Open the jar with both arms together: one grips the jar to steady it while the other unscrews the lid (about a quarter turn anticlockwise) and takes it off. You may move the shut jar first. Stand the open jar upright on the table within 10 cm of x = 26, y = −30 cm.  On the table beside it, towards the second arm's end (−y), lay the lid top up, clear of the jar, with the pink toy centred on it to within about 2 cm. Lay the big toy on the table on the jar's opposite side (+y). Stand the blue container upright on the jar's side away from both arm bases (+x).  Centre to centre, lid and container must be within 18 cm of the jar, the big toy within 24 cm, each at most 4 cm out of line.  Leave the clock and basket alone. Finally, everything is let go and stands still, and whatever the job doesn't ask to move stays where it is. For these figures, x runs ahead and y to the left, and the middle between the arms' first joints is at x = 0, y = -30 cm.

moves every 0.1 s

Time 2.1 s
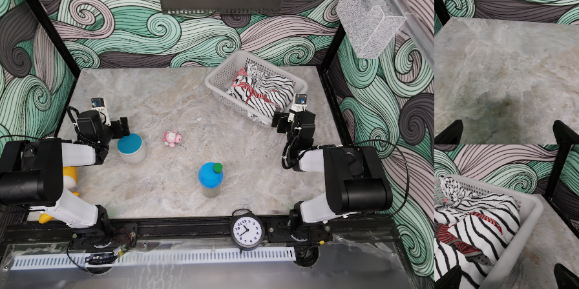C558 R567673398509526596600500491093 L404687394492549587599497511093

R497484491 L500481497494500498500
R494467482 L501463493488499496500
R487463472500495500500 L505452488483499495500
R481467468500489500500 L509451484482500495500
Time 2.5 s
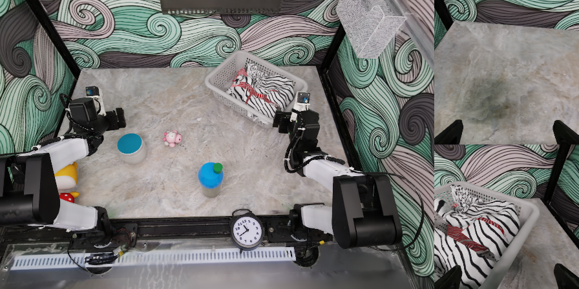C558 R565664392507524597600500493093 L404673395493555583599496512093

R481484473497488499500 L510475477479500495500
R476499471495484499500 L514497469474502495500
R471505467494481498500 L516503466473502495500
R471504469496481499500 L516497471478502495500
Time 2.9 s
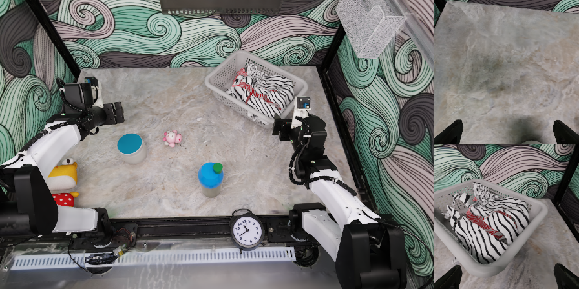C558 R560661382494527596600499506093 L408669389496571570599495511093

R469499468497480499500 L517494475480503496500
R467500467497479499500 L517497475479503496500
R470501469497481499500 L516500478481503496500
R469501468497480499500 L516502478480503497500
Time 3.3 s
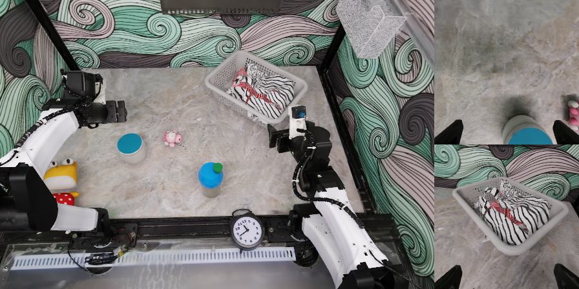C558 R552658372477527594597499524093 L412667384500583557599494509093

R468501466497480499500 L515504477478503497500
R471502469496481499500 L514502480481502497500
R470500467497480499500 L513502480480502498500
R469498465497480499500 L513504477479502498500
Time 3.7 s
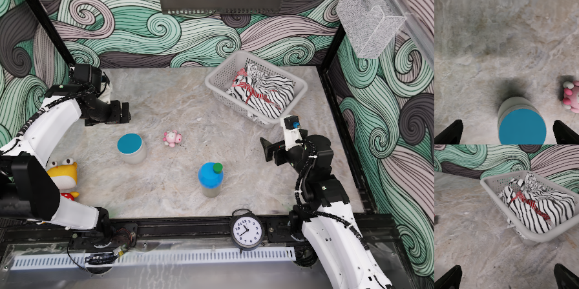C558 R544661362462532587591499541093 L416668380502591540600494507093

R471493468499481500500 L512503480480502498500
R470489467500481500500 L511505479480501499500
R470486467501481500500 L510506478479500499500
R471483469502482500500 L509506480480500499500
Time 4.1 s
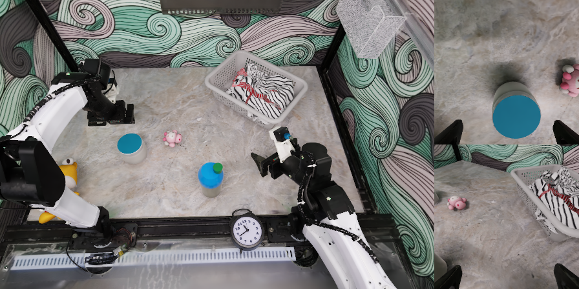C558 R535662351446536576581500558093 L419670377503597523600495505093

R472483468502482501500 L507507481479500500500
R473485468502483501500 L506508480478499500500
R476485471503485502500 L506507481480499500500
R476484472502486502500 L505515479480499500500
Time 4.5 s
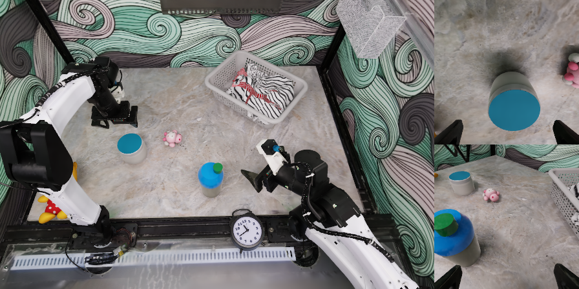C558 R526663340431538561566499575093 L421673376503600507600497505093

R476483474502487502500 L504522478481499500500
R477482477502489503500 L504523478482499500500
R476485481502490504500 L503515482487499500500
R478489487501492504500 L503507484491499500500
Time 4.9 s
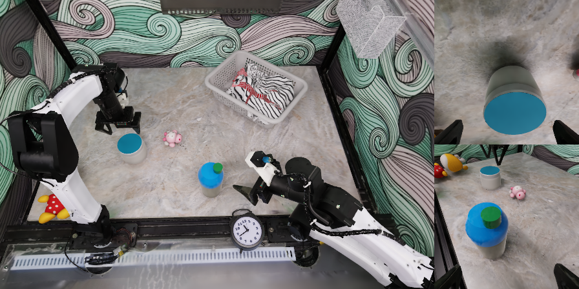C558 R518663330421541546550500586093 L421679374502600496600498504093

R477490490501492504500 L502502485493499500500
R481487495502495506500 L502502485493499500500
R482489500503498507500 L501502485493498500500
R484491504503499507500 L501502486493498500500
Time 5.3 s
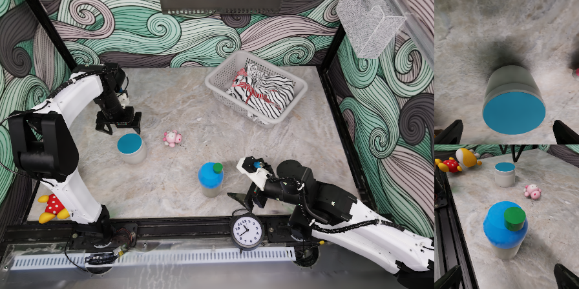C558 R513665326418543539543500590093 L422679374502600496600498504093

R484494506503500507500 L501502486493498500500
R486493506503500507500 L501502486493499500500
R486490505503500508500 L501502486493499500500
R487489505503500508500 L501502486493499499500
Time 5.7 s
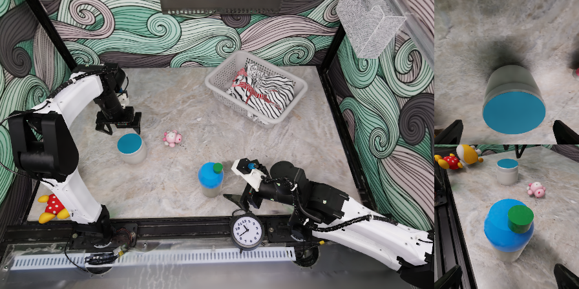C558 R510668326418544537542501591093 L422679374502600496600498504093

R487489505503500507500 L501502486493499499500
R487490504503500507500 L501502486493499500500
R488489503503500507500 L501502486493499500500
R491487504503501507500 L501502486493499500500
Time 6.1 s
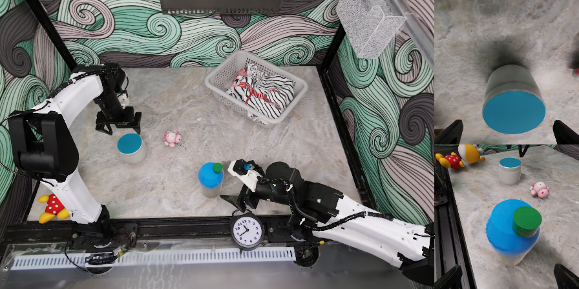C558 R508670326418544536540501591093 L422679373502600495600498504093

R493485504503501508500 L501502486494499500500
R494485504503501507500 L501502487494499500500
R494486504503501507500 L500502488494499500500
R495486504503501506500 L500502489495498499500
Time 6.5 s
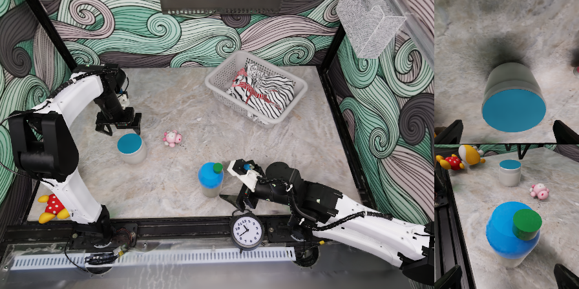C558 R508669326417543536540500591093 L422679373502600494600498504093

R495487504503501506500 L500502490495498499500
R495487503502501506500 L501502490495499499500
R495487503502501506500 L501502490495499500500
R495487504503501506500 L501502490495499500500
R495487503502501506500 L500502491495498500500
R495487503502501506500 L500502491495498500500
R495487503502501506500 L500502491496499500500
R495487503502501506500 L500502491496499500500
R495487503503501506500 L500502491496499500500
R496489503502501505500 L500502491496499500500
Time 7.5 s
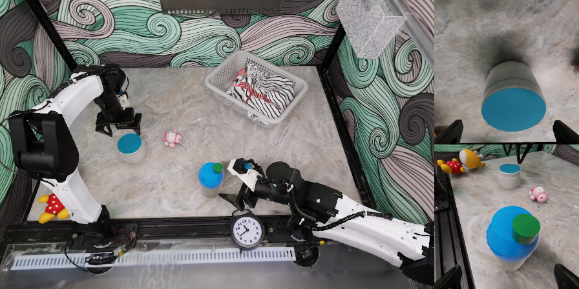C558 R507668327416540537541501591093 L422679372502600493600498505093

R497492502502501504500 L500502491496499500500
R498494502501501503500 L500502491496499500500
R498495502 L500501492496499500500
R499495502 L500500494497499499500
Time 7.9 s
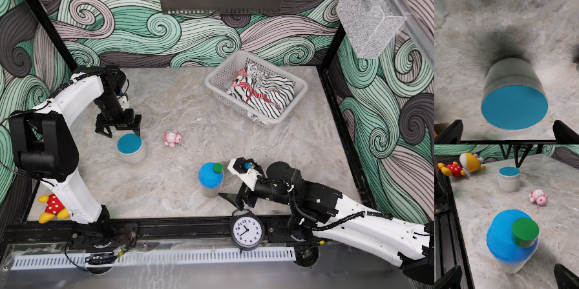C558 R507667327416539537541501591093 L422679371502600491600498505093

R499496501 L501500497
R499496501 L501500498
R499496501
R499496501
R499496501
R499496501
R493502506497501495500 L502502499499500500500
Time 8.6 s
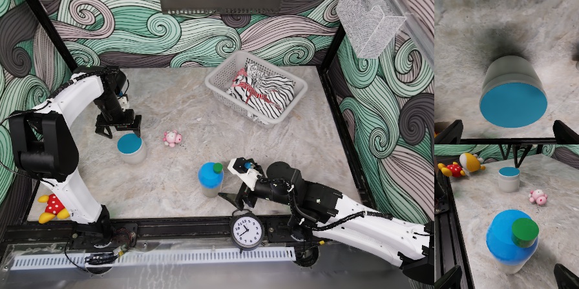C558 R507667327416540537541501591093 L422679370503599490600498505093

R488508510494502488500 L503504499498501500500
R482510515492502484500 L504507499
R478502517493502486500 L505508499497502501500
R476498517495501489500 L505508498497502501500
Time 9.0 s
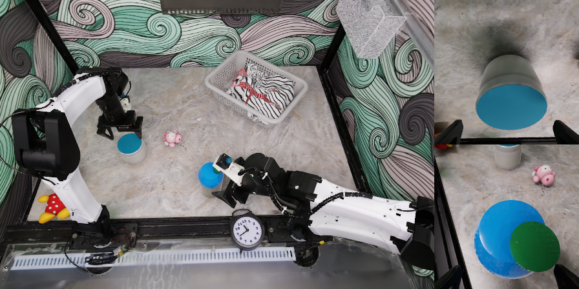C558 R501675330427560533543502590093 L423681370503599488600498504093

R476499516496501490500 L505508499497502501500
R478499513497501492500 L502505499
R481499512498500494500 L501502500
R487493507
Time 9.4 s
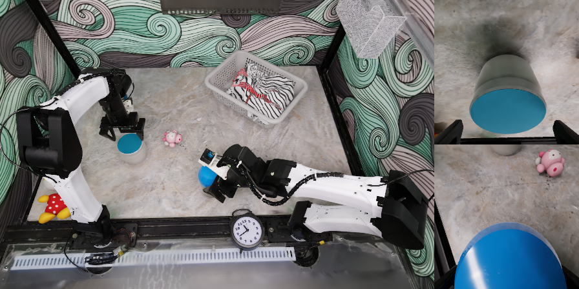C558 R495679334436570530544502590093 L424682369502599486600498503093

R492491504
R496489503501500502494
R496489502501500502494
R496489502501500502488
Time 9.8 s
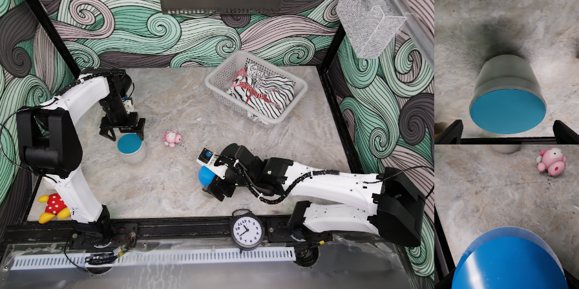C558 R495680334436571530544502590086 L424682369502599485600498503093

R496489502501500502488
R496489502501500502488
R496489502501500502488
R496490502501500502494
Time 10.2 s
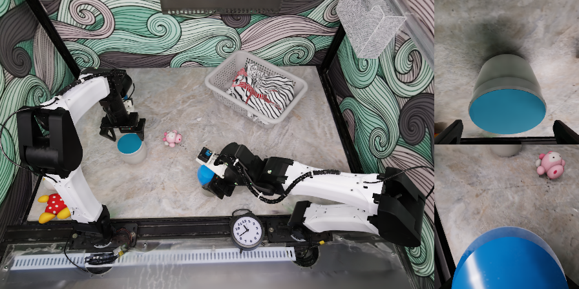C558 R494678335435570530544502590078 L424683369502599485600498503093

R498494501501500501494
R500486501500502500494
R500476501500504500504
R499463506500507500500
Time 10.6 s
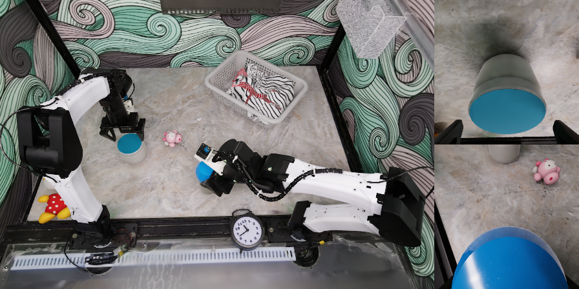C558 R493673336435569532545502589078 L424683369502599485600498503093

R501459511500509500500
R504470511500508498500
R505487521499509497500
R504501531498510495500
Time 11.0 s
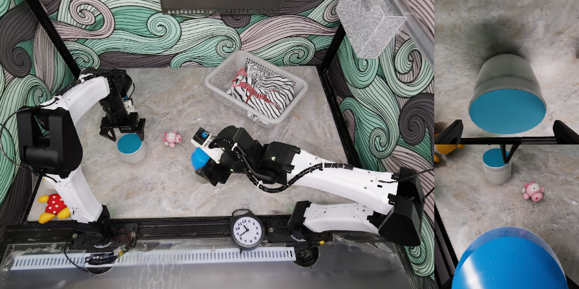C558 R491661340436567537552502586078 L424683369502599485600498503093

R503506534497509495500
R500504537499509497500
R497501539500508500500
R496500536501507500500
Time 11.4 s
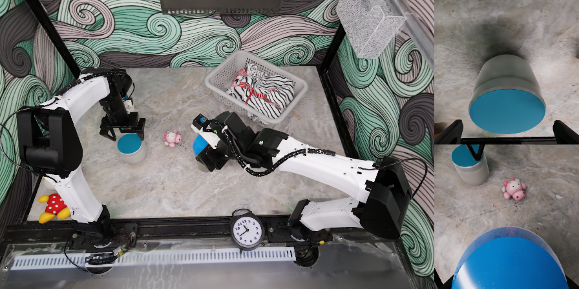C558 R491664352444571542561501579078 L424682369502599485600498503093

R493499540501507501500
R491496542502506502500
R491495540503506503500
R491497541503506503500
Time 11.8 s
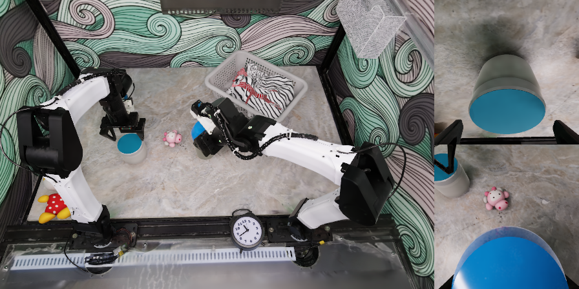C558 R489665364448572546568502573078 L424682369502599485600498503093

R491497542503506502500
R491496540502506502500
R492497542503507502500
R493498543503508502500
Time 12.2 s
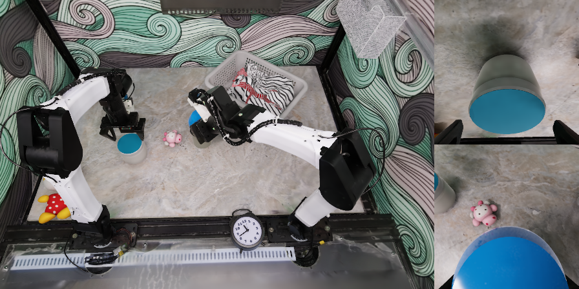C558 R486665376451572550573501569078 L424682369502599485600498503093

R494499541502507502500
R496508535502508501500
R498514527502507501500
R498517521502507501500
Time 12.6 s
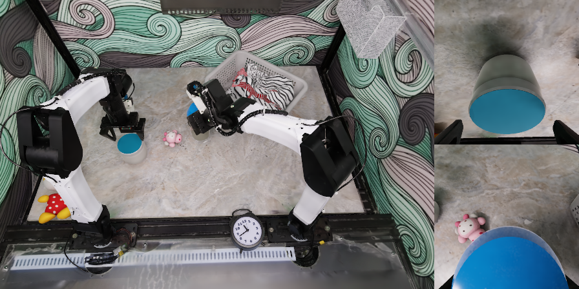C558 R484669385455572553577501564078 L424682369502599485600498503093

R499516520502506502500
R500509516503505502500
R502508512503505502500
R502510508502504501500
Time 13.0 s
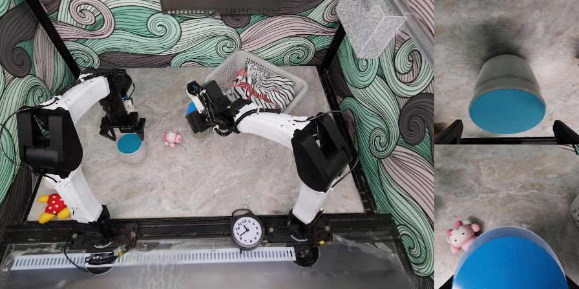C558 R483671389456570556579502561078 L424682369502599485600498503093

R503514506501504500500
R504519504500504499500
R504522502499504499500
R504521502500503499500
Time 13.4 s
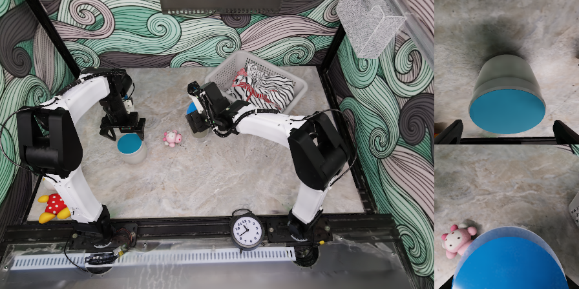C558 R484673390457570558581502558078 L424682369502599485600498503093

R504519502500503499500
R504515501
R504512501
R504510501
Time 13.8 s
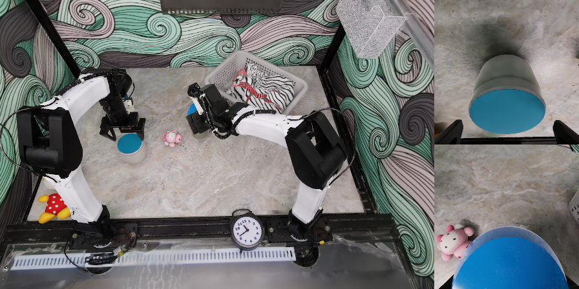C558 R484675391458569559582502557078 L424682369502599485600498503093

R504511500
R504511500
R504511500
R504511499
R504511500
R504511500
R504511499
R504511499
R504511499
R504512499
R504511499
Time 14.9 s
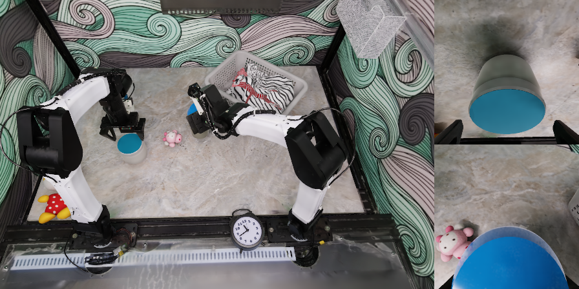C558 R484676391458569559582502557078 L424682369502599485600498503093

R503510500
R502507500
R502507500
R502507500
R502507500
R502507500
R502507500
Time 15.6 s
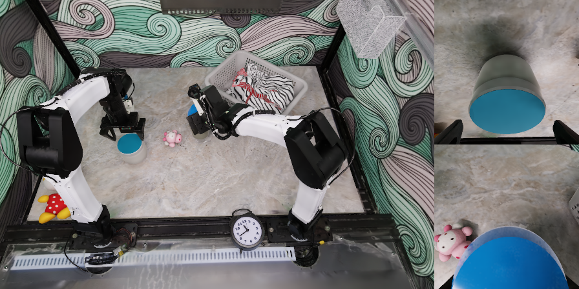C558 R484676391459569559583501556078 L424682369502599485600498503093

R502506500
R502504500
hold
hold
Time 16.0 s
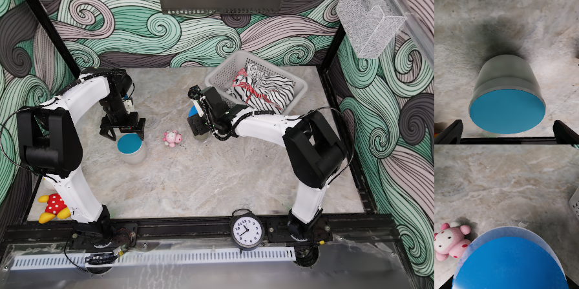C558 R485678391459570559583501556078 L424682369502599485600498503093

hold
R501504500 L500504499499500500500
R501507500 L500508498497500500500
R500508500 L500512497495500500500
R500509500 L500515497494501501500
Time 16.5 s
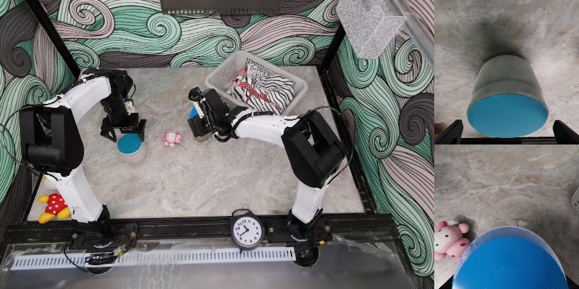C558 R485680390459570559583501556078 L424685369502598482600499503093

R499505501 L499513497495501501500
R500503500 L499511497496501501500
R501503500 L499507497
R501504499 L500504498
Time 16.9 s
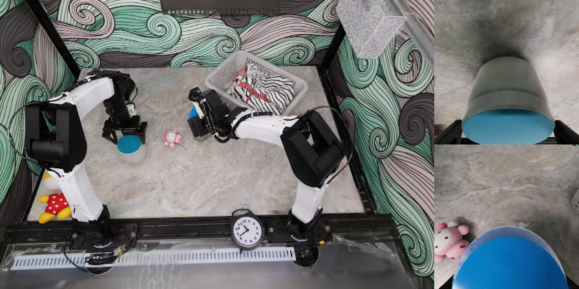C558 R484680391459569559583501556078 L424687369501598479600499503093

R501504499499500499515 L500503498499500500494
R501503499499500499515 L500503498499500500494
R501504499499500499510 L500503498499500500488
R501503499 L500503498499500500488
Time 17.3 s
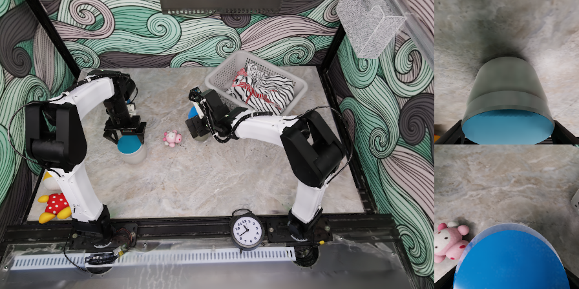C558 R484680391459569559583501556092 L424687369501598479600499503086

R501503499 L500503498499500500488
R501504499 L500503498499500500494
R501504499 L499503498499500500494
R504501494 L499503498499500500494
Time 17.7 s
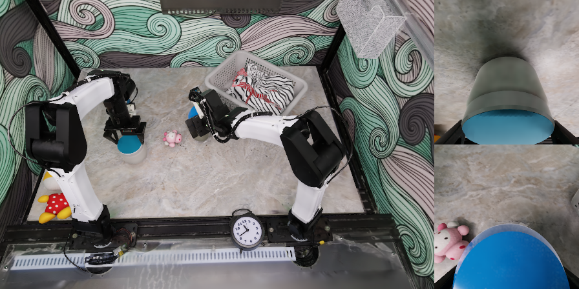C558 R484680391459569559583501556092 L424687369501598479600499503085

R508498489499500500500 L499503498499500500504
R512493482500499501500 L499503498
R514482477502499502500 L499503498
R515469474505498505500 L499503498
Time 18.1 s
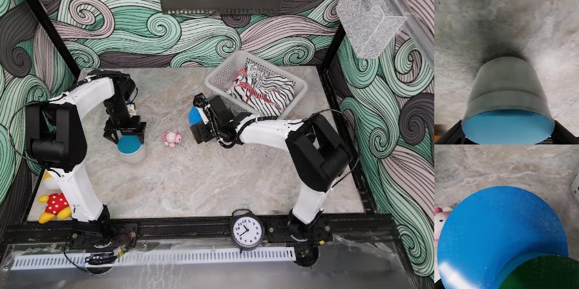C558 R489681386460571558583501556092 L424687369501598479600499503085

R515464471506497506500 L499503498
R514474464505497505500 L500503498
R511483459504497504500 L500503498
R509490457503498503500 L500503498
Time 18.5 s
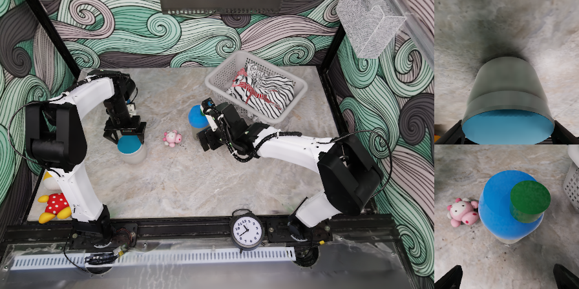C558 R494675374455566560581502559092 L424687369501598479600499503085

R496494460505499504500 L499503498
R484495465507499505500 L499503498
R475498468508499506500 L500503498
R483496481506501506500 L500503498
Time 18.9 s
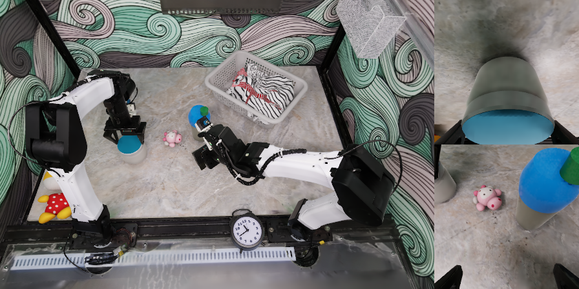C558 R489676360450562560577501563092 L424687369501598479600499503085

R480495488507502507500 L500503498
R473495491508502508500 L499503498
R465500487509501507500 L499503498
R472502490506501505500 L499503498
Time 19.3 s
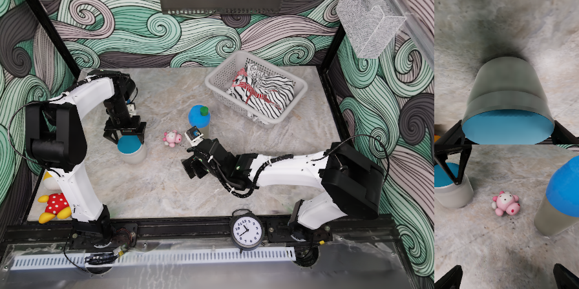C558 R480677354446555563576501565092 L424687369501598479600499503085

R472500496507502506500 L500503498
R468498499508502508500 L500503498
R460500498509501508500 L500503498
R465494498507500508500 L499503498
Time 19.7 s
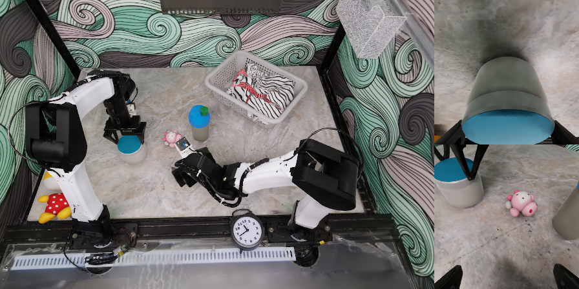C558 R472684351444552565575499566092 L424687369501598479600499503085

R462487501508500510500 L499503498
R458484503509501512500 L499503498
R451489502510500511500 L500503498
R461491499508499509500 L500503498
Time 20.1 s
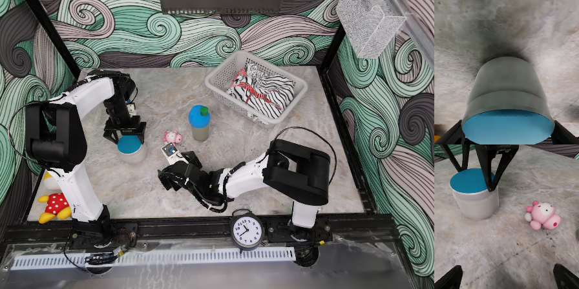C558 R460686350440544567575500567092 L424687369501598479600499503085

R462491504508499509500 L500503498
R460490509509500509500 L500503498
R452494510510499509500 L499503498
R464493506508498507500 L499503498
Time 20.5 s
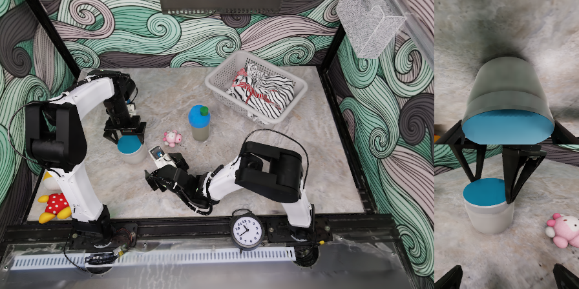C558 R449688351437537569574500567092 L424687369501598479600499503085

R467494511508498507500 L499503498
R468493517508498507500 L500503498
R465496520508498507500 L500503498
R471499519507498506500 L500503498
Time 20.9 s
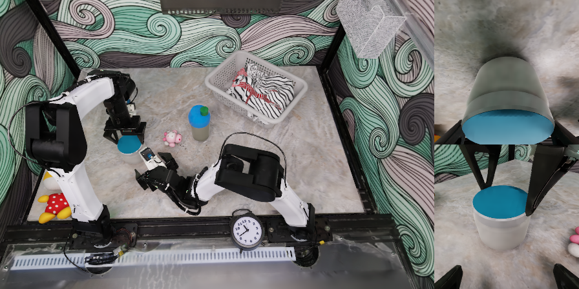C558 R440691354435530570573500568092 L424687369501598479600499503085

R480495514505498504500 L500503498
R482493512504498504500 L500503498
R483492510503498503500 L499503498
R483495511502498503500 L499503498
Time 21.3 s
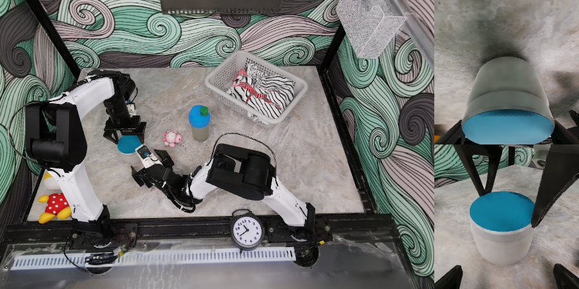C558 R436692357434526571573500568092 L424687369501598479600499503085

R487499510502498501500 L499503498
R488500509 L500503498
R488500508 L500503498
R487498508501497501500 L500503498
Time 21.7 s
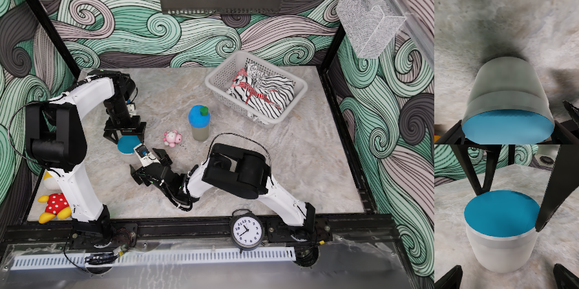C558 R435694360434526571573499568092 L424687369501598479600499503085

R488498508501497502500 L499503498
R490497507 L499503498
R491496505 L500503498
R492495502 L500503498
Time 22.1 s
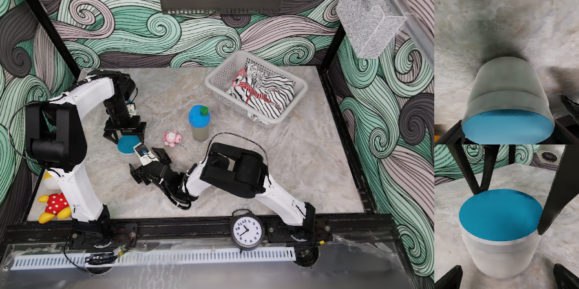C558 R434695361434526570573500568092 L424687369501598479600499503085

R492493502 L500503498
R492493502 L499503498
R492493502 L499503498
R492493502 L499503498
R492493502 L500503498
R493494502 L500503498
R493494502 L500503498
R494495502 L499503498
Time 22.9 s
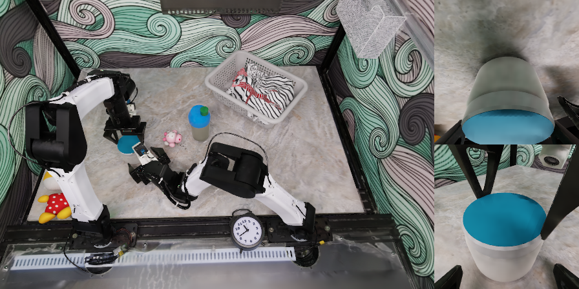C558 R433694361433525570572500569092 L424687369501598479600499503085

R496497502 L499503498
R496497502 L500503498
R496497502 L500503498
R496497502 L500503498
R496497502 L499503498
R496497502 L499503498
R496497502 L500503498
R497498502 L500503498
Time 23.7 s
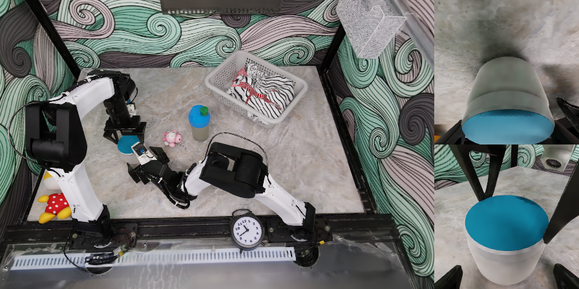C558 R432693361432524570572500570092 L424687369501598479600499503085

R498499501 L500503498
R499500501 L499503498
L499503498
L499503498
L500503498
R497500504501502501500 L500503498499501500490
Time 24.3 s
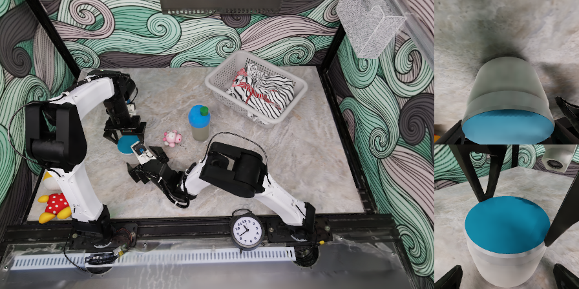C558 R431693361432524569571500570092 L424687369501598479600499503085

R493501508502503502500 L500503498
R491502512503505502500 L499502498
R493503514503507502500 L499503498
R494502515504508502500 L500503498
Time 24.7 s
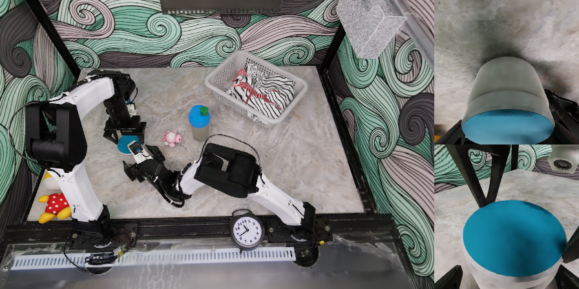C558 R427695364433521571573500568092 L424687369501598479600499503085

R494500515504508502500 L500503498
R493499515504508503500 L500503498
R493499514504508503500 L499503498
R496498509503506502500 L499503498
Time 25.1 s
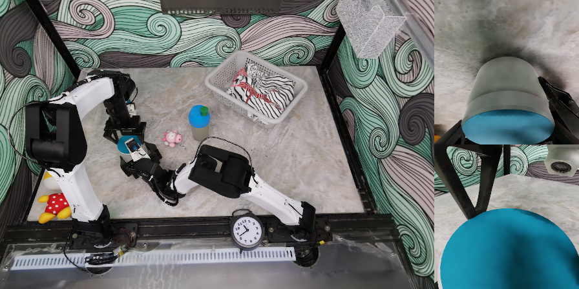C558 R424696369438517576578500563092 L424687369501598479600499503085

R499498504502504501500 L500503498
R502497501501502500477 L500503498
R502498501501502500477 L500503498
R502498500501502500479 L499503498
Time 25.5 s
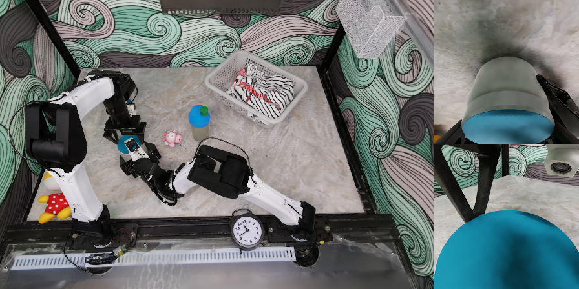C558 R424696369438516577578500562091 L424687369501598479600499503085

R502498500501502500479 L499503498
R502498501501502500479 L500503498
R502498500 L500502499499492500490
R502498500 L500501500499484500490
R502498500 L500501500499476500490
R502498500 L501501500499470500490
R502498500 L501501500499466500490
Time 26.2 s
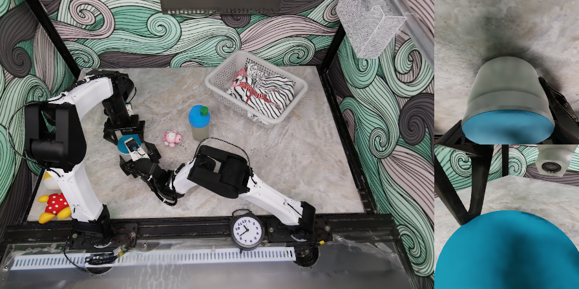C558 R424696369438516577578500562091 L424687369504598479599500517085

R502498501 L501501500500464500490
R502498500 L502501500500463500490
R502498501 L502501500500464500490
R502498501 L502500500500465500490
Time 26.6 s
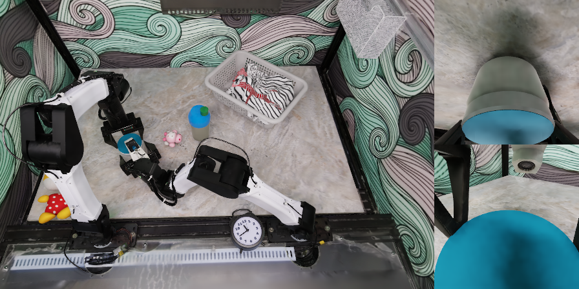C558 R424696369438516577578500562091 L424687369510598481589500545085

R502498501 L502500500500465500490
R502498500 L502500500500465500490
R502498500 L503500500500466499490
R501498501 L503500500500467499490
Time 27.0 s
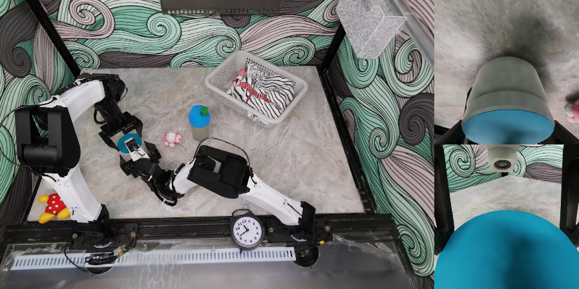C558 R424696369439516577578500562091 L424687368515598485571500570085

R502498501 L503500500500468499490
R501498501 L503500501500468499490
R501498500 L503499501500468499490
R501498500 L503499501501468499490
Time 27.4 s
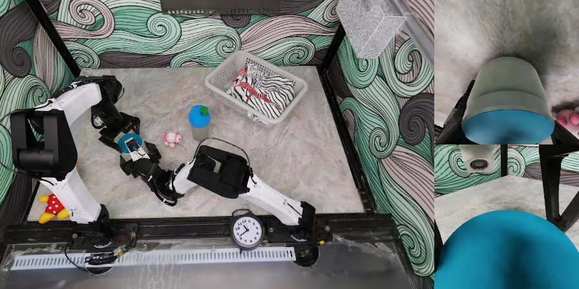C558 R424696369439516578579500562091 L424687368518598490548501588085

R501498500 L503499501501469499490
R501498500 L503499501501469498490
R501498500 L503499501500469498490
L503493502501477499490
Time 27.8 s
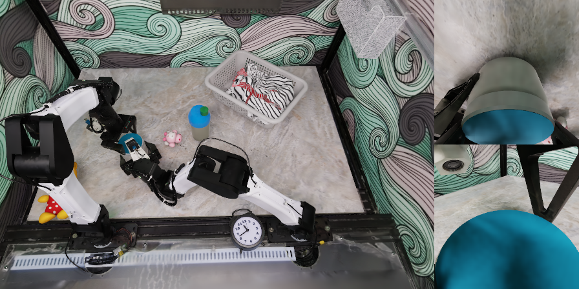C558 R424696369439516578579500561091 L424687368520598495522500598085

L503488502501485500490
L502485502501491500490
L501484502502495500490
L501482502503497500490
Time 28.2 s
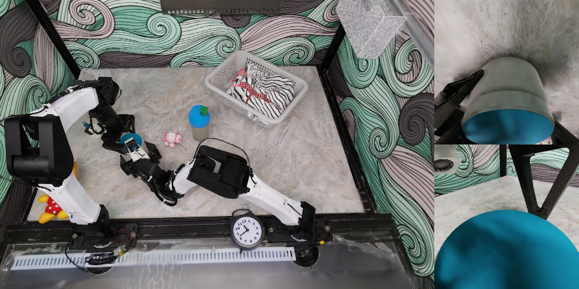C558 R425696369440516578579499561091 L424687368520598496513502599085

L501479502503498501490
L501476502503498502490
L501474503504499503490
L501474502504499503490
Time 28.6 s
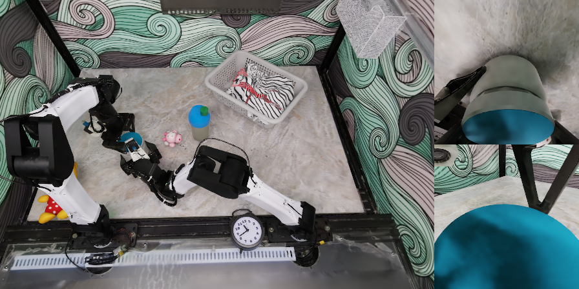C558 R425695370440515579580498561091 L424685368518598495512503599085

L500477502504499502490
L500479502504499501490
L500481502504499500490
L500481502504499500490
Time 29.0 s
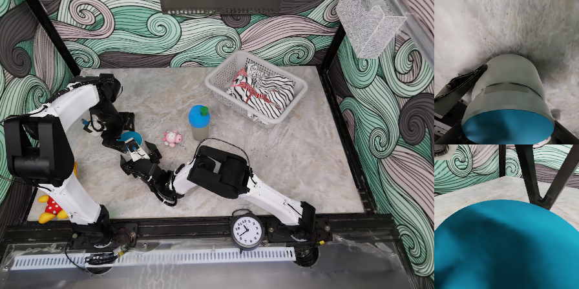C558 R425695370440515579580498561091 L424684368517598495511503599085

L500481502504500500490
L500482502504500500490
L500482502504500500490
L500482502504500500490
L500482502504500500490
L500482502505500500490
L500483502505500500490
L500483502504500500490
L500483502504500500490
L500483502505500500490
L500483502505500500490
L500483503505500500490
L500483502505500500490
L500483502505500500490
L500483503505500500490
L500483503505500500490
L500483502505500500490
L500483502505500500490
L500483503505500500490
L500483503505500500490
L500483503505500500490
L500483503505500500490
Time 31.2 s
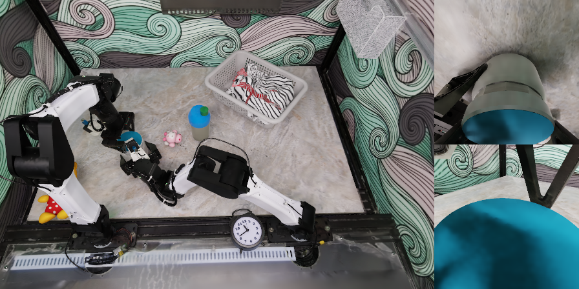C558 R425696369440516579579499561091 L424684368517598495511503599085

L498477506507499500490
L495473510509497499490
L493472514510497499490
L492475514509496499490
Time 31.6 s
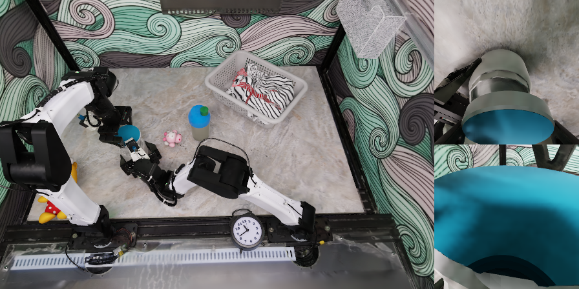C558 R425696369440516578579499561091 L424677370517599503510495599085

R501492498 L491477512509496500490
R503484496 L492477511509497500490
R507475490 L494477508509497500490
R511466486 L495477508509498499490
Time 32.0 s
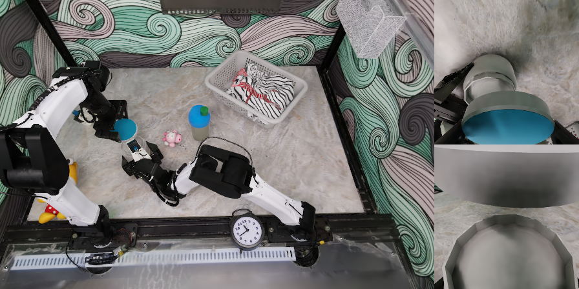C558 R427695368440518578579497562091 L422672372517598510508489599085

R515465476501495502490 L496481506508498499490
R518465469501489505490 L497483506507498499490
R511471477502490506490 L498487506505499500490
R511473479502486508490 L501490504504500500490
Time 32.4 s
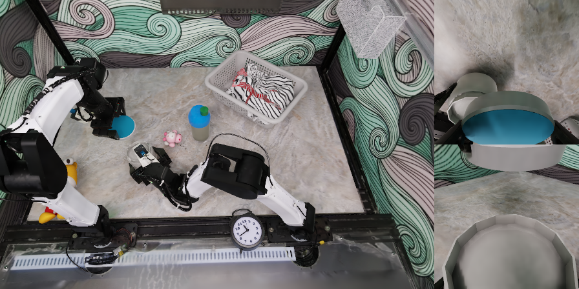C558 R435692359434523571573496569091 L421669373517598514507485599085

R513473477503482509490 L504492501
R525473475502478508490 L508494497502502500490
R526468477503476510490 L511495494501503501490
R528465487503476512490 L515497491500504501490
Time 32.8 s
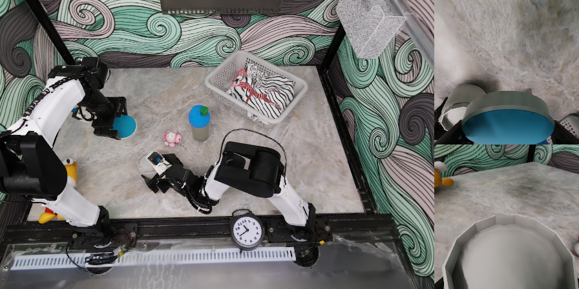C558 R446693351421527555557498582091 L424668372516598514510485598085

R529465491504475513490 L516499489499504501490
R515468494505481512490 L510499491
R515470495505479512490 L511501489498502501490
R518471495505476512490 L513502486497503502490
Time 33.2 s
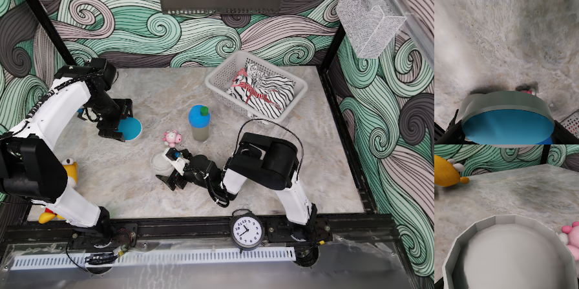C558 R457692351412525539541502591091 L428668369516598511514486598085

R514473493505480510490 L511502488498503502490
R519473498505480510490 L515502486498504501490
R522474496506476510490 L516502484497504502490
R516476492505479509490 L512502487498502501490
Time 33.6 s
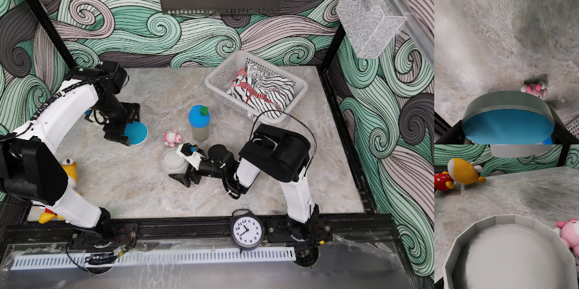C558 R466690352406523524526505597091 L434668365515599507520489597085

R522480495505478508490 L516502484497504502490
R525481493506475507490 L518502482496504502490
R518483489506478507490 L513502486497503502490
R522491492505479506490 L514502485497503501490
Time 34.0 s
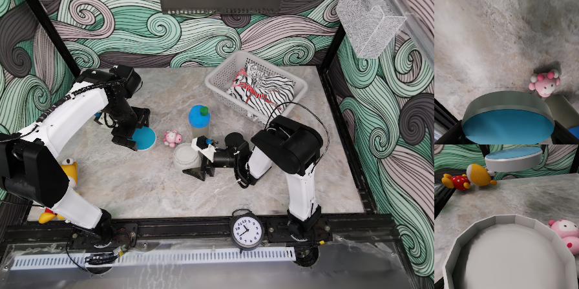C558 R475687354402518509510505599091 L440669361514599503527493596085

R520499489504478504490 L512502486497502502490
R520504488503478503490 L511503487497502502490
R516512491502484502490 L512503486497503502490
R509519491500488500490 L509503489497502501490
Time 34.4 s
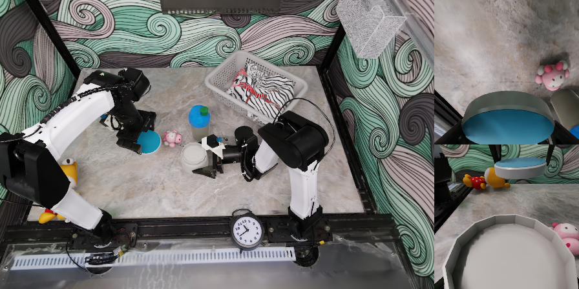C558 R481687353401515495495502600091 L445669358513599501530495595085

R505523492499491500490 L507503490497501501490
R503519495500493500490 L506503491497501501490
R502512497501495501490 L504503493
R501509500501496501490 L505503493498501501490
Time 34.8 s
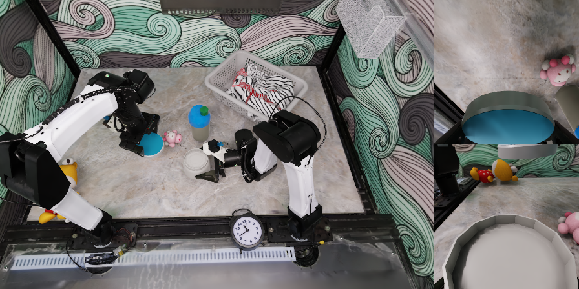C558 R482692351402516490490503599091 L447669356513599499532497595085

R500510501501497502490 L505504493498501501490
R500513501 L507504493497501501490
R499514501 L506504492497501502490
R499509502 L504504494497501502490
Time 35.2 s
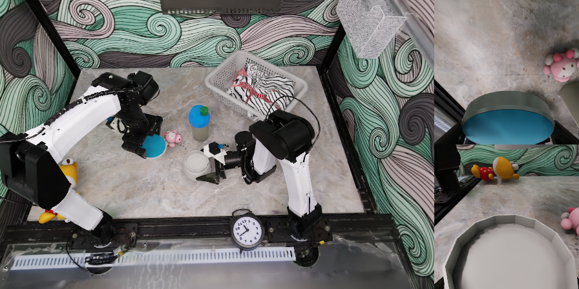C558 R482695351402515489490503599091 L449669354512599498534498594085

R499505502 L502504496
R499503502 L500504498
R499504502 L500504499
R499505502 L500504499
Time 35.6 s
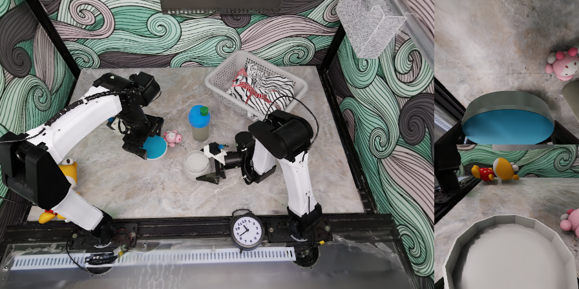C558 R482694351402515489490502599091 L450669353512599498534498594085

R499505502 L500504500
R499505502 L500504500
R499506501 L500504500
R499506501 L500503500
R499506501 L500503500
R499506501 L500503500
R500506501 L500502500
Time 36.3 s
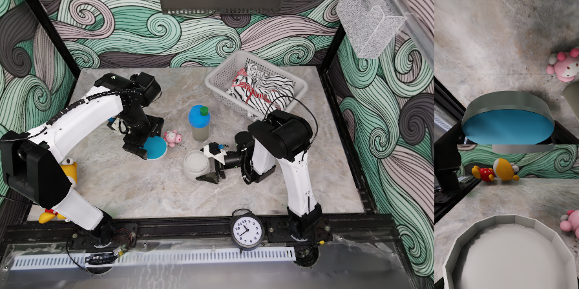C558 R482695351402514489489501599091 L449669353511599497534499594085

R500505501
R500503501
R500504501
R500504501
R500503501
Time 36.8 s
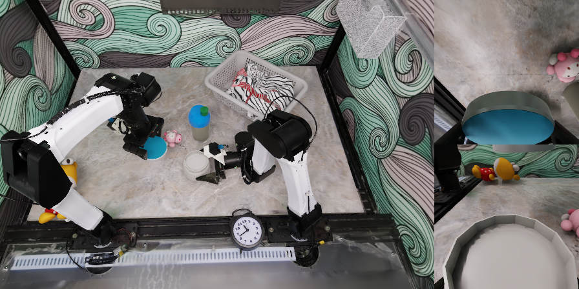C558 R482695351402514489489502599091 L449670353511599496534500594085

R500503501
R500504501
R500503501
R500503501
R500504501
R500504501
R500504501
R500504501
R500504501
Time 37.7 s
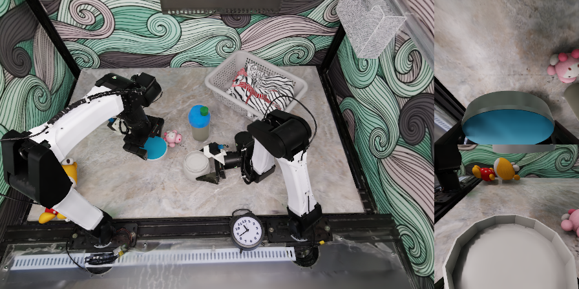C558 R482695351402514488488502599091 L449670353511599496534500594085

R500503501
hold
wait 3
R500503500
R500505500
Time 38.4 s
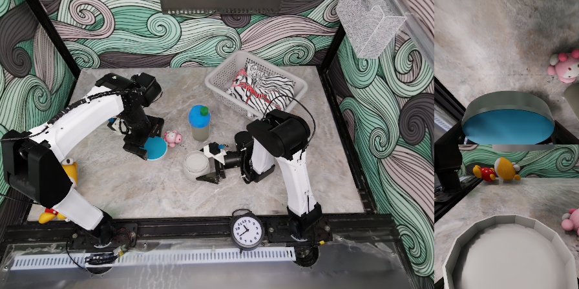C558 R482695351402514487487501599091 L449670353511599496534500594085

R500505500
R501505500
R501505500498501498514
R501505500498501498500
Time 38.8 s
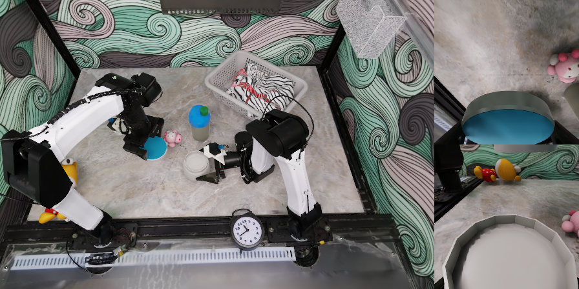C558 R482695351402513487487500599092 L449670353511599496534500594085

R501505500498501498500
R501505500498501498500
R502506500497501497500
R502507500497502497500
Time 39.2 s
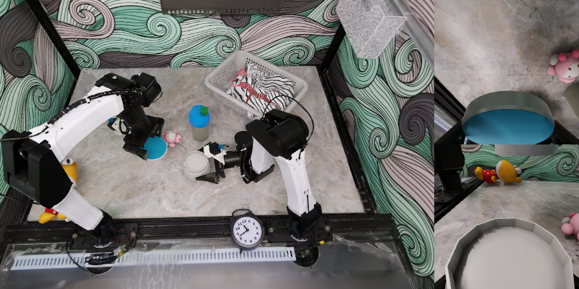C558 R482695351402512486486499599093 L449670353511599496534500594085

R508503500497504497500
R514500501497506497500
R522492502498508498500
R526483502500509499500
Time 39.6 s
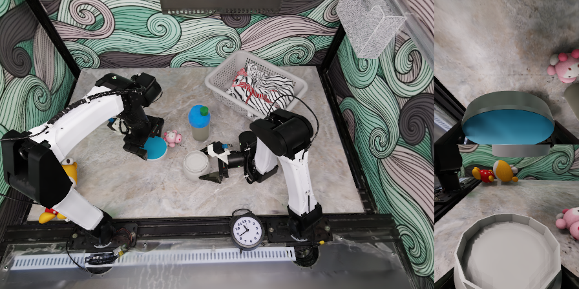C558 R486693352401512491490500600093 L449670353511599496534500594085

R527474502503510501500
R527469501505510501500
R520479499503508500500
R519479500502508500500
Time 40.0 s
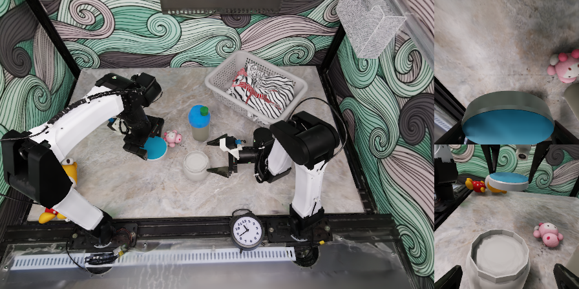C558 R493681354400507500499490599093 L449670353511599496534500594085

R521482501499509498500
R525478502498511498500
R528476504499512498500 L507500497500503500490
R530482504498513498500 L514501495500506500490
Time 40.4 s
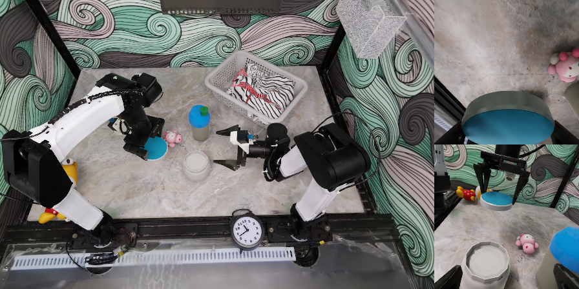C558 R501668356401502510509479597093 L450670353511599496536500593085

R531488504496514497500 L519501494500508500490
R521500501493510496500 L514500497500505499490
R523502502492512497500 L519499496501507499490
R529505505491514497500 L526499494501510499490
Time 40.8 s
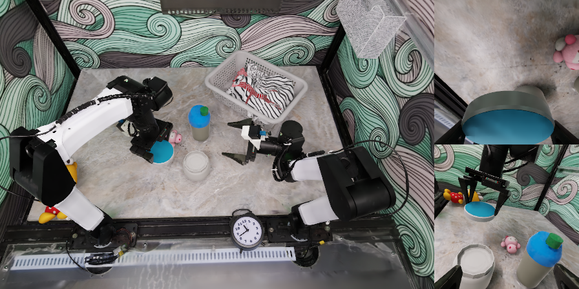C558 R509660358402500521520474595093 L456671350509599494544501590085

R534503507492517497500 L531499493501512499490
R534503508493517498500 L537500491501513499490
R533509507491517498500 L538500491501512498490
R534514509489518498500 L542500491501513498490
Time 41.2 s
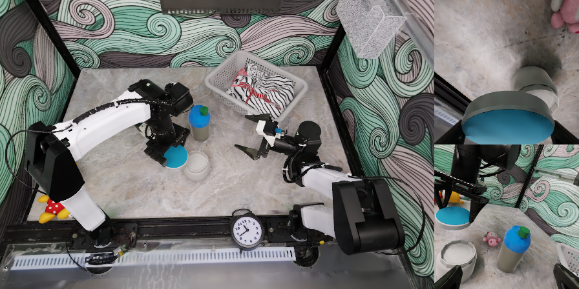C558 R520654361407499537535470589093 L468671347508599492557502582085

R523516506488513498500 L530500495501508498490
R523517506488513499500 L531501498501506496490
R526518507487515499500 L535501499501505495490
R534515510488518500500 L545501500501505493490
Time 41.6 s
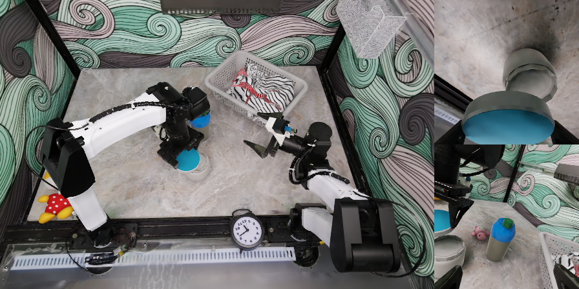C558 R527652363412500548546471584093 L478672346508599492564501577085

R525516507489514500500 L538501500501504493490
R525518508487514501500 L538502502501503492490
R527519510486515501500 L541501504501502491490
R534516512487518501500 L549501507501502490490
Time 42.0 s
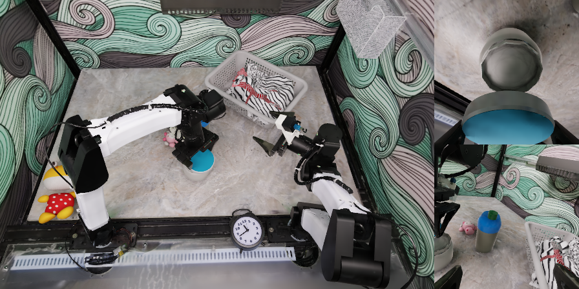C558 R536652366419502559556474579093 L489674346511599493568498574085

R526514509488514501500 L540501504500502491490
R526513510488514502500 L540502504500501491490
R528511511487514502500 L542501506500501491490
R534510513487517503500 L550502508501501489490
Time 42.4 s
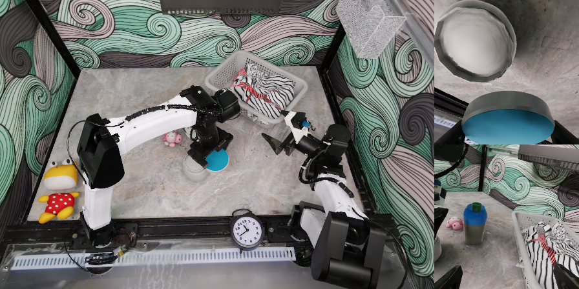C558 R544653369427505568566479572093 L500676348516598493569494572085

R526509510488513502500 L540502506501501490490
R526511509487513503500 L538507504499500491490
R528511510486513504500 L540510506499500492490
R534511512484515505500 L548514509499500491490
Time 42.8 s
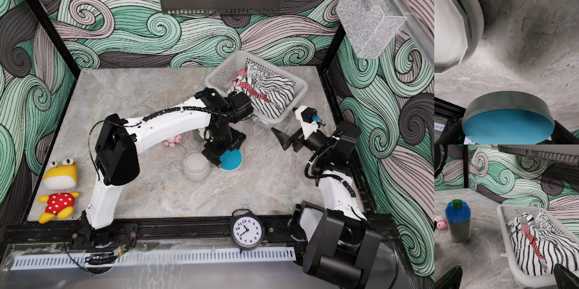C558 R552652372435508576574485565093 L511679350521598493569490572085

R525512509486512504500 L537511506499500492490
R525513508485511505500 L527519502496499495490
R527516508484512506500 L519524503495498497490
R531513509484513506500 L519529504495497498490
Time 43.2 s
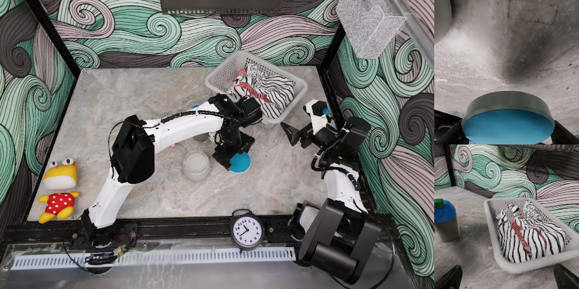C558 R561653376443513581581493559093 L517687351521597490569492572085

R522512505487510505500 L515522503496498497490
R511513501489506504500 L513518502496498497490
R504513499491504503500 L512513503497499497490
R503512499493503502500 L511515502497499498490
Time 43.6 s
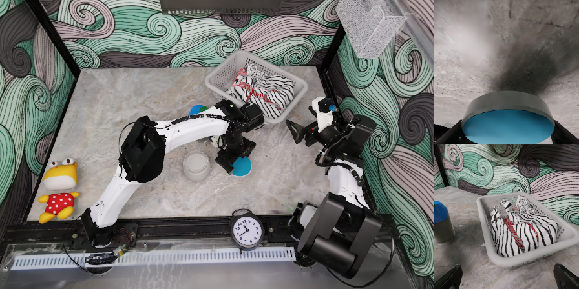C558 R564653377445516582583498555093 L519694351519597487568497574085

R503510500494503502500 L510516502497499498490
R503510500494503501500 L508512501497499498490
R503509500494503501500 L508507501498499497490
R502508500494503501500 L509506501498500497490
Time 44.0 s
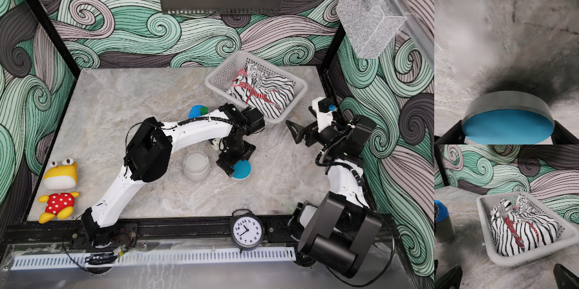C558 R564654377446516582583498555093 L519699351517598485567500574085

R503508500494503501500 L508506502498500497490
R503509500494503502500 L508508502498500497490
R502509499494503502500 L507509501498500498490
R502509499495503502500 L507506501498500497490
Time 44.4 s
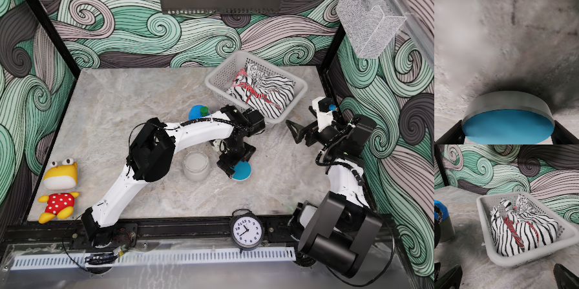C558 R564654377445517582583499555093 L519702351515598484567501574085

R502509499495503501500 L507503501499500497490
R502509499495503501500 L507500501499500496490
R502509499495503501500 L507500501499500496490
R502509499495503502500 L507500502499500496490
R502509499495503502500 L507500501499500496490
R502509499495503501500 L507500501499500496490
R502509499495503501500 L507500501499500496490
R502509499495503501500 L507500501499500496490
R502509499495503502500 L507500501499500496490
R502509499495503502500 L507500501499500496490
R502509499495503501500 L507500501499500497490
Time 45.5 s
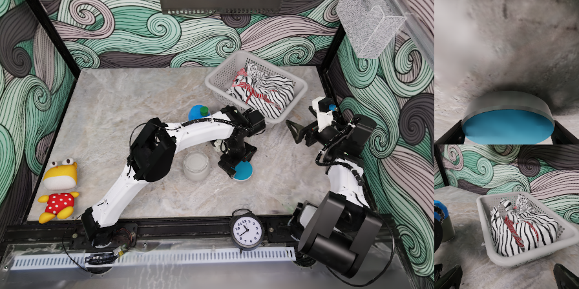C558 R564654377445517582583499555093 L521702351518597484567500574085

R502509499495503501500 L502500501
R502509499495503501500
R502509499495503502500 L498500501
R502509499495503502500 L498500501
R502509499495503501500 L498500501
R502509499495503501500 L498500501
R502509499495503501500 L498500501
R502509499495503502500 L497500501
R502509499495503502500 L497500501
R502509499495503501500 L497500501
R502509499495503501500 L497500501
R502509499495503501500 L497500501
R502509499495503502500 L497500501
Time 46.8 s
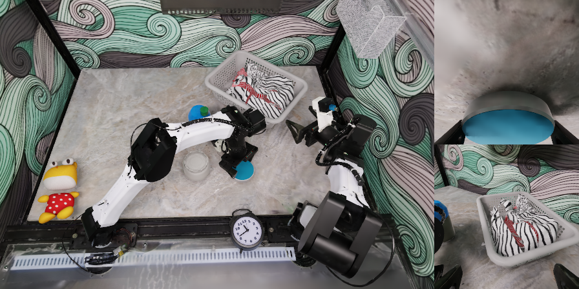C558 R564654377445517582583499555093 L522702351519597483567500574085

R502509499495503502500 L497500501
R502509499495503501500 L499500500500500500514
R502509499495503501500 L500500500500500500509
R502509499495503501500 L501500500500500500507
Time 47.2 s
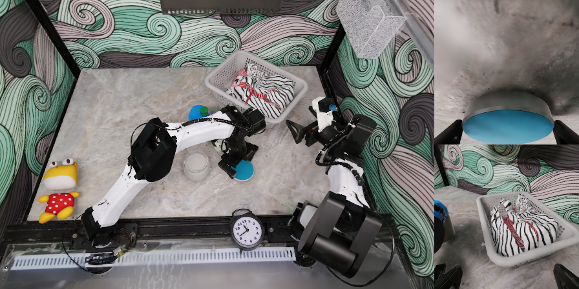C558 R564654377445517582583499555093 L522702351519597483567500574093

R502509499495503502500
R502509499495503502500 L499493501501500499500
R502509499495503501500 L498487501501499498500
R502509499495503501500 L496476503502499496500
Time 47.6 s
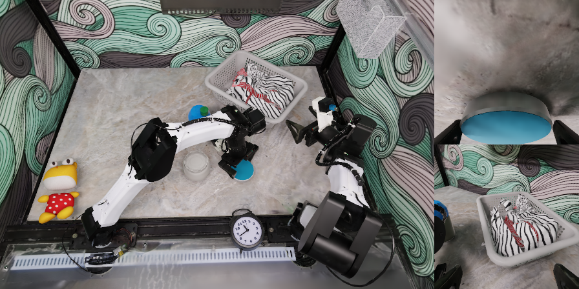C558 R564654377445517582583499555093 L522702352519597483567499574093

R502509499495503501500 L494465504504498495500
R502509499495503502500 L494446501506501491500
R502509499495503502500 L496430498509503487500
R502509499495503501500 L497430496512509485500
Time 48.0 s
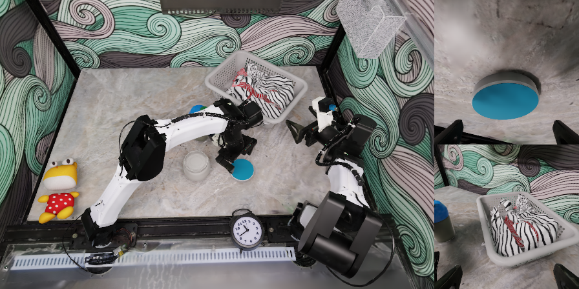C558 R564654377445517582583499555093 L520691353525596488567492574093

R502509499495503501500 L496440495515515486500
R502509499495503501500 L493453496516519487500
R502509499495503502500 L491460497518521489500
R502509499495503502500 L484463499520522489500
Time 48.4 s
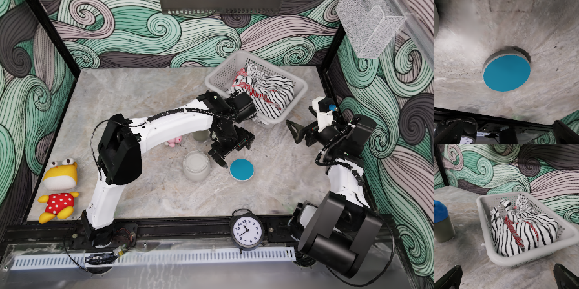C558 R564654377445517582583499555093 L516679350532594493576478561093

R502509499495503501500 L480461501522522489500
R502509499495503501500 L471465503524523490500
R502509499495503501500 L467468507525522491500
R502509499495503502500 L463475509526522492500
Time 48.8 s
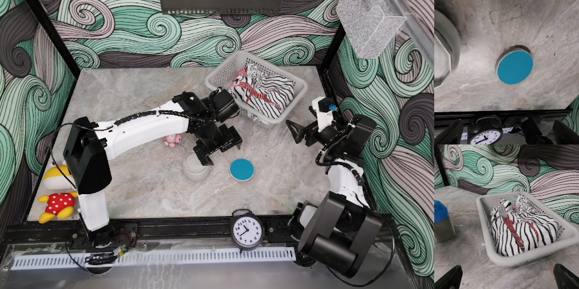C558 R564654377445517582583499555093 L505672348537593500585466540093

R502509499495503502500 L463479509526522493500
R502509499495503501500 L464481510527522493500
R502509499495503501500 L465481510529521493500
R502509499495503501500 L464482514530520494500
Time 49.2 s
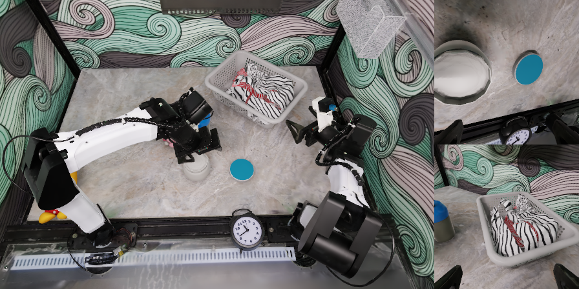C558 R564654377445517582583499555093 L491670348540591510590459516093

R502509499495503502500 L464482517531519495500
R502509499495503502500 L465484523532517497500
R502509499495503501500 L465488527532516499500
R502509499495503501500 L477489523527512499500
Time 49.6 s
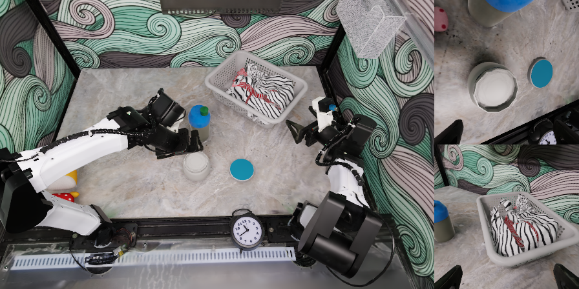C558 R564654377445517582583499555093 L477669351542588523590458494093

R502509499495503501500 L479491527526511501500
R502509499495503502500 L479492531527511503500
R502509499495503502500 L481492529524509503500
R502509499495503501500 L479492532525509505500
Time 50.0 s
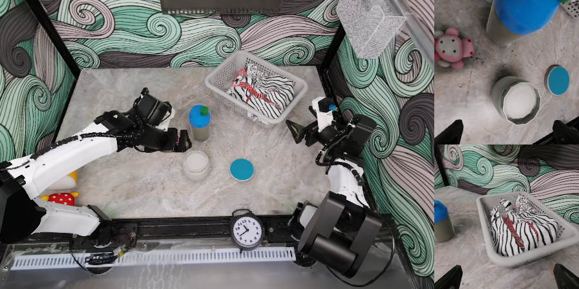C558 R564654377445517582583499555093 L469671357540586532592465480093

R502509499495503501500 L479492535526510506500
R502509499495503501500 L481492533524508506500
R502509499495503502500 L479494534524509508500
R502509499495503502500 L479494536525511510500
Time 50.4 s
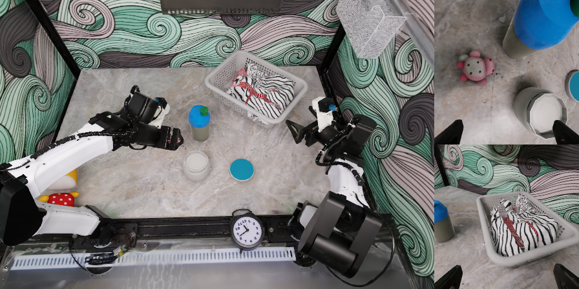C558 R564654377445517582583499555093 L461673365535584541592476469093

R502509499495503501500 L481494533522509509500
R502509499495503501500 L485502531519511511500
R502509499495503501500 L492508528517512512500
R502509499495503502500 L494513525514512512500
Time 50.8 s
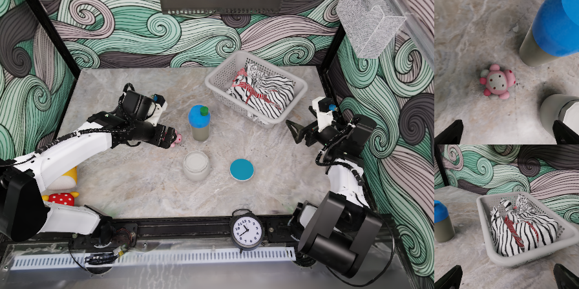C558 R564654377445517582583499555093 L455676371530584546591490459093

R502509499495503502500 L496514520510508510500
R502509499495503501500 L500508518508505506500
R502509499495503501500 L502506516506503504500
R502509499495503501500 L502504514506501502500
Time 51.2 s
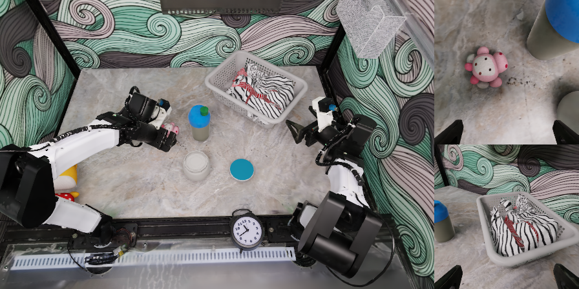C558 R564654377445517582583499555093 L454683373526587542588497453093

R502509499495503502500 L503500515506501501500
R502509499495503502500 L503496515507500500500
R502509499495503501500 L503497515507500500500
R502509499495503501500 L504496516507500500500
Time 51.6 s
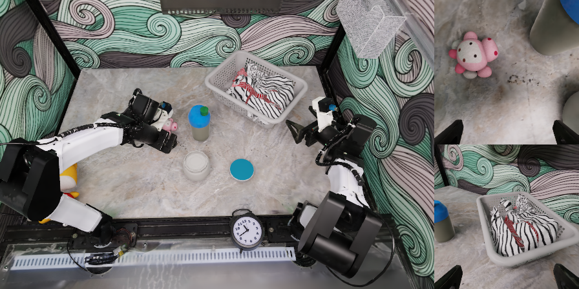C558 R564654377445517582583499555093 L454687373524589539588497453093

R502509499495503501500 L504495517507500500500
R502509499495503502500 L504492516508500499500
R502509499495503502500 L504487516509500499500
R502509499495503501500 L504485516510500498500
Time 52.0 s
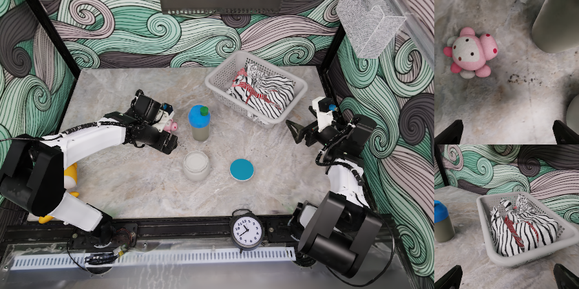C558 R564654377445517582583499555093 L454689373523590538588497453093

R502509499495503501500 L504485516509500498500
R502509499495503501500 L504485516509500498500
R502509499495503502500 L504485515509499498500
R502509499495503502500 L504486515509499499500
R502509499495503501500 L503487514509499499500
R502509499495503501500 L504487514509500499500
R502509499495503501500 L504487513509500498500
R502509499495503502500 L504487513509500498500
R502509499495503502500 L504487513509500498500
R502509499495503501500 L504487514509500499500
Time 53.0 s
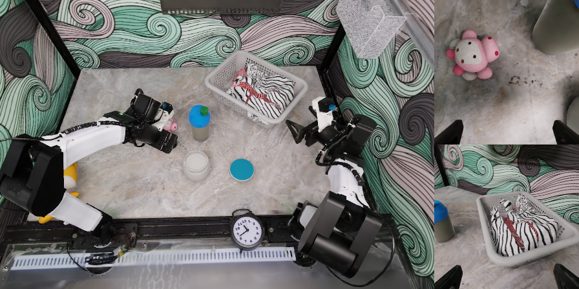C558 R564654377445517582583498555093 L454688374523589539588498453093

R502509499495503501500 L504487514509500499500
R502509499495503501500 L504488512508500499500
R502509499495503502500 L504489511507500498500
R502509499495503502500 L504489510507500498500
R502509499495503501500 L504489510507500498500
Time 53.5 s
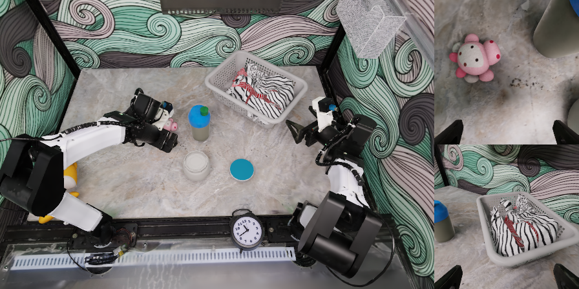C558 R564654377445517582583498555093 L454688375523589540588498453093

R502509499495503501500 L504489510507500499500
R502509499495503501500 L503489510507500499500
R502509499495503502500 L504489509506500499500
R502509499495503502500 L504489509506500498500
R502509499495503501500 L504489509506500498500
R502509499495503501500 L504489509506500498500
R502509499495503501500 L503489509506500499500
R502509499495503502500 L500491516503493499500
R502509499495503502500 L497492522500487499500
R502509499495503501500 L495491531500481498500
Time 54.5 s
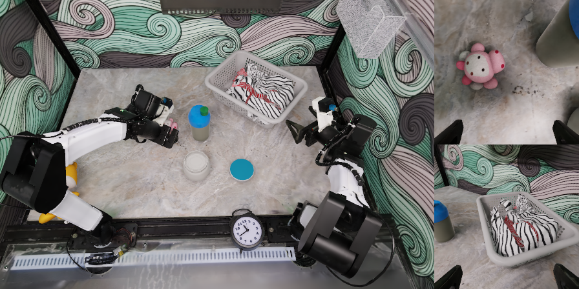C558 R564654377445517582583498555093 L455686379522588542591498458093

R502509499495503501500 L491491533499478499500
R502509499495503501500 L490490532500477499500
R502509499495503502500 L490488532500477499500
R502509499495503502500 L492500523499483500500
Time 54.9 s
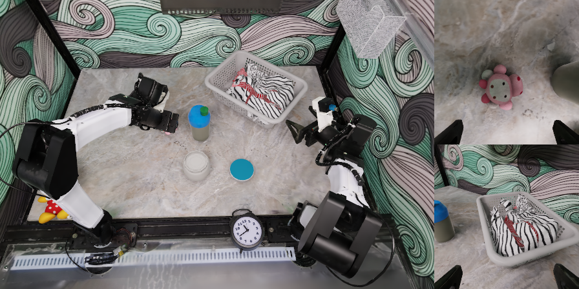C558 R564654377445517582583498555093 L453683389515588546597496476093

R502509499495503501500 L494512515497489501500
R502509499495503501500 L495524508495493503500
R502509499495503501500 L497527508495496503500
R502509499495503502500 L498524511496496503500
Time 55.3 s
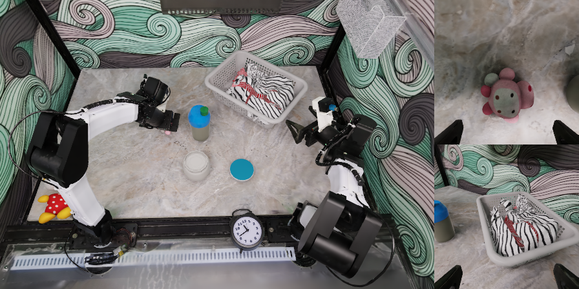C558 R564654377445517582583498555093 L452691392510591540598497482093

R502509499495503502500 L499522513498497503500
R502509499495503501500 L500521514498497502500
R502509499495503501500 L500522514498497502500
R502509499495503501500 L500519514499497502500
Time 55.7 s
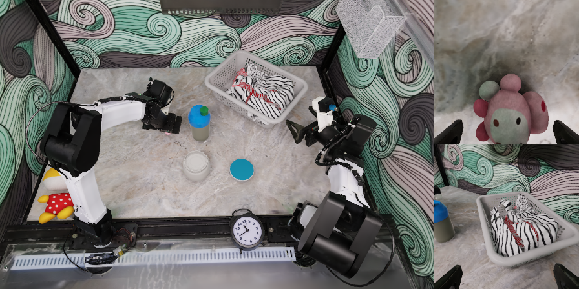C558 R564654377445517582583498555093 L452699394507594534599499484093

R502509499495503502500 L500517513500498502500
R502509499495503502500 L500509510
R502509499495503501500 L499503508
R502509499495503501500 L499498507503498500495
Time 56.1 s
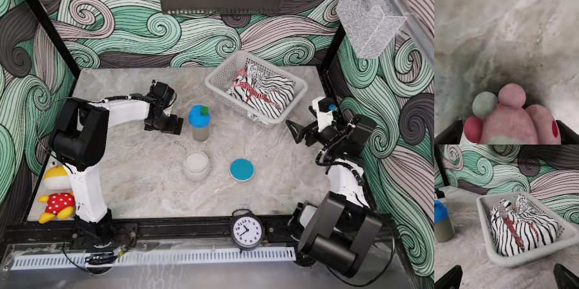C558 R564654377445517582583498555093 L452703395506594532599499484092

R502509499495503501500 L499497507503498500495
R502509499495503502500 L499497507502498500492
R502509499495503502500 L499497506502498500492
R502509499495503501500 L499498506502498501492
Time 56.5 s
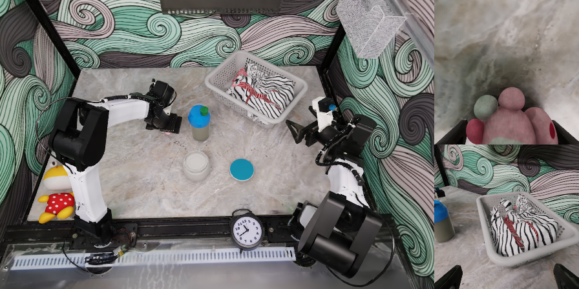C558 R564654377445517582583498555093 L452702396506594533599499484081

R502509499495503501500 L498500503501498501492
R502509499495503501500 L498501503501498501492
R502509499495503502500 L498501503501498501492
R502509499495503502500 L498501503501498501492
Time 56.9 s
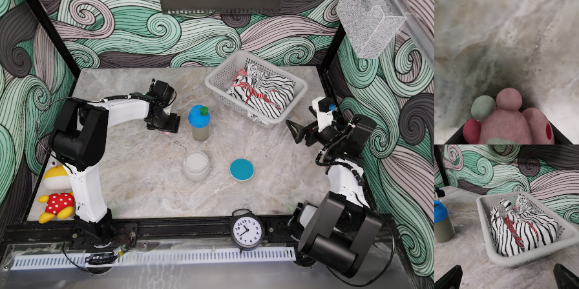C558 R564654377445517582583498555093 L452702396506594534599499484069

R502509499495503501500 L498501503501498501492
R502509499495503501500 L498501503501498501492
R502509499495503501500 L499500502501499501492
R502509499495503502500 L499500502501499501492
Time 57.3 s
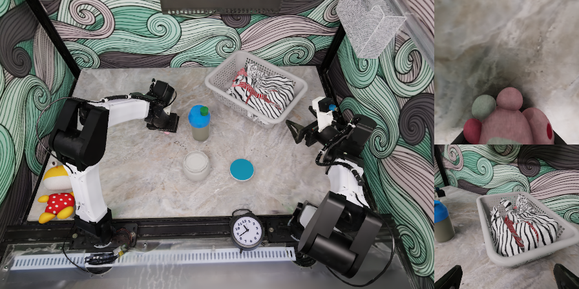C558 R564654377445517582583498555093 L452702397506594534599499485061

R502509499495503502500 L499500501501500500492
R502509499495503501500 L499500501501500500492
R502509499495503501500 L500500501501500500492
R502509499495503501500 L500500501501500500492
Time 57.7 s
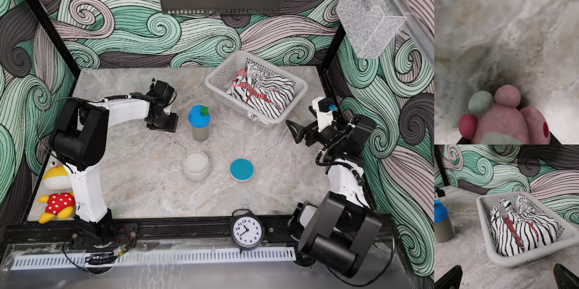C558 R564654377445517582583498555093 L452702397505594534599500485055

R502509499495503502500 L499500501501500500492
R502509499495503502500 L500501501501500500495
R502509499495503501500 L500501501501500500506
R502509499495503501500 L498486499
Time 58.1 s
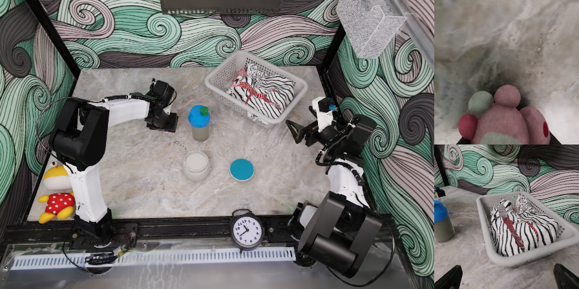C558 R564654377445517582583498555093 L452702397505594534599500485055

R502509499495503501500 L496470497
R502509499495503502500 L496450488
R502509499495503502500 L497431480
R502509499495503501500 L500433469
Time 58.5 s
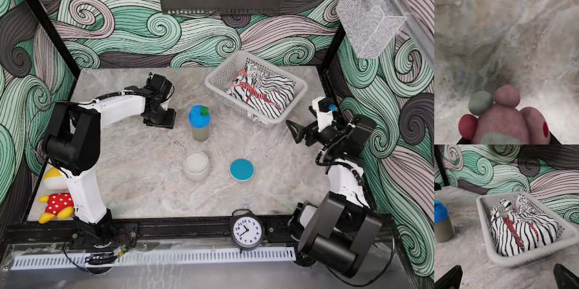C558 R564654377445517582583498555093 L451691395505594534599500486055

R502509499495503501500 L504446460
R502509499495503501500 L506465452499501499500
R502509499495503502500 L503484459497500500500
R502509499495503502500 L503492458496499501500
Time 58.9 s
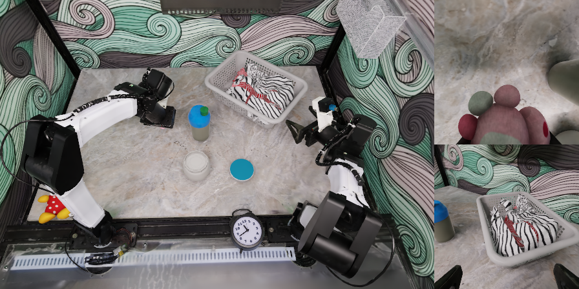C558 R564654377445517582583498555093 L455679385508593537599498485055

R502509499495503501500 L507492457
R502509499495503501500 L510489452
R502509499495503501500 L509488461
R502509499495503502500 L512489467
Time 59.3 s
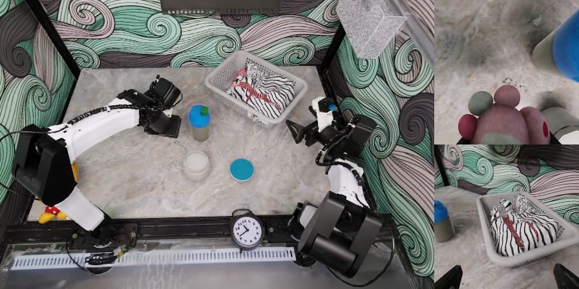C558 R564654377445517582583498555093 L461676374508593535599498484055

R502509499495503502500 L517492469500498500500
R502509499495503501500 L523493466
R502509499495503501500 L519493472
R502509499495503501500 L521491479
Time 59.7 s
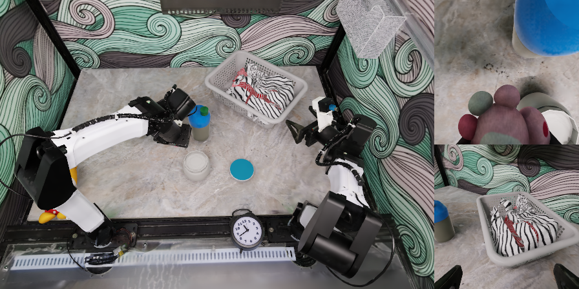C558 R564654377445517582583498555093 L469676365508594534598498482055

R502509499495503502500 L525490485502497499500
R502509499495503502500 L534490486502497499500
R502509499495503501500 L527496487
R502509499495503501500 L525500487500497502500
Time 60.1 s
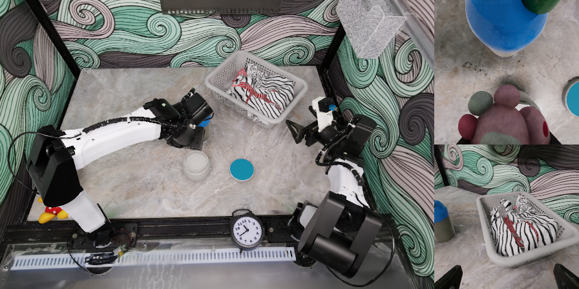C558 R564654377445517582583498555093 L480674362510593536598496483055

R502509499495503501500 L526500487500497502500
R502509499495503502500 L534498487501497502500
R502509499495503502500 L526499488
R502509499495503501500 L525500488
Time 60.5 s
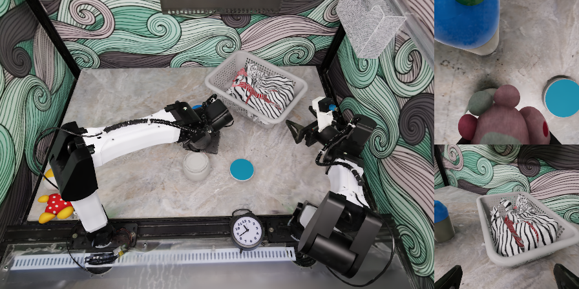C558 R564654377445516582583498555093 L492674359510593536599496483055

R502509499495503501500 L525501488
R502509499495503501500 L533501489500498501500
R502509499495503502500 L525501489
R502509499495503502500 L524503488
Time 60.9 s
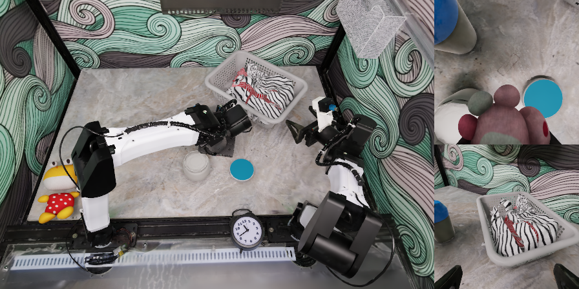C558 R564654377445516582583498555093 L503675356511593536599495484055

R502509499495503501500 L526503488
R502509499495503501500 L534503488
R502509499495503501500 L524504489501499503500
R502509499495503502500 L519513488501500503500
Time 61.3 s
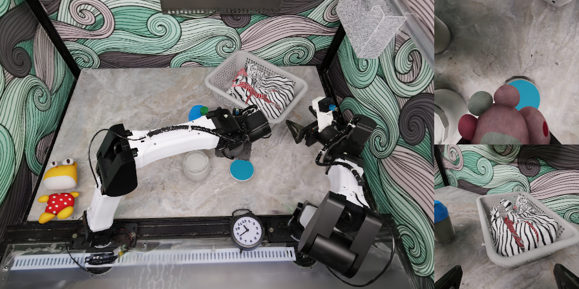C558 R564654377445516582583498555093 L515676354512593536599494484055

R502509499495503502500 L513518490501499504500
R502509499495503501500 L515521493501499503500
R502509499495503501500 L516519494
R502509499495503501500 L510511495
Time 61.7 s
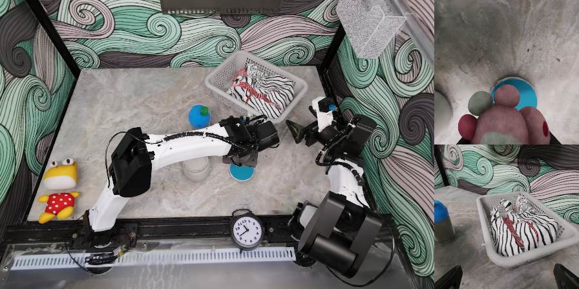C558 R564654377445516582583498555093 L520684352509593535599496485055

R502509499495503502500 L507507497
R502509499495503502500 L503507499
R502509499495503501500 L501510500
R502509499495503501500 L499513499
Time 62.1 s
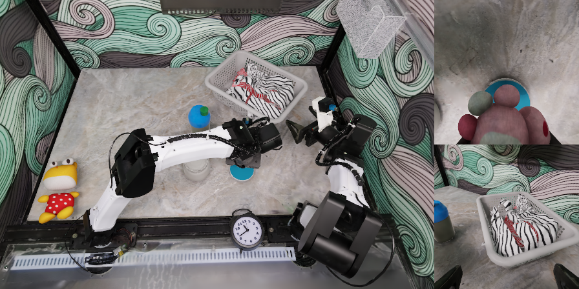C558 R564654377445516582583498555093 L523685353511592536599494485055

R502509499495503501500 L497517497
R502509499495503502500 L496518497501500503500
R502509499495503502500 L496517497501500503500
R502509499495503502500 L496516497501500503500
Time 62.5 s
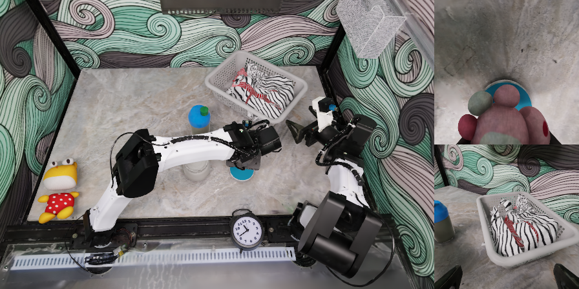C558 R564654377445516582583498555093 L523688353511592536599494486055

R502509499495503501500 L496513497
R502509499495503501500 L495511496501501503500
R502509499495503501500 L495508496500501503500
R502509499495503501500 L494507496500501503500
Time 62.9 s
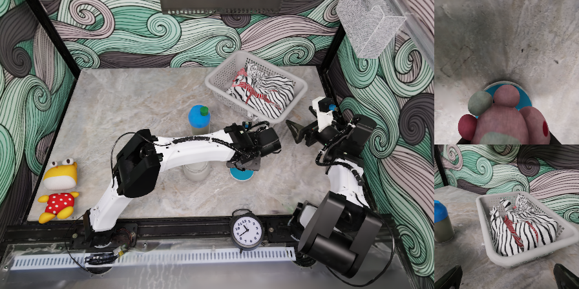C558 R565654377446517582583499555093 L523690353511592537599493486055

R502508499495503502500 L495506496500501503500
R501508499495503502500 L495506496500501503500
R501508499495503501500 L494506496500501504500
R501508499495502501500 L494506496500501504500
R501508499495502502500 L494506496500501504500
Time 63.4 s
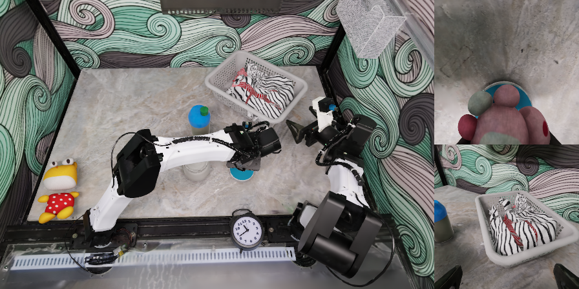C558 R565654377446517583584499555093 L523690353511592537599493486055

R501507499496502501500 L494506496500501503500
R501507499496502501500 L494505496500501503500
R501507499496502501500 L494505496500501503500
R501507499496502501500 L495504496501501503500
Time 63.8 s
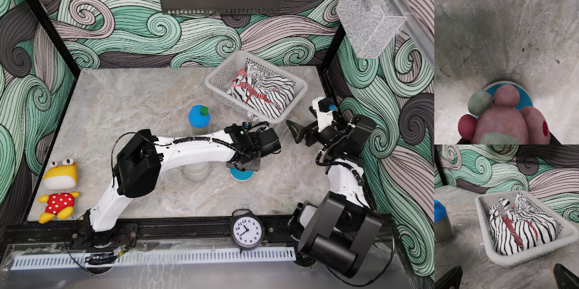C558 R565654377446517583584499555093 L523690353511592537599494486054

R501507499496502501500 L495504496501501503500
R501507499496502501500 L495504496501501503500
R501507499496502501500 L495504497
R501506499496502501500 L495504497
R500505499497501501500 L495503498
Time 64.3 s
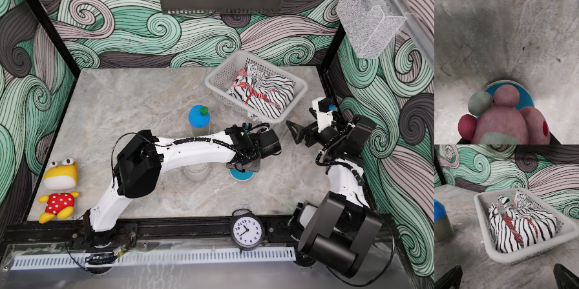C558 R565655377447519583585501553093 L523690352510592537599495486054

R500503499 L496503498
L496502498
L496502498
L496502498
L496502498
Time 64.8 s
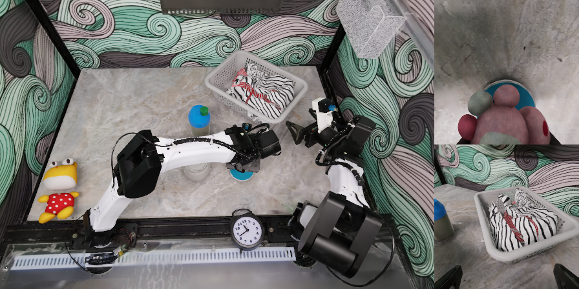C558 R565656377447520583585502553093 L523691352510592537599495486054

L497502498
L497501498
L498501499
L498500499
L498500499
L499508499499500502504
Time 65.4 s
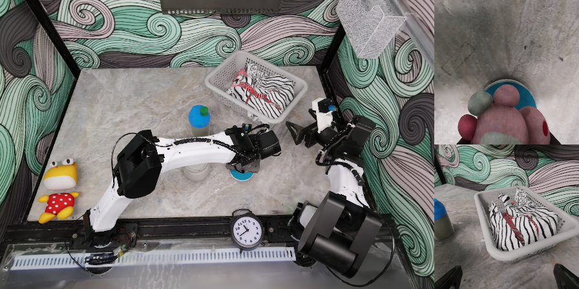C558 R565656377447520583585502553093 L522691352510592537599496486054

L500515498499500503500
L500521497498501505500
L500523497498501505500
L501514498499501503540
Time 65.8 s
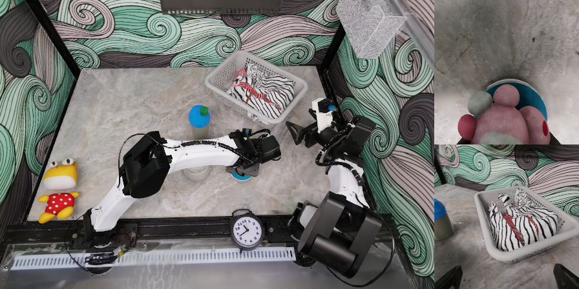C558 R565656377447520583585502553093 L522698351505594535599501485062

L502504499500501501540
L503498499500500499523
L503497499
L503497499
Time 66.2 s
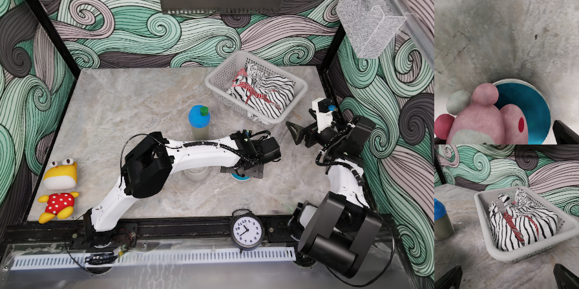C558 R565656377447520583585502553093 L522699351504594535599501485093

L503497499
L503489499501501498500
L503481498501501496500
L502465497502501493500
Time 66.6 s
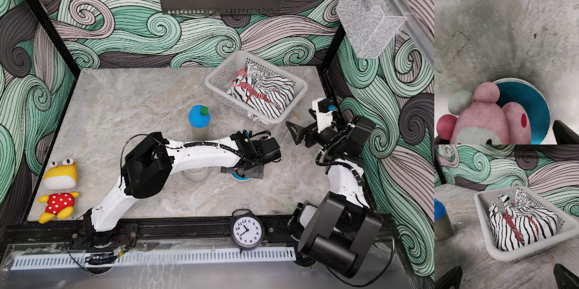C558 R565656377447520583585502553093 L522699351504594535599501485093

L502449495504501489500
L497433496505501486500
L492425497505500485500
L478440501503496488500
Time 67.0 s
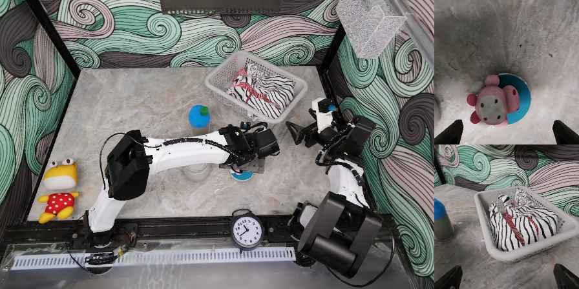C558 R565656377447520583585502553093 L521682350515591539598490484093

L466460503501492493500
L455477504499489498500
L465485506499490499500
L462486506499490499500
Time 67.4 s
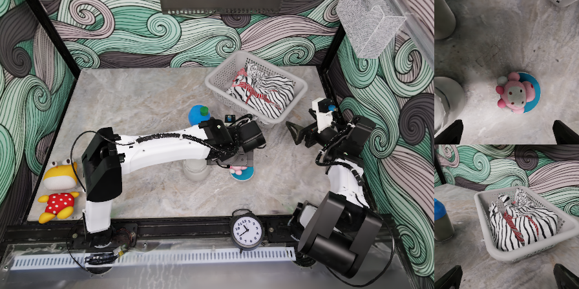C558 R565656377447520583585502553093 L511676350515591540599488492093

L459484505499489498500
L451483505499487498500
L462482505500490497500
L462484505500490497500
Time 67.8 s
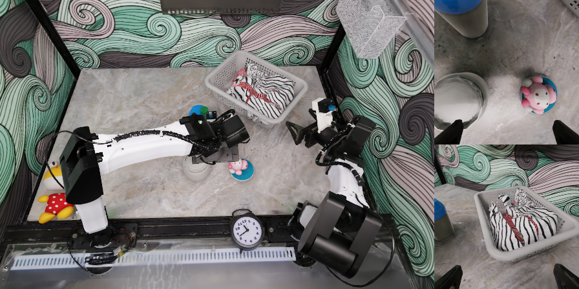C558 R565656377447520583585502553093 L500673351511591540599486503093

L459489504499489498500
L451491504499487499500
L461490504499490499500
L461490503499490498500
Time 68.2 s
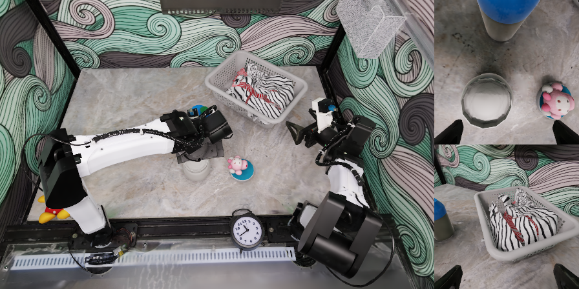C558 R565656377447520583585502553093 L488672352508591540598486513093

L459492503499490499500
L450494503498488499500
L461493501499491499500
L462493500499491498494
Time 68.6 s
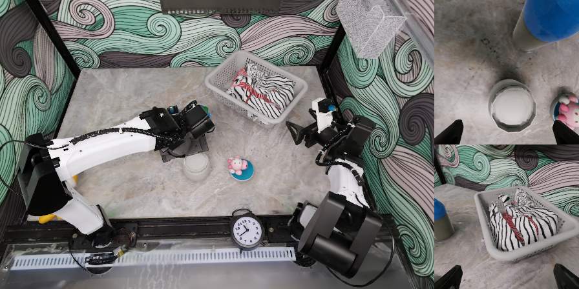C558 R565656377447520583585502553093 L476670354504591541596485524092

L460495500498490499494
L452497501497488499488
L462496500497491499488
L463497497497492499488
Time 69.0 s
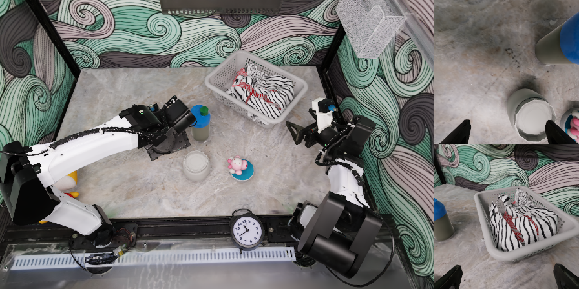C558 R565656377447520583585502553093 L463669355500591541592485535076

L461498497497492499488
L453499497496490499488
L464498496496493498488
L466498495496494498488
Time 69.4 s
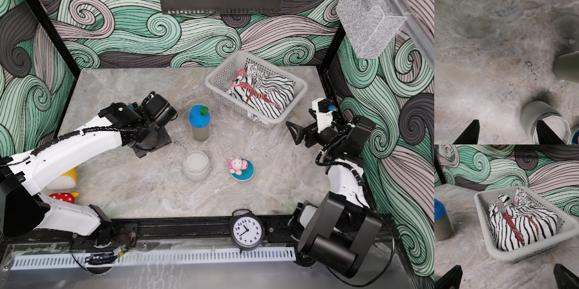C558 R565656377447520583585502553093 L451668357496591540587484546057

L464500495496494498488
L455501496495491499491
L466500494496494499500
L468500494496495499500
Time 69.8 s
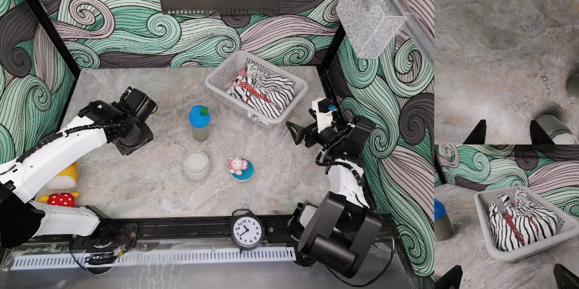C558 R565656377447520583585502553093 L439667358492592538581484556046

L466501494495495498500
L458501495495493498500
L468500494496495498500
L471500493496497498500
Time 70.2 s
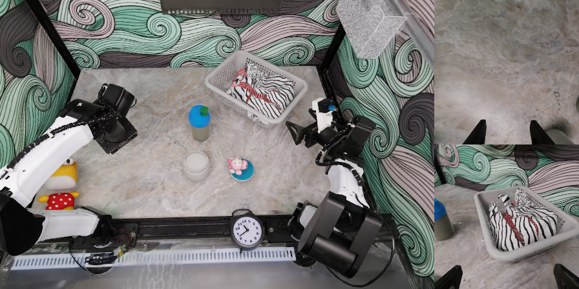C558 R565656377447520583585502553093 L426667358488593535574485565046

L468501493496496498500
L460501494496493498500
L471501493497496498500
L473500492497497497500
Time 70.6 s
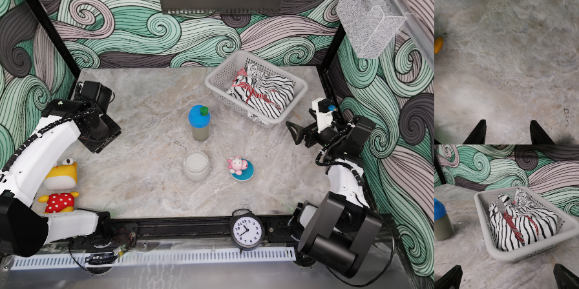C558 R565656377447520583585502553093 L414667358484593532567486573046

L470500491497496497500
L462500490497493497500
L473500490498496497500
L476499488498497497500
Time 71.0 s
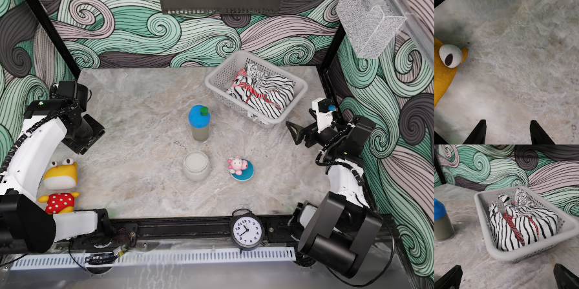C558 R565656377447520583585502553093 L402667356482594528559488580046

L473498485498496497500
L465498482498493497500
L476497485499496497500
L480497482500497497500
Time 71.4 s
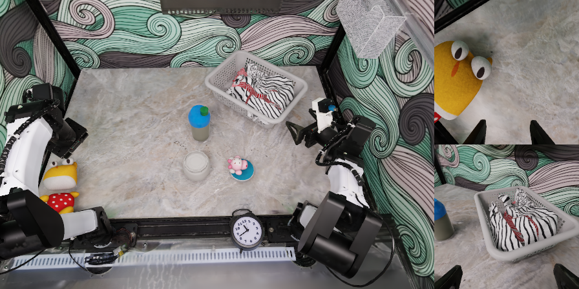C558 R565656377447520583585502553093 L391667352480595524550489586046

L479496478500497497500
L473496472500494497500
L482498477499496497500
L487500474499497496500
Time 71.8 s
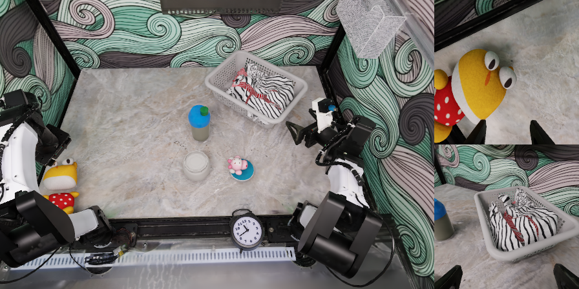C558 R565656377447520583585502553093 L381666344478595521541490591046

L488502470499496496500
L483502462499493496500
L490502471500496497500
L494504471500497497500
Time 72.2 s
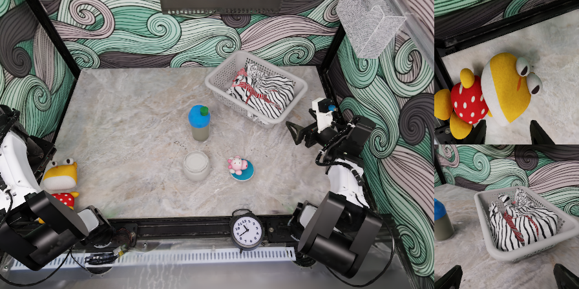C558 R565656377447520583585502553093 L374666334476596517530491595046

L494506468500497497500
L492506464500495497500
L495505471500497497500
L500509480500499497500
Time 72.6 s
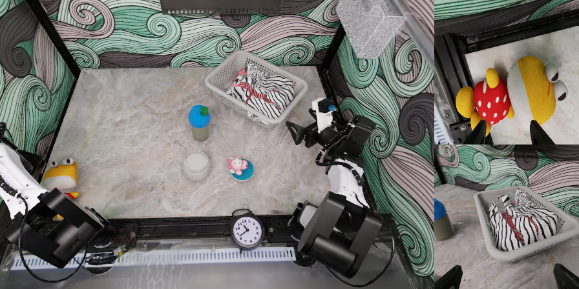C558 R565656377447520583585502553093 L370667323475596513521492597046

L502513486501500497500
L502514488501499497500
L500511491502499499500
L498507495503499500500
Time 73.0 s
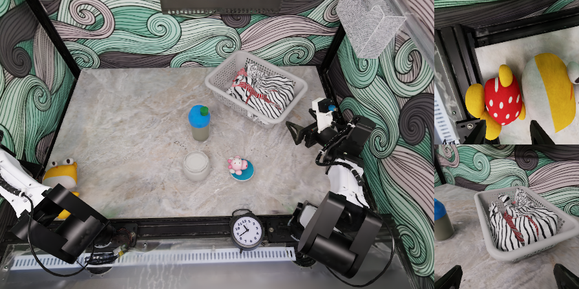C558 R565656377447520583585502553093 L370671318478597509517495598046

L499506497504500500500
L499505498504500500500
L499506498504500500500
L499506498504500501500
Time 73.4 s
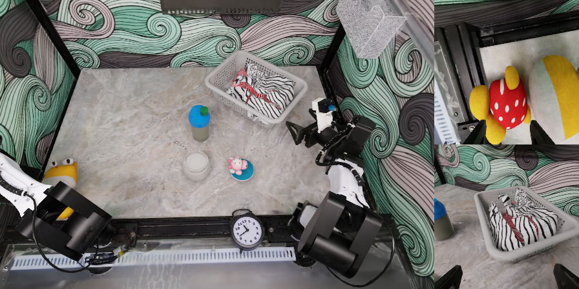C558 R565656377447520583585502553093 L369674315478597509514495599046

L499505499504500501500
L500502501504501501500
L501500503504501500500
L501500504504501500500
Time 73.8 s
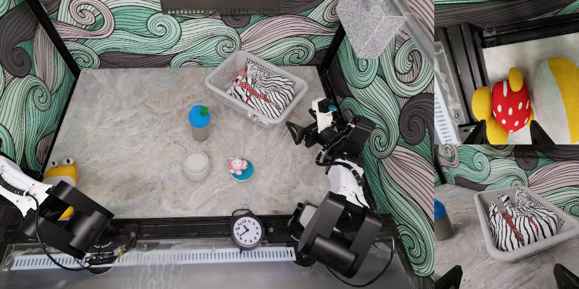C558 R565656377447520583585502553093 L369674315477597509513494599046

L502500504504501500500
L502500504503501500500
L502500504503501500500
L502500504503501500500
L502500504503501500500
L502500504504501500500
L502500503503501500500
L502500503503501500500
L502500503
L502500503
L502500503
L502500503
L502500503
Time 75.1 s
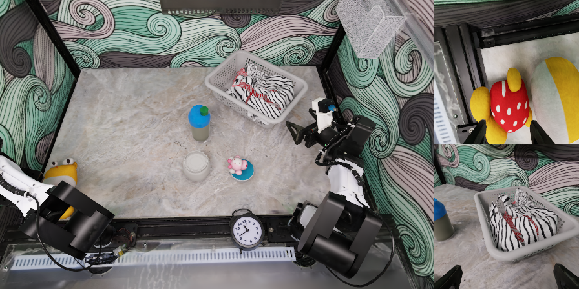C558 R565656377447520583585502553093 L369674315477597510514493599046

L502500502
hold
hold
hold
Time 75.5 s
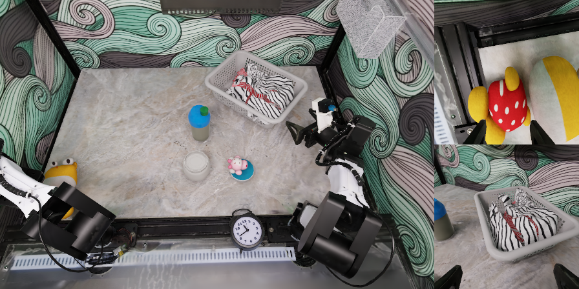C558 R565656377447520583585502553093 L369674315477597511514492599046

hold
L496510502
L492519503
L489528504
L485532506
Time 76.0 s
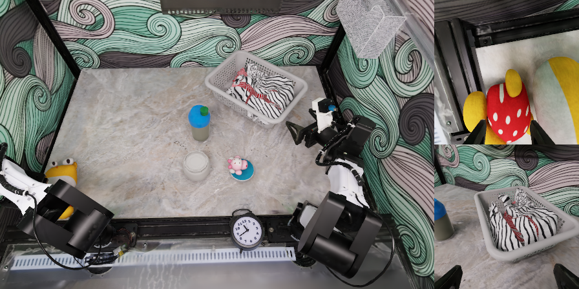C558 R565656377447520583585502553093 L369681316479597511514492599046

L483533508
L482533509
L482530509502499503500
L483529508502499503500
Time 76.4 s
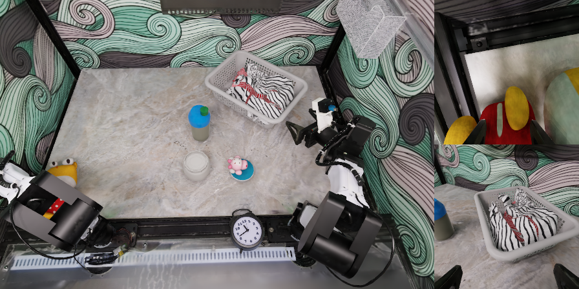C558 R565656377447520583585502553093 L366692317480597511514492599046

L484523507502499504500
L487520506501499503500
L491513503
L494507501
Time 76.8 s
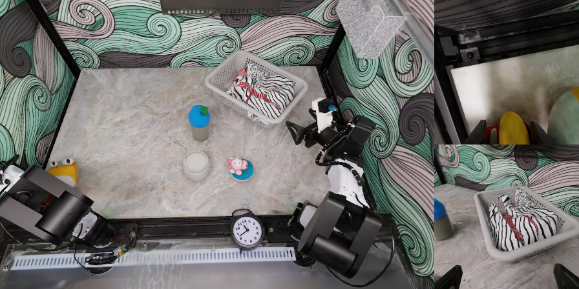C558 R565656377447520583585502553093 L363698319478597513515490598046

L496504500499499501494
L498503499499499500494
L499503498499499500488
L500503498499499499488
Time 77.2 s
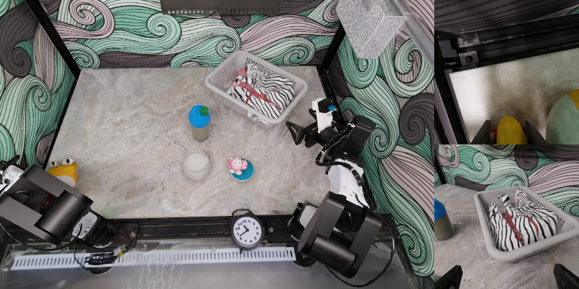C558 R565656377447520583585502553093 L362698320477596514515490598034

L500503497498499499488
L501504496498499499488
L501504496498499499488
L501504496498499499488
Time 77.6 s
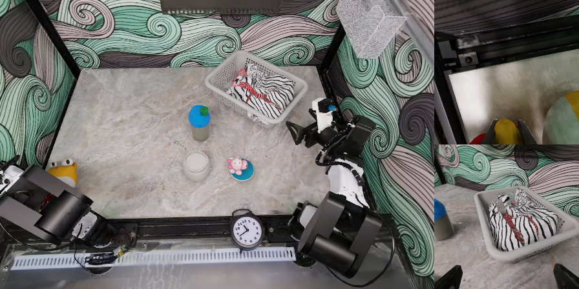C558 R565656377447520583585502553093 L362698320476596514515489598022

L501503497498499498488
L501503496498499498489
L501503497498499499489
L501503497498499499494
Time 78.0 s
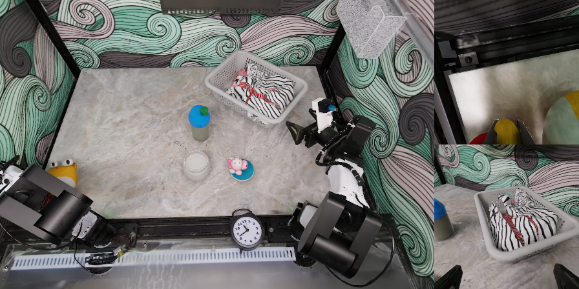C558 R565656377447520583585502553093 L362698320476596514515489598020

L501503497498499499494
R486499493502499494500 L502488496498504499494
R473499487503498488500 L503474496498508499504
R467501483504496485500 L506460500498512499500
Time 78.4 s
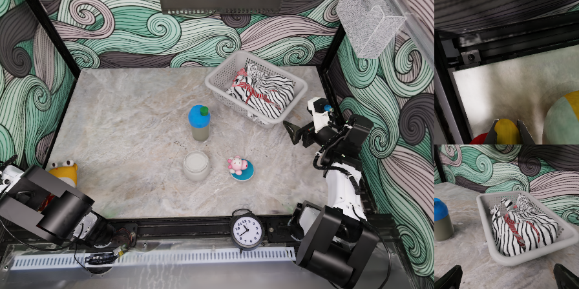C558 R560651375447518583583491555093 L362695319478597513518491598020

R469511482501496486500 L508450505499514500500
R476521485497497488500 L511448509500515500500
R477524486495497488500 L522465518499515498500
R477524485494496488500 L532480526499515497500
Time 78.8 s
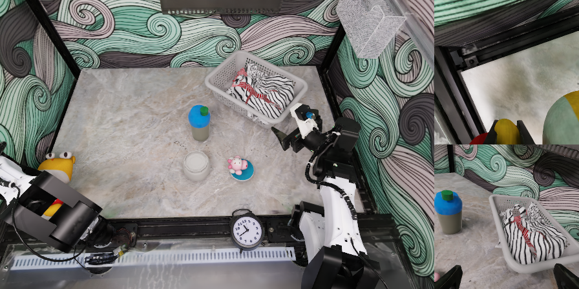C558 R550650369444521581577476559093 L365682323478596516533492594020

R477524485495495488500 L537490531499515497500
R486522489494498491500 L524492519500507498500
R487522490494497491500 L521492518500505500500
R486522489494496490500 L522492521501505501500
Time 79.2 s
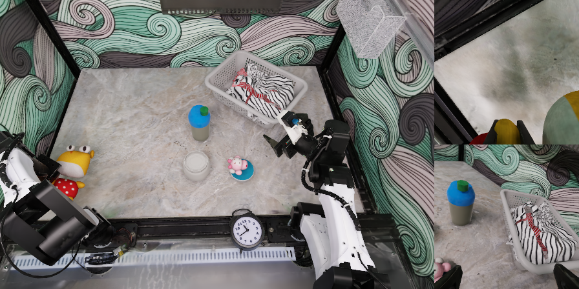C558 R544653365442527577571470564093 L374682331484597517546492588020

R481520487494493489500 L530492528501509501500
R487516490496495491500 L521492520501505501500
R489515492496496491500 L521492517501503501500
R489513492496495490500 L524493517501504501500
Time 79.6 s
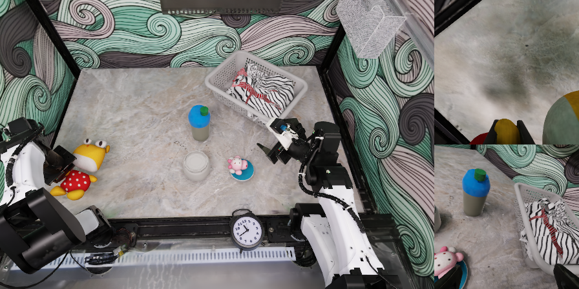C558 R538658362440535571563466570093 L383682338486597520556492582020

R484513489495493489500 L533493522501508501500
R490509493496495492500 L523493516501504501500
R492511494495496491500 L523493514501503501500
R492514494494495490500 L526494514501504501500
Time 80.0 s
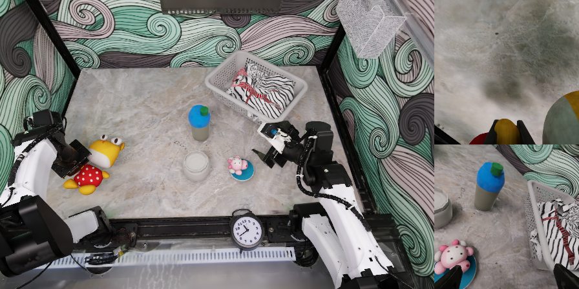C558 R534660359438543566555464575093 L393682344488597521565491575020

R488515492494493489500 L535494518501508501500
R492512493495495491500 L525494514501505501500
R494512494495495491500 L524493514501503502500
R493512494494495490500 L526491517502504502500
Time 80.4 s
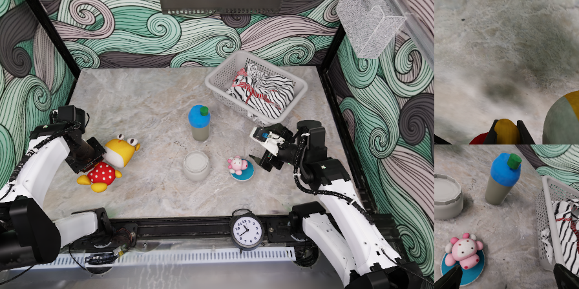C558 R531664356438551560546463580093 L404683347491597521573492567020

R490514494493493489500 L535491521502507502500
R493512495495495492500 L525491517503504501500
R496513496495495491500 L524494518504504501500
R495513495494495490500 L527496520504505501500
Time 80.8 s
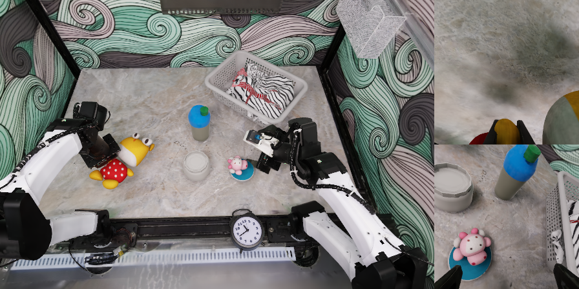C558 R528667355439559553538463585093 L414684351493598521580493559020

R492514495493493489500 L535499523504508501500
R492516495492493487500 L528511521504509500500
R495517496492493487500 L517522518505509500500
R496517496492494487500 L509529514505508500500
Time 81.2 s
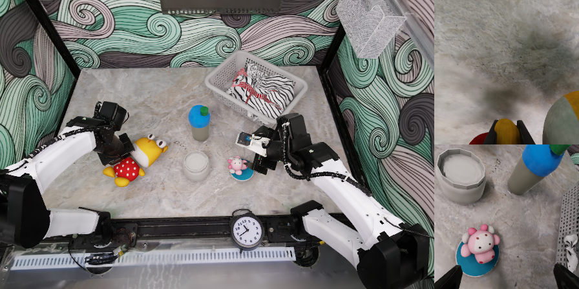C558 R525671354443569544528466590093 L422689355496597522586492550020

R494523496489494488500 L506533509503507501500
R491530496486494489500 L505530510503505500500
R494524496489496492500 L505517512504503499527
R498514497494498495500 L505507511504502499527
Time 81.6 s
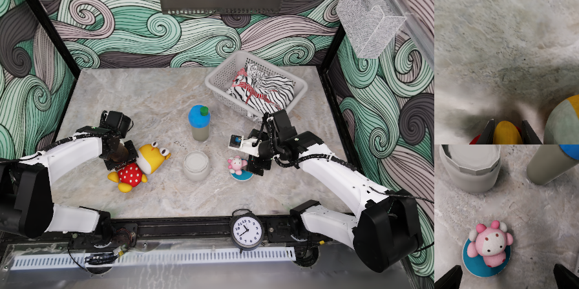C558 R522679354449580532520475595093 L422698356496597524588492546037

R500503497498499498500 L503502506502501500517
R500501497 L503501504
R500501497 L502501502
R500501497 L502501501
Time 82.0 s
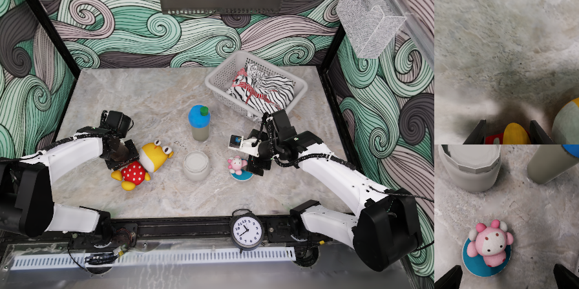C558 R523679354449580532520475595093 L422698357497597525588491546046

R500501497 L502491498
R500501497 L502480495
R500502497 L503466491
R500502497 L503453491
R500502497 L503449488
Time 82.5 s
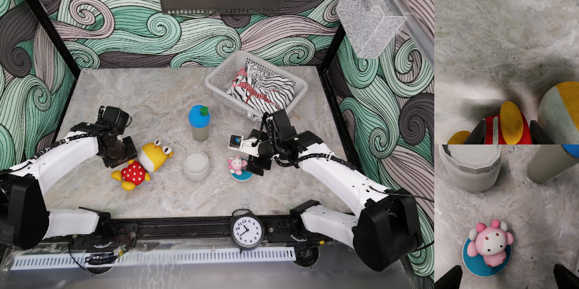C558 R523679354449580531520475595093 L424689356498596527589490544046

R500502497 L500465487
R500502497 L499467486496499502540
R500501498 L498465487496499502540
L499458491498499501528
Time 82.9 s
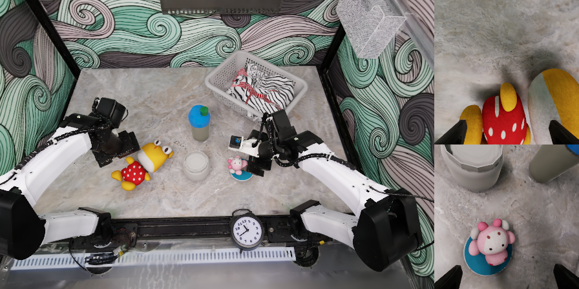C558 R523680353449581531519476595093 L424679354498596526589490544087

L498459493499499501508
L498473491
L498479491497499502500
L498481492497499502500
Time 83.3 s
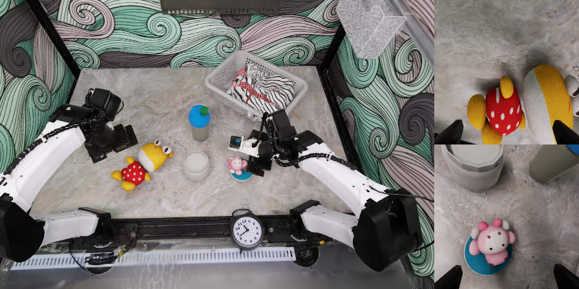C558 R523680353449581530519476595093 L424671352498597526589490544093

L498478496
L499479498
L498484497
L498486497
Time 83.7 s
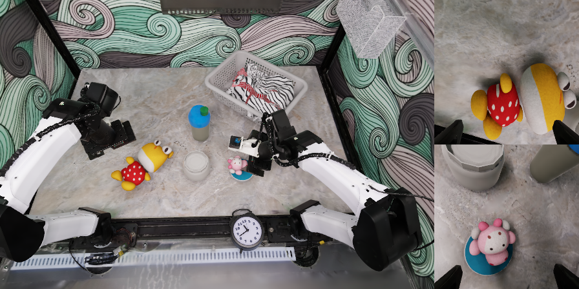C558 R523680353450581530519476595093 L424665352498596526589490544093

L498487497
L499487498
L499487499
L499490499
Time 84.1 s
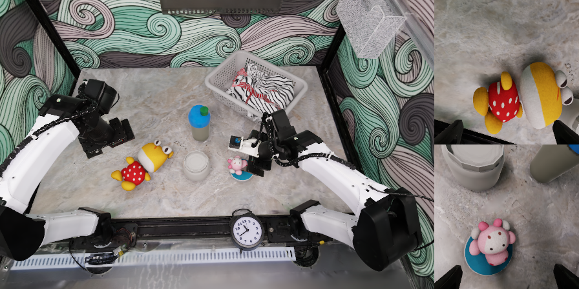C558 R523680353450581530519476595093 L424663352498597526589490544093

L499493499
L499495499
L499495499
L499495500
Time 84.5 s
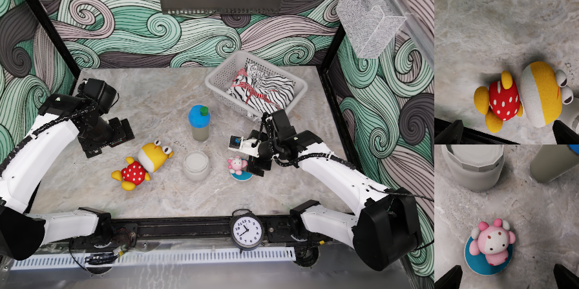C558 R523680353450581530519476595093 L424662352498597525589491544093

L499495500
L500495500
L500495500
L499495500
L499495500
L499495500
L499495500
L499495500
L499495501
L499497501
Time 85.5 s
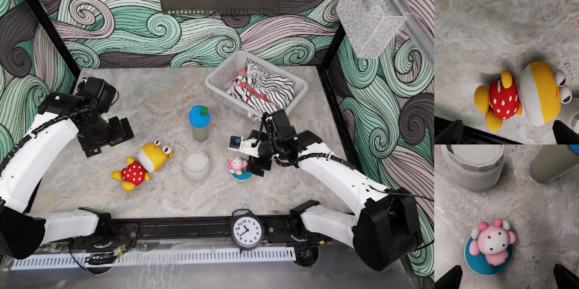C558 R523680353450581530519476595093 L424661352497597525589491545093

hold
hold
hold
R499503499495497497500
R499505499489495494500
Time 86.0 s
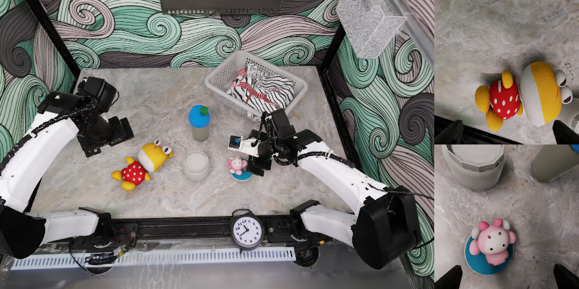C558 R522680354451582528518478596093 L424661352497597525589492545093

R499507498485493492500
R501509495483492491500
R502510491481492491500
R503511488480491491500
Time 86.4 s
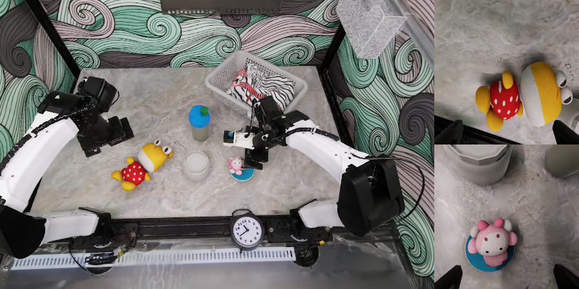C558 R521682356458590512509491599093 L424661352496597525589492545093

R500516487484493494500
R498521486489496497500
R495524487493498499500
R493527488495499500500
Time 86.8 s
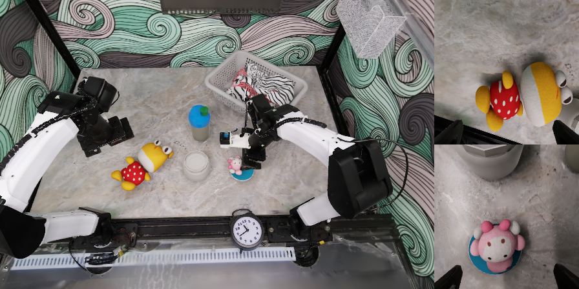C558 R520686355462592503504498600093 L424661352496597525589492545093

R493531490496500500500
R493531493496501500500
R493526495497501501500
R494523496
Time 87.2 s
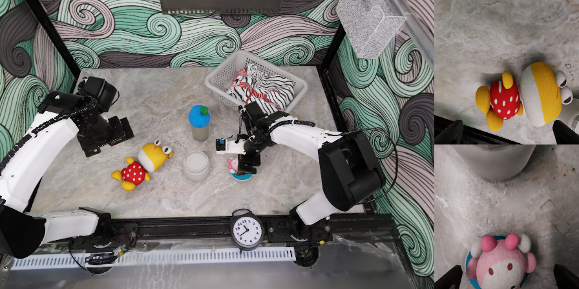C558 R517693354462593501503500600093 L424661352496597525589492545093

R498516495
R500512494498502500500
R502509494497502500495
R503509492496502500495
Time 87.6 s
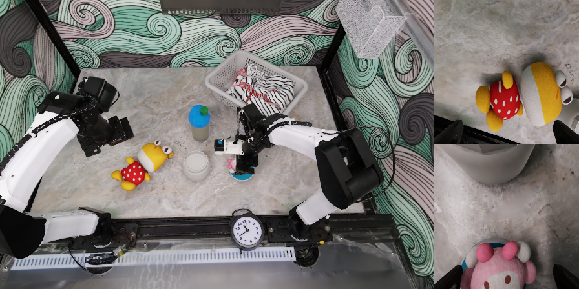C558 R516695355461592503503498600090 L424661352496597525589492545093

R504509491496501499492
R504509491496502499492
R504509491496501499492
R504509491496501499492
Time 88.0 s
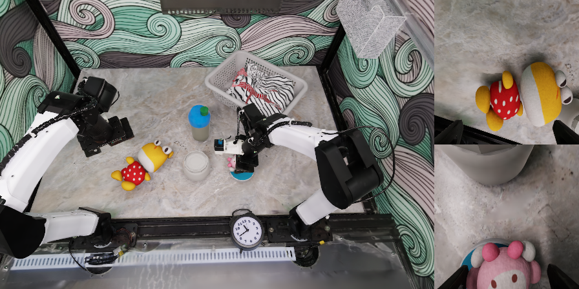C558 R516695355461592503503498600078 L424661352496597525589492545093

R504509491496501499492
R504509491496501499492
R504509491496501499492
R504509491496501499492
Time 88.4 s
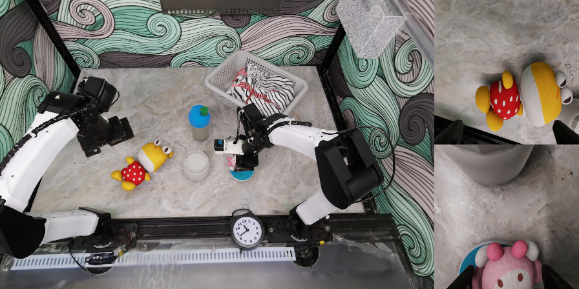C558 R516695355461592503503498600066 L424661352496597525589492545093

R504509491496501499492
R504508491496501499492
R504507492496501499492
R504506493497501499492
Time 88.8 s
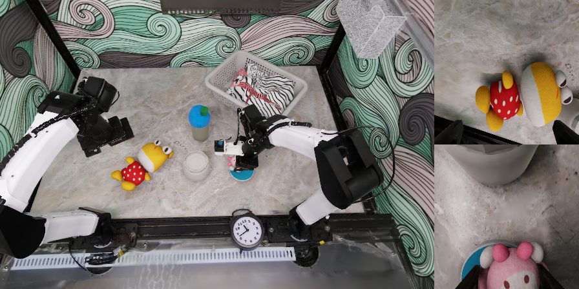C558 R516695354460592502503500600055 L424661352496597525589492545093

R505506494497501498492
R505506495498501498492
R505505496498501498492
R505505496498501498495
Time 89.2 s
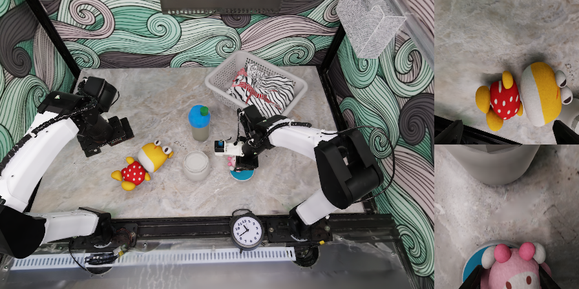C558 R516696354460592501503500600052 L424661352496597525589492545093

R505505496498501498495
R505498496498501498506
R505490496498501498500
R509484495498501498500
R513478494
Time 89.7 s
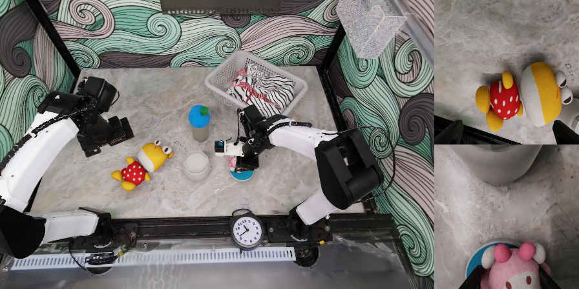C558 R517695352461592499504502600052 L424661352496597525589492545093

R517482494
R520488496
R515500499
R509510497
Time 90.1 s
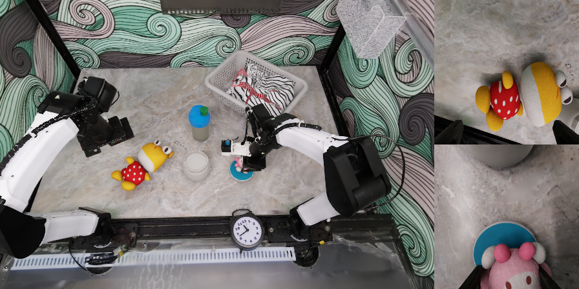C558 R522694351462593499506504600052 L424661352496597525589492545093

R503513498
R500511503503498501500
R500508503
R501507502
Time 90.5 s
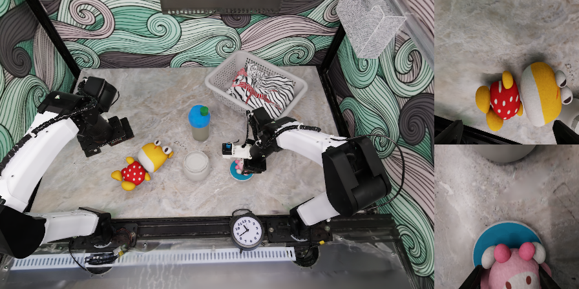C558 R522696351461592500505502600052 L424661352496597525589492545093

R502507501
R502507501
R503507500500499499540
R503507500500499499540
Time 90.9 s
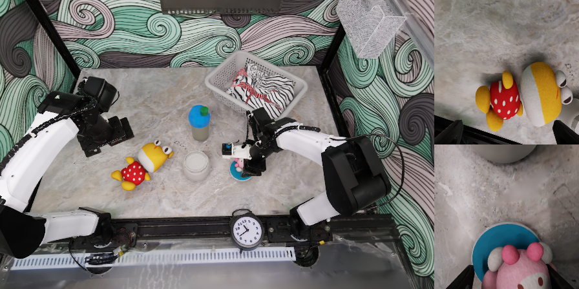C558 R522696351460592500505502600079 L424661352496597525589492545093

R503505501500499499524
R503504502
R503504501
R503503501
R504503501
R504497501504500500500
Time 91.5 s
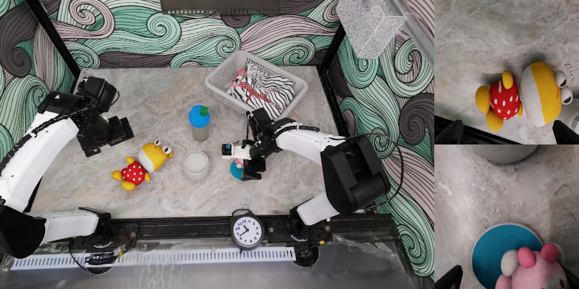C558 R522697351460592500504502600092 L424661352496597525589492545093

R504490501507500501500
R505479502512500503500
R505467503516501505500
R505457506521501508500
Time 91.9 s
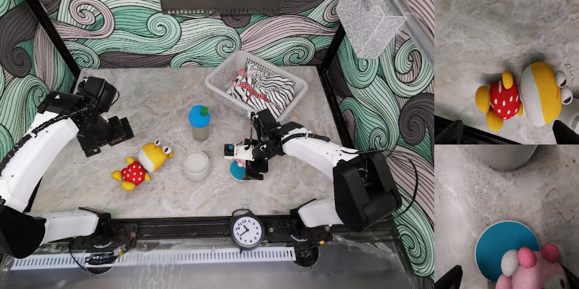C558 R522691350456589510505492600092 L424661352496597525589492545093

R507453506523502509500
R513454505523505508500
R516456506522506508500
R523461506521510507500
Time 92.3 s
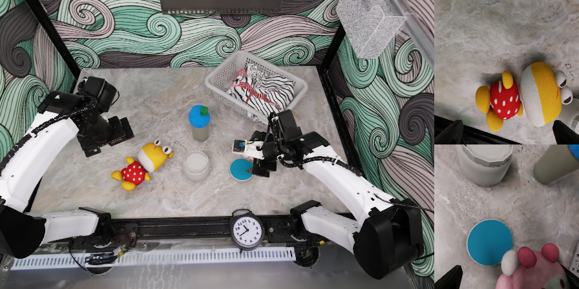C558 R526676352448579533513470594092 L424661352496597525589492545093

R528465507520512506500
R530467507520513505500
R530465507521514504500
R519475506515509502500
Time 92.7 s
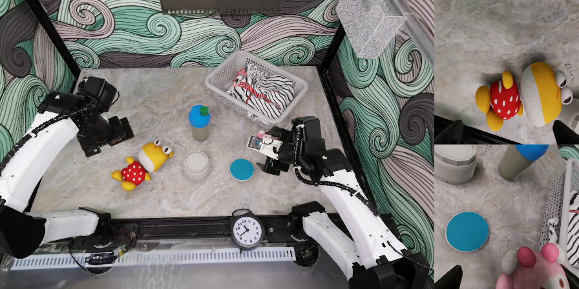C558 R536667353450567555529453583092 L424661352496597525589492545093

R510484504509504501500
R504492505504501500500
R503494505503501499500
R501493504504500500500
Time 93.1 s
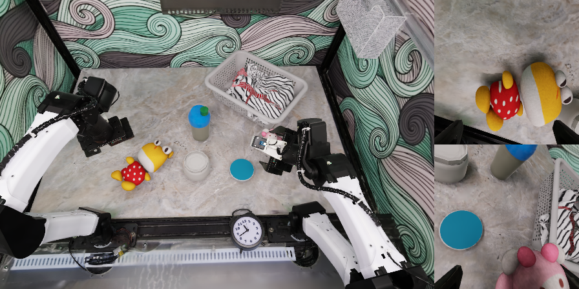C558 R537666353451565558531451582092 L424661352496597525589492545093

R500491504505500500500
R501491504505500500500
R501491504505500500500
R501491504505500500500
R500491504505500500500
R500491504505500500500
R501491504505500500500
R501491505505500500500
R501491505505500500500
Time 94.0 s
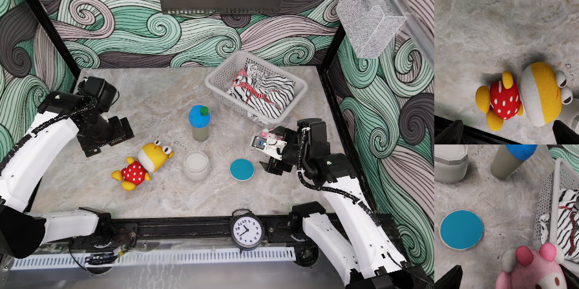C558 R537666353451566558531451582092 L424661352496597525589492545093

R500491504505500500500
R500491504505500500500
R501491504505500500500
R501491505505500500500
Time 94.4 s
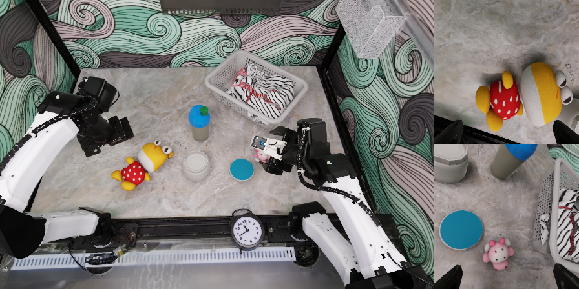C558 R537666353451566558531451582092 L424661352496597525589492545093

R501491505505500500500
R500491504505500500500
R500491504505500500500
R501491504505500500500
R501491505505500500500
R501491505505500500500
R500491504505500500500
R507498508509505505500
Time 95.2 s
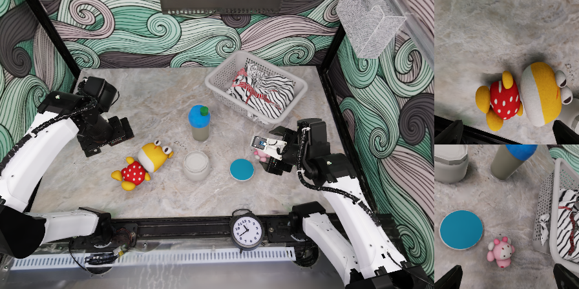C558 R537666353451565558531451582092 L424661352496597525589492545093

R515506512512510510500
R522512516516514515500
R521506520520514517500
R515504524517511519500
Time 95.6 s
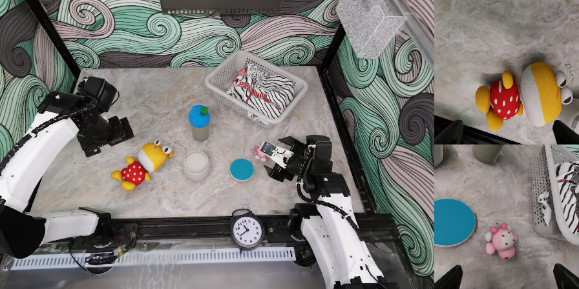C558 R546678355456557569550453572092 L424661352496597525589492545093

R510500526514507518500
R505492524512503515500
R500491522507500512500
R496489520505498510500
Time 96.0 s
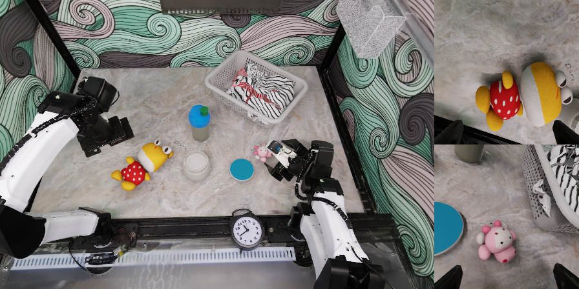C558 R548684359453552571561461569092 L424661352496597525589492545093

R496492518502498509500
R498492516502498508500
R498489515503498506500
R498487515503498504500
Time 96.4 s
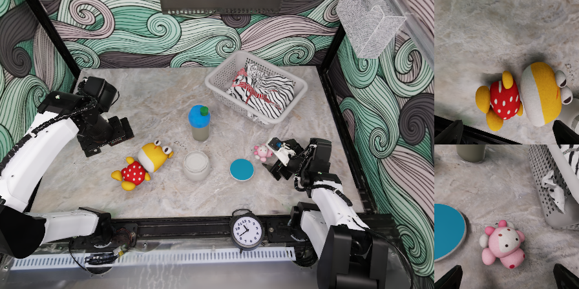C558 R547689361448554566563473572092 L424661352496597525589492545093

R497486515503498503500
R498484517503498502500
R499484518503498502500
R498483517504498502500
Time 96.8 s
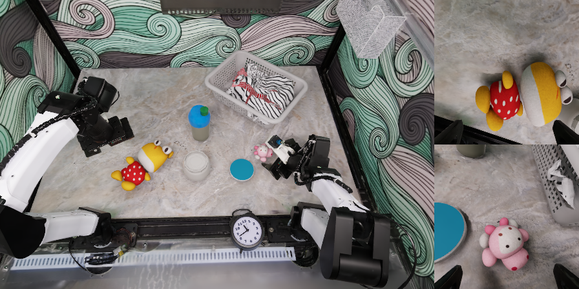C558 R547691362447558562564479574092 L424661352496597525589492545093

R498482515506498501500
R498481513507498501500
R498479513509498500500
R499479513509498500500
R499479513509498500500
R499479513509498500500
R499479513509498500500
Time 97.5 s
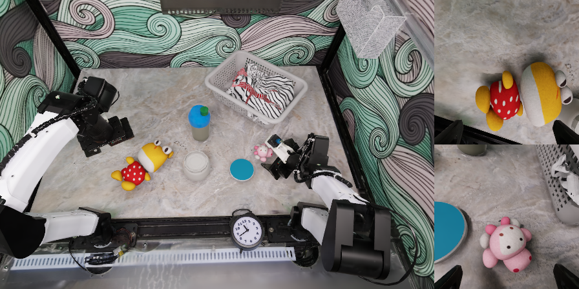C558 R547692362446559560564481575092 L424661352496597525589492545093

R499479513509498500500
R499482511508498500500
R499488507505499500500
R499495503
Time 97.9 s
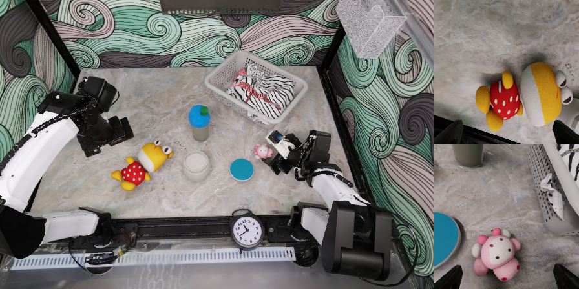C558 R547687365446555563563477574092 L424661352496597525589492545093

R499498501
R500498501
R500498501
R500498501
R500498501
R500498501
R500498501
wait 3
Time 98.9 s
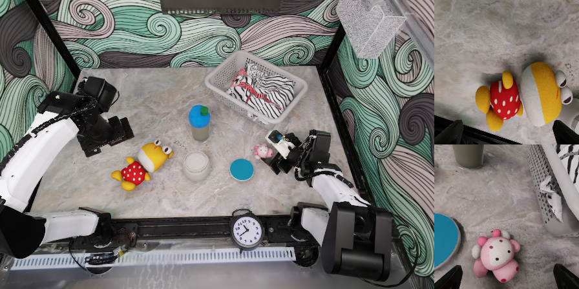C558 R546687365445555564563476574092 L424661352496597525589492545093

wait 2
R497506502496498501500
R494511505491497502500
R490517507488495502500
R489521506486495502500
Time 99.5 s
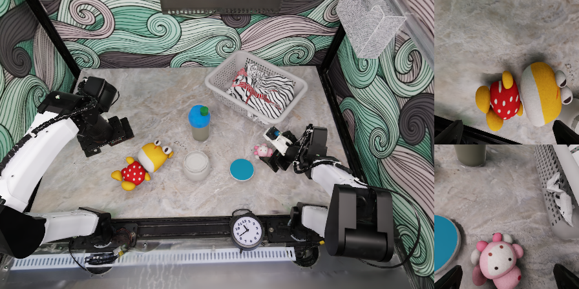C558 R544690367442559557560484578092 L424661352496597525589492545093

R489522504486495502500
R490519505488495502500
R490519504488495501500
R490520501489496501500
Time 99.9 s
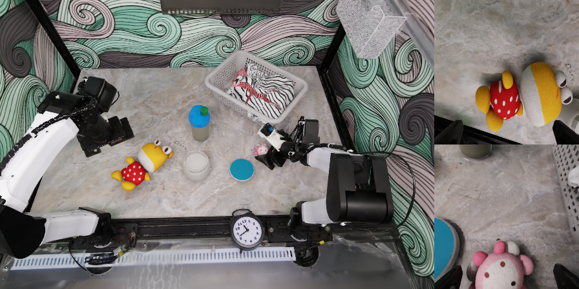C558 R541695371439564546556493583092 L424661352496597525589492545093

R492517499490496501500
R494517497491497501500
R497512496493498501500
R497509493495498501500
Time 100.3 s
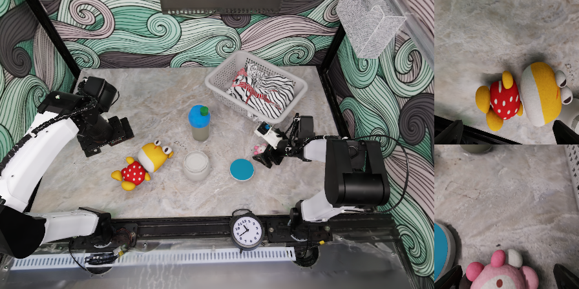C558 R539698372438567542554498584092 L424661352496597525589492545093

R498507492496499501500
R498507492496499501500
R498507492496499501495
R498507492496499501495
R498506492496499501494
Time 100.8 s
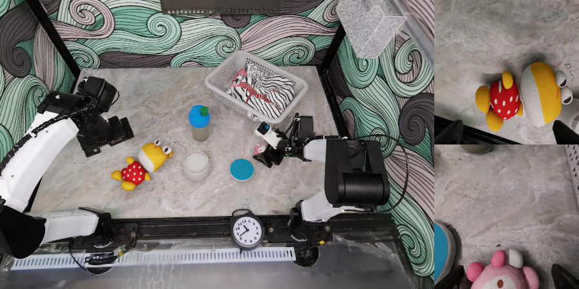C558 R539698372438567541554498584087 L424661352496597525589492545093

R498507492496499501494
R499506492496499501494
R499506492496499500494
R499506493496499500494
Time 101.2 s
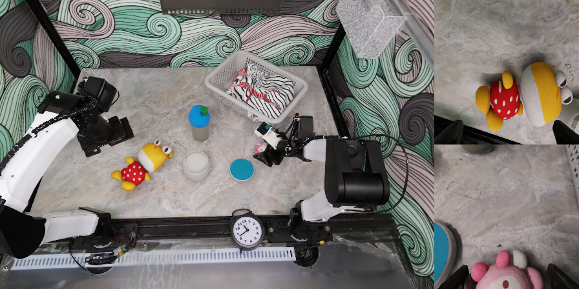C558 R539698372438567541554498584079 L424661352496597525589492545093

R499506493496499500494
R499506493497499500494
R499506493497499500494
R499506493497499500495
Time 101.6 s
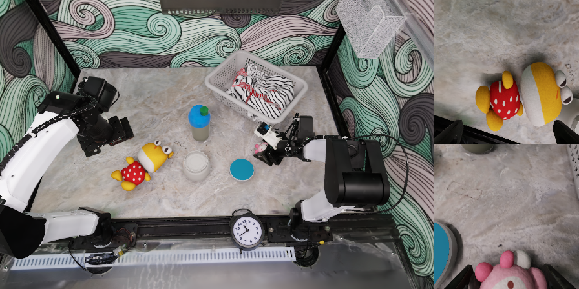C558 R539698372438567541554498584070 L424661352496597525589492545093

R499506493497499500500
R500506493497499500500
R500506494497500500500
R500506494497500500500
R500498493497500500500
R500491492497500500500
R498480489497499500500
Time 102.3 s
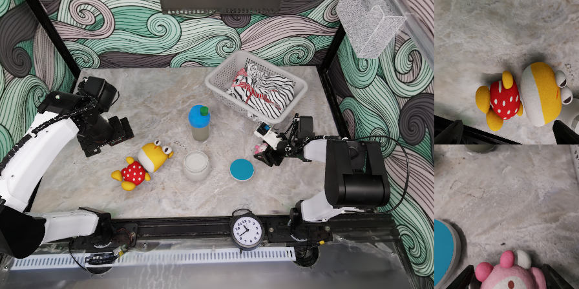C558 R539697371438567539554500584069 L424661352496597525589492545093

R497470489
R490469486499494500500
R483474479498491500500
R475487472496488500500
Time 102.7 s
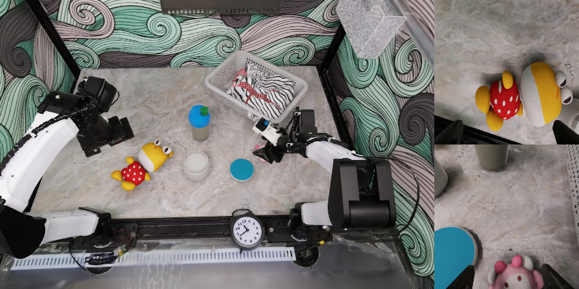C558 R535688368435567537548498587069 L424661352496597525589492545093

R471494469496487500500
R470497470497487500500
R471499471497487500500
R474505473497489500500
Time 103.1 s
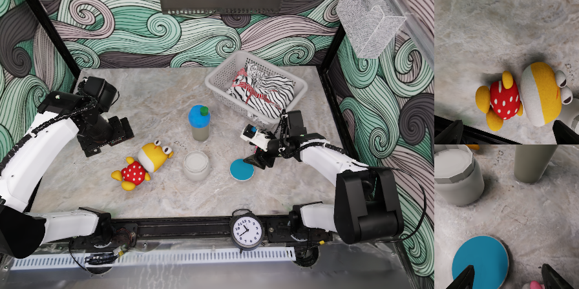C558 R525685360430567526533498594069 L424661352496597525589492545093

R478511475497490500500
R485513480497494500500
R492515488498497500500
R496516494
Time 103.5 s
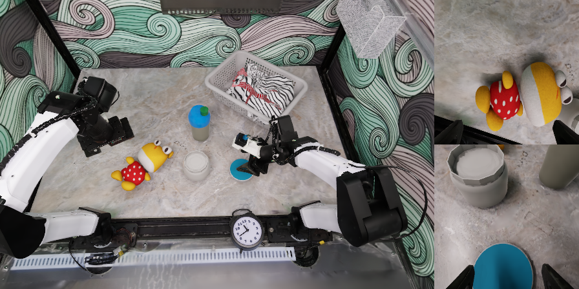C558 R519688354428567518525501597069 L424661352496597525589492545093

R498517496500500500500
R499517497
R500512498
R501511500
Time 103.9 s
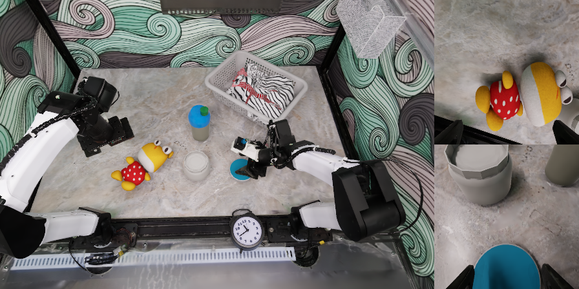C558 R518692353428567517524501597069 L424661352496597525589492545093

R501512499
R502514499
R502514498
R502510499
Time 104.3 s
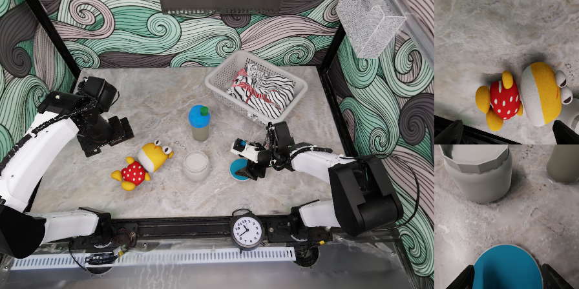C558 R518694353428567517524501597069 L424661352496597525589492545093

R502507499
R502506498
R503507497
R502506497
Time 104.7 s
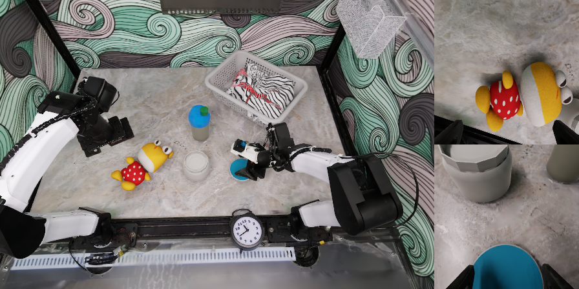C558 R518695353428567518524500597069 L424661352496597525589492545093

R502505498
R502504498
R503505498
R503505498
R503505498
R503505498
R503505498
R502504498
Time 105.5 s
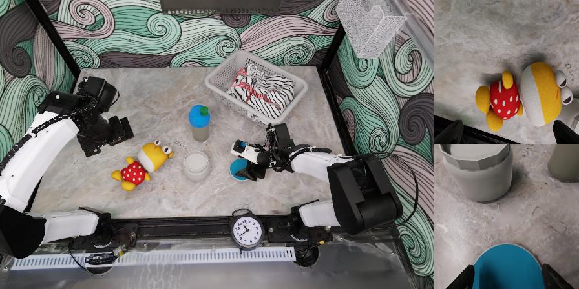C558 R518695352428567518524501597069 L424661352496597525589492545093

R502503500
R502501501
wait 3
R502488501507501501500
R503475500513501503500
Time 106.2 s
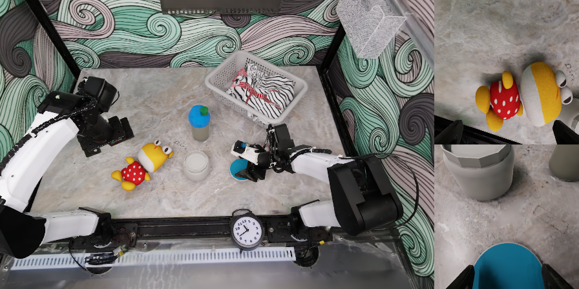C558 R518695352427566519524499597069 L424661352496597525589492545093

R505463500520501504500
R506457501524501505500
R515464502523501500500
R523471502522501496500
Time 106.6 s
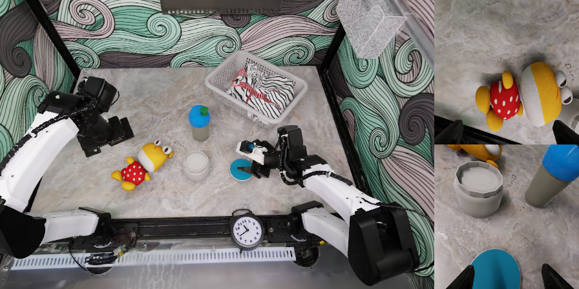C558 R521681353424554536527475593069 L424661352496597525589492545093

R533482505518503491500
R540491505514504488500
R535497504509504489500
R535497504506503489500
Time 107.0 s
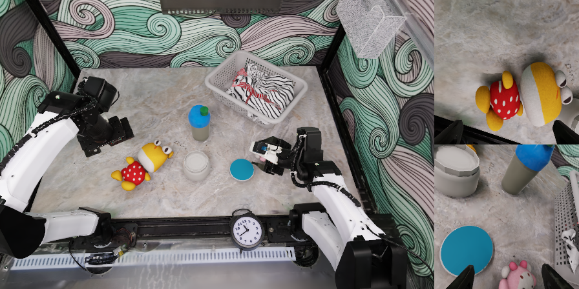C558 R533678356433554551531459586069 L424661352496597525589492545093

R536495506504503489500
R535491507504503490500
R533496508498500492500
R530501507493498494500
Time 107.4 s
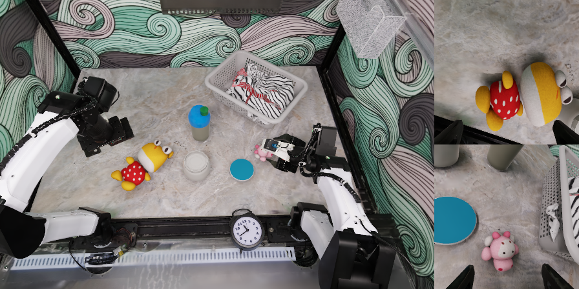C558 R546679359444561555534456583069 L424661352496597525589492545093

R525502507491497496500
R515506506490496499500
R507507505490495502500
R505507506490496504500
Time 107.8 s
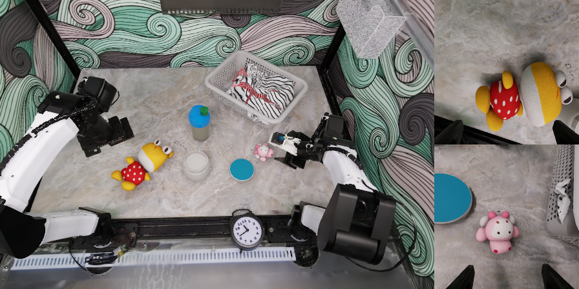C558 R553684363445570545533468589069 L424661352496597525589492545093

R504504506492497504500
R502501505494497504500
R500499504496497504500
R499500504496498505500
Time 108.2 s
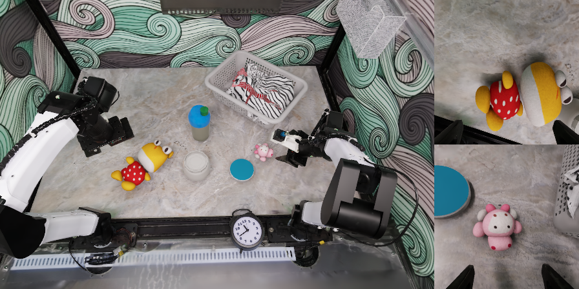C558 R554688364444573539532476592069 L424661352496597525589492545093

R498500504496498505500
R498499504496499505500
R498498505496499505500
R498496503498499504500
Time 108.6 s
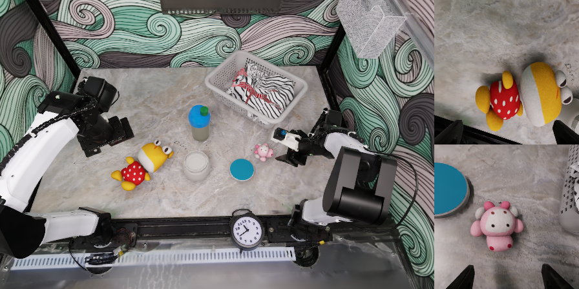C558 R555690366442574535532481593069 L424661352496597525589492545093

R498494502499499504500
R497492500500499503500
R497492500500499503500
R497492500500499503500
R497492500500499503500
R497492500500499503500
R497492500500499503500
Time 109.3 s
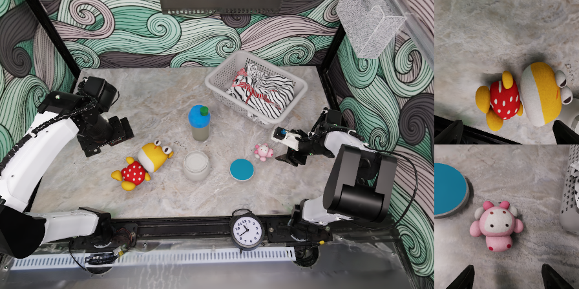C558 R555690366442574534532482593069 L424661352496597525589492545093

R497493500500499503500
R498495500
R499498500
hold
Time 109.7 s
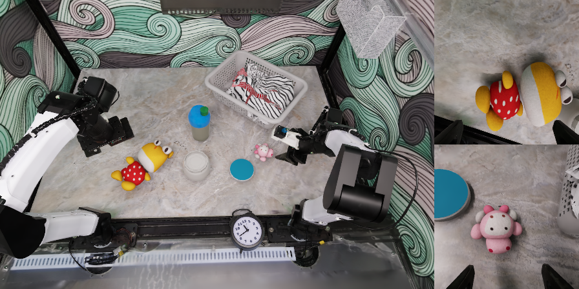C558 R554688366440573534532483593069 L424661352496597525589492545093

hold
hold
R496506500497498501500
R492512501493496502500
R488518501491494503500
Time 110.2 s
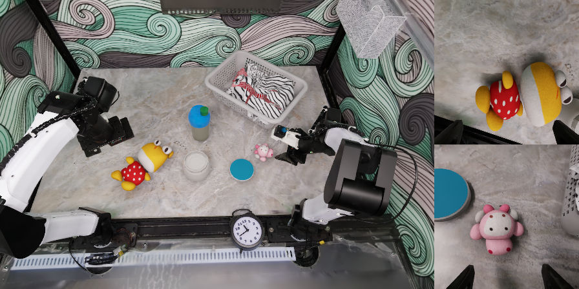C558 R554691367439573530531487594069 L424661352496597525589492545093

R486520501490493503500
R486518501491493503500
R486516501492494502500
R488513500494495502500
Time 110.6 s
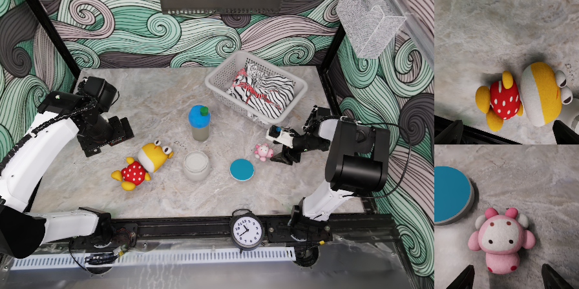C558 R550697367435574519525497597069 L424661352496597525589492545093

R489511499494496502500
R493507499496497501500
R495503499
R496501497499499500495
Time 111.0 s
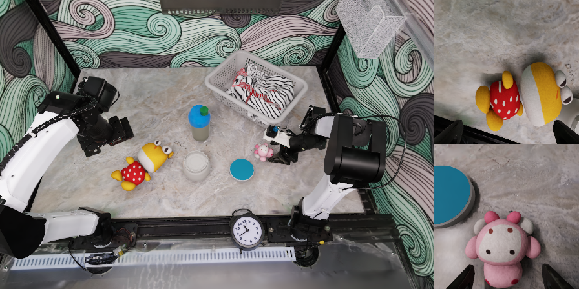C558 R548699368434574515523501597067 L424661352496597525589492545093

R497501497499499500495
R497501497499499500492
R496501496499499500492
R496501497499499500492
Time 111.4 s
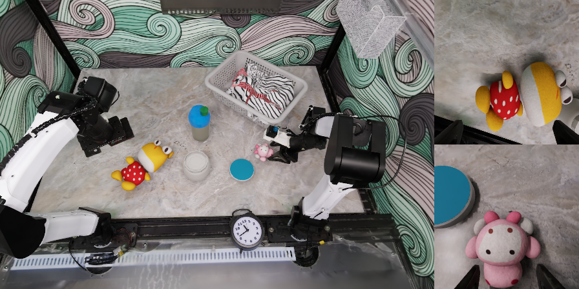C558 R548699368434574515523501597056 L424661352496597525589492545093

R497501496499499500492
R497501497499499500492
R497501497499499500492
R497501497499499500492
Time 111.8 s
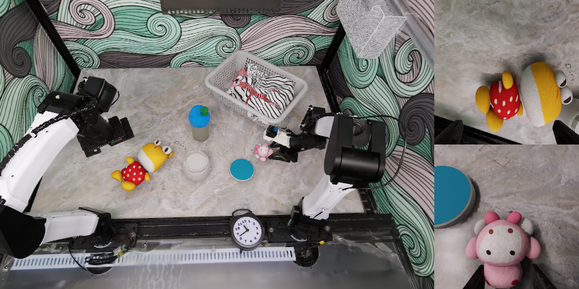C558 R548699368434574515523501597045 L424661352496597525589492545093

R497501497499499500492
R497501497499499500492
R497501497499499500492
R498501497499500500492
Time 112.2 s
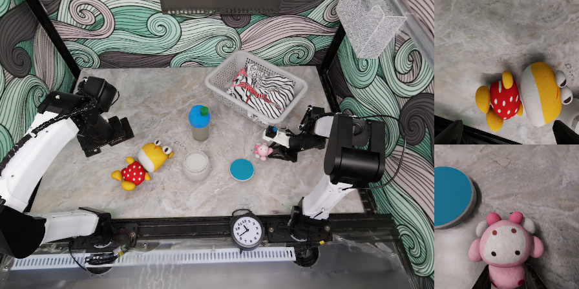C558 R548699368434574514522501598033 L424661352496597525589492545093

R499501497499500500492
R500501497499500500492
R499501497499500500492
R499501497499500500492
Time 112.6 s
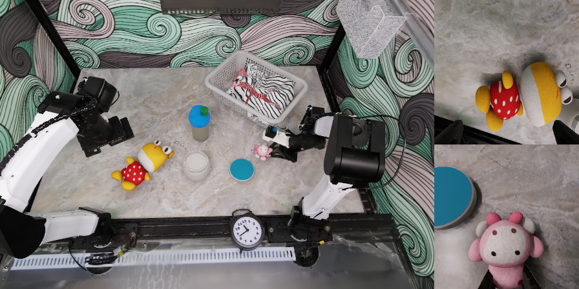C558 R548699368434574514522501598026 L424661352496597525589492545093

R500501497499500500495
R500501497499500500495
R500495497499500500506
R500488497
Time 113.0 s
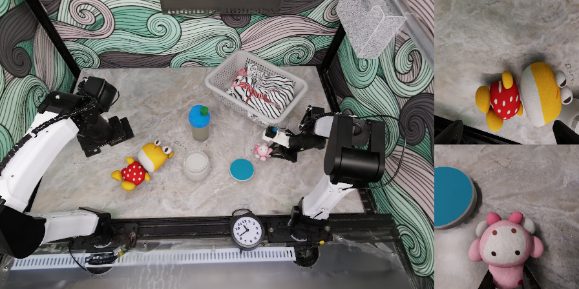C558 R548698367434574514522502598026 L424661352496597525589492545093

R500478497
R501469498
R493470492500497500500
R484475484499494500500
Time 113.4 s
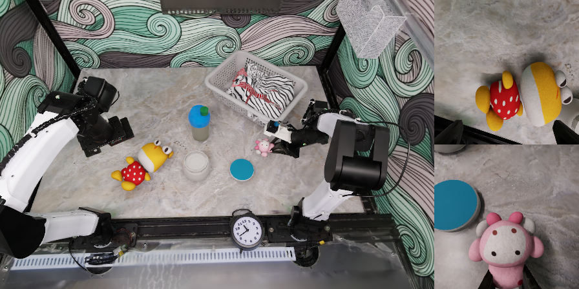C558 R547691367434574514521500598026 L424661352496597525589492545093

R474486476498491500500
R470492473498490500500
R470497472498490500500
R471501470497491500500
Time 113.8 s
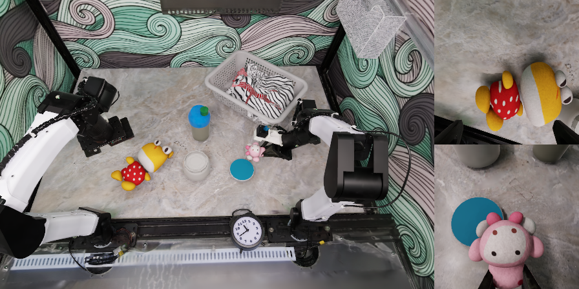C558 R537687360433574505507499600026 L424661352496597525589492545093

R473503473497492500500
R476504477498494500500
R482504483499496500500
R488508489
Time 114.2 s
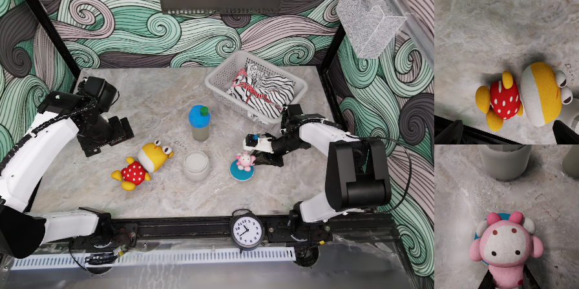C558 R529688353433574497498501600026 L424661352496597525589492545093

R493511494
R496513496500501500500
R497512498
R498509499
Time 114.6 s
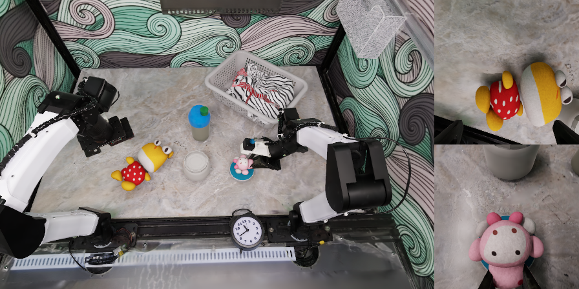C558 R528691351433574497497502600026 L424661352496597525589492545093

R498510499
R499512499
R500514499
R501514498
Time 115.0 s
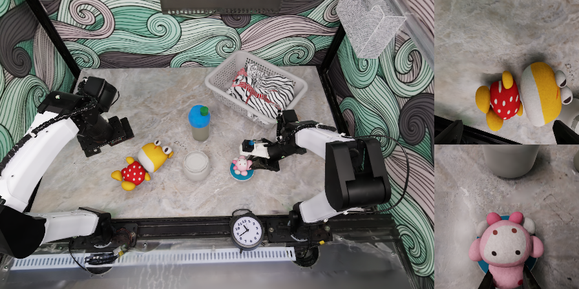C558 R527693351433574497497501600026 L424661352496597525589492545093

R501510498
R501507499
R501505499
R501505498
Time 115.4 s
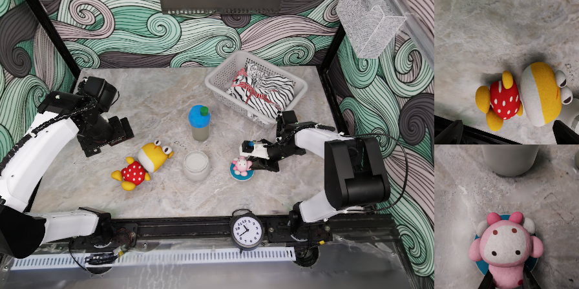C558 R527694351433574497497501600026 L424661352496597525589492545093

R501505498
R501505498
R501505497
R501505497
R501505498
R501505497
R501505498
R501505497
R501505497
R501505497
R501505497
R501505498
R501504498
R501503499
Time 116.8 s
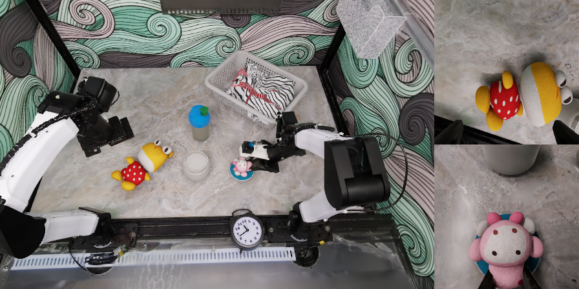C558 R527695351433574497497501600026 L424661352496597525589492545093

R501503499
R501503499
R501502499
R501502499
R501502499
R500502499
R501502499
R500502499499500500528
R500502500500500500528
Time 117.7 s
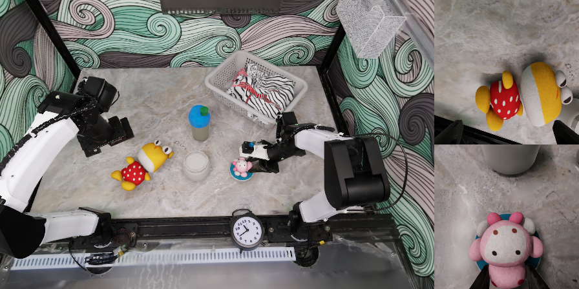C558 R527695351433574497498502600045 L424661352496597525589492545093

R500502500500500500516
hold
hold
hold
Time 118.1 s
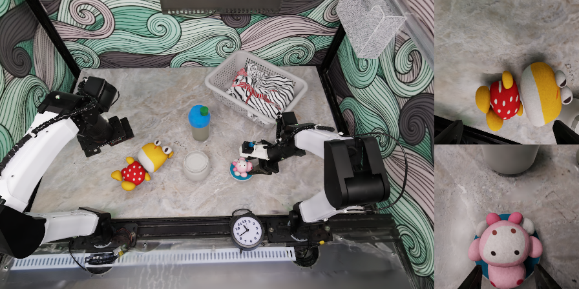C558 R527695351433574498498501600053 L424661352496597525589492545093

R501497499501500500500
R502493499504501500500
R504487500508502501500
R505481501511502501500
R505477503514502501500
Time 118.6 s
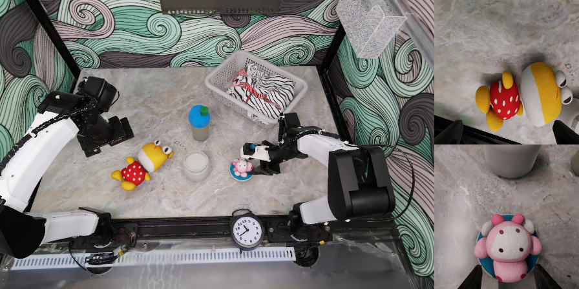C558 R528692350432573503498494600053 L424661352496597525589492545093

R506476504514503501500
R505484502510502501500
R504491501505502500500
R502497501
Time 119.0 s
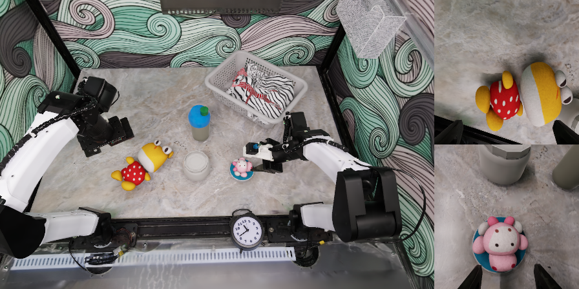C558 R529687351431572512500484599053 L424661352496597525589492545093

R502499500
R502499500
R502498500
R502498501
R502498501
R502498501
R502498501
R502498501
R502498501
R502498501
R501498501
hold
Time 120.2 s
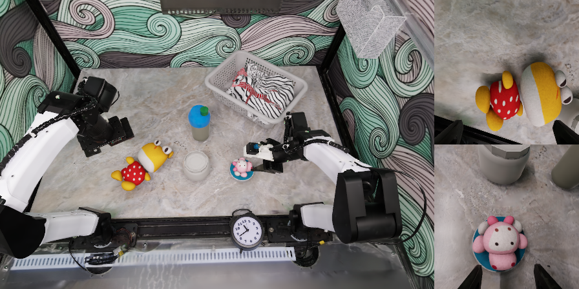C558 R529687351431571512501484599053 L424661352496597525589492545093

hold
hold
R504490501507502500540
R508480501514504500540
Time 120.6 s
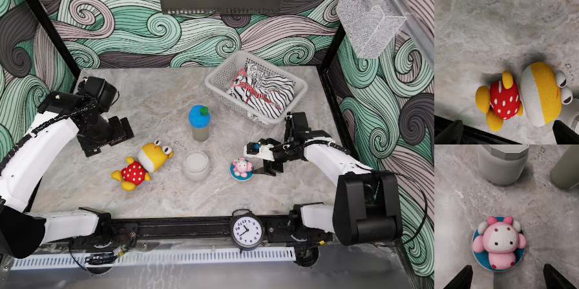C558 R530685351431571515502481598082 L424661352496597525589492545093

R512473502519506500521
R514472503520507500500
R517477503518509499500
R518479503517510499500
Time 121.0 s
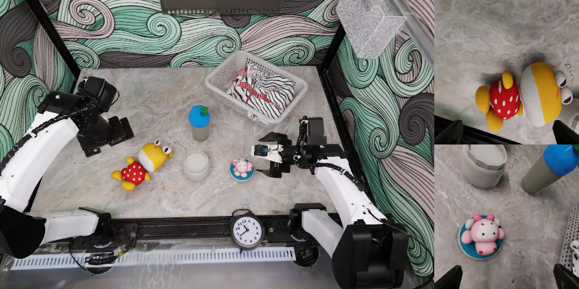C558 R534675351432563537511458590093 L424661352496597525589492545093

R520480504517511498500
R522479506517512498500
R524479507516513497500
R526479508515513496500
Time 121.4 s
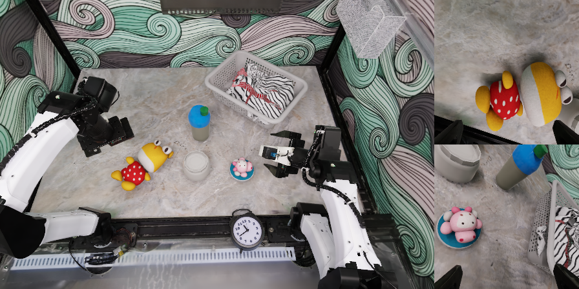C558 R541667352439554558521441578093 L424661352496597525589492545093

R518487507510509497500
R510494505505505498500
R503499504502502498500
R502500504
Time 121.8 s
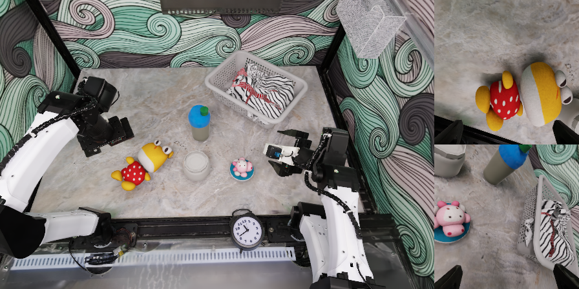C558 R544665353443551564525437573093 L424661352496597525589492545093

R502500504
R503499504
R503499504502501498500
R503499504502501498500
R503499504502501498500
R502499504502501498500
R502499504502501498500
R502499504502501498500
R503499504502501498500
R502499504502501498500
R502499504
R502499504
R502499504
R502499504
R502498504
R502497503
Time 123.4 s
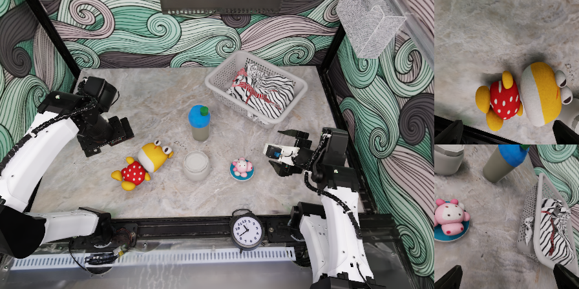C558 R544665353444552564525436573093 L424661352496597525589492545093

R501498503
R501498502
R501498502
R500498502
R500498502
R501498502
R501498502
R501498502
R501498502
R501498502
R501498502
R500498501
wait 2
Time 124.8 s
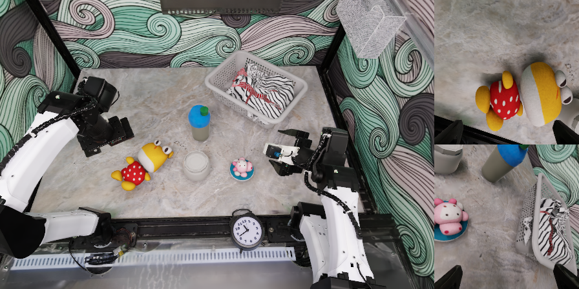C558 R544665354444551565525436572093 L424661352496597525589492545093

hold
hold
hold
hold
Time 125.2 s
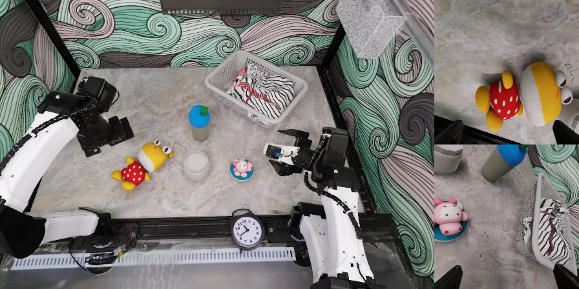C558 R544665354444551565525436572093 L424661352496597525589492545093

done
